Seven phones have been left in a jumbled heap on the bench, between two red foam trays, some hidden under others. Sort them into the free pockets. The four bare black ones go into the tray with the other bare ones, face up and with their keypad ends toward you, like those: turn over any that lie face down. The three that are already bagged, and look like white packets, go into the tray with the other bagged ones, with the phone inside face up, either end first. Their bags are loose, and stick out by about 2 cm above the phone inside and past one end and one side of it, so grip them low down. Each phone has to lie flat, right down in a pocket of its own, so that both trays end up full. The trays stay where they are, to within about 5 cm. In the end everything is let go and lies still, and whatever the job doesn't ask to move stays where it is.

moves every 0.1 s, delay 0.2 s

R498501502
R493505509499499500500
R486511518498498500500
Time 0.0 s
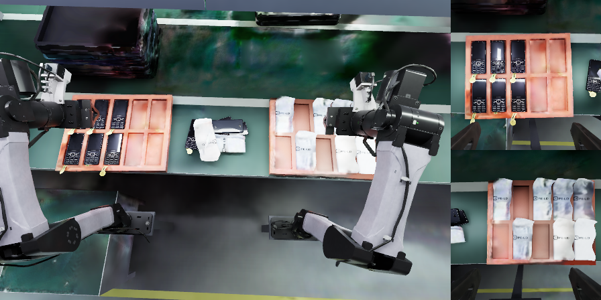C571 R580646320502589546600501495092 L404647327502587549600501495092

R475519529497497500500
R464527538497497499500
R453533543497497498500
R441538544498498497500
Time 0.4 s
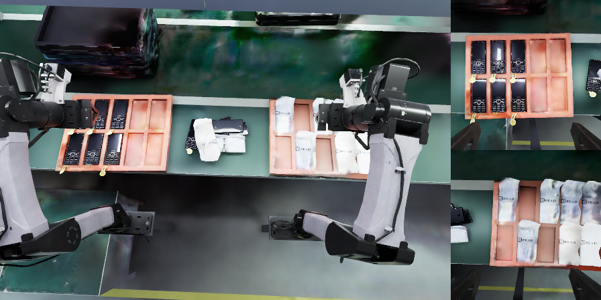C571 R574649325499590543600501500092 L404647327502587549600501495092

R430542543500499497500
R420546536501499496500
R412548527503500496500
R406550517505500496500
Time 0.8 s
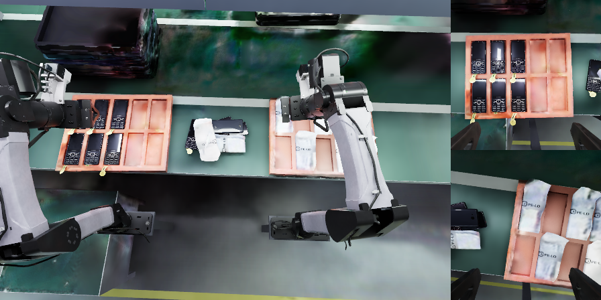C571 R556660336497593537600500510092 L404647327502587549600501495092

R404551505507500496500
R407551493508501497500
R413548484509501497500
R422544477510502498500
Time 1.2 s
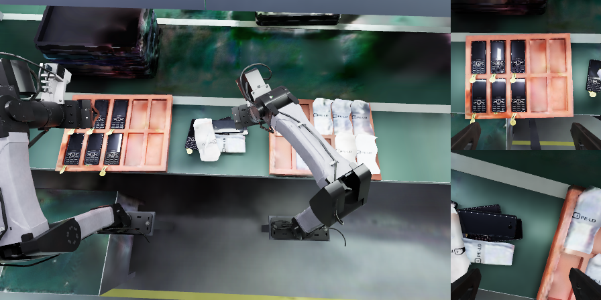C571 R519680340497593536597494522092 L404647327502587549600501495092

R434540475510502499500
R448534475510503500500
R463527480509504500500
R479518489507504500500
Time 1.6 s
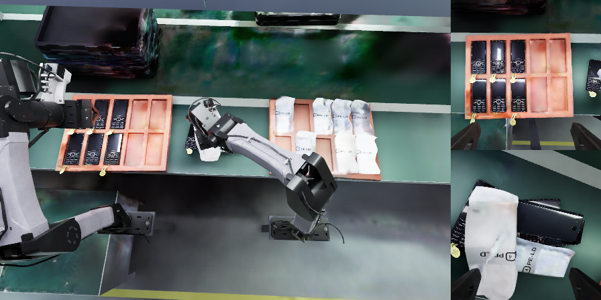C571 R492694330497591541595490528092 L404647327502587549600501495092

R492510498505505500500
R501506503504505499500
R503505503503504498500
R504506502502503497500
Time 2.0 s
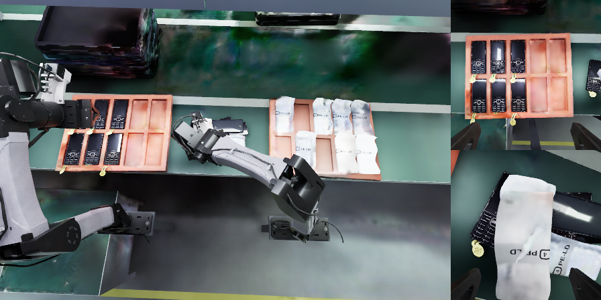C571 R483699326495589545596491527092 L404647327502587549600501495092

R504506501502502497500
R504507501502502497500
R503506500501501497500
R502505499
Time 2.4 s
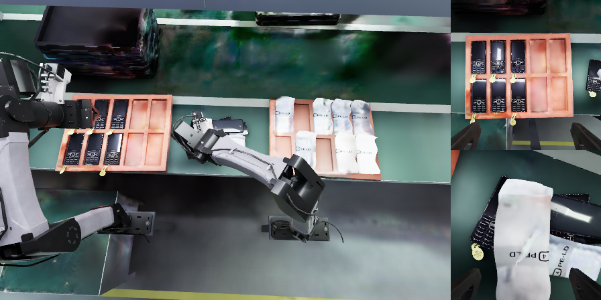C571 R483699327496588547596491525092 L404647327502587549600501495092

R501503499
hold
hold
hold
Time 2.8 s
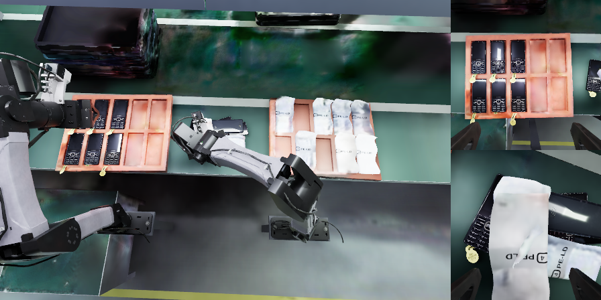C571 R484700327499588547596489524092 L404647327502587549600501495092

R500504500
R501509500499500499500
R501514501498501498500
R500516502498501498500
R500515503498501498500
R500511504
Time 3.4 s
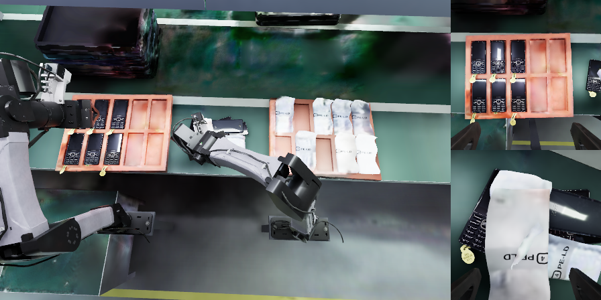C571 R484703326500589546596487524092 L404647327502587549600501495092

R500508504499501499500
R500505504
R501506504
R501506505
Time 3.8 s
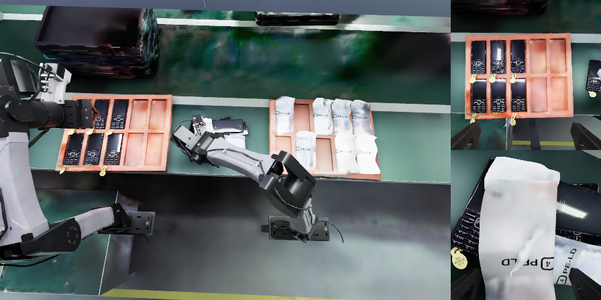C571 R484707326503589545596485524092 L404647327502587549600501495092

R501505506500501500500
R502505505
R502504504
R502501504
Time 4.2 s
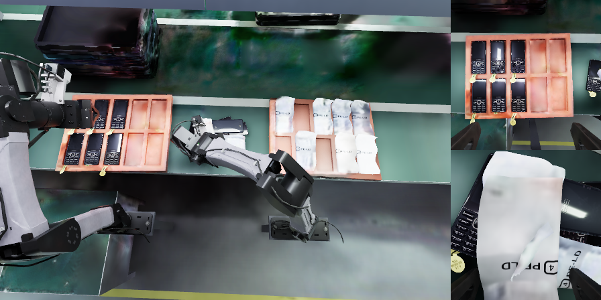C571 R484709327503590544596485524092 L404647327502587549600501495092

R502500504
R502500505
R502500505
R501500503
R500500502
R500499502
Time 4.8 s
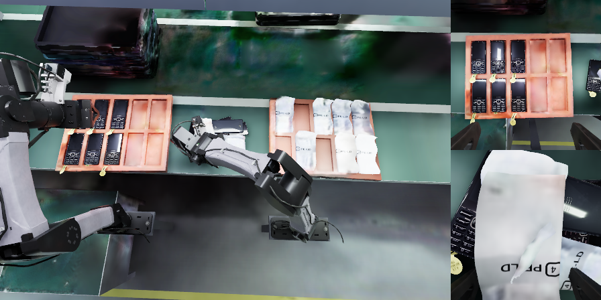C571 R484710327503590544596484524092 L404647327502587549600501495092

R500499502
R500499502
R500499502
R500499502
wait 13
R500500500500500500460
R500500500500500500460
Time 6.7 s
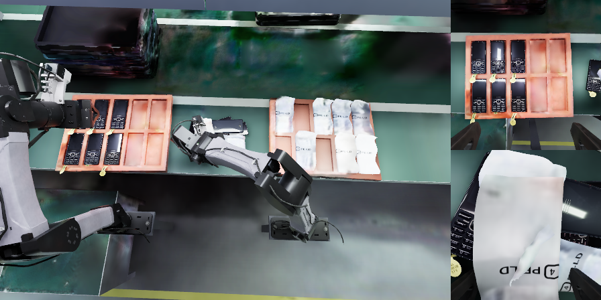C571 R484710327503590544596484524092 L404647327502587549600501495092

R500500500500500500460
R500500499500500500460
R499500499500500500460
R500500499500500500460
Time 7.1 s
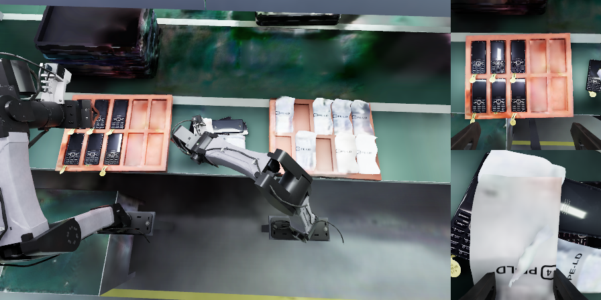C571 R484710327504590544596484524055 L404647327502587549600501495092

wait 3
R500499500
hold
R500492499500500501490
R500485499501499502490
R506471497501500503490
R513457496501501504490
R526452495500502505490
R538451494499503505490
R545461492498503504490
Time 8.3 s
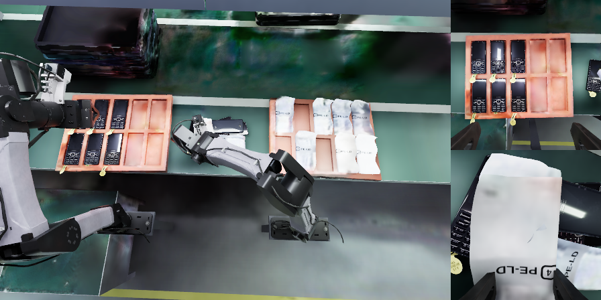C571 R485706327503589545596485523055 L404647327502587549600501495092

R551480486495502500490
R552493483493501499490
R552498482493501499490
R540496485494500500490
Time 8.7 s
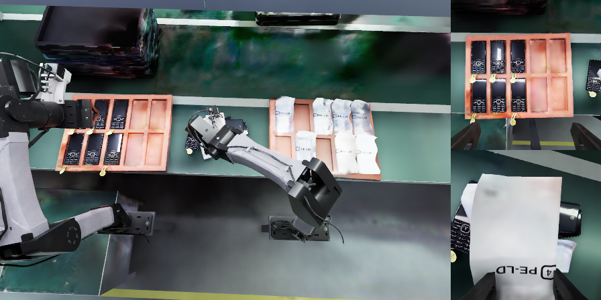C571 R497695328501588547598490517055 L404647327502587549600501495092

R538494486495499502490
R538494486496499503490
R546496485495500502490
R534494488497499503490
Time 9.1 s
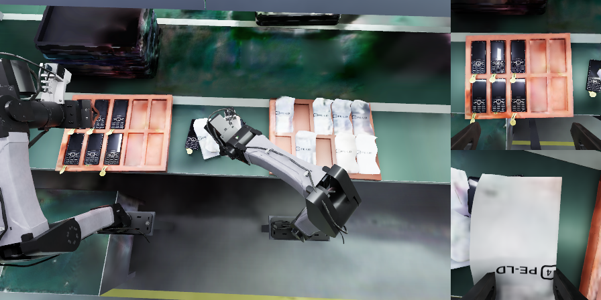C571 R511696325504591542598489514055 L404647327502587549600501495092

R532494488497499503490
R535497486496499503490
R543498485495500503490
R534497487496499503490
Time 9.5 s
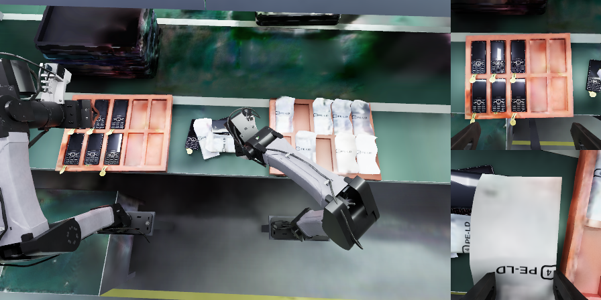C571 R523695324505592540599491510055 L404647327502587549600501495092

R533497485496498503490
R534499483495497503490
R542501481495498502490
R532499483496497502490
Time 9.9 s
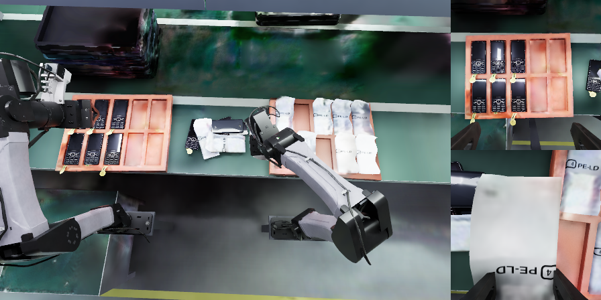C571 R533694323505592539599492506055 L404647327502587549600501495092

R530500482495496502490
R531501482495496503490
R540502481494498503490
R530501482495497503490
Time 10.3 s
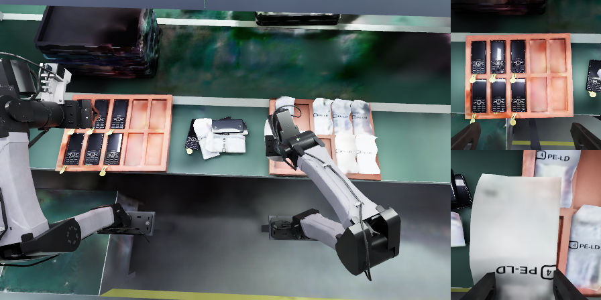C571 R548694321505593537600493503055 L404647327502587549600501495092

R526501482495496504490
R527503482495495504490
R533503481495496505490
R525502482496496504490
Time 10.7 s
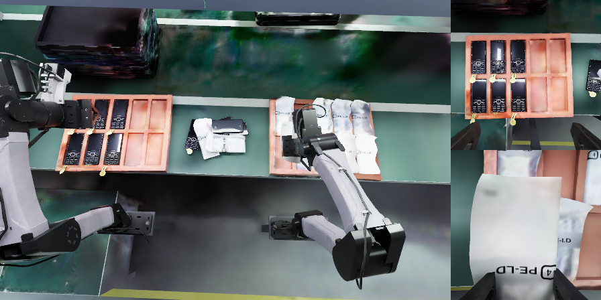C571 R561693319507594533600493498055 L404647327502587549600501495092

R521504483497495505490
R523507483496495505490
R529509483496496506490
R518507486497495505490
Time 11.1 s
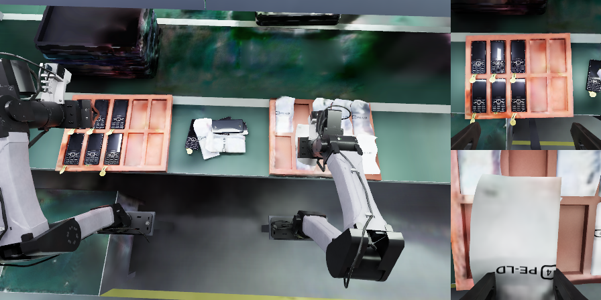C571 R572694317508595530600494495055 L404647327502587549600501495092

R512514488497494505490
R509520490496494506490
R511524490497495506490
R511521494499496505490
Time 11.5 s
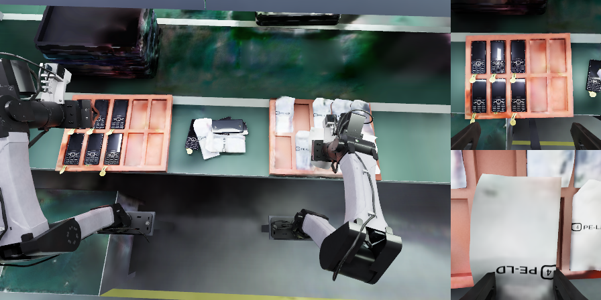C571 R585696313508596527600494492055 L404647327502587549600501495092

R506515499502495505490
R504511502503496505490
R502510503503496505490
R499510502503496504490
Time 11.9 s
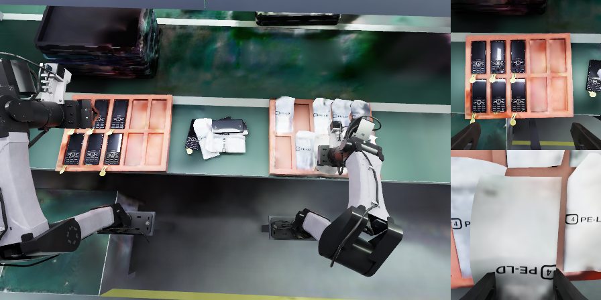C571 R590701310506597522600496491055 L404647327502587549600501495092

R497510501502496504490
R497509500502497505490
R498509500502498505490
R498509500503498505490
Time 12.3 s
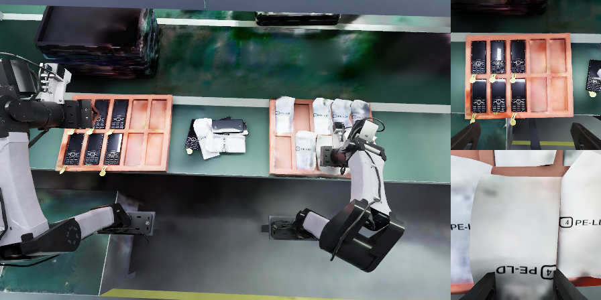C571 R594704310506597522600496492055 L404647327502587549600501495092

R495507501503497505490
R493506501503497505490
R491504501503497505490
R491503501503497504490
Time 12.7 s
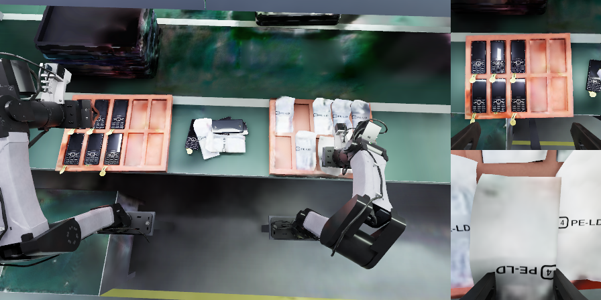C571 R596705310506597522600496491055 L404647327502587549600501495092

R491503500503497504490
R491503500502497505490
R492502500502498504490
R495499501502499503490
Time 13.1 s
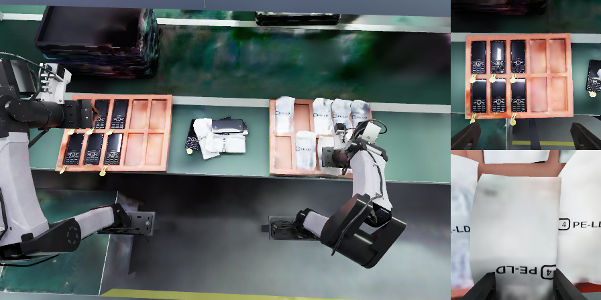C571 R595706310504597522600497492055 L404647327502587549600501495092

R496499500
R498499500
hold
hold
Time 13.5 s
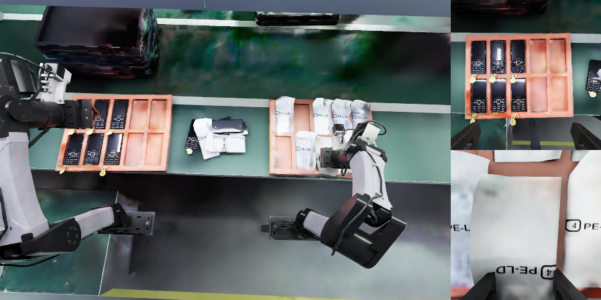C571 R593707310501597523600501493055 L404647327502587549600501495092

R501498500
R501498500
R501498500
hold
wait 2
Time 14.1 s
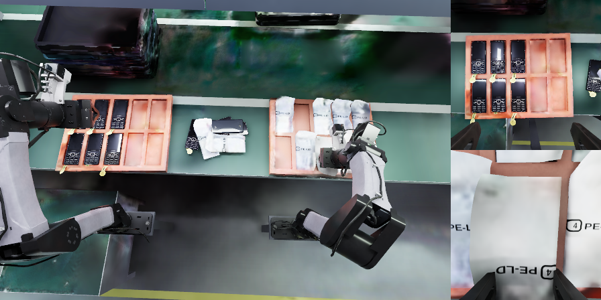C571 R593707310501597524600501494055 L404647327502587549600501495092

hold
R501501500
R500501501500499499490
R500504502499498500490
R500507502
R500510503497498500490
R500513503496498501490
R500513502496498501490
R500511501496499501490
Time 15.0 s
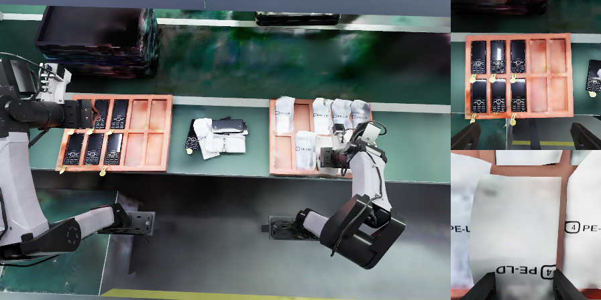C571 R593707311501597524600501494055 L404647327502587549600501495092

R500509502497499500490
R500508502497499500490
R500508501
R501507501
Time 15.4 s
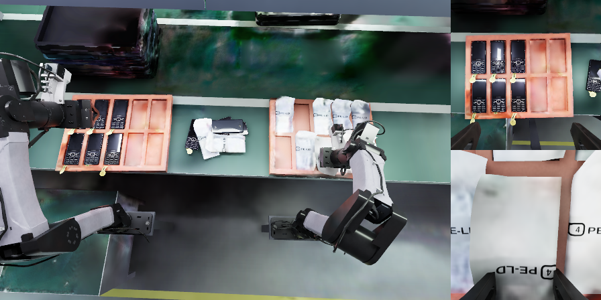C571 R594708311500597523600501494055 L404647327502587549600501495092

R501506500
R501506500
R500506500
R501505500
R501502501
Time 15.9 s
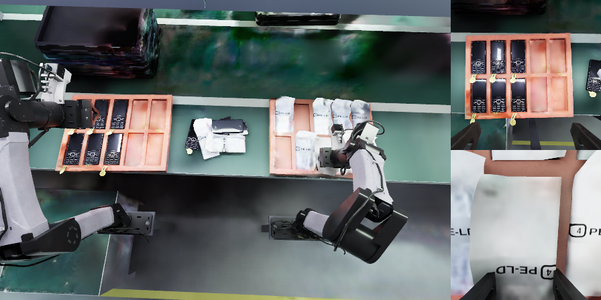C571 R594709311499598522600502494055 L404647327502587549600501495092

hold
hold
hold
hold
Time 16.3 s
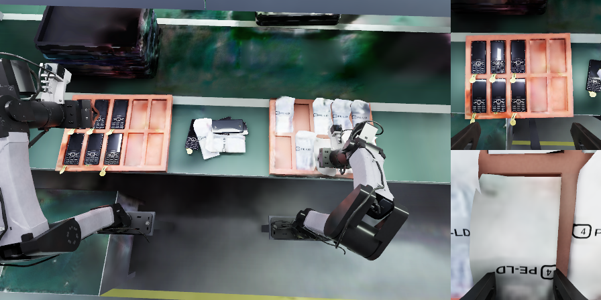C571 R594711311499598520600502494055 L404647327502587549600501495092

hold
hold
R501499502
R500499502
R500499501
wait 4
R503497504502500499490
R504496508504500498490
R506495511506500497490
R507495512507500497490
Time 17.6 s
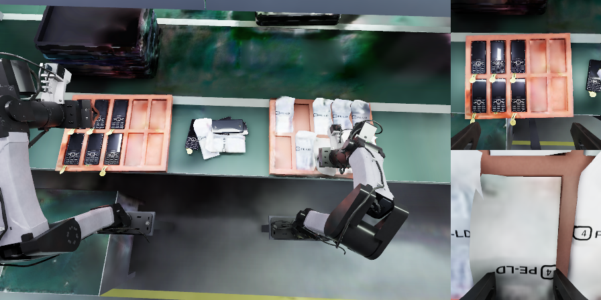C571 R594710311500598521600502495055 L404647327502587549600501495092

R505496509505500498490
R505496509505500498490
R505496509505500498514
R505496509505500498512
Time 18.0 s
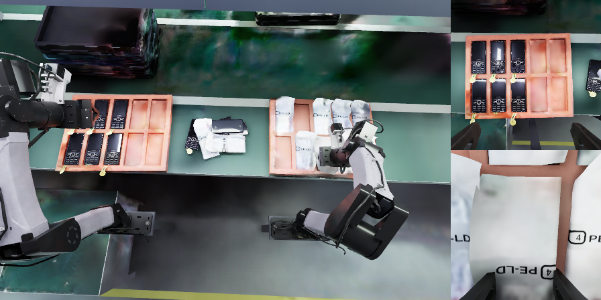C571 R594710312500598522600501495055 L404647327502587549600501495092

R505496509505500498510
R503497505503500499500
hold
hold
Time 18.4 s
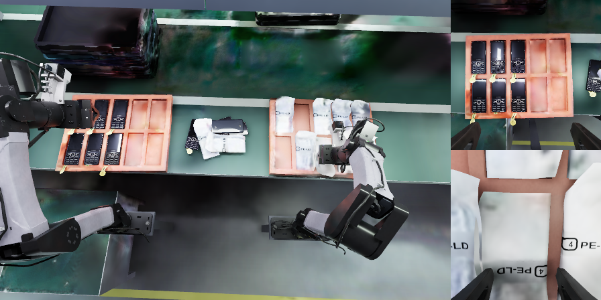C571 R596709315503597526600499495066 L404647327502587549600501495092

R499498498
R499497498
R498489498
R498481498
R490474499500495501500
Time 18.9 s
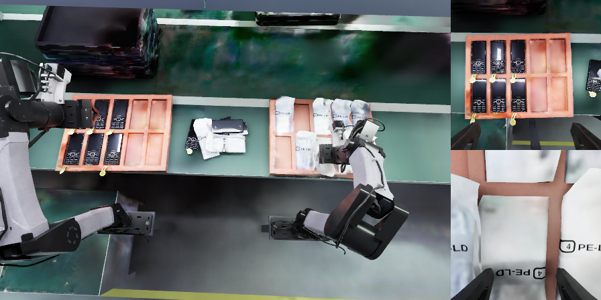C571 R596709315503596527600498495066 L404647327502587549600501495092

R481473498498491502500
R466481498497484504523
R455489500496478506523
R448497501496474507512
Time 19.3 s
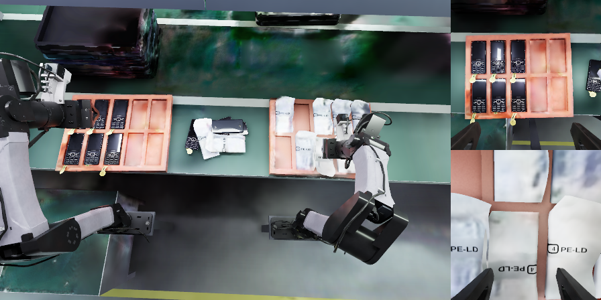C571 R597701319506595531600495497066 L404647327502587549600501495092

R447500502497473507500
R446501504498472506500
R447503505498472506500
R448503506498472506500
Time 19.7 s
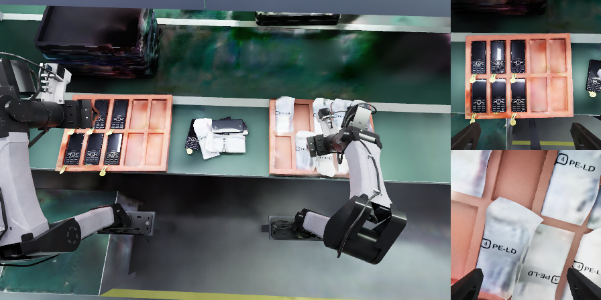C571 R582698323495595532597497525088 L404647327502587549600501495092

R449506506497472506500
R450507506496472506500
R450507506496472506500
R450506507497472506500
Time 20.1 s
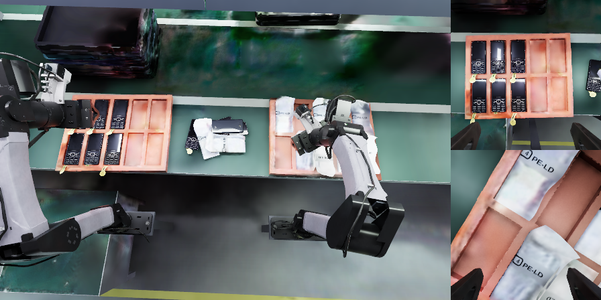C571 R569697327486594532588497548088 L404647327502587549600501495092

R449507505497472506500
R449507505497472506500
R450507505497472505500
R450506505497472505500
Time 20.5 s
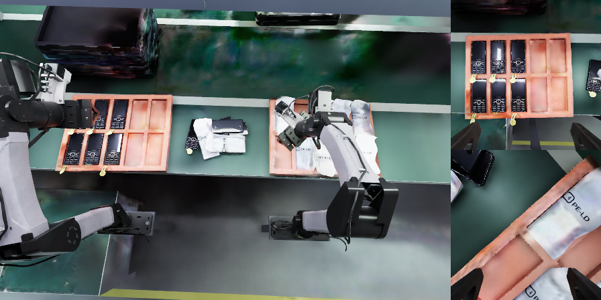C571 R554697333474593527568498573088 L404647327502587549600501495092

R450507504496471505500
R451508502496471505500
R451509500495471505500
R453511497494472504500
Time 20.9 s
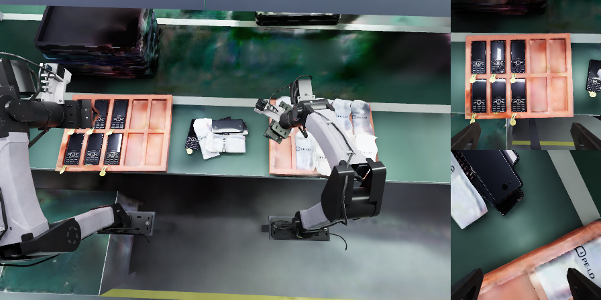C571 R539696340465591522545496589088 L404647327502587549600501495092

R457512495493473504500
R467513491493479503500
R473514488492482502500
R477514486491484502500
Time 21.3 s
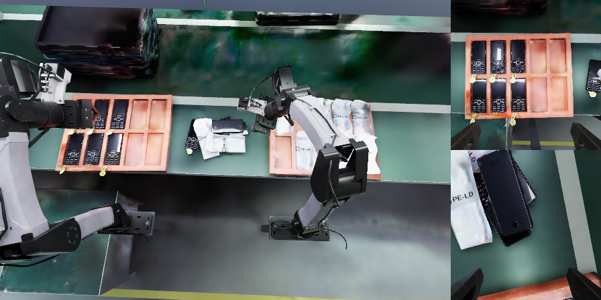C571 R526696346459590515520493598088 L404647327502587549600501495092

R478513487491486502500
R481514486491488502500
R484514484490490501500
R487513484490491501500
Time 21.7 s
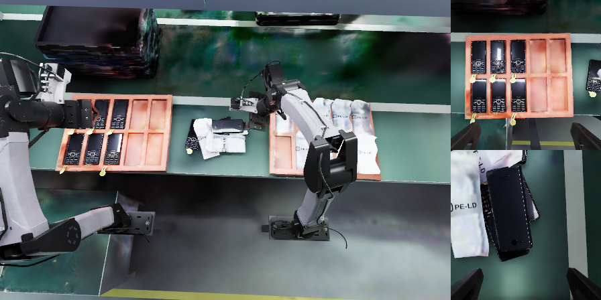C571 R520697348456589511506491599088 L404647327502587549600501495092

R488513484490492501500
R488514483490493501500
R487514483490493501500
R488514484490493501500
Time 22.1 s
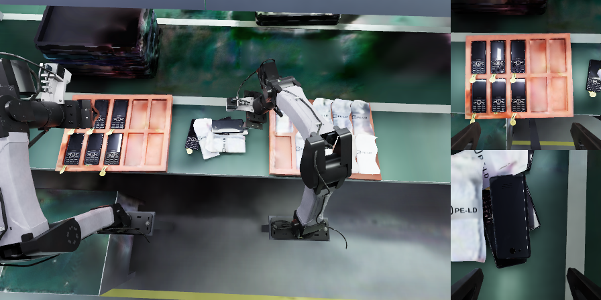C571 R517698349456589508499490600088 L404647327502587549600501495092

R490513483490494501500
R494513483489496501500
R495513482489497501500
R495513482489498501500
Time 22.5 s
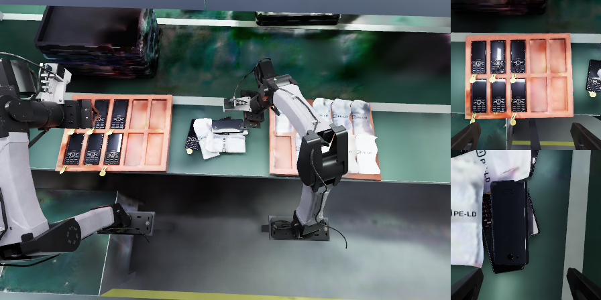C571 R515698350455589507494490599088 L404647327502587549600501495092

R496513482489498501500
R496513482489498501500
R497512484491498500500
R498507488494499500500
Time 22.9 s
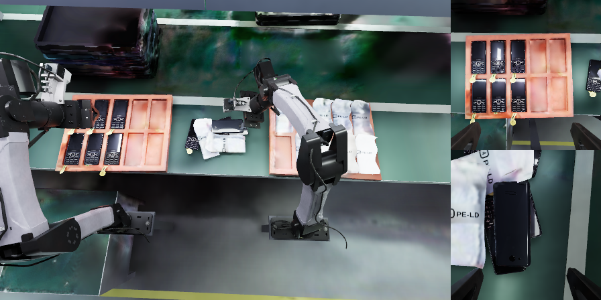C571 R514699349454589504493492599088 L404647327502587549600501495092

R499502493497500500500
R500501496
R501501498
hold
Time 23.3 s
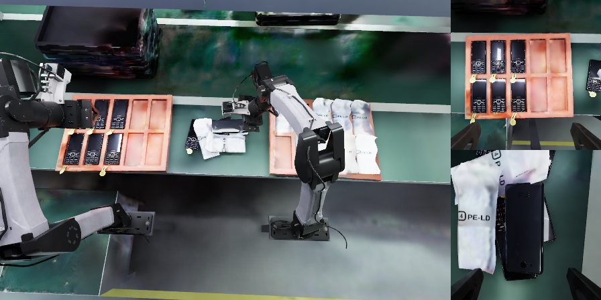C571 R513701346454589498492498600088 L404647327502587549600501495092

hold
R501501499
hold
hold
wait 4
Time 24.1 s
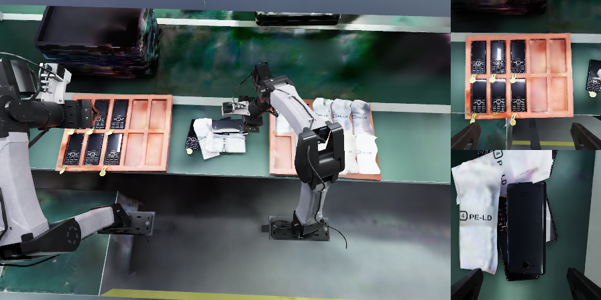C571 R513701345454589497492499600088 L404647327502587549600501495092

R500500500503500499486
R499502500505501498486
R498505501511501496491
R496503507519502494500
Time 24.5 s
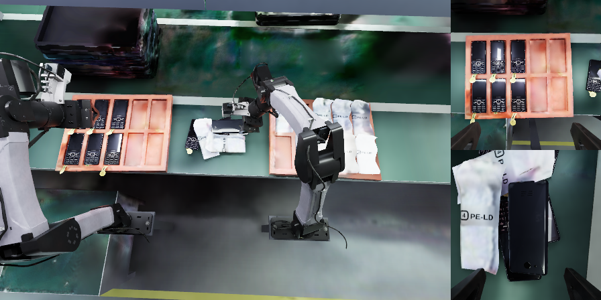C571 R513703344455589496492501600079 L404647327502587549600501495092

R496500514520502495500
R496497522519502496500
R497498527515502498500
R500500524512503498500
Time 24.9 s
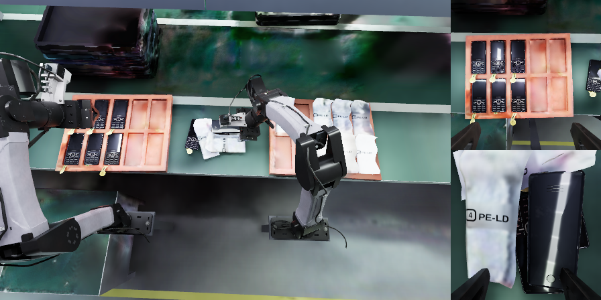C571 R512708339460592499490497599074 L404647327502587549600501495092

R500502519509502499500
R500505516507502499500
R499506515506501499500
R499508514505501498500
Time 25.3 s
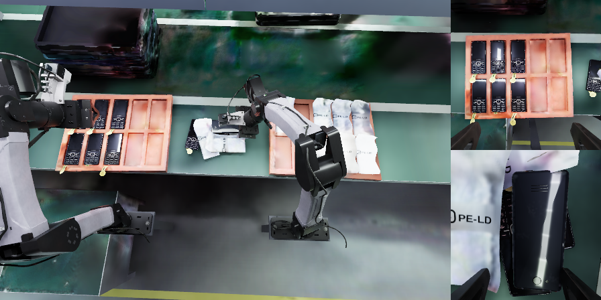C571 R511709342461592505491491599074 L404647327502587549600501495092

R500509513504501498500
R500509512504501498500
R500508511504501498500
R500506511504501498500
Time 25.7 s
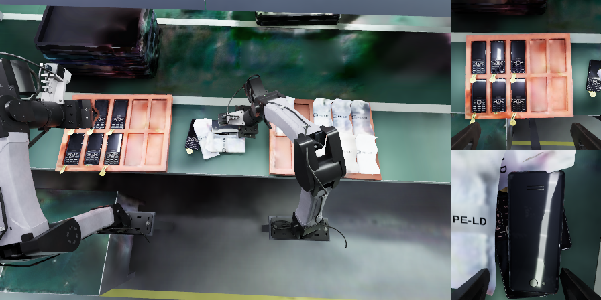C571 R511710343461592506492490599074 L404647327502587549600501495092

R501506510504501498500
R501506510503501498500
R501506509503501498500
R501504506
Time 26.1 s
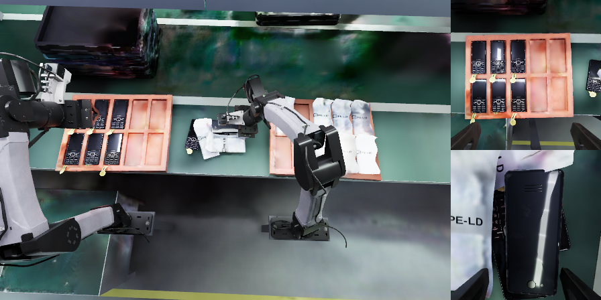C571 R511710344461592508492488599074 L404647327502587549600501495092

R500500505
R499498503
R499498501
hold
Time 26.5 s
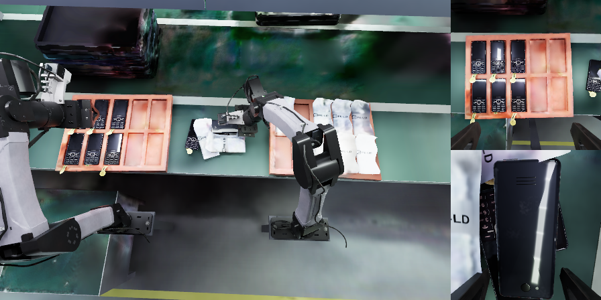C571 R512712345463592509492487599074 L404647327502587549600501495092

hold
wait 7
R500499500500500501460 L503501501499500498500
R500499500500500501460 L507502502499500496500
R500499500500500501460 L516505505497501491500
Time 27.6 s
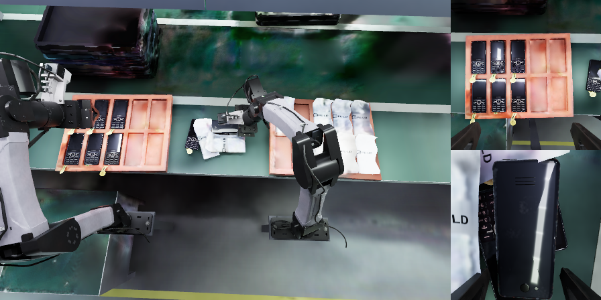C571 R511712345463592510492486599065 L404647327502587549600501495092

R500499500500500501460 L525508507495501486500
R500498500500500501460 L533511509493502481500
R500498500 L537510508492501479500
R500491499501500501490 L539509507492501478500
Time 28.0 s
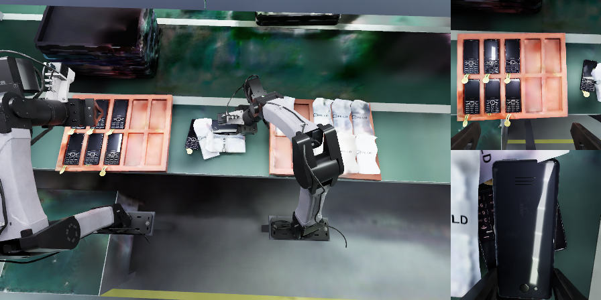C571 R511712345463592510492486599055 L406648328505588548600496495092

R500485499502500502490 L540507506491501477500
R496473499506498504490 L540507506491501477500
R492461499509497507490 L540507506491501477500
R483449500514494512490 L541506505491501477500
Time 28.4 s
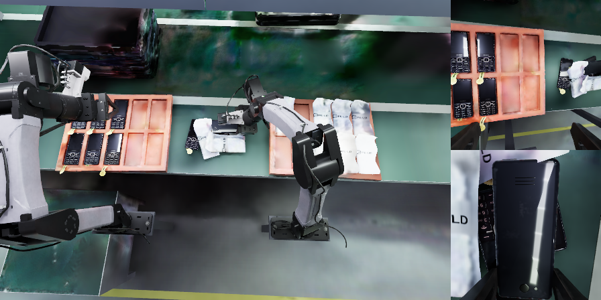C571 R511712345463592510492486599055 L417652332524589539597476495092

R476444500518491516490 L541506506492501477500
R477458499515491514490 L531505505493501482500
R476463501516490515490 L531507506493501481500
R476464502518488517490 L532508508493501480500
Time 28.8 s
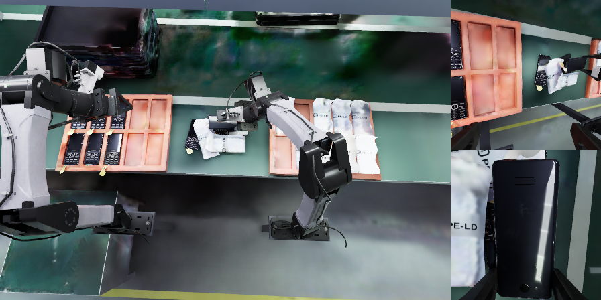C571 R509701346456588518491475597055 L428654333540586532591459497092

R477464502522487519490 L538510509492502478500
R477460504525486521490 L540511511492502477500
R477458506527485523490 L541509512492502476500
R478457508528485523490 L540508512492502476500
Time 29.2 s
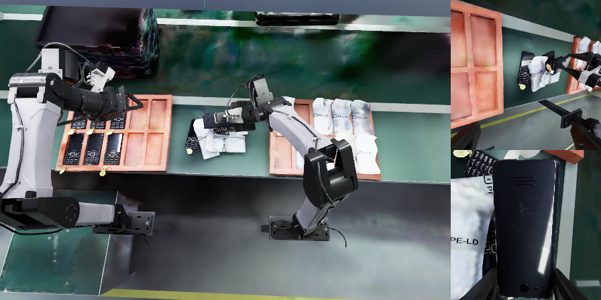C571 R504697345445580524488464592055 L436656335554580525583445500092

R480457508529485524490 L540506512492502476500
R482456508530486524490 L540506511492502475500
R484454509531486524490 L540506511492502475500
R485451510532487524490 L540505511492502475500
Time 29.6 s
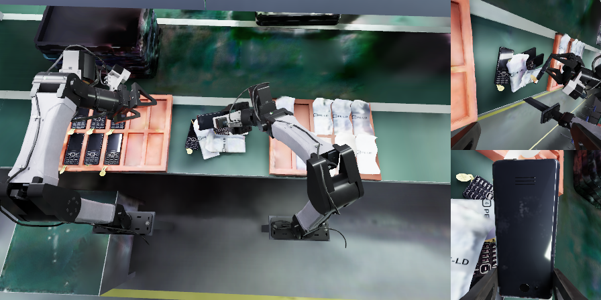C571 R499693345429564529485446583055 L446659337568571518571430504092

R485449508532486524490 L540504512492502475500
R486451507532486524490 L540504512492502475500
R488455505531487524490 L539503512492502475500
R489463504529487523490 L538502512492502475500
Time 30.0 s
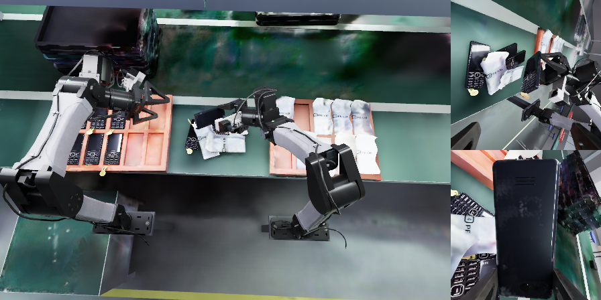C571 R494686346416543533490427568055 L457662340581557512556418511092

R493474502521490517490 L528499509495502481500
R495476501519492515490 L526497509496503482500
R497474500518493514490 L523496508496503483500
R498477500517493514490 L524500506496503484500
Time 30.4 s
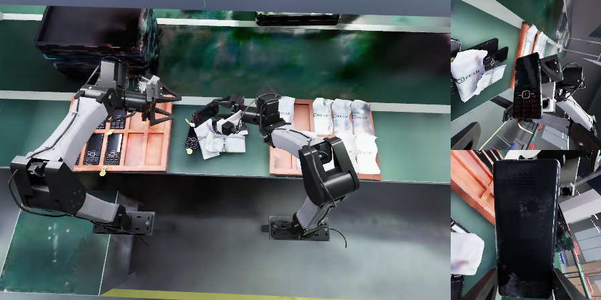C571 R491679347407520530497413550055 L466665342590543509541410517092

R500484500513495511490 L519501504496503487500
R501486500512496509490 L516499504497503488500
R502485500511497509490 L514497504498503489500
R502487501510497508490 L514499502498504490500
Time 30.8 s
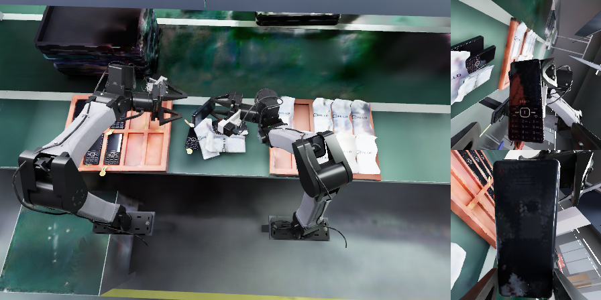C571 R489675347403507525503408539055 L471665344594533508531407521092

R502489502509498508490 L514500501497504491500
R502488502509498507490 L514501501497504491500
R503487503508499506490 L511501500498504493500
R503486504508499506490 L509501499498504494500
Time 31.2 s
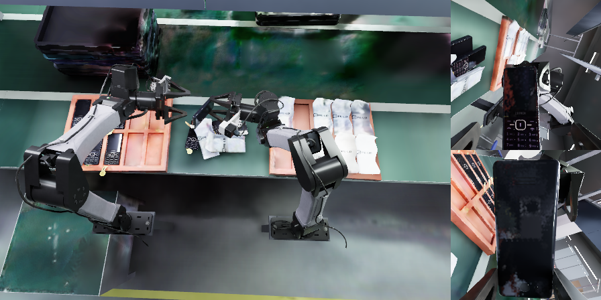C571 R488674347402500522507406533055 L474665346596526507524406523092

R502486505508500506490 L508500499499503494500
R503489506507501505490 L507501497499503495500
R503490505505501504490 L506502496499503496500
R503490505505501503490 L505501497499504497500
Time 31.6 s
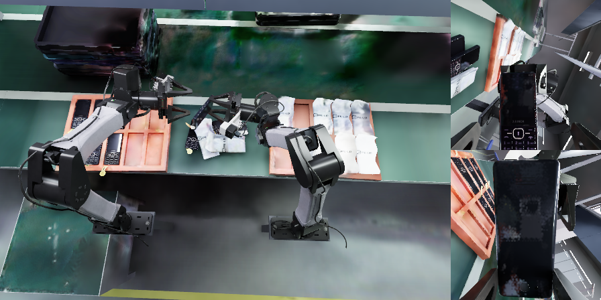C571 R488673346402496519510405530055 L476665346597522507520405524092

R503491506504502502490 L504502497499504498500
R503492506504502502490 L504503496499504498500
R504494506503502502490 L503503496499503498500
R503496505 L503501497500503498500
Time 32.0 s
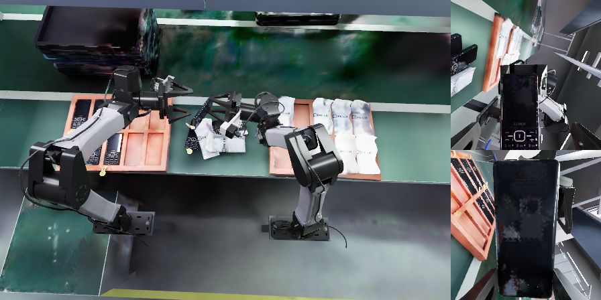C571 R487672346402494518511404527055 L476665346598521506519405525092

R502499503 L502501497
L501502498
L500502499
hold
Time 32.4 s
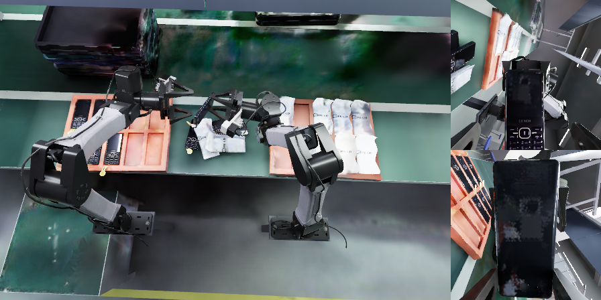C571 R488671347402492519512404525055 L477665346598519504518405524092

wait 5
L503500497500500502500
L507499494
L512499490501501503500
L514499489501501504500
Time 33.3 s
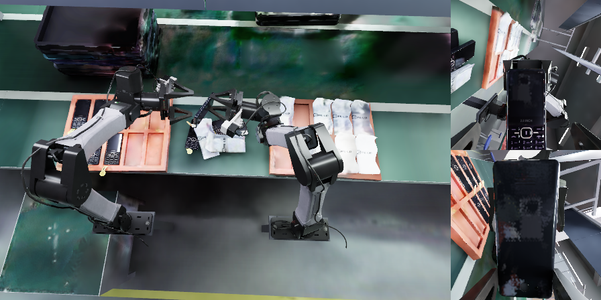C571 R488671347402492519513404525055 L478665345598519502518405524092

L512498490502500504500
L508496492502499504500
L504495495503498504500
L504494496504498503500
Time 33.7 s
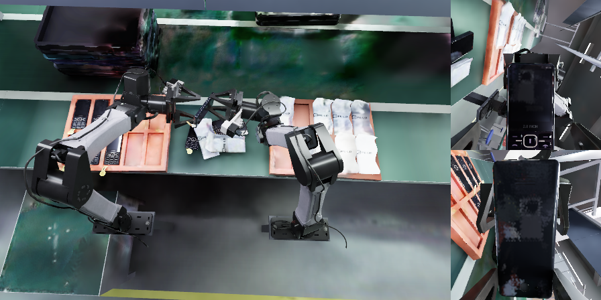C571 R488671347402492519513404525055 L482666341598520498520405525092

L504492496504498503500
L506491495504499502500
L506491495504499502500
L503491496504498502500
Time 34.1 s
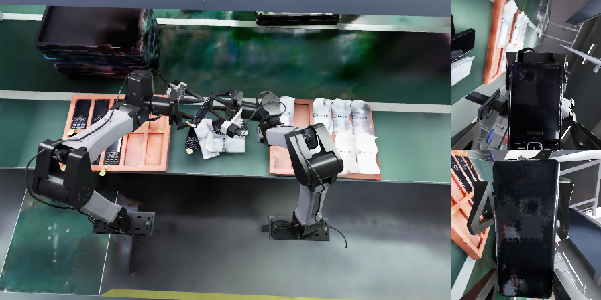C571 R488671347402492519513404525055 L485668340597522498522406525092

L501490498504498502500
L499490499504497502500
L499489499504498501500
L499489499504498501500
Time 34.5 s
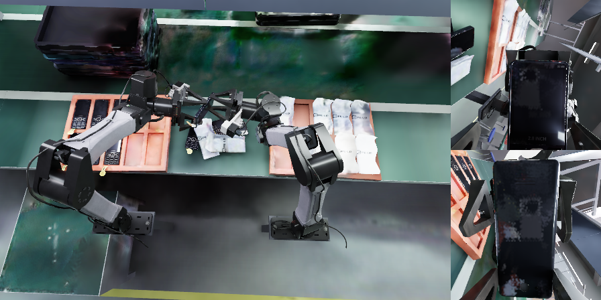C571 R488671347402492519513404525055 L486668339597523497523406525092

L499489498504498501500
L499490498504498501500
L499492499503499501500
L499497500
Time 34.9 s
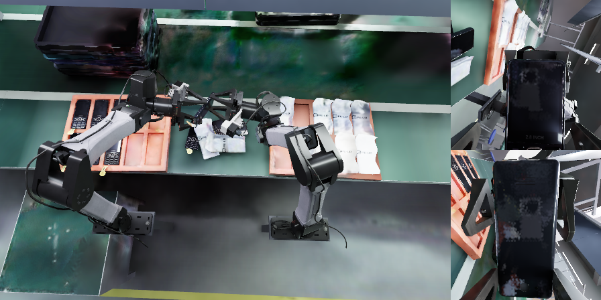C571 R488671347402492519513404525055 L486667339597524498523406524092

hold
hold
hold
L500499502
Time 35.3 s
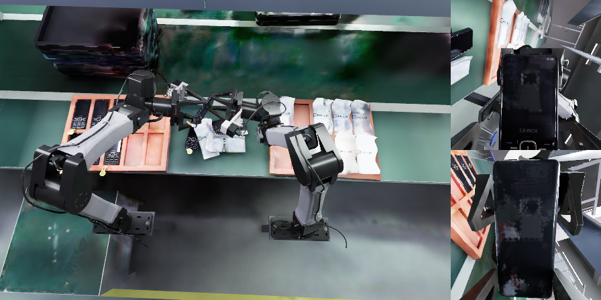C571 R488671347402492519513404525055 L486666338597525499524406523092

L500498502
L500498502
L500498502
L500498502
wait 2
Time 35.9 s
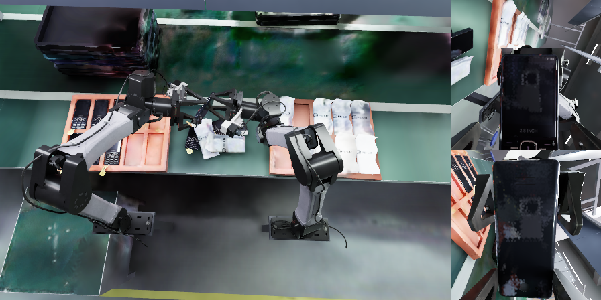C571 R488671347402492519513404525055 L486666338597525499524406522092

hold
hold
hold
L501501500500500500460
L501501500500500500460
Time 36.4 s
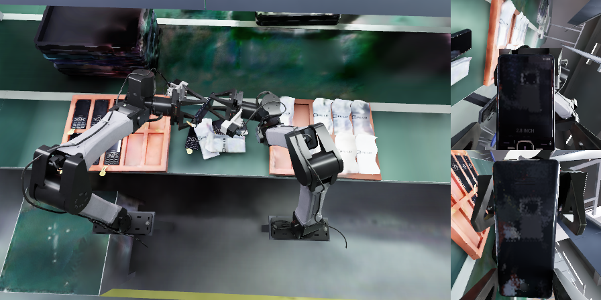C571 R488671347402492519513404525055 L486665339597525499524405522092

L500501500500500500460
L500501500500500499460
L500501500500500499460
L500501500500500499460
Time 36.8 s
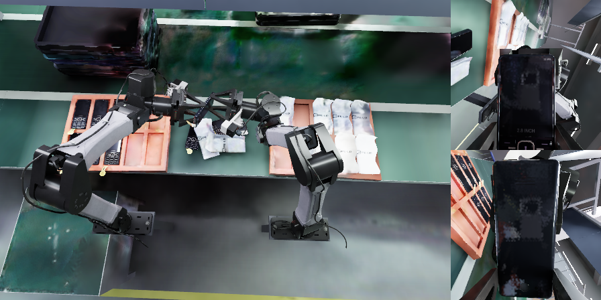C571 R488671347402492519513404525055 L486665339597525500524405522055

hold
hold
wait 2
R500500500500500500527
R500499500501500500527
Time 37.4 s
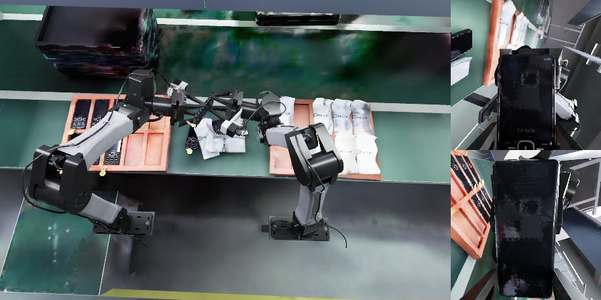C571 R488671347402492519513404525055 L486665339597525500524406522055

R500499500501500500523
L500502498
L500503498
L500503498
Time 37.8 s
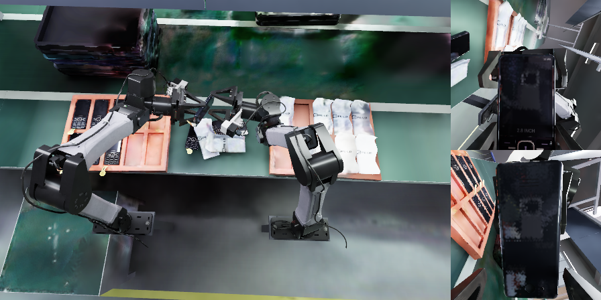C571 R488671347402492519512404526080 L486665339597523500523405520055

R502499499 L499502499
R504500498 L499502499
R512501494500500500500 L492502502498501502490
R519501491500500499500 L486502504
R522501488497502497500 L475506508501500507490
R520497485497503495500 L466507513505499512490
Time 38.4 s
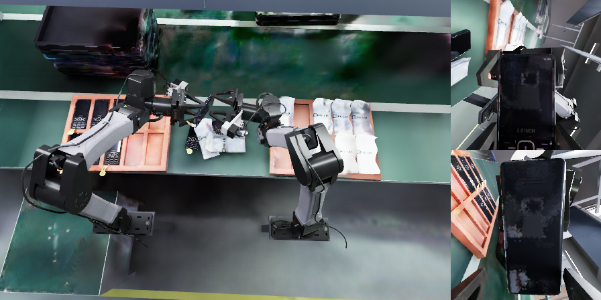C571 R490674347402494520512405528080 L486666339597524499524405522055

R514495482493505491508 L461513512508500518490
R510500484489507488508 L459522508509501524490
R506503491491506490505 L470523501505501520490
R505512493487507488500 L468527498504501522490
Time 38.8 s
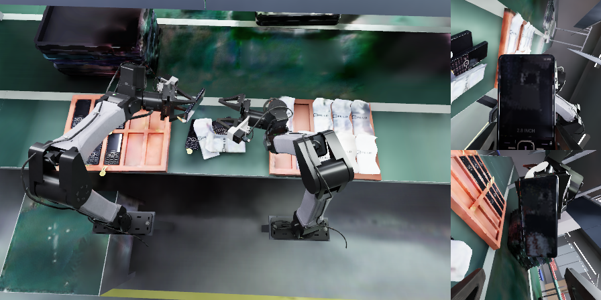C571 R495676343403500524509407535083 L478666343595531502530407519055

R505520492484509486500 L464528499505501524490
R505514491487507489500 L470519501505501520490
R504511488487507489500 L466520503506500522490
R503514486485507488500 L463522503507501524490
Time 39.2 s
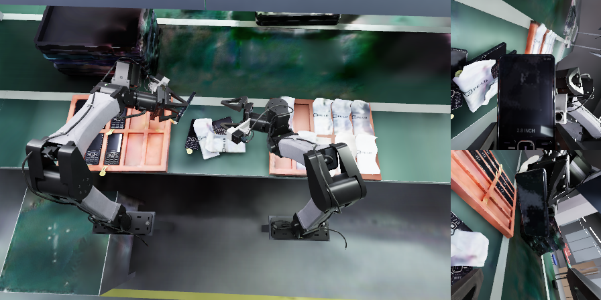C571 R498680341407516533502412548088 L468675345587550505549414513055

R502511487488505490500 L470517503505501520490
R502510485487505489500 L465519505506500522490
R503512485486507487500 L462521505506500524490
R502506487489505490500 L468516504505500520490
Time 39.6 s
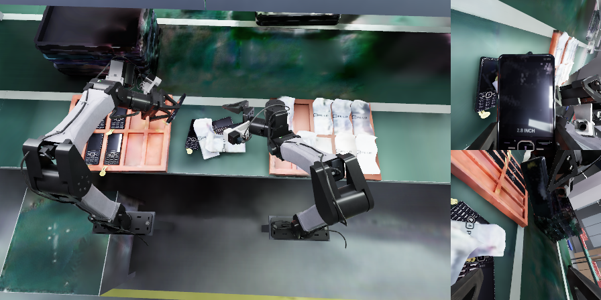C571 R499684339412531537497420560088 L460681347576564509563423508055

R502504487489505490500 L463518505505500522490
R503505488487507489500 L460520506506500525490
R501499491490505492500 L467516504504500520490
R500496491489506492500 L463518505505500523490
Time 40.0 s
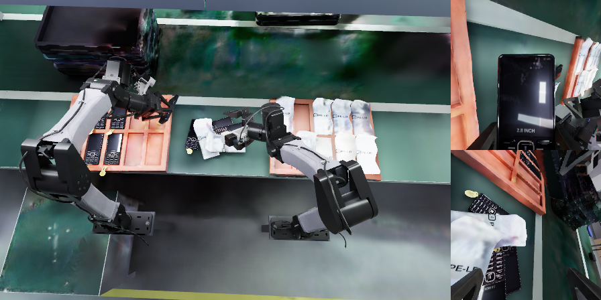C571 R501691335420547537493431572088 L452687349564575514576435504055

R501496492487508491500 L458522505505500525490
R499493493490506494500 L465518503504500521490
R500495491489507492500 L460521504505499523490
R502498490487509491500 L457523507507499525490
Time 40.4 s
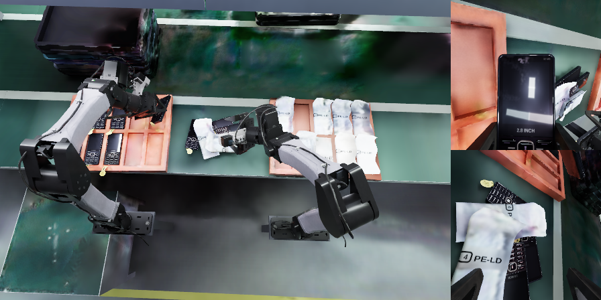C571 R502696333428559535491441580088 L445691352551584519585448500055

R500493492490507494500 L463517506506500521490
R500494492489508493500 L461515508507500523490
R501497492488508493500 L461512510508500523490
R499496492489507494500 L462513509507500522490
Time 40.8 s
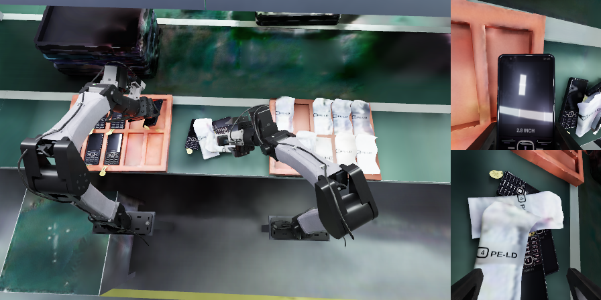C571 R503700330438572531491454589088 L435699353534591523594465499055

R499498492489507494500 L464511508507499521490
R500502492489506494500 L466508509507499519490
R499502493489505495500 L469507508506499517490
R498502494491504496500 L472503508506499515490
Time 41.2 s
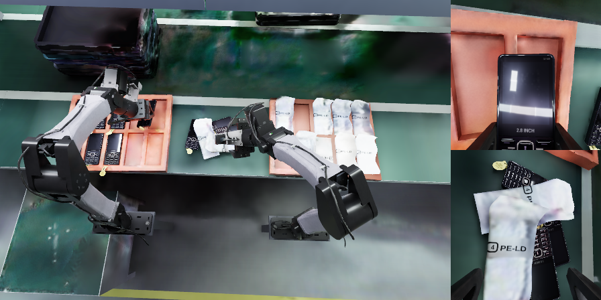C571 R504700328445579528494463593088 L429704354521594528598479498055

R497500494492504497500 L475502507505499514490
R496499494493503498500 L477502505504500513490
R495498495493503498500 L478501505504499512490
R495498496493503498500 L478502504503499512490
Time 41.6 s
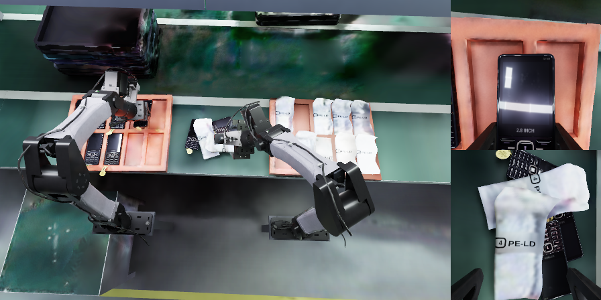C571 R505703327452584524497471596088 L424707356512594532599488497055

R495499496493503498500 L478502504503499512490
R495497496495502499500 L480501503503499510490
R495496496496501500500 L483500503502499508490
R494494497 L485498502502499507490
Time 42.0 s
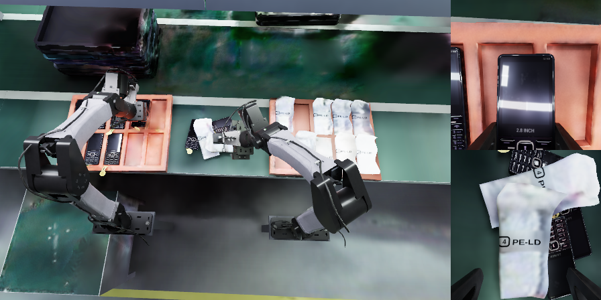C571 R505704326456587521499476597088 L422708357507594534600494497055

R493493499 L486497502501499507490
R492493500 L486498502501499507490
R492493500 L487498501501499506490
R493494499 L489498501501499505490
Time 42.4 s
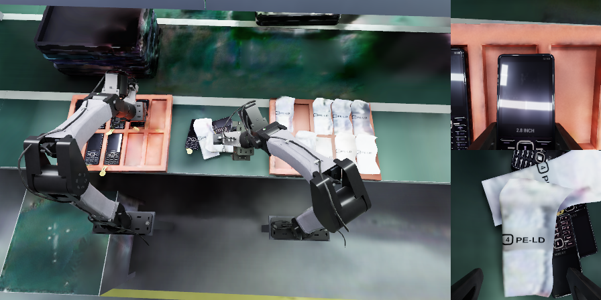C571 R506705325457588519500479598088 L420709357505594535600496497055

R496497498 L492498501501500504490
R497499498 L496498501
R498499498 L499498501
R498499499
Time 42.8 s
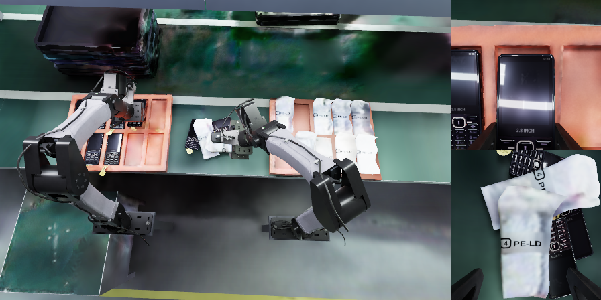C571 R504704326457588519500479598088 L417709358501594535600500497055

R498499499 L501498500
R498499499 L501498500
R498499499 L501498500
L501498500
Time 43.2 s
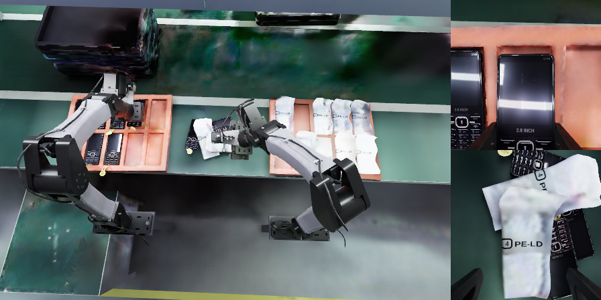C571 R504704325456588518500480598088 L417709358499593536600502497055

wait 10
R500504502 L501499501
R499509503499500499500
R498517504 L499500502
R497522505498500498500 L499500503
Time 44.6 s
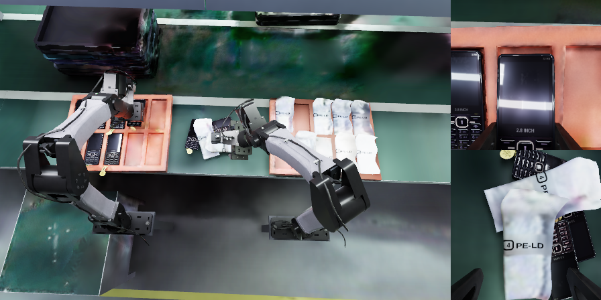C571 R504703325456588518500480598088 L417709358499593536600502497055

R496520507 L498500503
R496514507 L498500503
R496511508501500500500 L498502504
R496510507 L498504505
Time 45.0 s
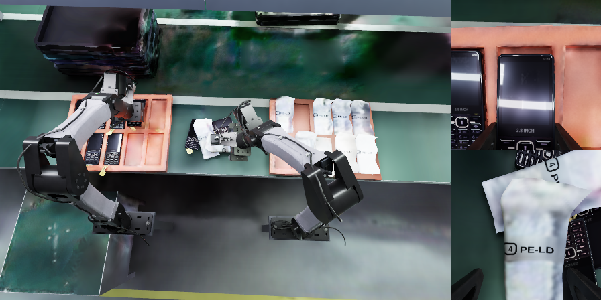C571 R504710325458590513499485599088 L417709358499593536600502497055

R496511506 L498505505
R496508506 L498506504
R497504507 L498509504
R498502506 L498512503497500500490
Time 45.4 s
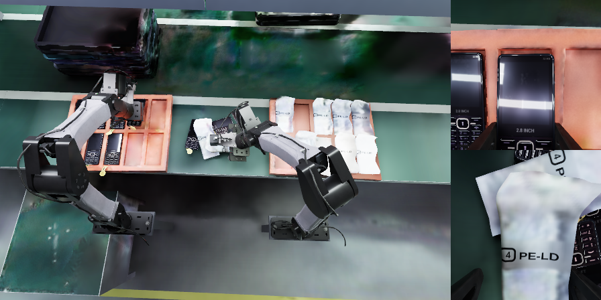C571 R503713325459590512499486599088 L417709358499593537600502497055

R499502505 L498513502497500500490
R499502504 L498514501496500500490
R499502504 L498514502496500500490
R499502503 L499514502496500500490
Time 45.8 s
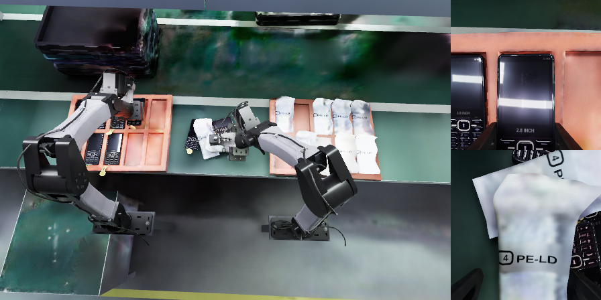C571 R503713326458590513499485599088 L417708359499593538600502497055

R500502502 L499514501496500500490
R501502501 L499514502496500500490
R501502500 L499514502496500500490
R502502499 L499511502
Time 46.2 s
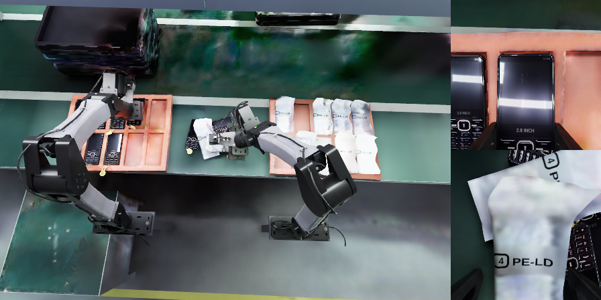C571 R502714327458589514499484599088 L416709359499593537600502497055

R502502499 L499504503
R502502499 L500498504
R502502499 L500497503
R502502499
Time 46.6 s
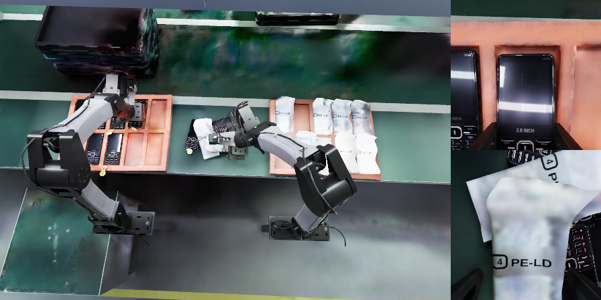C571 R502714327457589515499483599088 L416713358499594533600502497055

R502502499
R502502499
R502502499
R502502499
R502502499
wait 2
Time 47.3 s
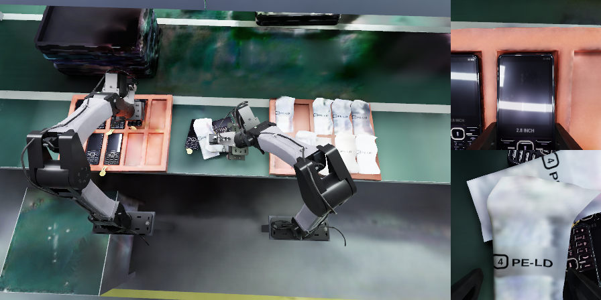C571 R502714327458589514499484599088 L416712359499594535600502497055

hold
hold
R501500501500500499460 L500499502501500500490
R501500500500500499460 L500498505503500500490
R501500500500500499460 L500497508504500500490
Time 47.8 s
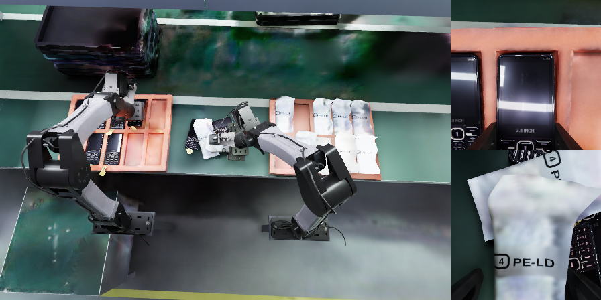C571 R502714327458590514499484599079 L416712359499594535600502497055

R500499500500500500460 L500496510505500500490
R500499500500500500460 L500497508504500500490
R500498500500500500460 L500498507503500500490
R501491499 L500498507503500500514
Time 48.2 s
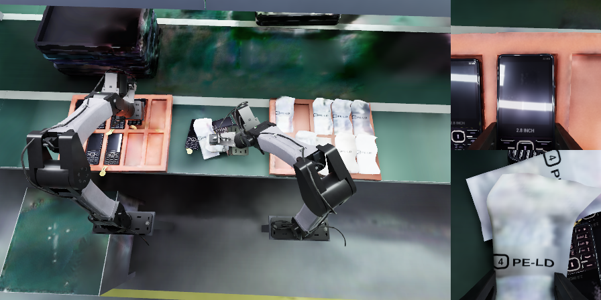C571 R502714327458590514499484599055 L416712360499593536600502497055

R501485499502501501490 L500498507503500500511
R505473500502504502490 L500497507503500500510
R509462502502508502490 L500497504
R516453505500516502490 L501489501
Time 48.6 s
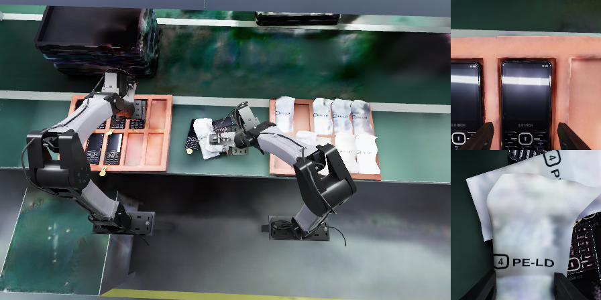C571 R502714327458590514499484599055 L416711361499593538600502497065

R520448510499522503490 L501482499
R527454516498526503490 L505472489500500499500
R533463518498527502490 L509467475499501497500
R527472513498521502490 L510470471499501497500
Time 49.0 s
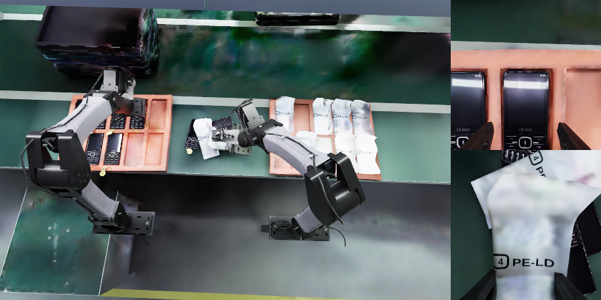C571 R506708326460590517508485599055 L416709364500592540600502497065

R524477512499519502490 L514468464500500496523
R522478513500517502490 L517475456498500495523
R524477515501518502490 L520480447496500494512
R519476514502515503490 L518486455495500494500
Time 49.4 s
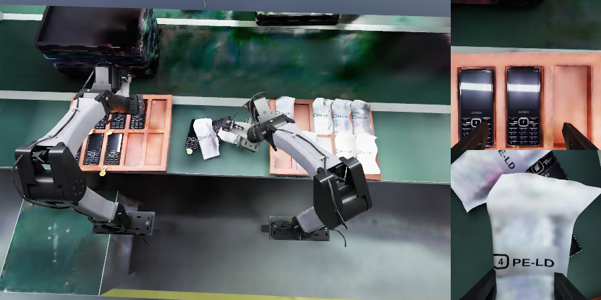C571 R516704330466592520532491594055 L417698361502589545600500497081

R519475514503515503490 L518485456496499494500
R520475515503515503490 L519486454496499493500
R525475517502517503490 L521484447496499493500
R520475515503515502490 L517486455496499494500
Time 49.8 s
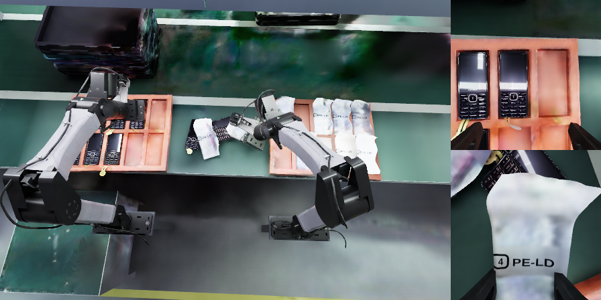C571 R522704333470593522545494589055 L421691351506589546600495495087

R521475516503516502490 L517485456496499494500
R523477516502517502490 L517488453495499493500
R526477517502518502490 L518489450495499493500
R533478520501522501490 L515490455495499494500
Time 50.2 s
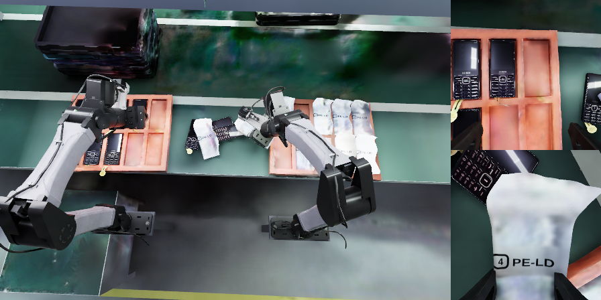C571 R529704335473593524558495582055 L426684342512587548599490494087

R537480520500524501490 L511495462495498495500
R542482522498527501490 L507503471494498497500
R544485521497528501490 L504507477494498498500
R544490520496529500490 L502507481494499499500
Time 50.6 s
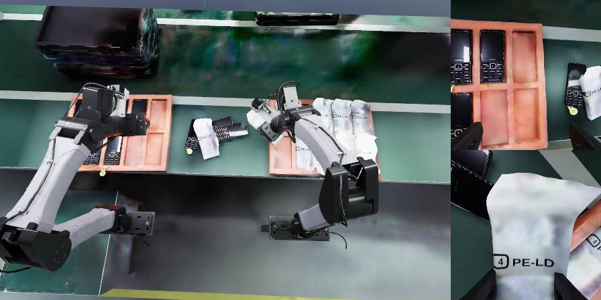C571 R540701340479594528574497568055 L430678334516586549599485493087

R543493518495528500490 L502507482495499499500
R544494517495529500490 L502507483495499499500
R544495518495529500490 L502506484495499499500
R542499516495528500490 L502505486496499499500
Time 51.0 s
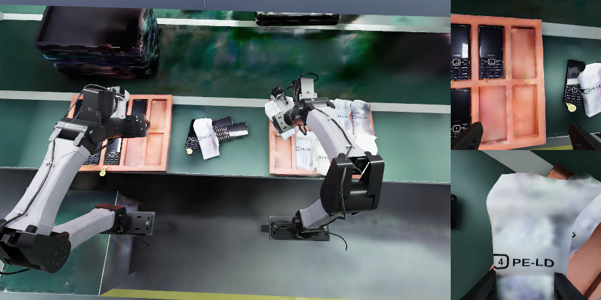C571 R554701346486595528589500545055 L430679332516587547599485494087

R537503514495526500490 L501503491
R529503510496521499490 L500502495
R524502509497518499490
R520499508498515499490
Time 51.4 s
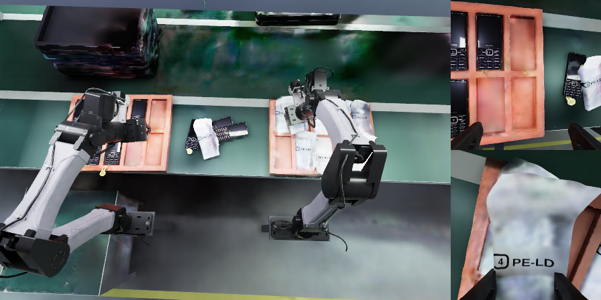C571 R566703351493596526598502520055 L431680329517588544599484495087

R519498508499514499490
R518497508500512499490
R515496507500510499490
R514496507500509499490
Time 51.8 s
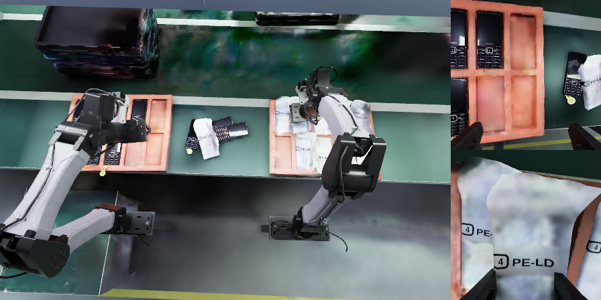C571 R571706353496597523600502508055 L431680328517588544599484496087

R513495507500508499490
R514496507500508499490
R514496506500508499490
R511495505500507499490
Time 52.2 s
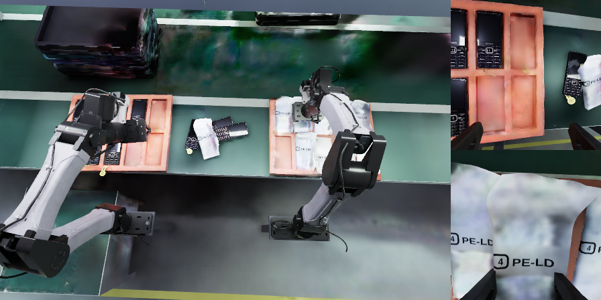C571 R574708354498597522600502500055 L431680328517588544599484496087

R508493504501505499490
R506491503501504499490
R506491503501503499490
R506491503
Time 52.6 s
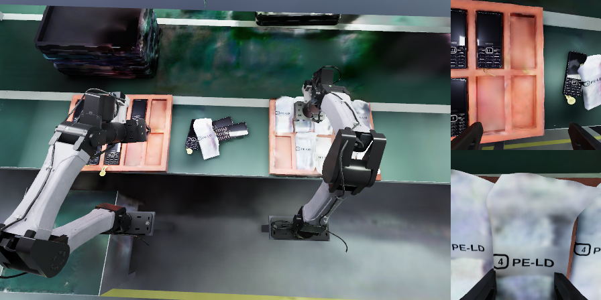C571 R576709354499598522600502496055 L431680328517588544599484496087

R506491503
R505492503
R504495501
R502497500
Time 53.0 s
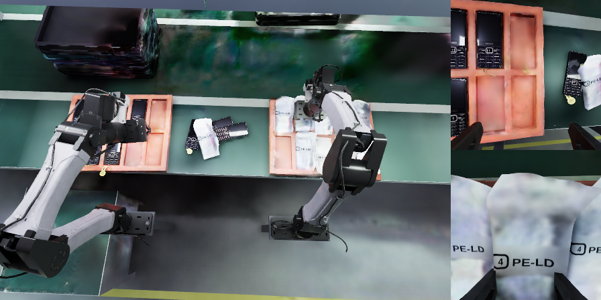C571 R577708355499598522600502495055 L431680328517588544599484496087

hold
hold
hold
hold
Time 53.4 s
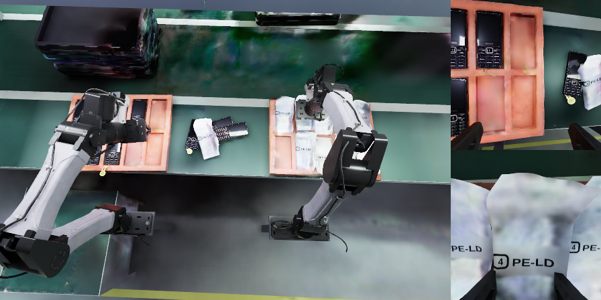C571 R578707355500598522600501494055 L431680328517588544599484496087

R500500500
R500501499
R501504499499500500490
R501507497498500500490
R501510497497500501490
R501512498497500501490
R500513499497500501490
R499511499
R498509500
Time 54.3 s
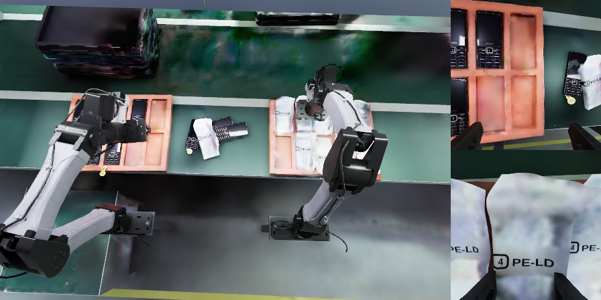C571 R578707355500598521600501493055 L431680328517588544599484496087

R499507500
R499507500
R498507499
R498507499
R498507499
R498507499
R499506499
R499504499
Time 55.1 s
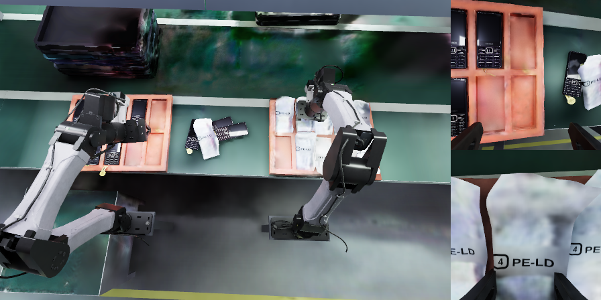C571 R578709355500598519600501493055 L431680328517588544599484496087

R499502500
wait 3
R500500504501500499490
R500499507503500499490
R501498511505500499490
R501496515507500499490
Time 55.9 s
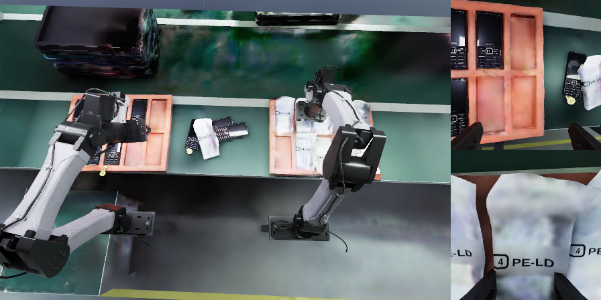C571 R578710354500598518600501493055 L431680328517588544599483496087

R500497513506500499490
R500497510504500500490
R500498507503500500514
R500498507503500500512
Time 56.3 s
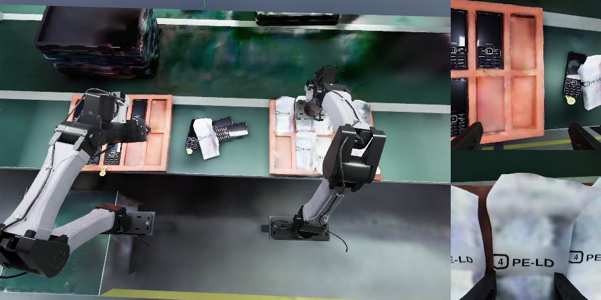C571 R579710356500598521600501493055 L431680328517588544599483496087

R500498507503500499511
R500498506
R500498505
R499499503
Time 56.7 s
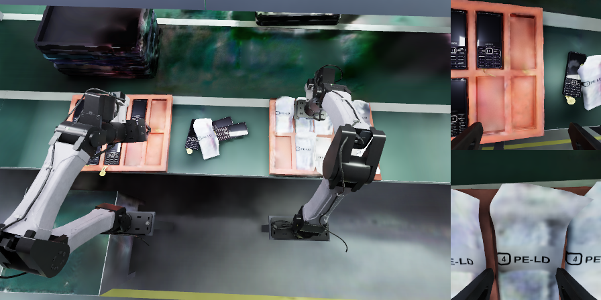C571 R579710357501597523600501493065 L431680328517588544599483496087

R499498502
R500497501
R500489501
R499482500
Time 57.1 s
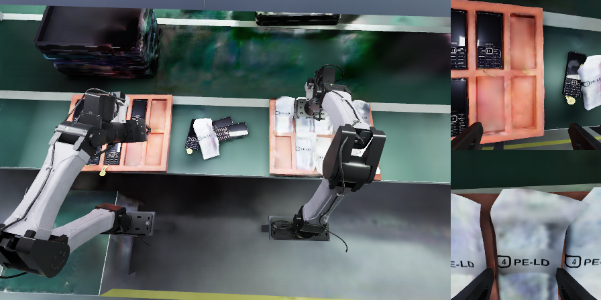C571 R579710358501597524600501493065 L431680328517588544599483496087

R487477496501498500500
R475477487501497501500
R461481479501496501500
R453482475502495501500
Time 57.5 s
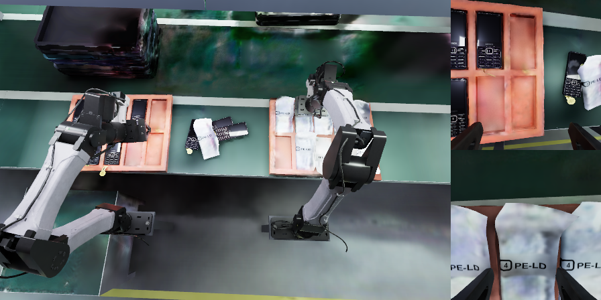C571 R579707360501596527600501493065 L431680328517588544599483496087

R452485474503495501500
R468488480503497501500
R470490484504498501500
R468489486506498500500
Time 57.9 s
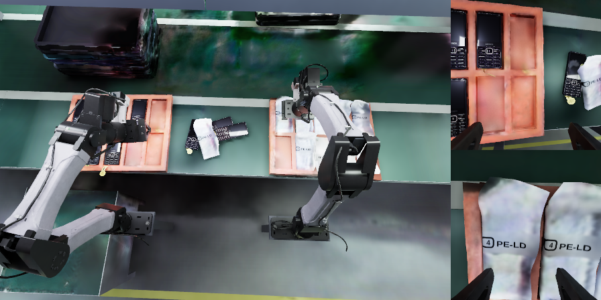C571 R564705355497596526600503500065 L431680328517588544599483496087

R459489484507497500500
R466487488507497500500
R469487489507498501500
R469487489508499501500
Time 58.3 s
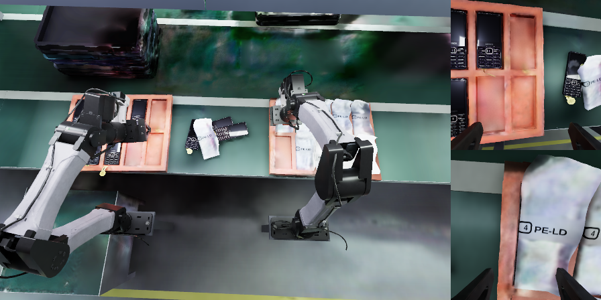C571 R552706351495596527600503505065 L431680328517588544599483496087

R463489485507498501500
R468488488507498501500
R469488490507498501500
R470488489508499500500
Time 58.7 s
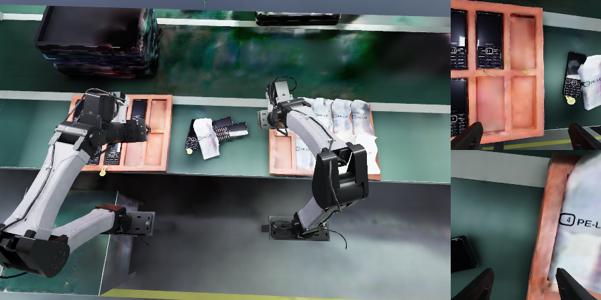C571 R540705347493595530599504510065 L431680328517588544599483496087

R462489486508498500500
R470488487507498501500
R471488489508499501500
R471488489508499501500
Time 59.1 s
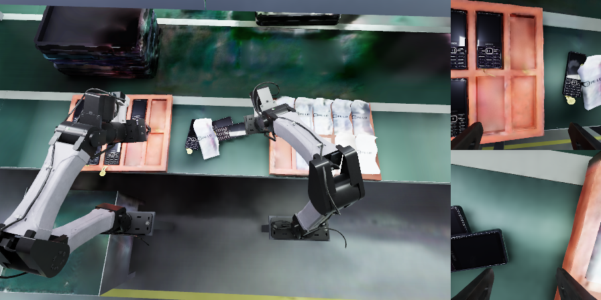C571 R530705345492594533599504514065 L431680328517588544599483496087

R463488487508498501500
R470488489507498502500
R471489490507499502500
R470490491508500501500
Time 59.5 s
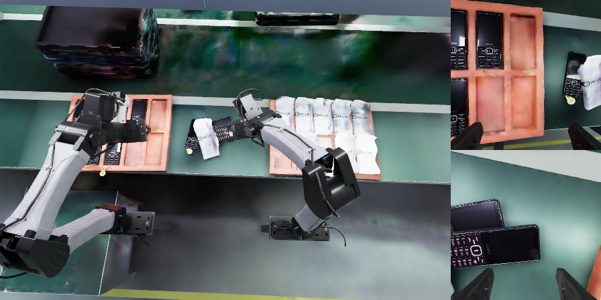C571 R517705341489593536598504519065 L431680328517588544599483496087

R462491488508498501500
R469492490507498501500
R470494494506499501500
R468495496507500501500
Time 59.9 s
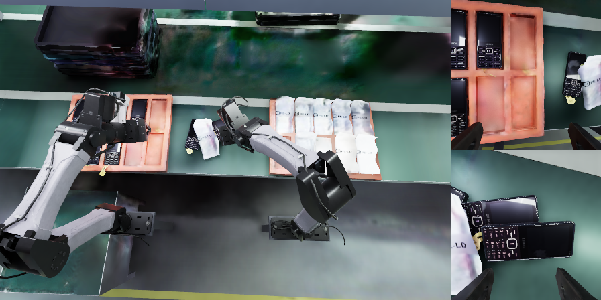C571 R507704337487591539597504523065 L431680328517588544599483496087

R463496494507499501500
R466495494506498502500
R473494497506499502500
R478493500506501501500
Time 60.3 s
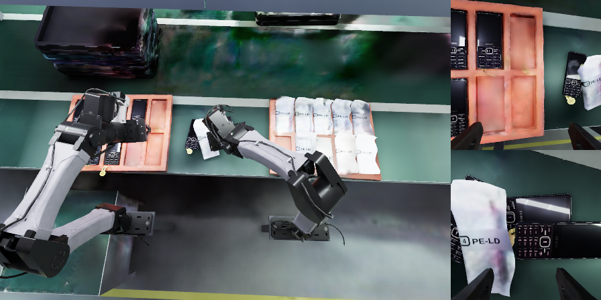C571 R495705333484589542596504528065 L431680328517588544599483496087

R480494500506501501500
R482494500505500501500
R486495500505500501500
R488494502505500501500
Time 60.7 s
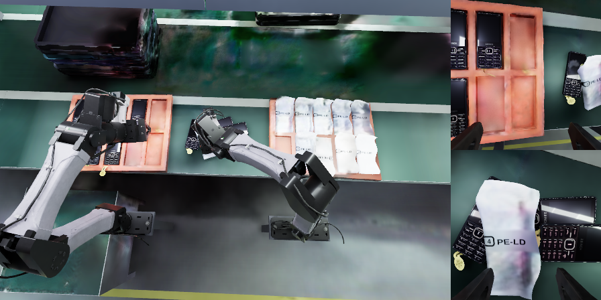C571 R488705331482588544595504530065 L431680328517588544599483496087

R488494501505500501500
R488494501504500501500
R489494501504501500500
R489494501504501500500
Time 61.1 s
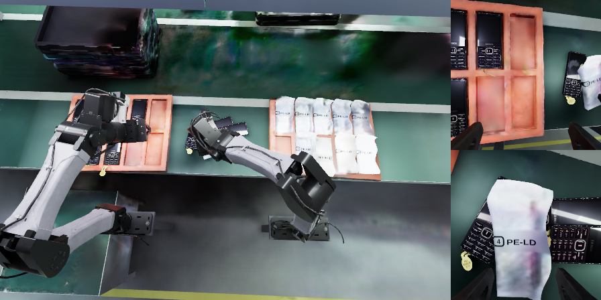C571 R485705330482588545595504531065 L431680328517588544599483496087

R492495501504501500500
R495495501503500500500
R497495502
R498495502
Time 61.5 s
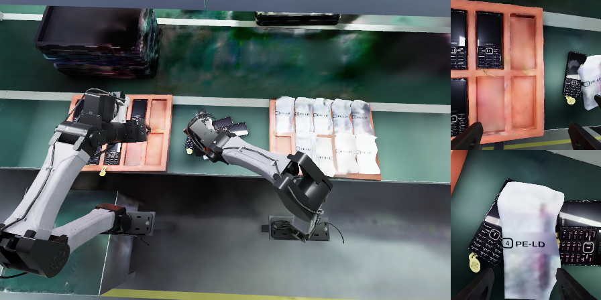C571 R483705330481587545595504531065 L431680328517588544599483496087

R498495502
R498495502
R498495502
R497496502
R497496502
R498497501
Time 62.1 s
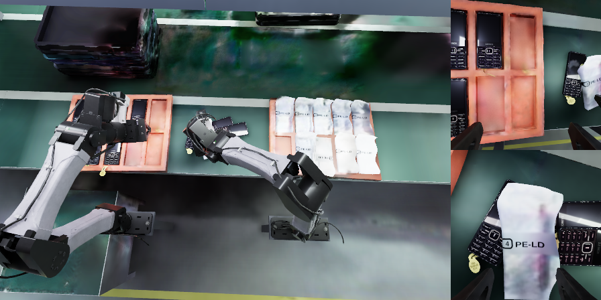C571 R483704330482587547595503531065 L431680328517588544599483496087

hold
hold
hold
R500505501
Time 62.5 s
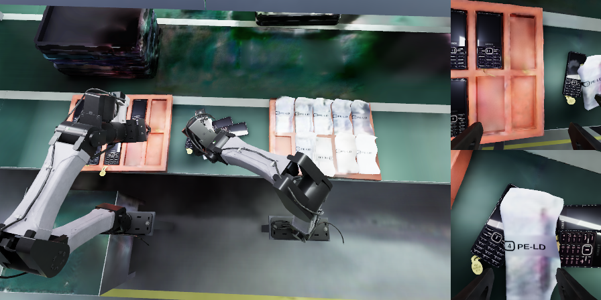C571 R482703331481586548595503531065 L431680328517588544599483496087

R499510501499500499500
R499516502
R500520502498501497500
R500519502498501498500
R501516502
R500512503499501499500
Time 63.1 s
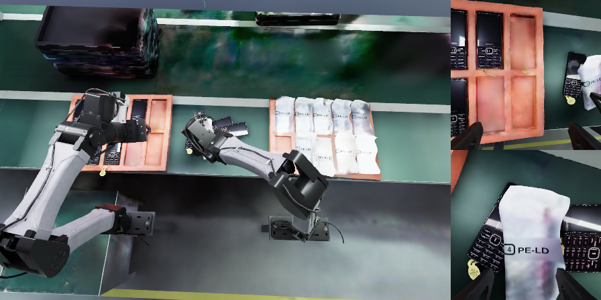C571 R482707331482586547595503531065 L431680328517588544599483496087

R501509503
R502511502
R501511503
R501512503
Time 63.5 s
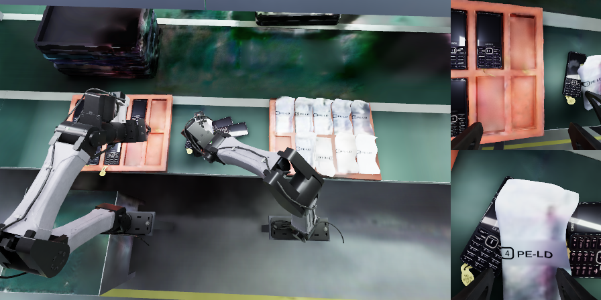C571 R481710332483587547595502531065 L431680328517588544599483496087

R502511502
R503508502
R504507501
R504506501
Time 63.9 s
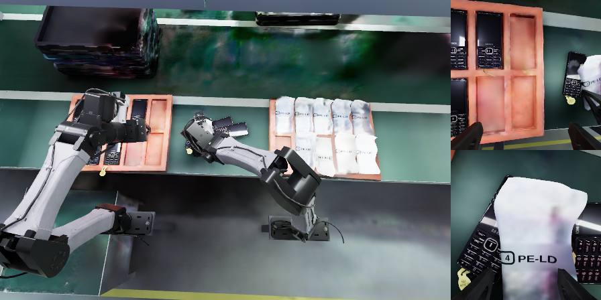C571 R481712332483587547595502531065 L431680328517588544599483496087

R505507500
R505507500
R505507500
R505506500
R504506499
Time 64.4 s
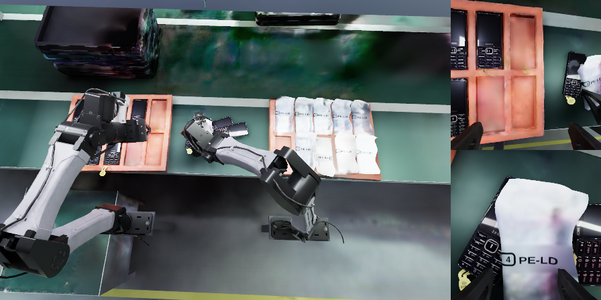C571 R480712333483586547595502531065 L431680328517588544599483496087

R503505498
R503505497
R503505497
R503505497
R503505498
R502504497
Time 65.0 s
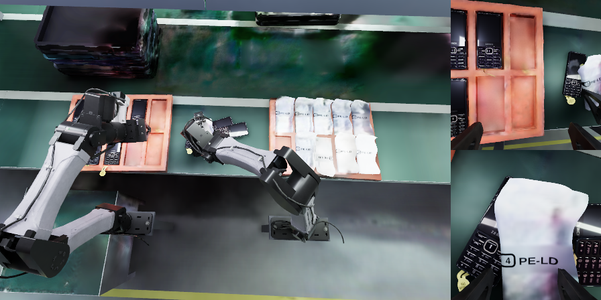C571 R480712333483586547595502531065 L431680328517588544599483496087

R502504497
R502504497498500498460
R502504497498500498460
R500504496497499500460
R504505497497499498472
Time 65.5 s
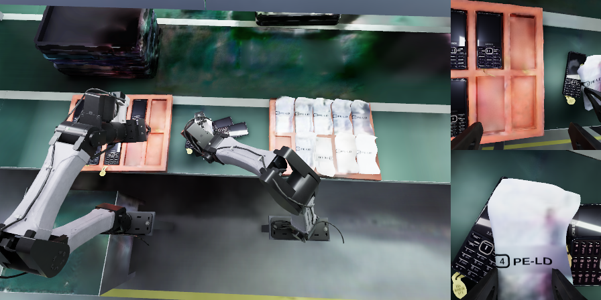C571 R481712333484586548595501530041 L431680328517588544599483496087

R505506497497500497478
R504504496497499498500
R503504496497499498500
R503504496497499498500
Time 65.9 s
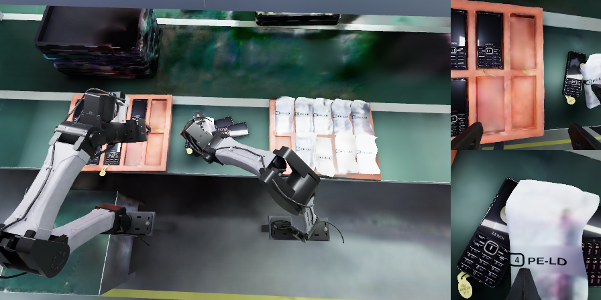C571 R480712333483586549595502530000 L431680328517588544599483496087

R503504496497499498500
R504504496497499498500
R503504496497499498500
R503504496497499498500
R504504496497499498500
R504504496497499498500
R503504496497499498500
R503504496497499498500
R503504496497499498500
R504504496497499498500
R503504496497499498500
R504504496497499498500
R503504496497499498500
R503504496497499498500
R503504496497499498500
R504504496497499498540
R503504496497499498540
R505504496497499498540
R508505497497500496529
R510504498498501496521
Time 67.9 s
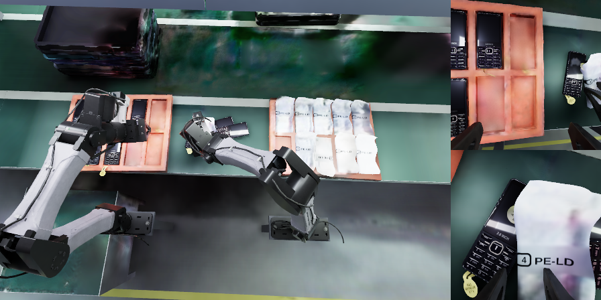C571 R478712333481586548595504531042 L431680328517588544599483496087

R513505500498502495507
R514505500498502494500
R514505500499502494500
R514505500499502494500
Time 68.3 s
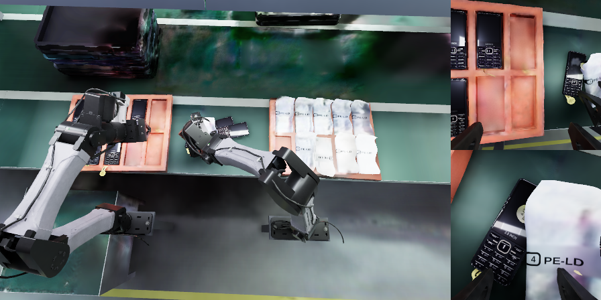C571 R477711332478585547594506532066 L431680328517588544599483496087

R514505500499502494500
R513505500499502495500
R513497499500502496500
R513489499501502496500
R513477498502501498500
R510465497504501500500
R505464498504500502500
R496464499506499505500
R489465501507498508500
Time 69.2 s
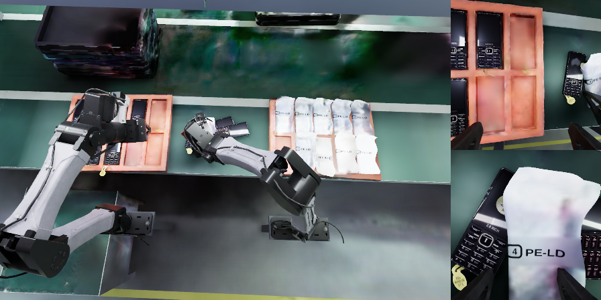C571 R483712331486588545595499530066 L431680328517588544599483496087

R487467503507498509500
R486467503507498509500
R485467503507498510500
R485469503506498509500
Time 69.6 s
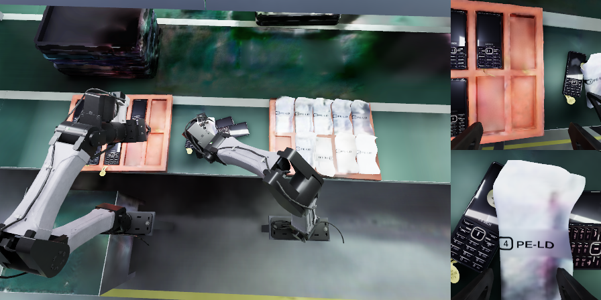C571 R484712330488589545595497530066 L431680328517588544599483496087

R488478503505499507500
R490488503503499505500
R491495503502499503500
R492497502502499503500
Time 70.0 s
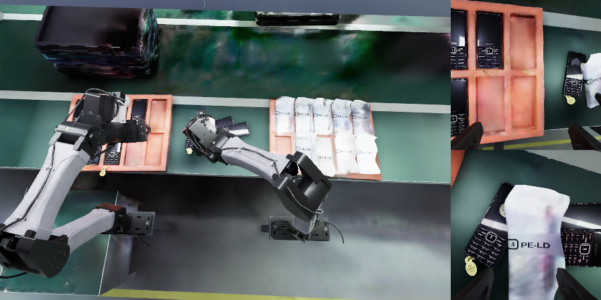C571 R484704331484586548595501530066 L431680328517588544599483496087

R493497501
R495498500
R497500499
hold
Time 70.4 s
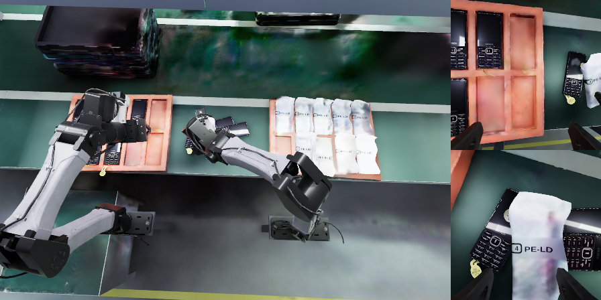C571 R482703332482584550595503530066 L431680328517588544599483496087

hold
hold
hold
hold
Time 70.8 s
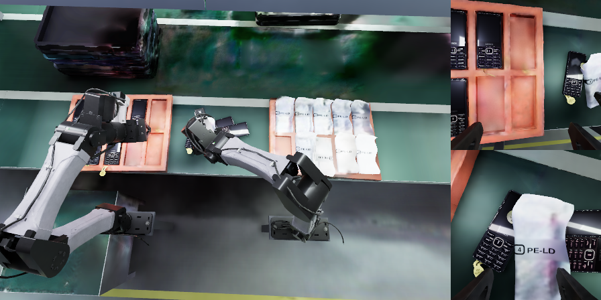C571 R481703332481584551595504530066 L431680328517588544599483496087

R503503495498500498522
R506505491497500497522
R512510482495501495512
R519514476493502494500
R520513477493503494500
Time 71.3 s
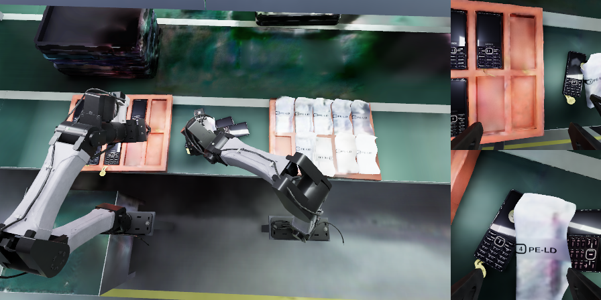C571 R481703332481584551595504531087 L431680328517588544599483496087

R519511482494504494500
R516511486495504495500
R514515490495504495500
R513518493495504495500
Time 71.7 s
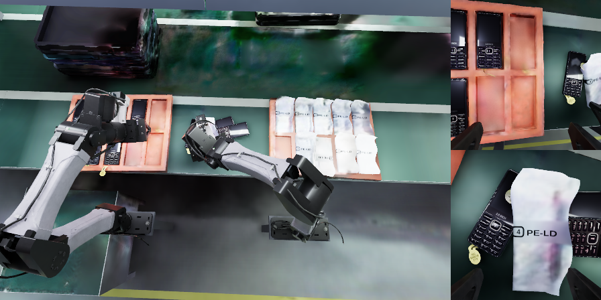C571 R483706327483586547595502531088 L431680328517588544599483496087

R511518496496504495500
R511520497496503495500
R511523497495503494500
R510525498495503494500
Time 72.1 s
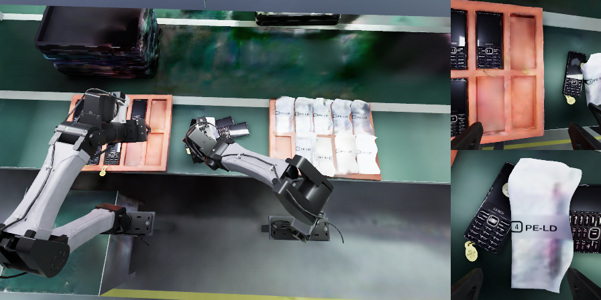C571 R484707326484587546595501531088 L431680328517588544599483496087

R509527499495503494500
R509528499496503494500
R508524500496503495500
R508520500497503496500
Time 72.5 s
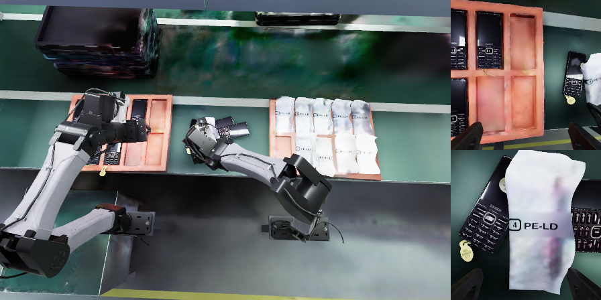C571 R484709325485588545595500531088 L431680328517588544599483496087

R508518500497503496500
R508518500497503496500
R508518500497503496500
R508518500497503496500
R508516500497503496500
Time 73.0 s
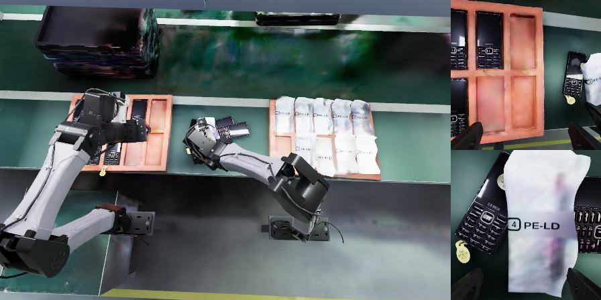C571 R484711325486588545595500531088 L431680328517588544599483496087

R506509500498503498500
R504503500
R503501500
R503501500
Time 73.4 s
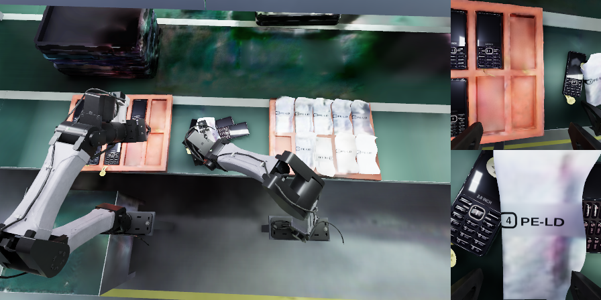C571 R485715325489590543596498530088 L431680328517588544599483496087

R503501500
R503501500
R503501500
R503500500
R502500500
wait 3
R501500499500500499460
R501501499500500499460
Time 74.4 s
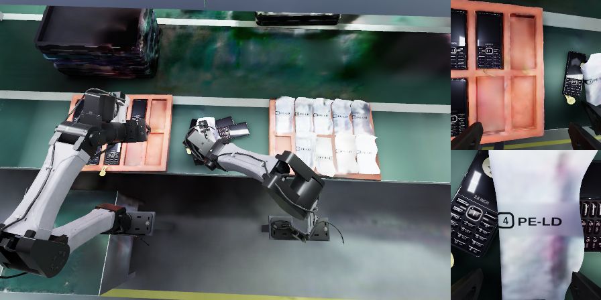C571 R485715325489590543596498528088 L431680328517588544599483496087

R501501499500500499460
R499502499499499500460
R499501499500499500460 L506502501500503501500
R499501499500499500460 L512504502501505502500
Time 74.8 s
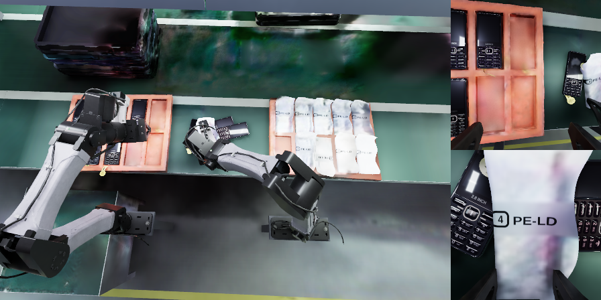C571 R486715325490590543596497528055 L431680328517588544599483496087

R499494499 L525508504501511505488
R500488498501499502490 L535512508503516507488
R500487498 L528511509503513507493
R505475497501501503490 L527511511504514508500
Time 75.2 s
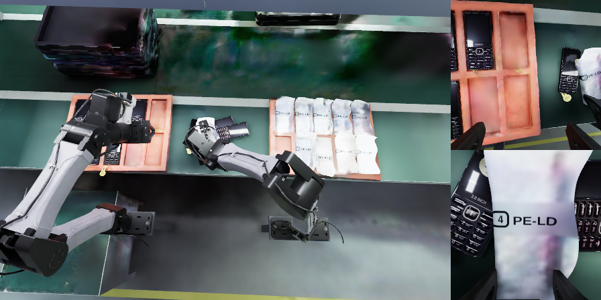C571 R486715325490590543596497528055 L434680328519588543598484491082

R511464496500502503490 L529511512505515509500
R513460496500502503490 L528510511505514509500
R520458497500504505490 L530508512506515508500
R528461496498506505490 L529505515507514508500
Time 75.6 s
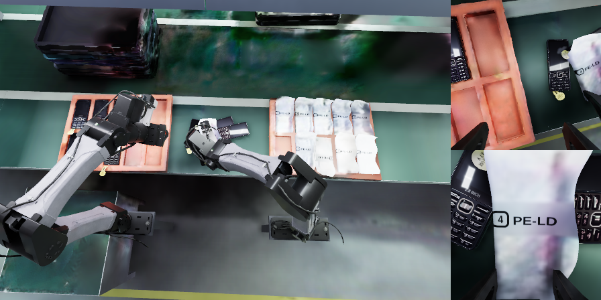C571 R489713323492591541596495528055 L447686328520590539595491471076

R534466493497506504490 L531504516507515508500
R538474490496506504490 L533503517507516507500
R539482488495505504490 L533500518508515506500
R540487487495505504490 L533500517508515506500
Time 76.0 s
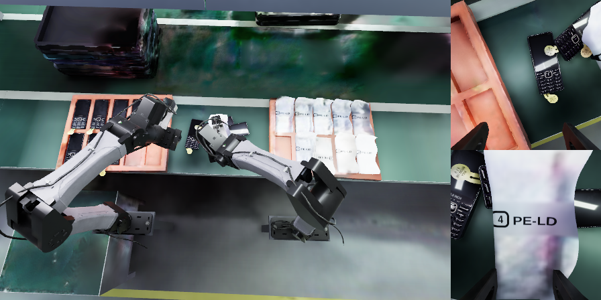C571 R499705323495591541598496521055 L456692328520591536590498456076

R527488491496504504490 L526498515507512505500
R525487491497503505490 L525499515507512505500
R527487491497502505490 L527499515507513506500
R536488489496503505490 L533501515507515506500
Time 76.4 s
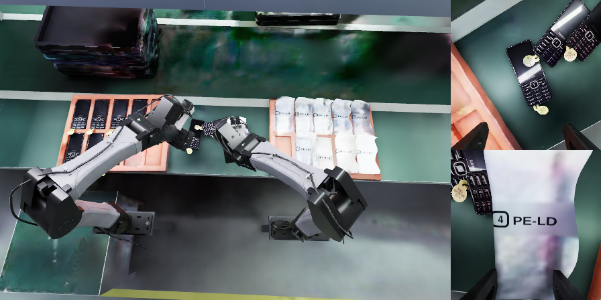C571 R512704320500593536599495513055 L465695330521591536582503443076

R526487492498501505490 L527500513506512505500
R525488492498501504490 L526501513506512505500
R527490490497500504490 L527501513506513506500
R535491490496501504490 L533503514506515506500
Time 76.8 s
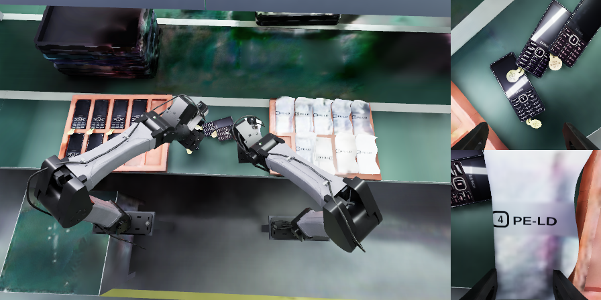C571 R524703318501595532600496506055 L473697331521591535574508434076

R527490491497500504490 L527502512506512505500
R525493491497499504490 L526503512506512505500
R526497490497499504490 L528503512506513506500
R533500489496500504490 L534504513506515507500
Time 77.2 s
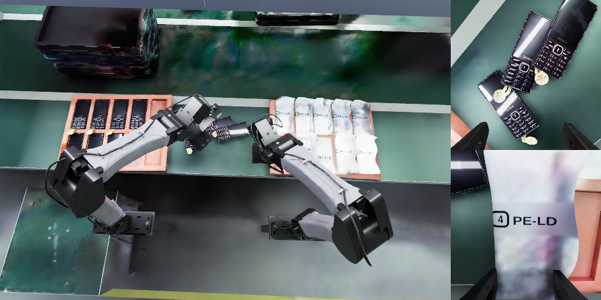C571 R536703315504596528600497499055 L481700333522592534563513424076

R524497492498499504490 L527504510505513506500
R520498493498498504490 L529506510505514507500
R519501493499498504490 L531507511505516507500
R520502493499498504490 L532507511505516508500
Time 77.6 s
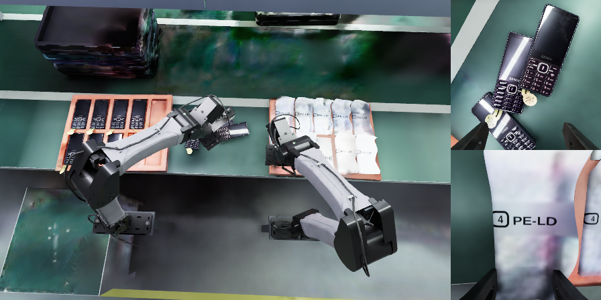C571 R548705313506597523600496493055 L490702334522592534552518416076

R512499496500497504490 L528510507503515508500
R500495500502495504490 L522508505503513508500
R494493502503495504490 L517507504502511508500
R494493501503496505490 L513507502502510508500
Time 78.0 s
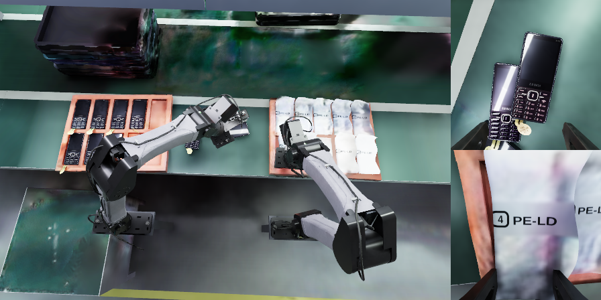C571 R556707310507598518599495490055 L501705337524591534538523411076

R494493501503496505490 L510507501501508508500
R495494501503496505490 L507508500501507507500
R494493502503496504490 L506507501501506507500
R493493502504497504490 L505507500500505507500
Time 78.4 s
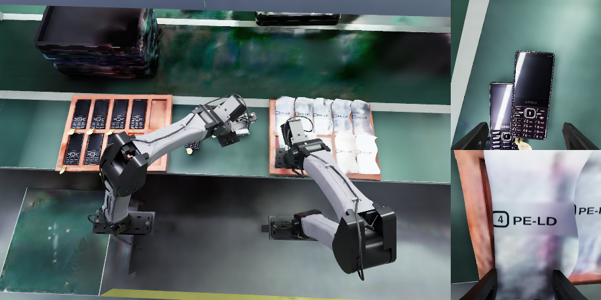C571 R556708310506598518599495491055 L505706338524591534530526408076

R493492503504497505490 L506506501500505506500
R492492503504497505490 L505506500500505506500
R493493503503497504490 L502506499500504506500
R495496502502498503490 L500506498500502505500
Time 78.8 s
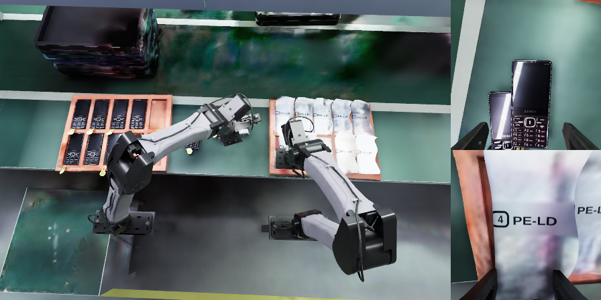C571 R557707310506598519600496492055 L509707339524591533524527407076

R497498501 L499505498500501505500
R499498501 L498505498500501504500
L498505499500501504500
L498505499500501504500
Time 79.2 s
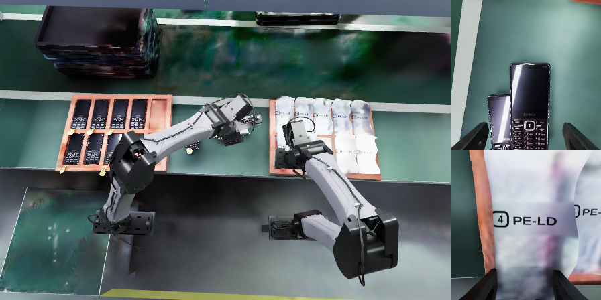C571 R555706310503598520600499494055 L509707339524591533522528407076

L498504499500501504500
L498503499
hold
hold
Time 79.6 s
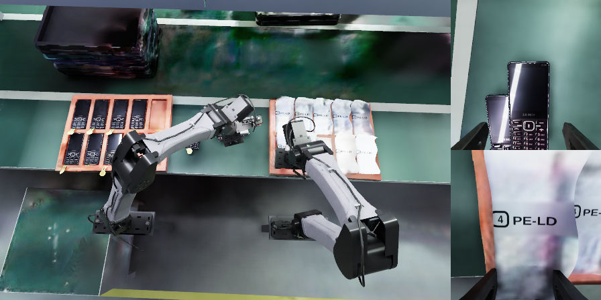C571 R555706310502598521600499494055 L509708339522592533520529406076

hold
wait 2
R500500501 L507498502499499499491
R500500501500499499490 L514497503499499498491
R500501500 L518498503499499497495
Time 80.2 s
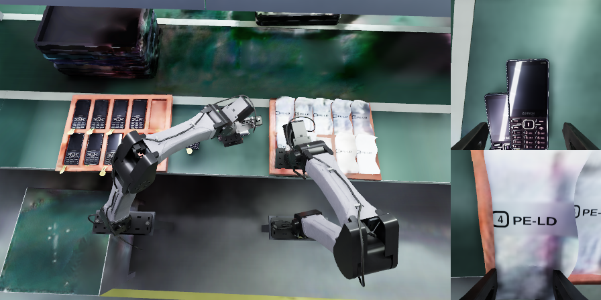C571 R555706310502598521600499494055 L509709339520592533519529406074

L516502499498499498500
R499502500499498499490 L513504497497499498500
R499502500 L510504497496498498500
R499504501498498499490 L505503497497498498500
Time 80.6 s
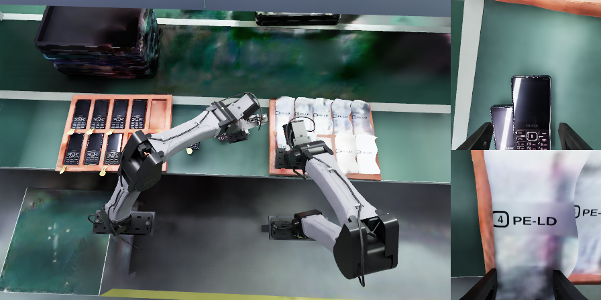C571 R555706310502598521600499494055 L513707340522591534519530406067

R499507501497498499490 L503502497497498498500
R499510501496498499490 L502502497497498498500
R499513502495498498490 L502501497497498498500
R499511503497499499490 L502501497497498498500
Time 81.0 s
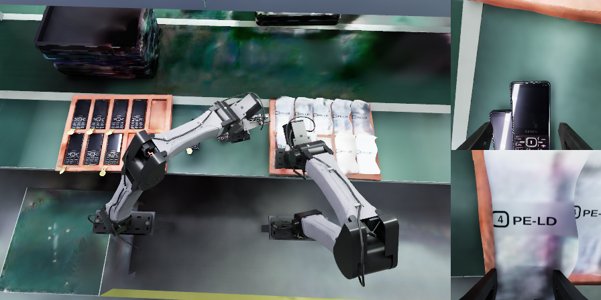C571 R555706310502598520600499495055 L515708341522592533519529406067

R499508504 L502502497497498498500
R499505505 L502502497497498498500
R499505505 L502502497
R499505505 L501501498
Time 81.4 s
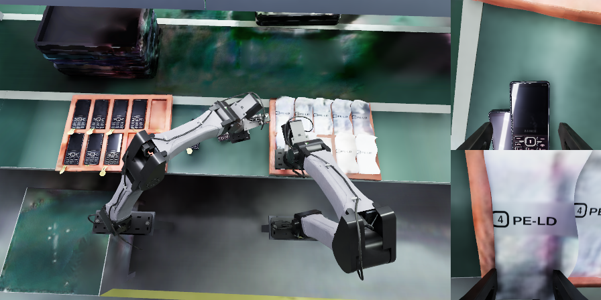C571 R555708309503599516600498496055 L515708340522592533520529406067

R499505504
R499505503
R499504502
R500503500
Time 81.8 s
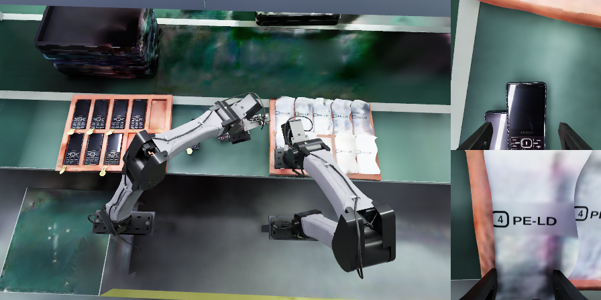C571 R555709310503599517600498496055 L516708340523592531521526406067

R500502499
R500501498
R500501498
R500501498
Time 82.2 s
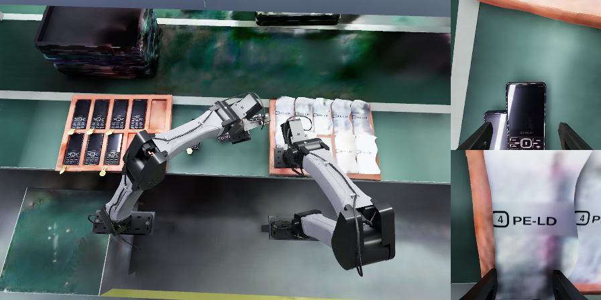C571 R555709311503598517600498496055 L516708339523592531521526406067

R500501498
R500501498
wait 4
R500499503 L495500500500500502521
R499499506502500500490 L490501498498500503521
R498497510504500501490 L483503497497499505511
R497495514506500501490 L477504495495499507500
R497495513506500501490 L479509496495499507500
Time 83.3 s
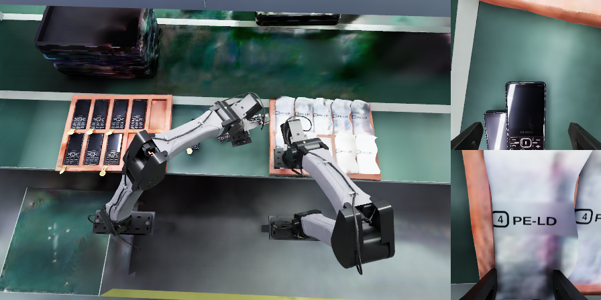C571 R555710310503599516600498496055 L516708339523592531521526406087

R498495510505500501490 L481513499495498507500
R499496508504500501514 L483519503496498506500
R499496507503500501512 L484526504496498506500
R498495507503500501510 L486525504496499506500
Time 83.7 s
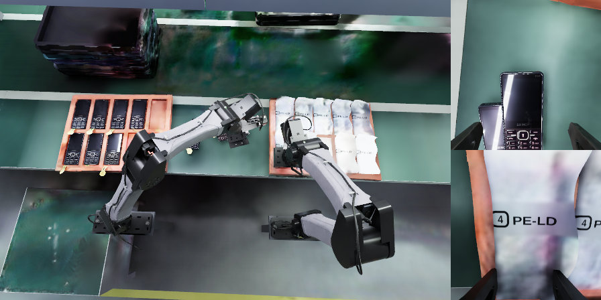C571 R555710312502598519600498496055 L513709338519594528521524405087

R499494506 L488522503496499505500
R499486505 L490515502497499504500
R499477505 L492510502498500503500
R498463509505500503500 L493507502
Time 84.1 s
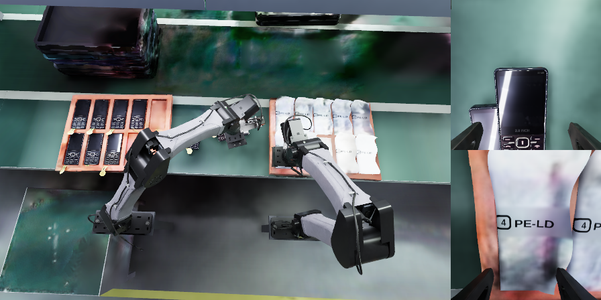C571 R555710312502598520600499496066 L511714339515595526521522405087

R497454509507500505500 L492507502
R498457504506500505500 L492507502
R498456504507500507523 L493507502
R498460504506500508523 L493507501
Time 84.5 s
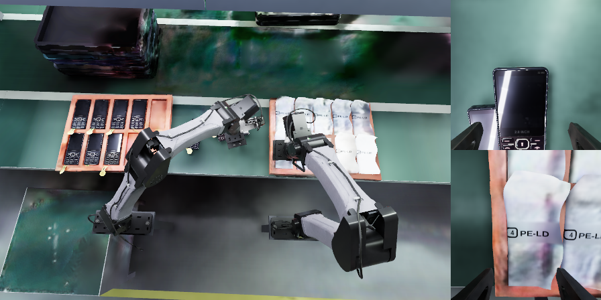C571 R554700318500596528600501496066 L510715339515596526521522405087

R497461505506500509513 L495505500
R496464505506500509500 L498502499
R495472502505499507500 L499501498
R496476500504499506500
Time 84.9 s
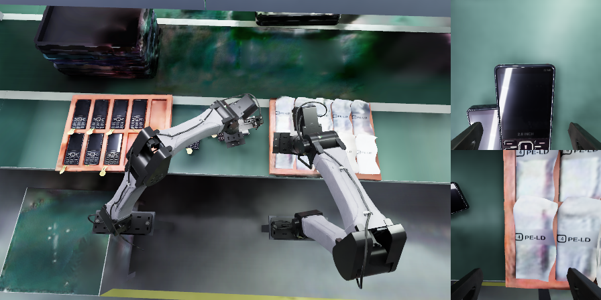C571 R554690321495593535600507495088 L509716340514596525521522405087

R496477500504499506500
R497477501504499505500
R497477501504499505500
R497479500504499505500
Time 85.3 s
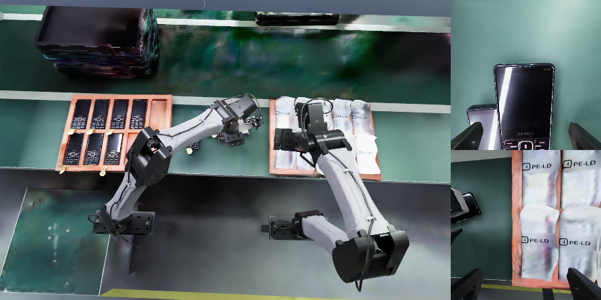C571 R553685322491592539599512495088 L509716340513596525521522405087

R498479500504500504500
R498479500504500504500
R498479500504500504500
R498482499503500504500
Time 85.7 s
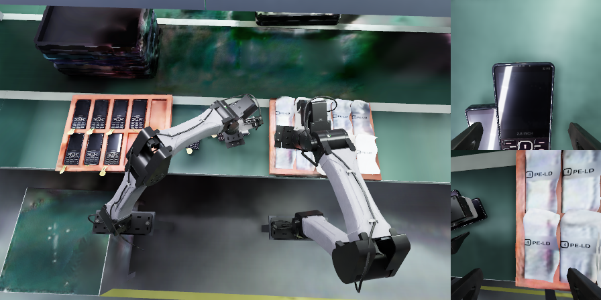C571 R553682323489590541599514495088 L509717340513596525521522405087

R498485498503500503500
R498487497502499503500
R499487497502500503500
R499487498502500502500
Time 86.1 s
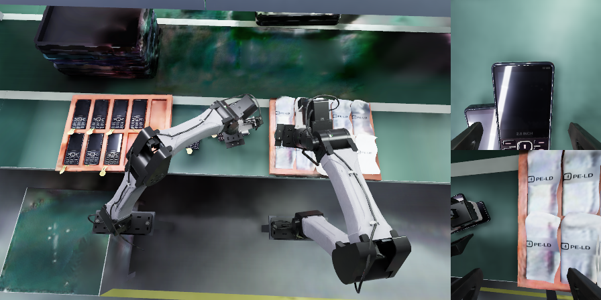C571 R553681324488590542599516496088 L509717340513596525521522405087

R499487498
R499489498
R499494498
R500499498
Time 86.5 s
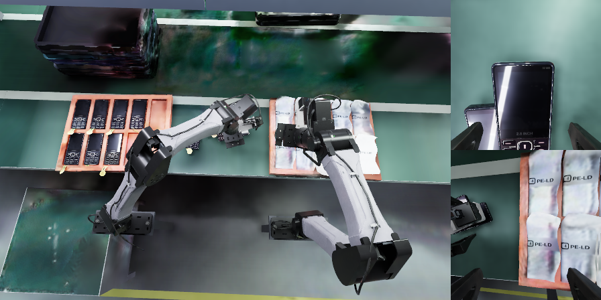C571 R553678324487589544599517496088 L509717340513596525521522405087

hold
hold
hold
hold
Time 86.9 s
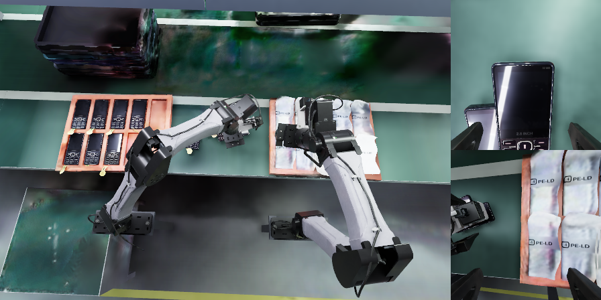C571 R553677323486589544598517496088 L509717340513596525521522405087

L499500501501500498500
L499501501502500496500
L499500502503500493500
L503495505505500490500
L503495506504500492500
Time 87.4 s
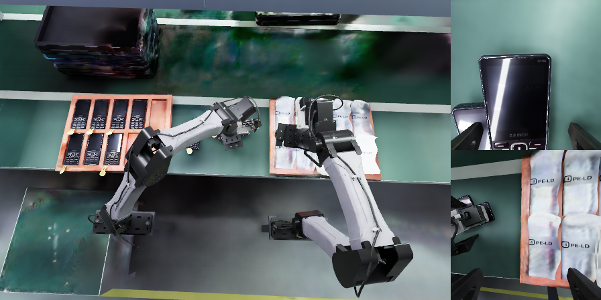C571 R553677323486589544598517496088 L507719338512596524521521404087

L504495506503500494500
L503496505502500496500
L503496505502500497500
L503495505502500497500
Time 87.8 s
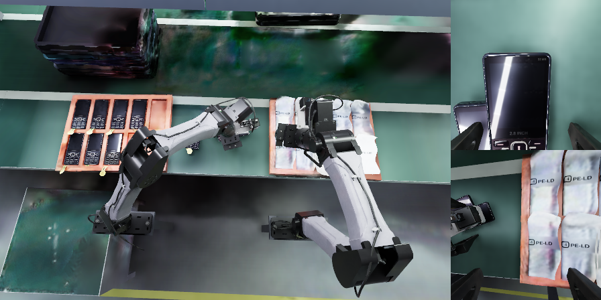C571 R553677323486589544598517496088 L507719338517595525522521405087

L503495506502500497500
L503495506502500497500
L503496505502500497500
L503495505502500497500
L503495505503500498500
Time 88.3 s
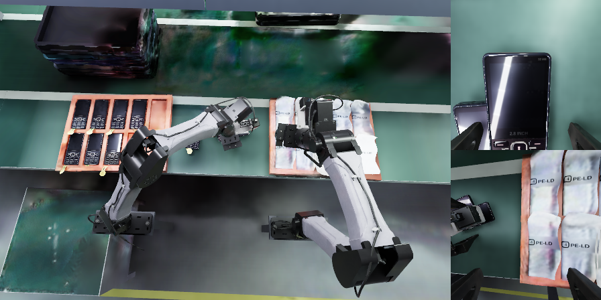C571 R553677323486589544598517496088 L507719338517595525522521405087

L503495505503500498500
L502495505
L502496504
L502496504
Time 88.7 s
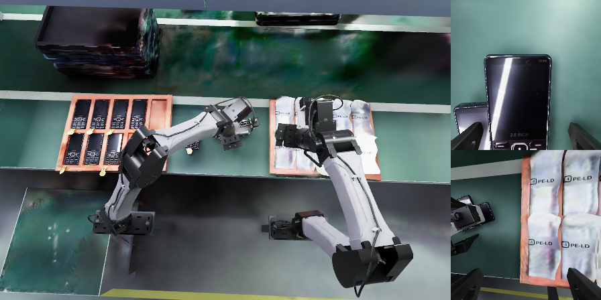C571 R553677323486589544598517496088 L507719339519595525522521405087

L501496504
L501496503
L501496502
L500496502
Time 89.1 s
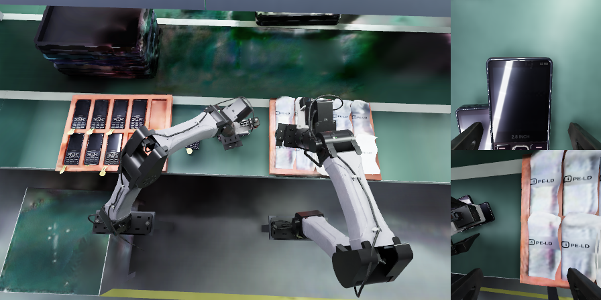C571 R553677323486589544598517496088 L508719339520595526522521405087

L500497501
L499496503501500500460
L499496504501500500460
L498496505501500500460
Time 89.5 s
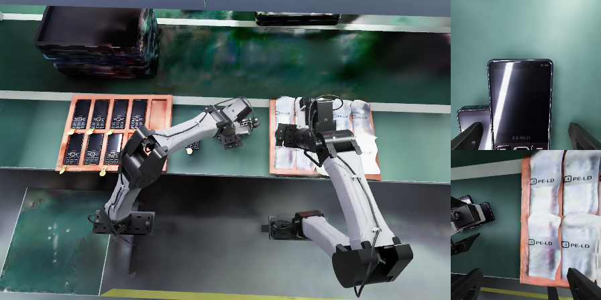C571 R553677323486589544598517496088 L508719339520594526522521405087

L499495505501500500460
L499495504501500499460
L499494504500500499460
L500488503501500498490
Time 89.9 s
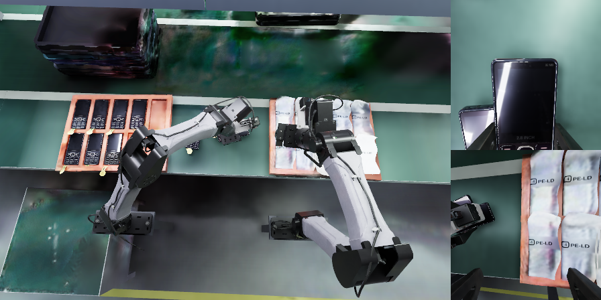C571 R553677323486589544598517496088 L508719340520594527522522405055

L500481503
L495470503502496497490
L490459504501493496490
L477454506499485495490
L466454507497479495490
L472466505497481496490
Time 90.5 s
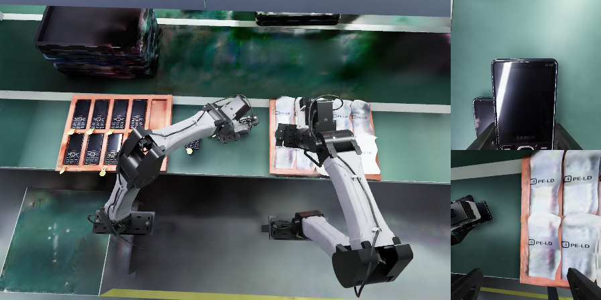C571 R553677323486589544598517496088 L506715341520594528524523406055

L467479502495480497490
L462491499493479497490
L465495497493481498490
L462490501494479497490
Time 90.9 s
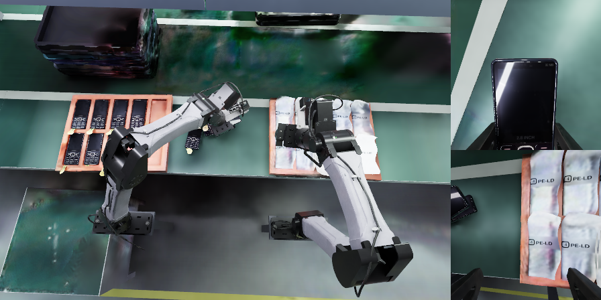C571 R553677323486589544598517496088 L500706345520593531539521410055

L463486503495478495490
L470486500495481495490
L467487501495480495490
L465489500494478495490
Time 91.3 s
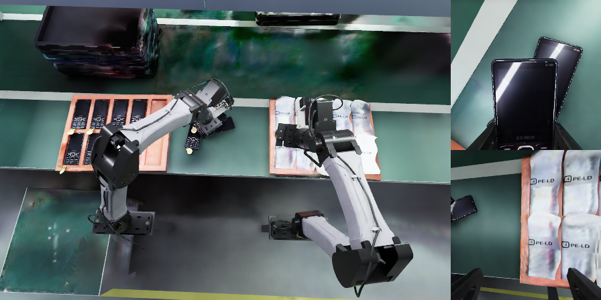C571 R553677323486589544598517496088 L486707347513595528557516420055

L470491497494481495490
L467489499494480495490
L465489499493479495490
L471489497494482495490
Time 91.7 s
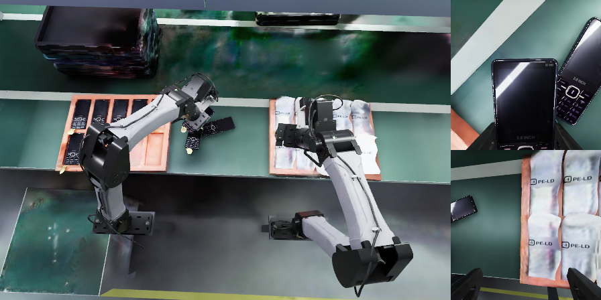C571 R553677323486589544598517496088 L475707350510596527572512432055

L467490497493480495490
L465491497493479495490
L472491496493482495490
L468492497493480495490
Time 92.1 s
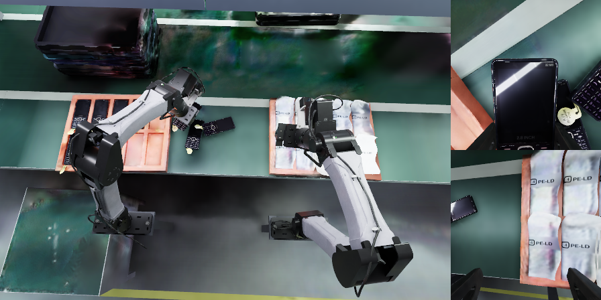C571 R553677323486589544598517496088 L466706353508596526582508444055

L466492496493479495490
L472492495494482495490
L470494495493481495490
L473495495493482495490
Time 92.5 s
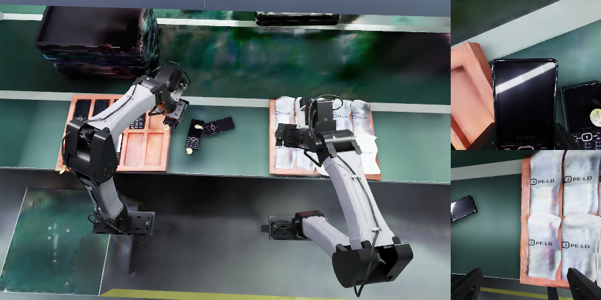C571 R553677323486589544598517496088 L454706356506597522593503462055

L475496494493482495490
L483496494494486496490
L487497493495488497490
L490499493495490497490
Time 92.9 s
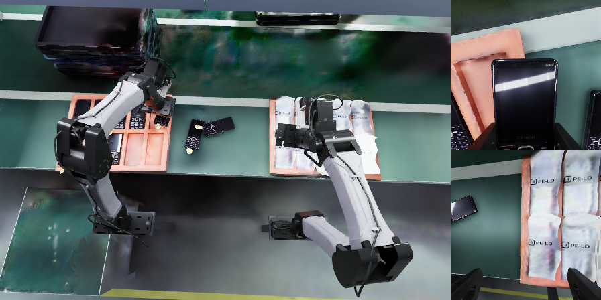C571 R553677323486589544598517496088 L444707358504598520598500478055

L490500494495490497490
L489500494494490497490
L491501493494491497490
L493502493494492497490
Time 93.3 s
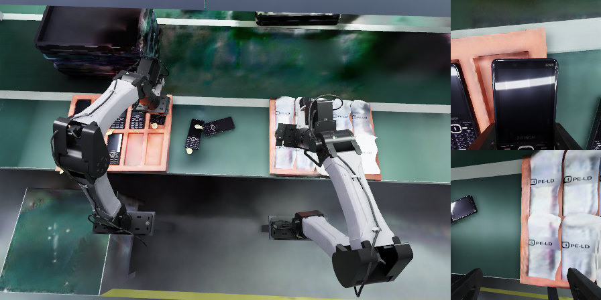C571 R553677323486589544598517496088 L440707359504598519599499487055

L495502493494494497490
L496503493494494497490
L495503493494493497490
L497503493494494498490
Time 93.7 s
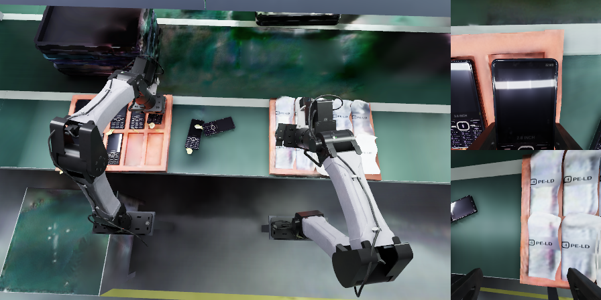C571 R553677323486589544598517496088 L437707360504598518600498492055

L499503493495495498490
L501503493495497498490
L502503493495497498490
L502503493495497498490
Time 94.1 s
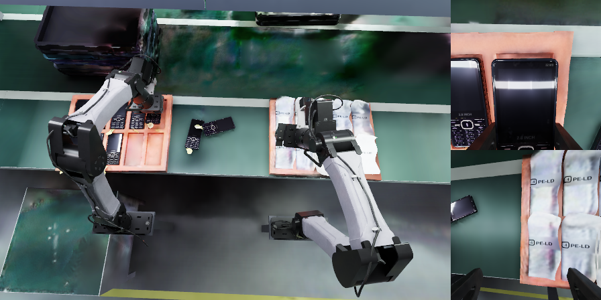C571 R553677323486589544598517496088 L435707360504598518600497495055

L502503493495497498490
L502503494495498498490
L501503496496498499490
L501502499
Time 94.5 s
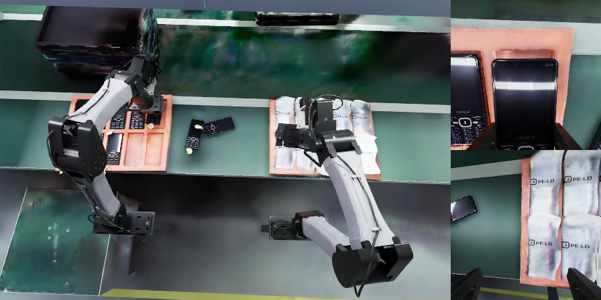C571 R553677323486589544598517496088 L436707359505599516600496497055

hold
hold
hold
hold
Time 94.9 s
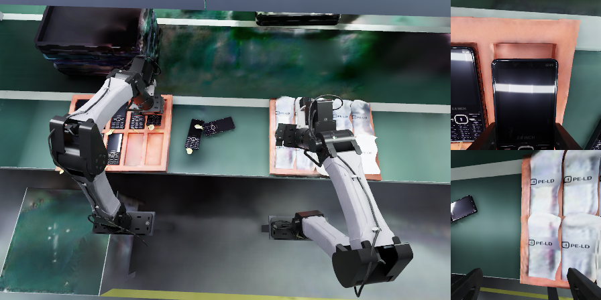C571 R553677323486589544598517496088 L436708358505599513600495498055

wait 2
L500501501
L499502501
L499505503
L499507504500501500490
L499507504
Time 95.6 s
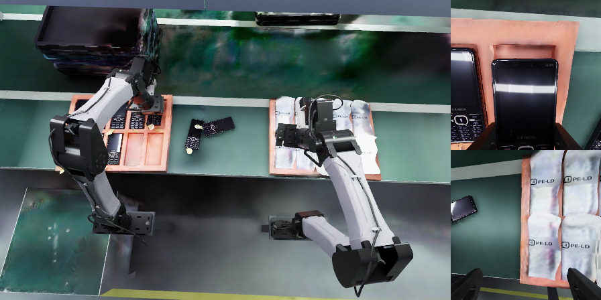C571 R553677323486589544598517496088 L436708358505599513600495498055

L500506504
L500506505
L500506506
L500508505501502500490
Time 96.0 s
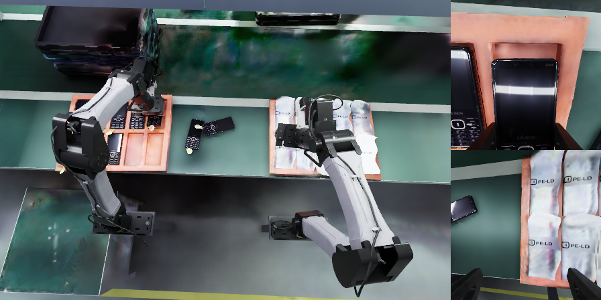C571 R553677323486589544598517496088 L435710358504599511600496499055

L500509505
L500507505
L501503505
L501501506503502500490
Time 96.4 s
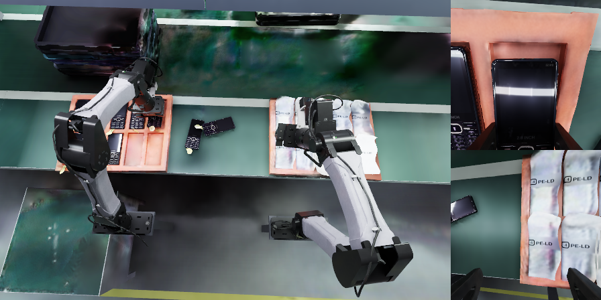C571 R553677323486589544598517496088 L435712358504599509600496499055

L501501505
L500501505
L500501505
L500501504
L500501502
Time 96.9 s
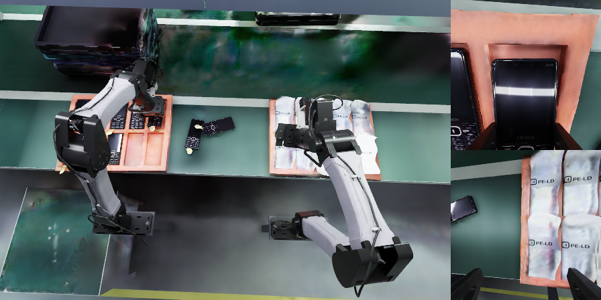C571 R553677323486589544598517496088 L436712358504599510600496499055

hold
L499502499
L499502498
L499502497
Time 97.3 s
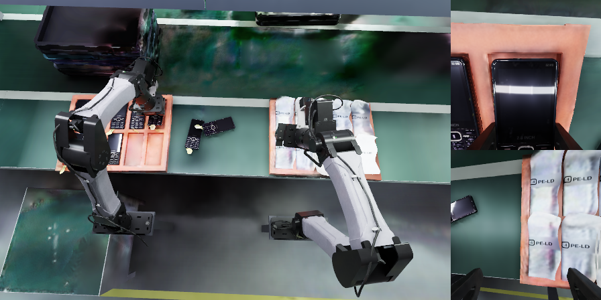C571 R553677323486589544598517496088 L436712360505599512600496497055

L499502497
L499501498
hold
hold
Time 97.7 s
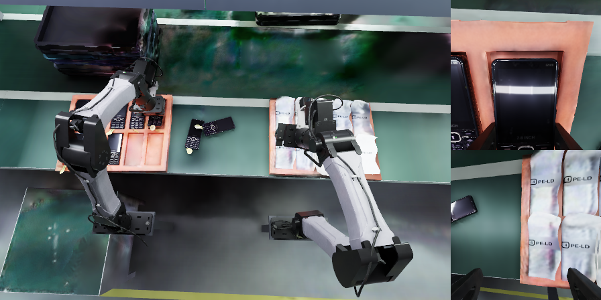C571 R553677323486589544598517496088 L436712359505599512600496497055

hold
L501499504502500500490
L502498508504500499490
L504498512505500499490
L505497515506500499490
L504498512505500499490
L504498511505500499490
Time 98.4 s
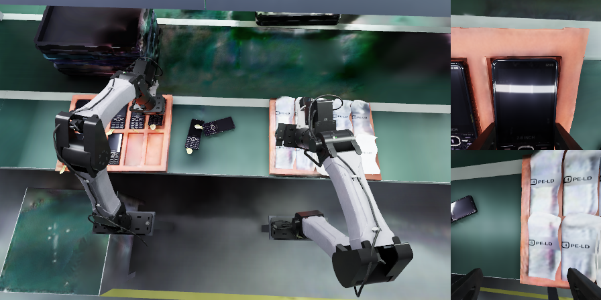C571 R553677323486589544598517496088 L436713360505599513600495497055

L504498511505500499514
L504498511505500499511
L504498511505500499510
L503498507
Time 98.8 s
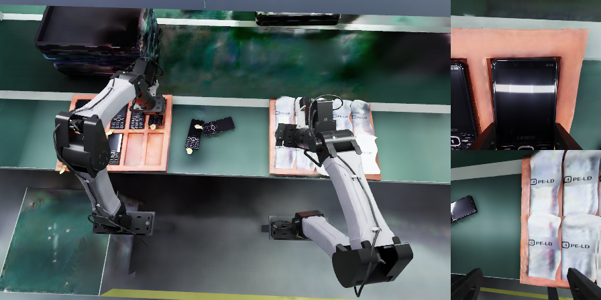C571 R553677323486589544598517496088 L436712361505599514600495497055

L502499503
hold
L502499499
L501498499
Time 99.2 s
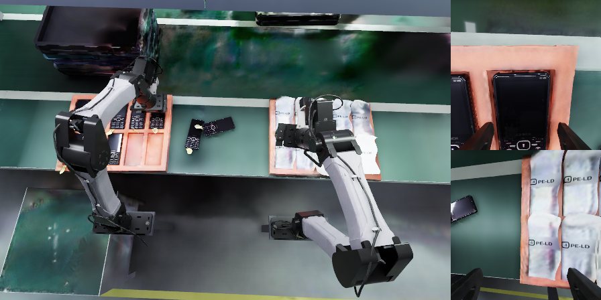C571 R553677323486589544598517496088 L437712364506598518600494497065

L501490499
L501482499
L509476498500505500500
L517473495500509500500
L530480489499516500522
L540485485499523500522
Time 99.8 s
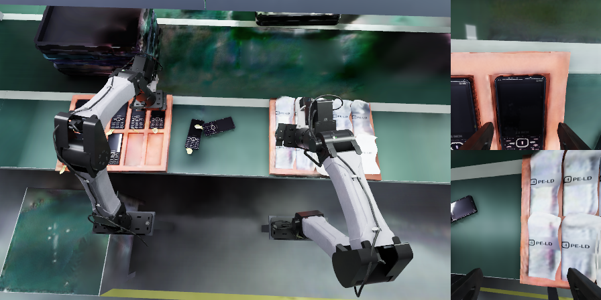C571 R553677323486589544598517496088 L438709365507598520600494496065

L532488487499519500513
L533489487499520499500
L535490488500522498500
L528491490500518498500
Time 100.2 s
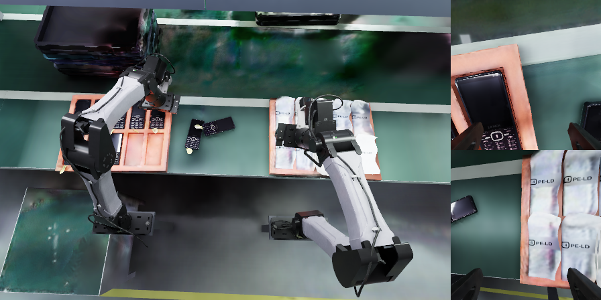C571 R553677323486589544598517496088 L448707362509598519597495478087

L535493488499521498500
L539493488499523499500
L531494491499519499500
L535499488498521499500
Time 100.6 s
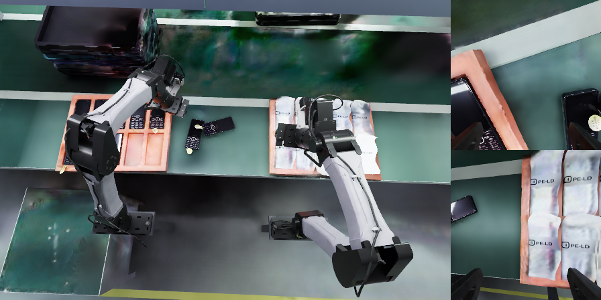C571 R553677323486589544598517496088 L455706359513598518593494463087

L536503485497523500500
L528502487497519500500
L534501486497521500500
L537500485497523499500
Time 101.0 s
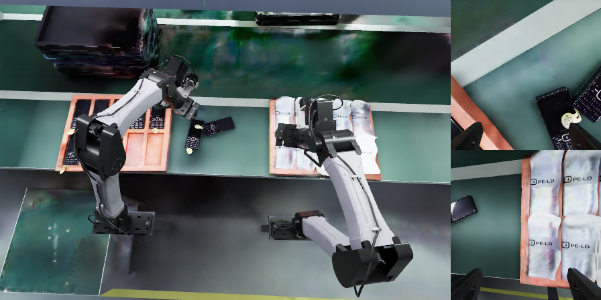C571 R553677323486589544598517496088 L467705357518597517582495443087

L529500488497519499500
L533501484497521500500
L533501483497522500500
L528501486497519500500
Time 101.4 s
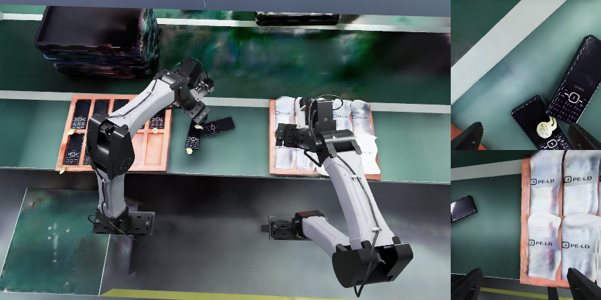C571 R553677323486589544598517496088 L477705355521597514570495429087

L528502485497519500500
L524502485496517500500
L523501487496516500500
L521501486496515500500
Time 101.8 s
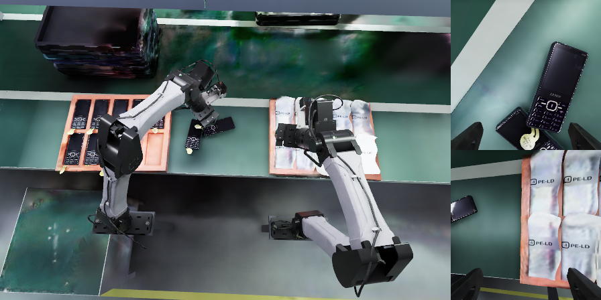C571 R553677323486589544598517496088 L486705353524597511556496418087

L514501486496511501500
L511502486496510501500
L510502488496509501500
L511502489496509500500
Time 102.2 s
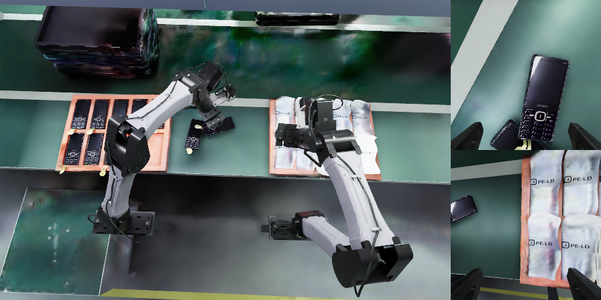C571 R553677323486589544598517496088 L491705351525596509546496411087

L511502488496508500500
L510502487496508500500
L510501488496508500500
L509501489496507500500
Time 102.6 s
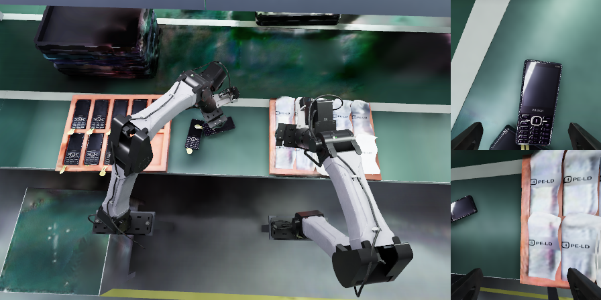C571 R553677323486589544598517496088 L494706350525596508541497409087

L507501489496506501500
L504502489495504501500
L502502490495503501500
L501502490495503501500
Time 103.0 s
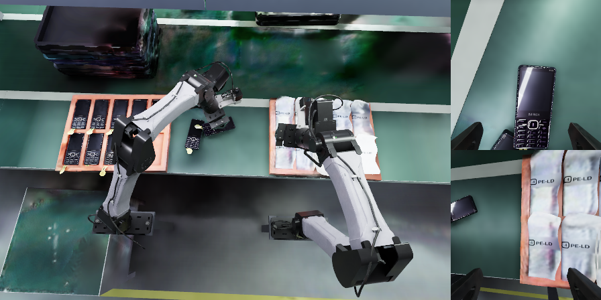C571 R553677323486589544598517496088 L496705350526596507537497407087

L501502490496503501500
L501502491496503500500
L502502492496502500500
L502501494497502500500
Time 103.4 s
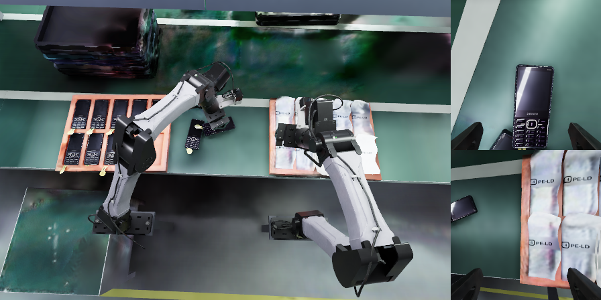C571 R553677323486589544598517496088 L496706349525597506536496407087

L501501496
L500500498
hold
hold
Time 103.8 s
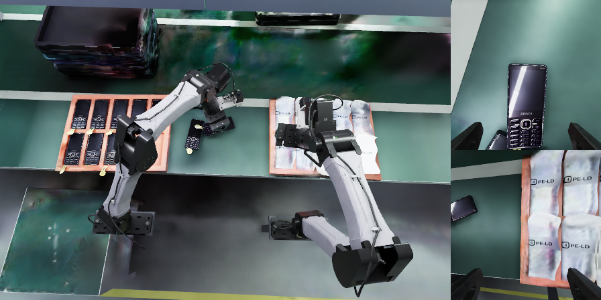C571 R553677323486589544598517496088 L496706347525597502534493406087

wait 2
L499504500502501501500
L498508499503502502500
L497516498504503503500
L497519499504503504500
L498515503506503503500
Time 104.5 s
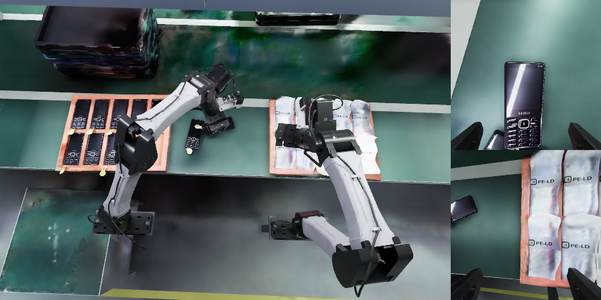C571 R553677323486589544598517496088 L496708346524597500533492406087

L499508507507502501500
L498509507505501502500
L498508507505500502500
L499508507504500502500
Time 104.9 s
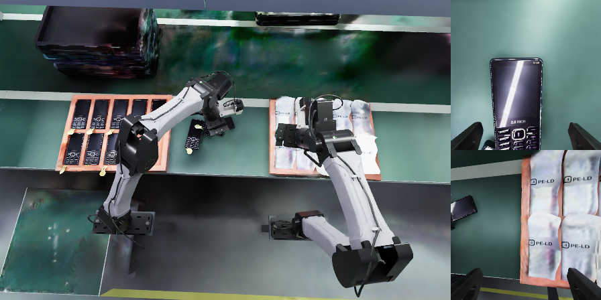C571 R553677323486589544598517496088 L495713344521598499530493405087

L498511507503500502500
L497513505502500502500
L498513505502499502500
L498512505502499502500
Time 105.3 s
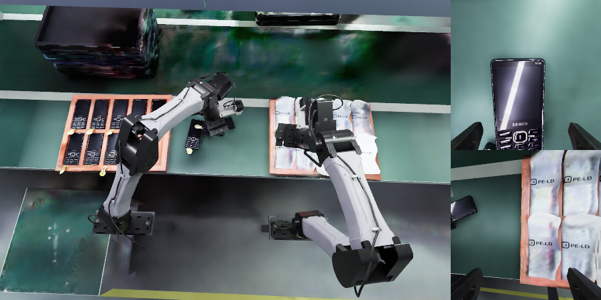C571 R553677323486589544598517496088 L495714344521598500530493405087

L497510505502499502500
L497509505502499502500
L497508505503499502500
L497507505503499502500
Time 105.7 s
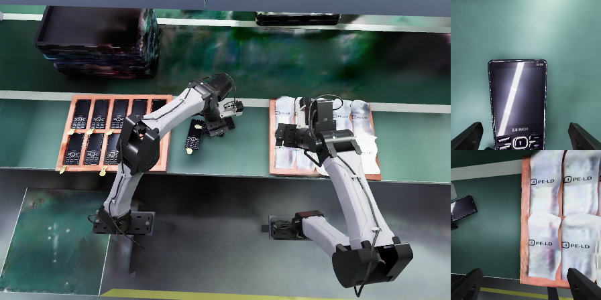C571 R553677323486589544598517496088 L495716344520598499530493405087

L497507505503499502500
L497506504
L498505502
L499503502
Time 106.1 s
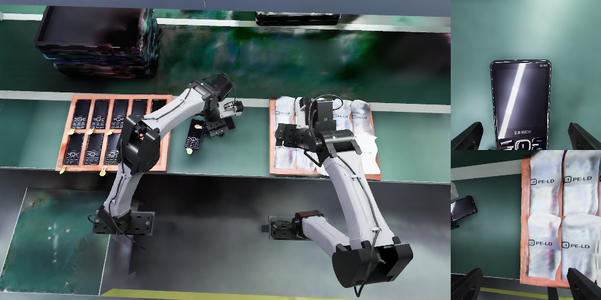C571 R553677323486589544598517496088 L495717345520598501530495405087

L499502500
hold
hold
hold
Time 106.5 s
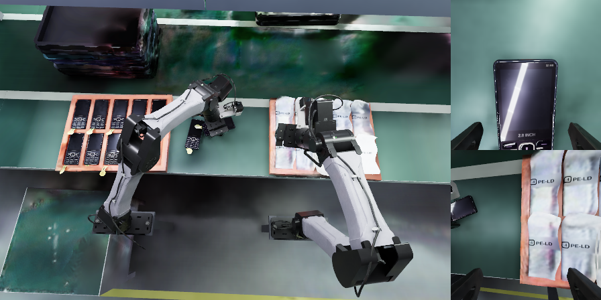C571 R553677323486589544598517496088 L494718346519598502530496405087

hold
L500499500500500499460
L500499500500500499460
L501499500500500499460
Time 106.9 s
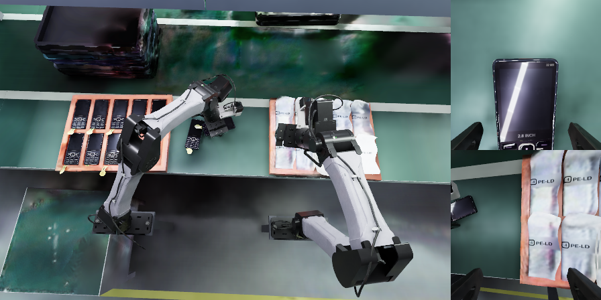C571 R553677323486589544598517496088 L494718346518598502530496405078

L501498500500500499460
L501498500500500500460
L501498500500500500460
L501498500
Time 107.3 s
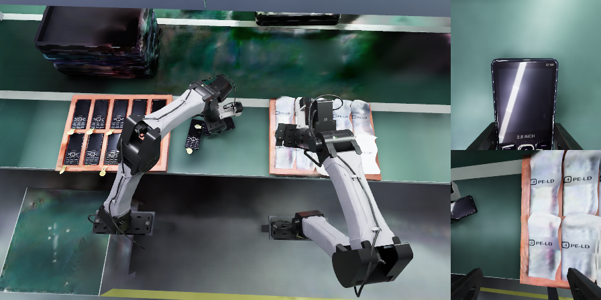C571 R553677323486589544598517496088 L494718346518598502530496405055

L501498500
L501498500
L501497500
L501490501501500499490
L501483501502500498490
L496469500503496497490
L491455498503492497490
L477445493503484497490
L464438488503478497490
L454448484502476498490
L449463488502475499490
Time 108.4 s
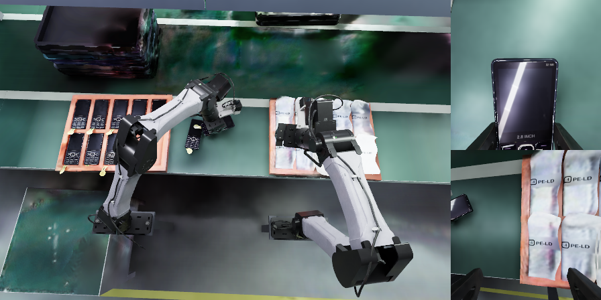C571 R553677323486589544598517496088 L492713344519598503536496407055

L450478491502476500490
L453485492502477500490
L457485494504478498490
L459481496506479497490
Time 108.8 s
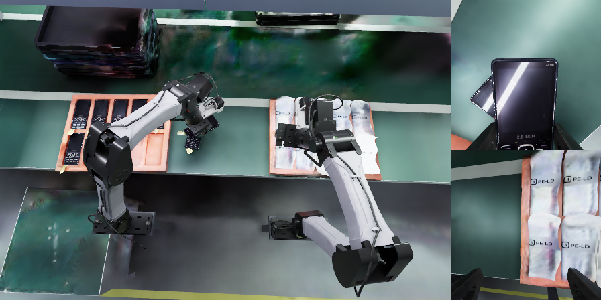C571 R553677323486589544598517496088 L478705338516599504556495417055

L458480497507479497490
L457480497507479497490
L457483496506479498490
L456485495506479499490
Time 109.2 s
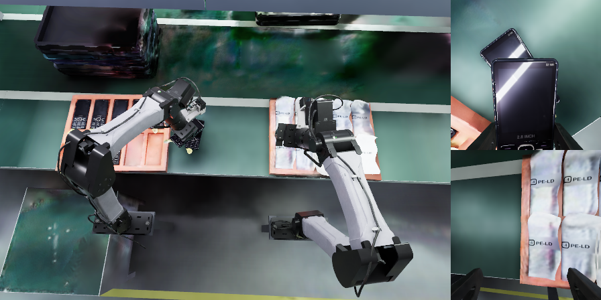C571 R553677323486589544598517496088 L465705333514599506571494430055

L456486494506479499490
L457486493505480499490
L456487493505479499490
L455487493505479499490
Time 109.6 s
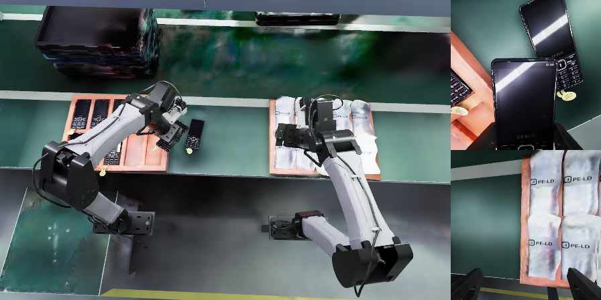C571 R553677323486589544598517496088 L452704330512599509583494445055

L455489491505480500490
L455492490505480500490
L455496489505480501490
L457499490504481501490
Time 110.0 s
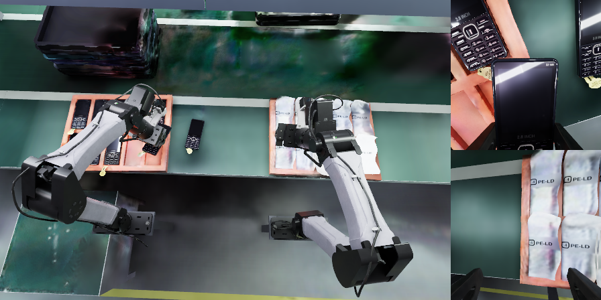C571 R553677323486589544598517496088 L439703327510599511593494463055

L462501493504483501490
L469501496505485501490
L475501497506488501490
L479500499506490501490
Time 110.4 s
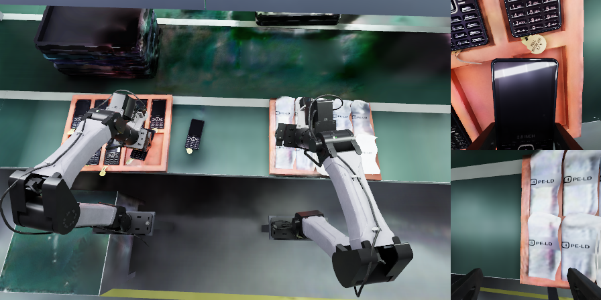C571 R553677323486589544598517496088 L426705324508599511598495480055

L482498501506491501490
L484497502506492501490
L487495502506494501490
L487495501506494501490
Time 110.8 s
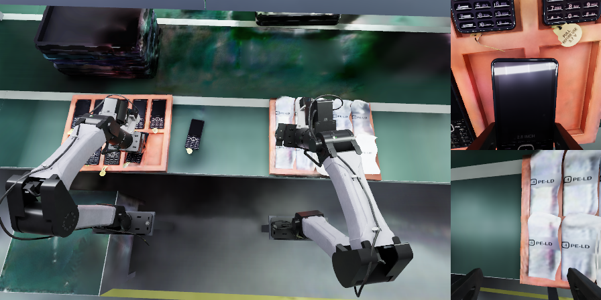C571 R553677323486589544598517496088 L421708322506599511599495489055

L487495501505494501490
L486496500505494501490
L487497500505494501490
L490496501505495501490
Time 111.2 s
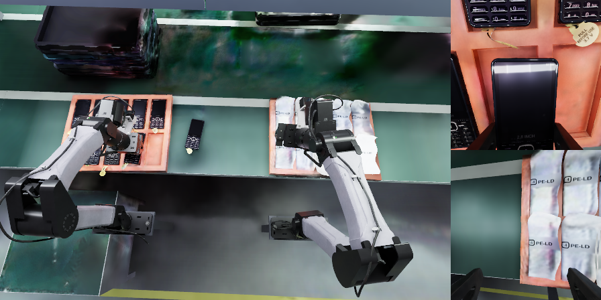C571 R553677323486589544598517496088 L419709322506599512600495493055

L492494502505496501490
L494492503505497502490
L494492503505497502490
L494492503505497501490
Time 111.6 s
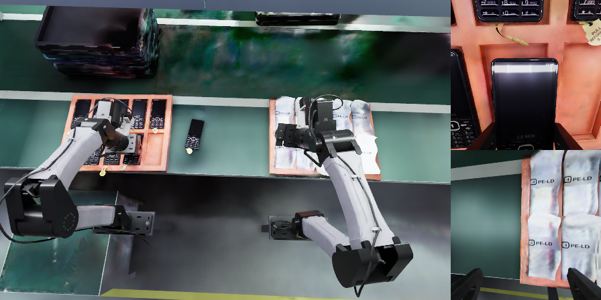C571 R553677323486589544598517496088 L418710321506599512600495495055

L494492503505498501490
L495494502504498501490
L496497501502499501490
L498500500
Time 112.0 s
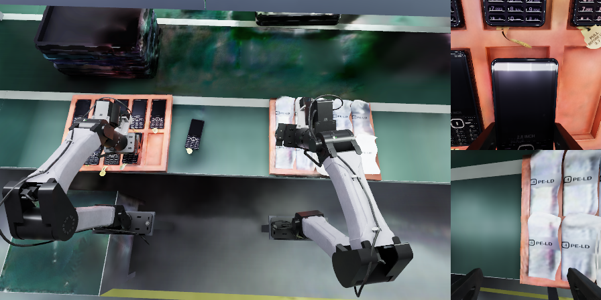C571 R553677323486589544598517496088 L417708322505599515600495497055

hold
hold
hold
hold
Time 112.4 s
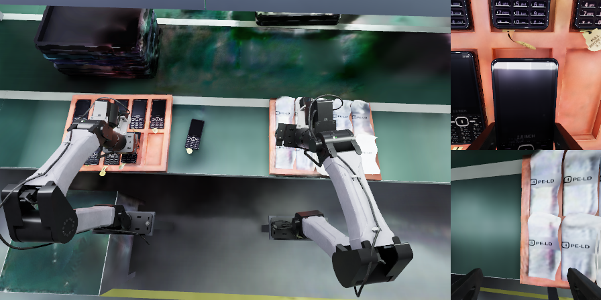C571 R553677323486589544598517496088 L416708322504599516600496497055

L500501500
L499503500
L499505501499501500490
L499508501498501500490
L500507502
L500510501496501500490
L500513501495501500490
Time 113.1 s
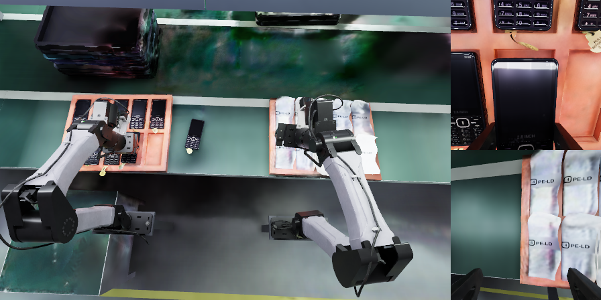C571 R553677323486589544598517496088 L416708323504598517600496498055

L500513500495501500490
L500512501495501500490
L500510501496502500490
L500509501496502500490
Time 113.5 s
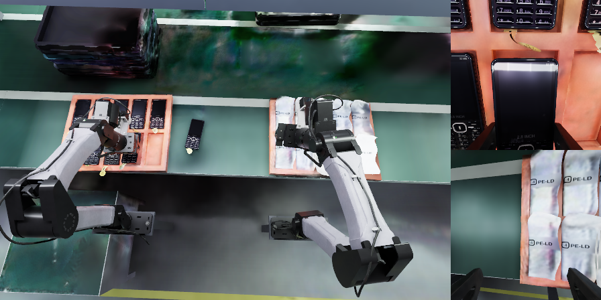C571 R553677323486589544598517496088 L416710323504599515600496498055

L501507501497502500490
L501505501
L501505501
L501505501
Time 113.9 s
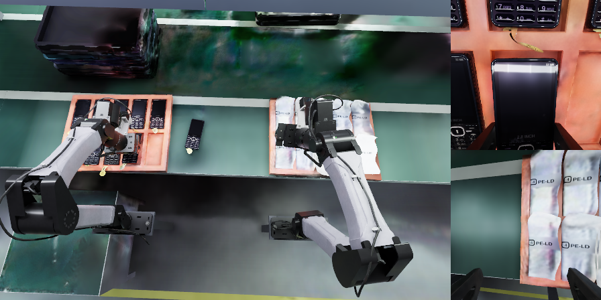C571 R553677323486589544598517496088 L415711323504599513600496499055

L501505501
L501503501
L501500502
L501498503
L501498503
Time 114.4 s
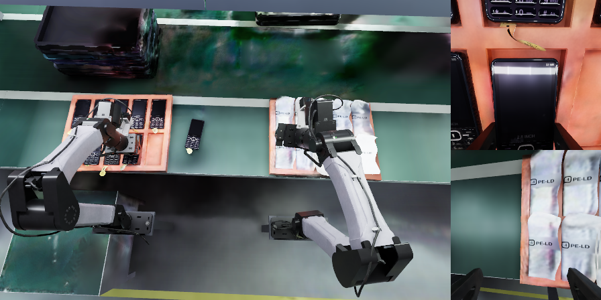C571 R553677323486589544598517496088 L415713322504599510600496498055

L501498502
L501498501
hold
hold
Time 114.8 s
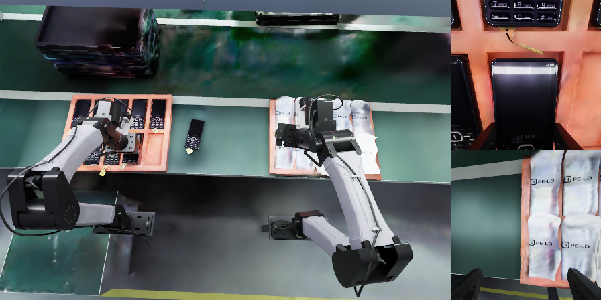C571 R553677323486589544598517496088 L415713323504599511600496497055

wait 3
L500500504502499500490
L500499508504499500490
L500498511505499500490
L500498514506499500490
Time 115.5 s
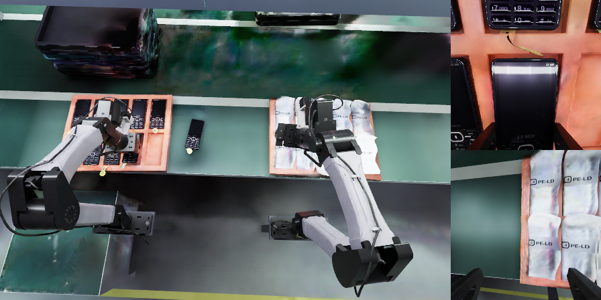C571 R553677323486589544598517496088 L415712323504599511600496497055

L500498512505499500490
L500498511505499500490
L500498511505499500514
L500498511505499500510
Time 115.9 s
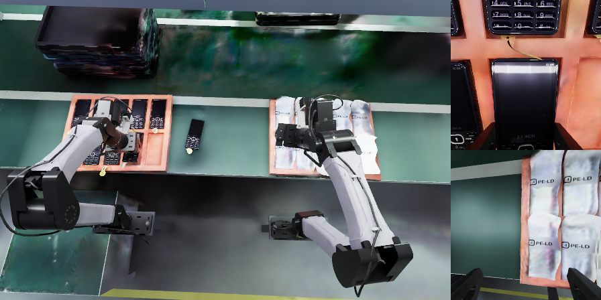C571 R553677323486589544598517496088 L415712324504599513600496497055

L500498511505499500509
L500499507503499500500
L500500503
hold
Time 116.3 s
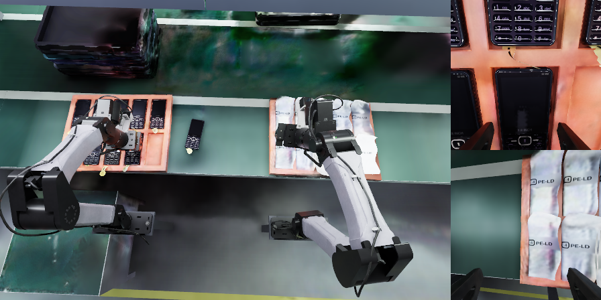C571 R553677323486589544598517496088 L416712326504599516600496497065

L499500499
L499499499
L500491499
L502483499
L514480500500501500500
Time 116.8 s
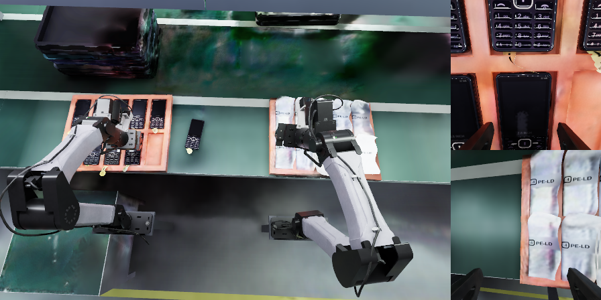C571 R553677323486589544598517496088 L416711328504598518600496497065

L525482498500502500500
L537489497500503500523
L540494499501502500523
L540498502502500501512
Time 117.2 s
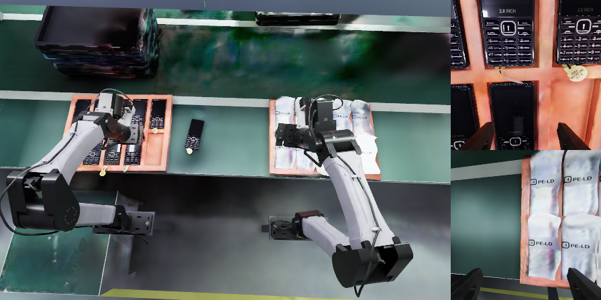C571 R553677323486589544598517496088 L421707331506597522600496494070

L527500502
L527503506502498501500
L529504509504499501500
L537503513505500501500
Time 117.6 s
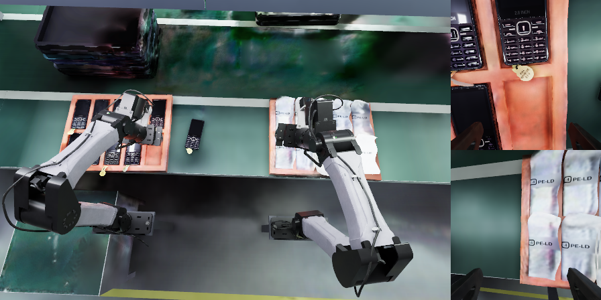C571 R553677323486589544598517496088 L434706331507597522599495489087

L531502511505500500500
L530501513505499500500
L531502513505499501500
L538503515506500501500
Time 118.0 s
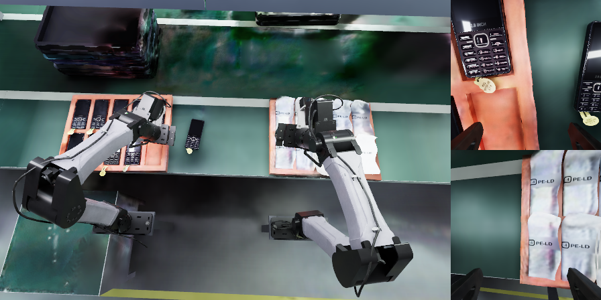C571 R553677323486589544598517496088 L445707332508596525599496486087

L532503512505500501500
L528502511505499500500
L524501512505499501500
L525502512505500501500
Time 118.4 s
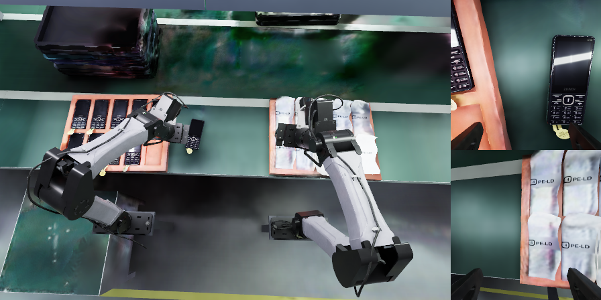C571 R553677323486589544598517496088 L457708335509595528598496483087

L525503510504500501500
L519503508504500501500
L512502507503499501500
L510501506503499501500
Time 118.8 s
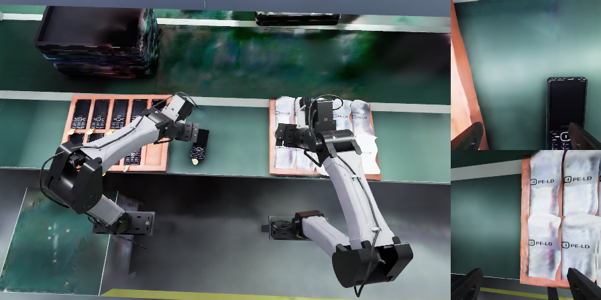C571 R553677323486589544598517496088 L465708337510594531598496481087

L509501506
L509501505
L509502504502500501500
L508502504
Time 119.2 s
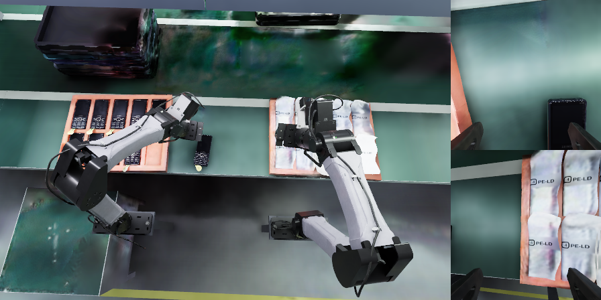C571 R553677323486589544598517496088 L469709339510594533598496481087

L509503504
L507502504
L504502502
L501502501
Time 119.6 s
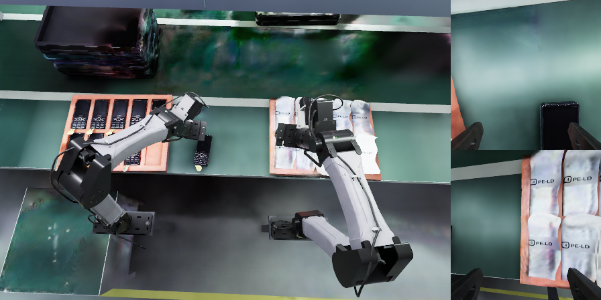C571 R553677323486589544598517496088 L472709339510594533598496480087

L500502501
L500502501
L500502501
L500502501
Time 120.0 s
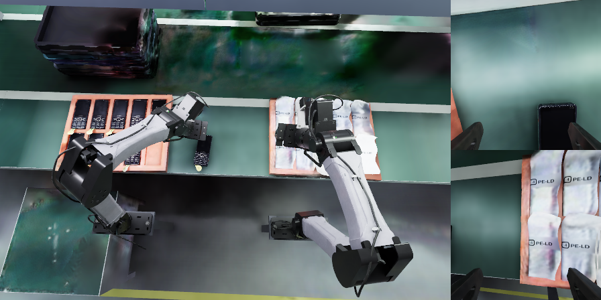C571 R553677323486589544598517496088 L472709340510594534598496481087

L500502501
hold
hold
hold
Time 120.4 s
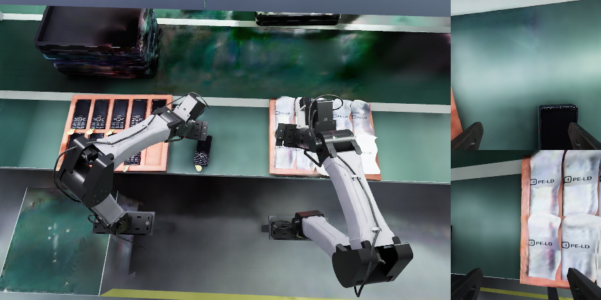C571 R553677323486589544598517496088 L472709340509593534598497481087

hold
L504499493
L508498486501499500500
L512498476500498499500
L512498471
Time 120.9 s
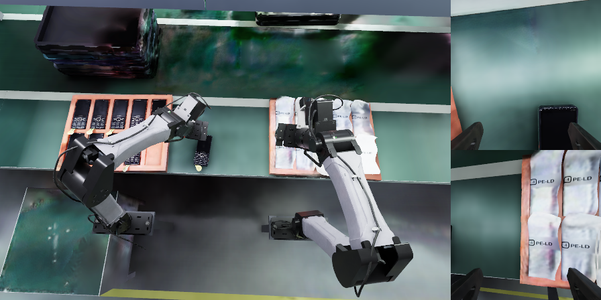C571 R553677323486589544598517496088 L473709339509593535598498481087

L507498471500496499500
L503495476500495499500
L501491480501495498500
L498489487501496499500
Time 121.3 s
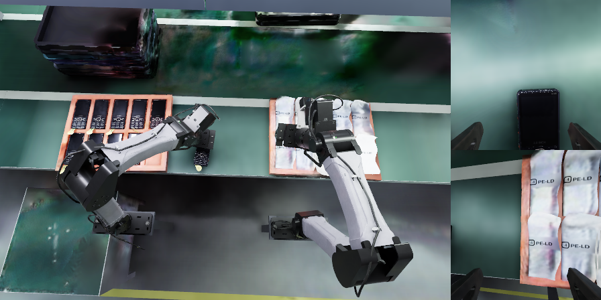C571 R553677323486589544598517496088 L479711331509594534598498481087

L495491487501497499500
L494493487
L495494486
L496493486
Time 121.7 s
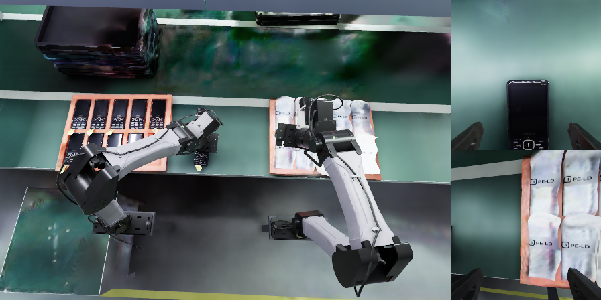C571 R553677323486589544598517496088 L481711328509593535599497483087

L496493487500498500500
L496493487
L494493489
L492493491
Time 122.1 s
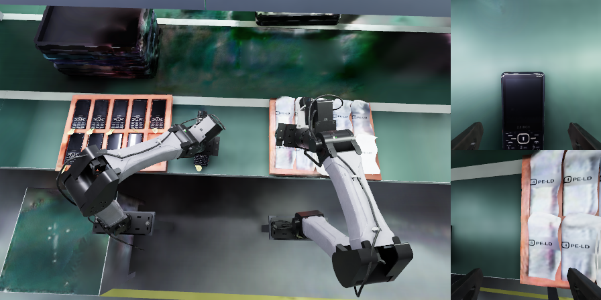C571 R553677323486589544598517496088 L482711326509593535599497484087

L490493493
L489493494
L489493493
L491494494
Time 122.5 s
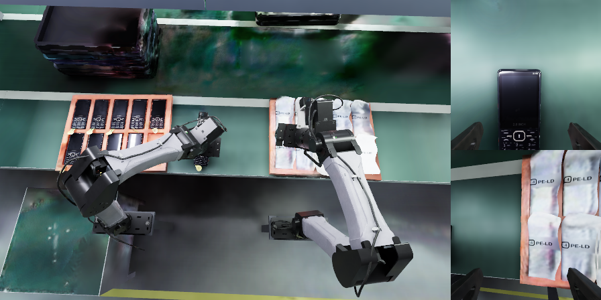C571 R553677323486589544598517496088 L483711325509593535599496485087

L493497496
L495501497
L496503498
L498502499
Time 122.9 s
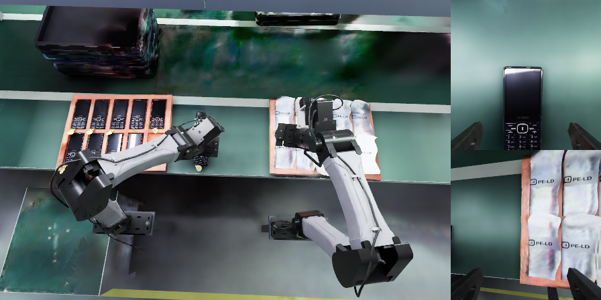C571 R553677323486589544598517496088 L482708324510593536599495485087

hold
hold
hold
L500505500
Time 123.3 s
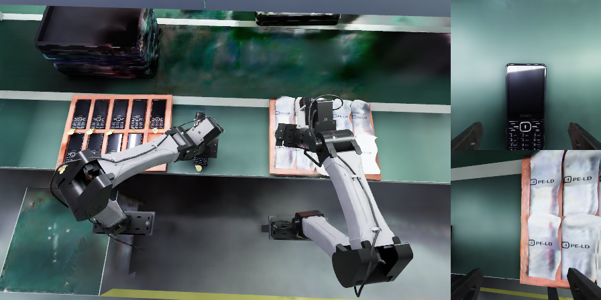C571 R553677323486589544598517496088 L481709323508593535599497485087

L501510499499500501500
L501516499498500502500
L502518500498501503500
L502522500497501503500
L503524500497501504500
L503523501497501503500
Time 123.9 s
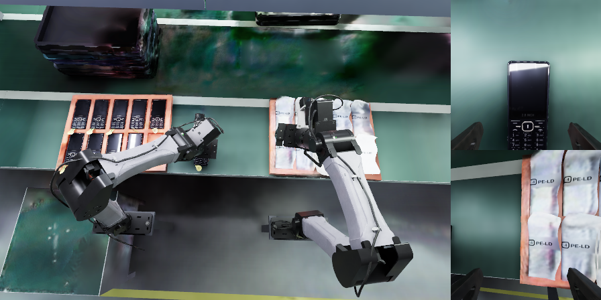C571 R553677323486589544598517496088 L480710323508594534599497485087

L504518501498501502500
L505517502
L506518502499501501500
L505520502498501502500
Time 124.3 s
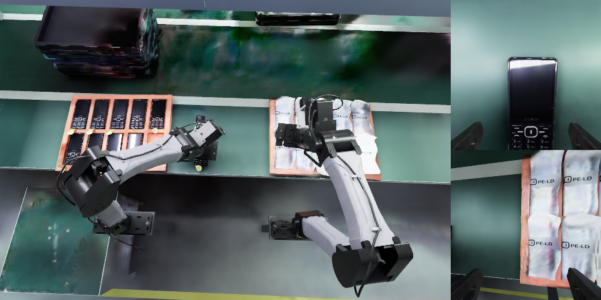C571 R553677323486589544598517496088 L479714322504595532599500485087

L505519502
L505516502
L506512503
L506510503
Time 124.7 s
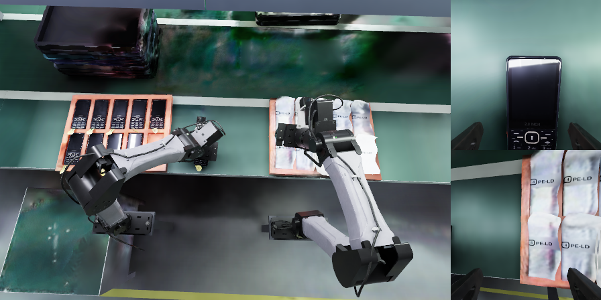C571 R553677323486589544598517496088 L479717322503595531599502485087

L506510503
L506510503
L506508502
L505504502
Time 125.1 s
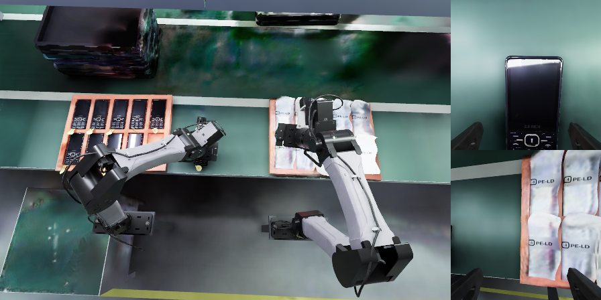C571 R553677323486589544598517496088 L479718322502595530599502485087

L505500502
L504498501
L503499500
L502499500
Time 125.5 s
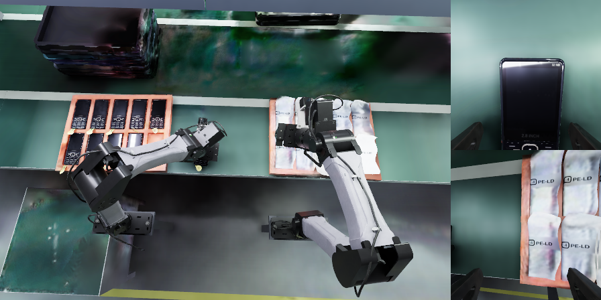C571 R553677323486589544598517496088 L480720323502595530599502485087

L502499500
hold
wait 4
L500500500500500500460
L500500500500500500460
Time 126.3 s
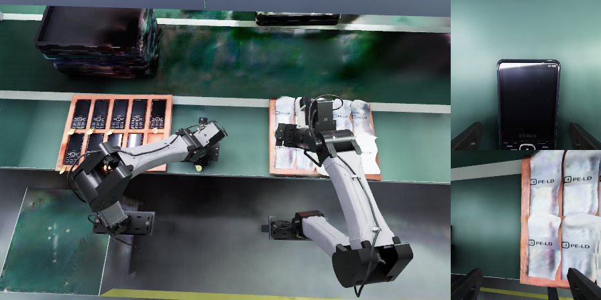C571 R553677323486589544598517496088 L481719323503595531599502485087

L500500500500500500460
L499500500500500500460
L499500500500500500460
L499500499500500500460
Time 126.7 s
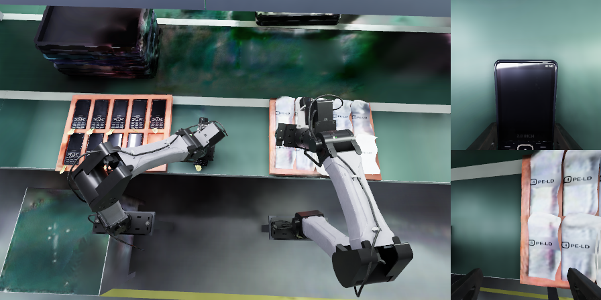C571 R553677323486589544598517496088 L481719323503595531599502485055

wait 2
L499499500
hold
L499492500501500499490
L499485500502500498490
L491472499501499497490
L483459499501498497490
L470456498500497497490
L459461498499497498490
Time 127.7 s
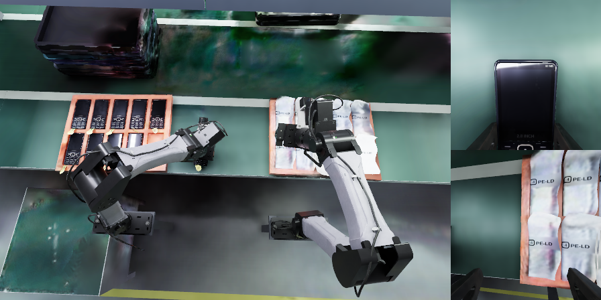C571 R553677323486589544598517496088 L481718323504595531599501485054

L452472497497496500490
L447487492494497502490
L446495489493498503490
L446497489494498502490
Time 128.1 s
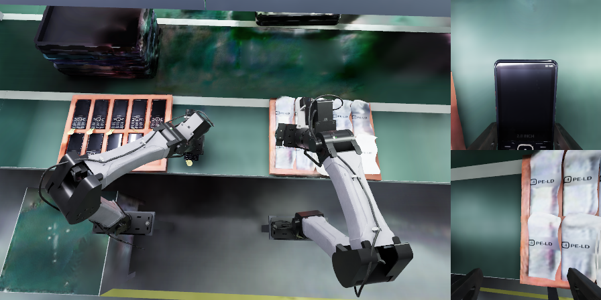C571 R553677323486589544598517496088 L472707325506594532599497489054

L460495490496499501490
L462495491496500500490
L462497492496500500490
L458499492496499500490
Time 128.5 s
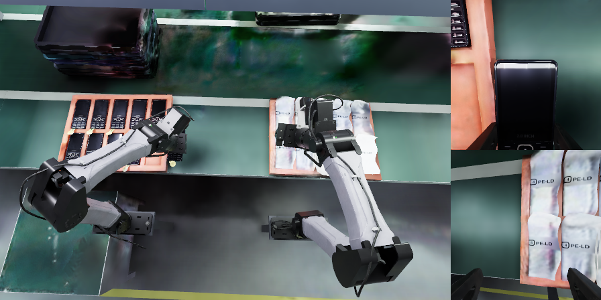C571 R553677323486589544598517496088 L457707324502596528600500494054

L462499492497499500490
L470499491497501500490
L476499491
L480499491497501499490
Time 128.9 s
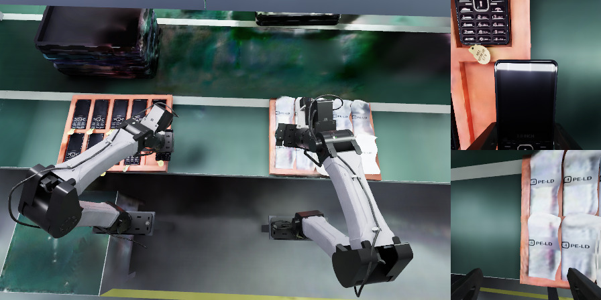C571 R553677323486589544598517496088 L446707325500597525600500497054

L483498491
L485498492
L486498492
L487498492499500499490
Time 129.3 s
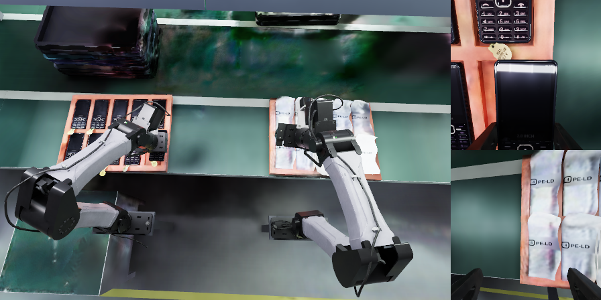C571 R553677323486589544598517496088 L440708325500597523600501497054

L489497493
L490497493
L491497493499500499490
L492497493
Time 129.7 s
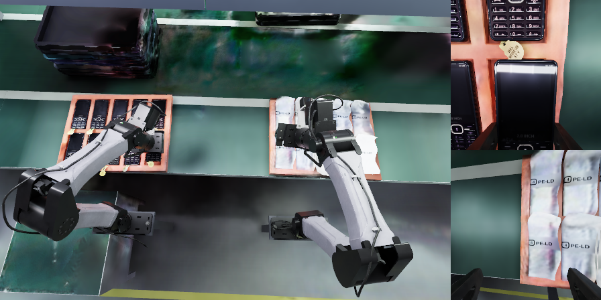C571 R553677323486589544598517496088 L437709324500597522600501497054

L494496494
L495496493
L496496493
L496496493
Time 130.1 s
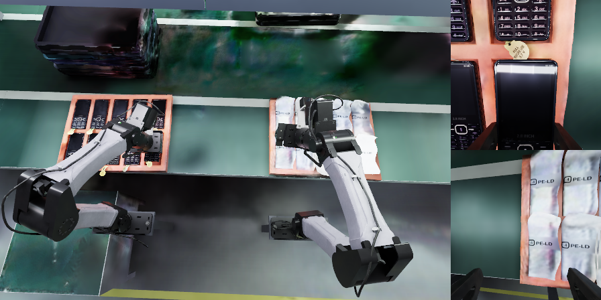C571 R553677323486589544598517496088 L436709324499598522600501497054

L496496493
L496497494
L498499495
L499501496
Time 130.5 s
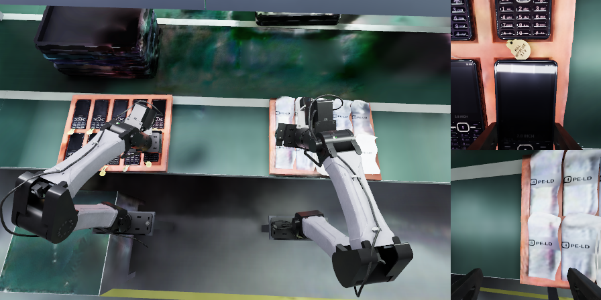C571 R553677323486589544598517496088 L436708324500597522600501497054

L500501498
hold
hold
hold
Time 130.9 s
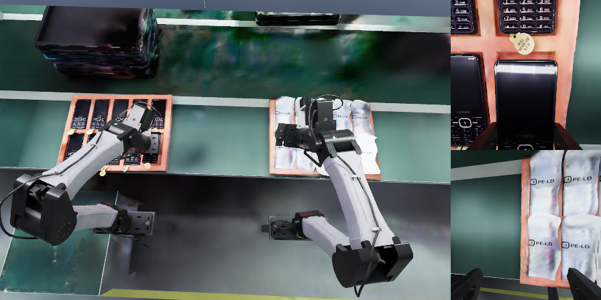C571 R553677323486589544598517496088 L435708322500598521600501497054

L500500501
L500501501
L500504501499499500490
L499507501498499501490
L500510502
L499512502497499501490
L499514502496499501490
L499515501496499501490
L500513502497499501490
L501511502
L501510503
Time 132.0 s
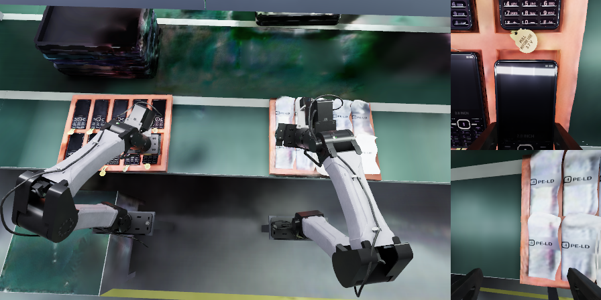C571 R553677323486589544598517496088 L434710322499598519600501498054

L501509503
L501509503
L501509503
L501507503
L501504503
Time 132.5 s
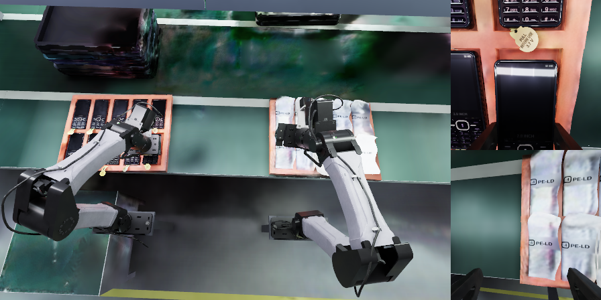C571 R553677323486589544598517496088 L434711322499598518600502497054

L501501502
hold
hold
hold
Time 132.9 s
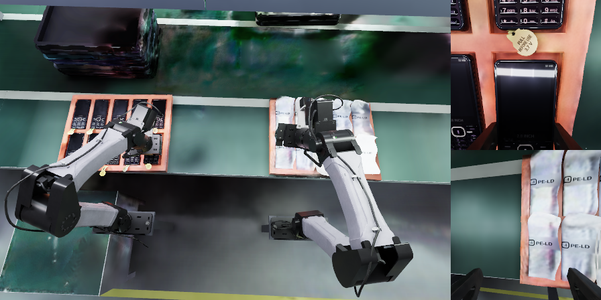C571 R553677323486589544598517496088 L435712323499598518600502497054

hold
L501500503501500500490
L502499506502500499490
L503498509504500499490
L504497511505500498490
L503497509504500499490
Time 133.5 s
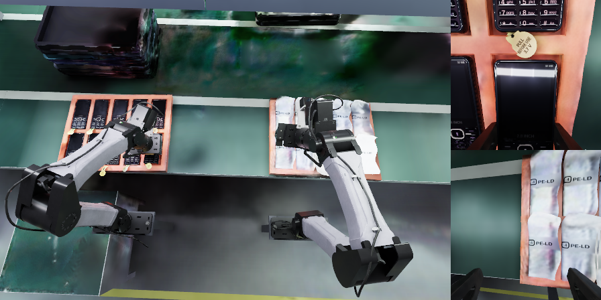C571 R553677323486589544598517496088 L435712323499598518600502497054

L502498507
L502498506503500499514
L502498506503500499511
L502498506503500499510
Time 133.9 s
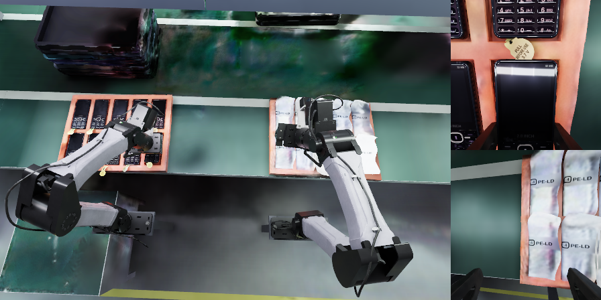C571 R553677323486589544598517496088 L435712324500598520600501497054

L502498504
L501499502
hold
L500498500
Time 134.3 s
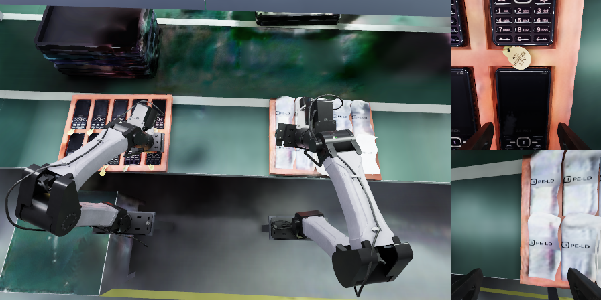C571 R553677323486589544598517496088 L436712326501598522600500497065

L500497500
L500488500
L500480500
L497462501504500497500
L494446501508500495500
L489430500514501491523
L486421500518502489523
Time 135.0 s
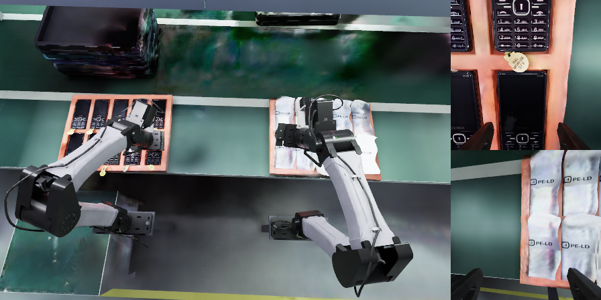C571 R553677323486589544598517496088 L436710327501597523600500498065

L487431498516504489512
L491444496513505491500
L497467495507506495500
L501481494503506497500
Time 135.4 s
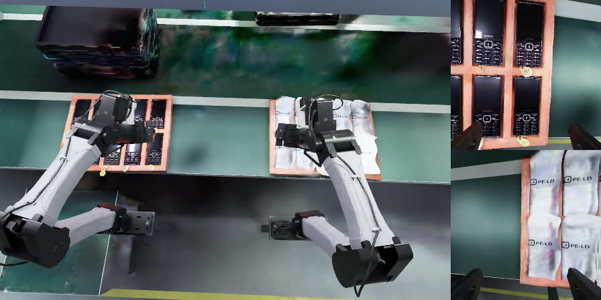C571 R553677323486589544598517496088 L432688330510591540599489501087

L503488495501505499500
L502488497502504499500
L501487498503504500500
L501487499503503500500
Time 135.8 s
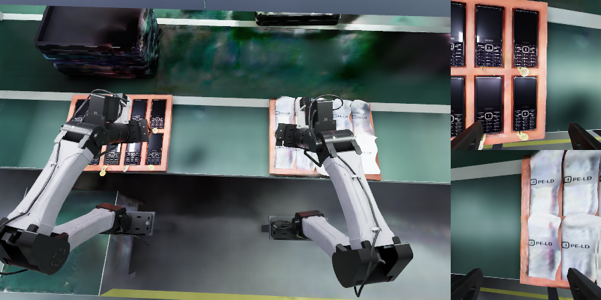C571 R553677323486589544598517496088 L431683329515589543599484498087

L500488499503503500500
L500491499
L500496499
hold
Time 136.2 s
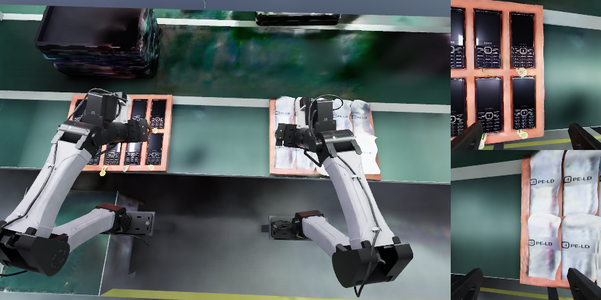C571 R553677323486589544598517496088 L431681329516589543599484496087

hold
hold
hold
hold
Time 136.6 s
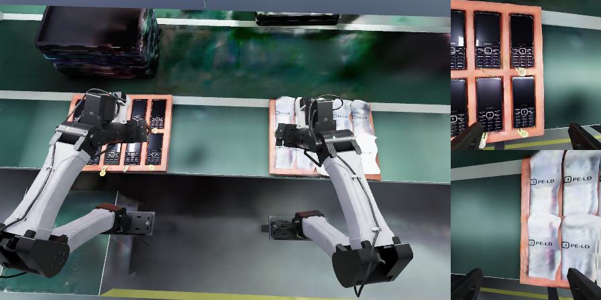C571 R553677323486589544598517496088 L431680328517588544599484494087

hold
hold
hold
hold
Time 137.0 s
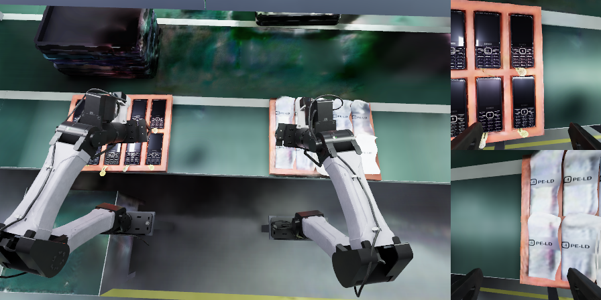C571 R553677323486589544598517496088 L431680328517588544599484494087

hold
hold
hold
hold
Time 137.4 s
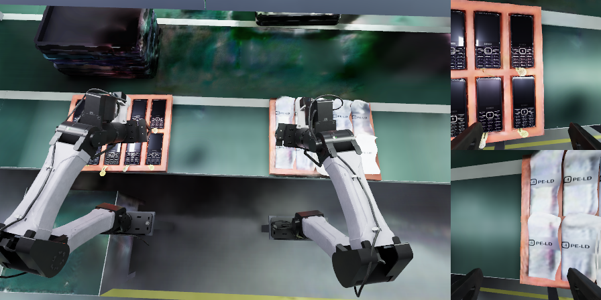C571 R553677323486589544598517496088 L431680328517588544599484494087

hold
hold
hold
hold
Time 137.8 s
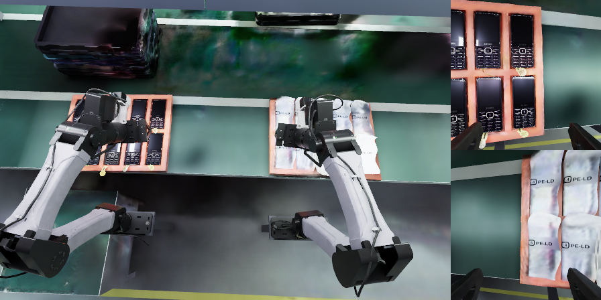C571 R553677323486589544598517496088 L431680328517588544599484494087

done
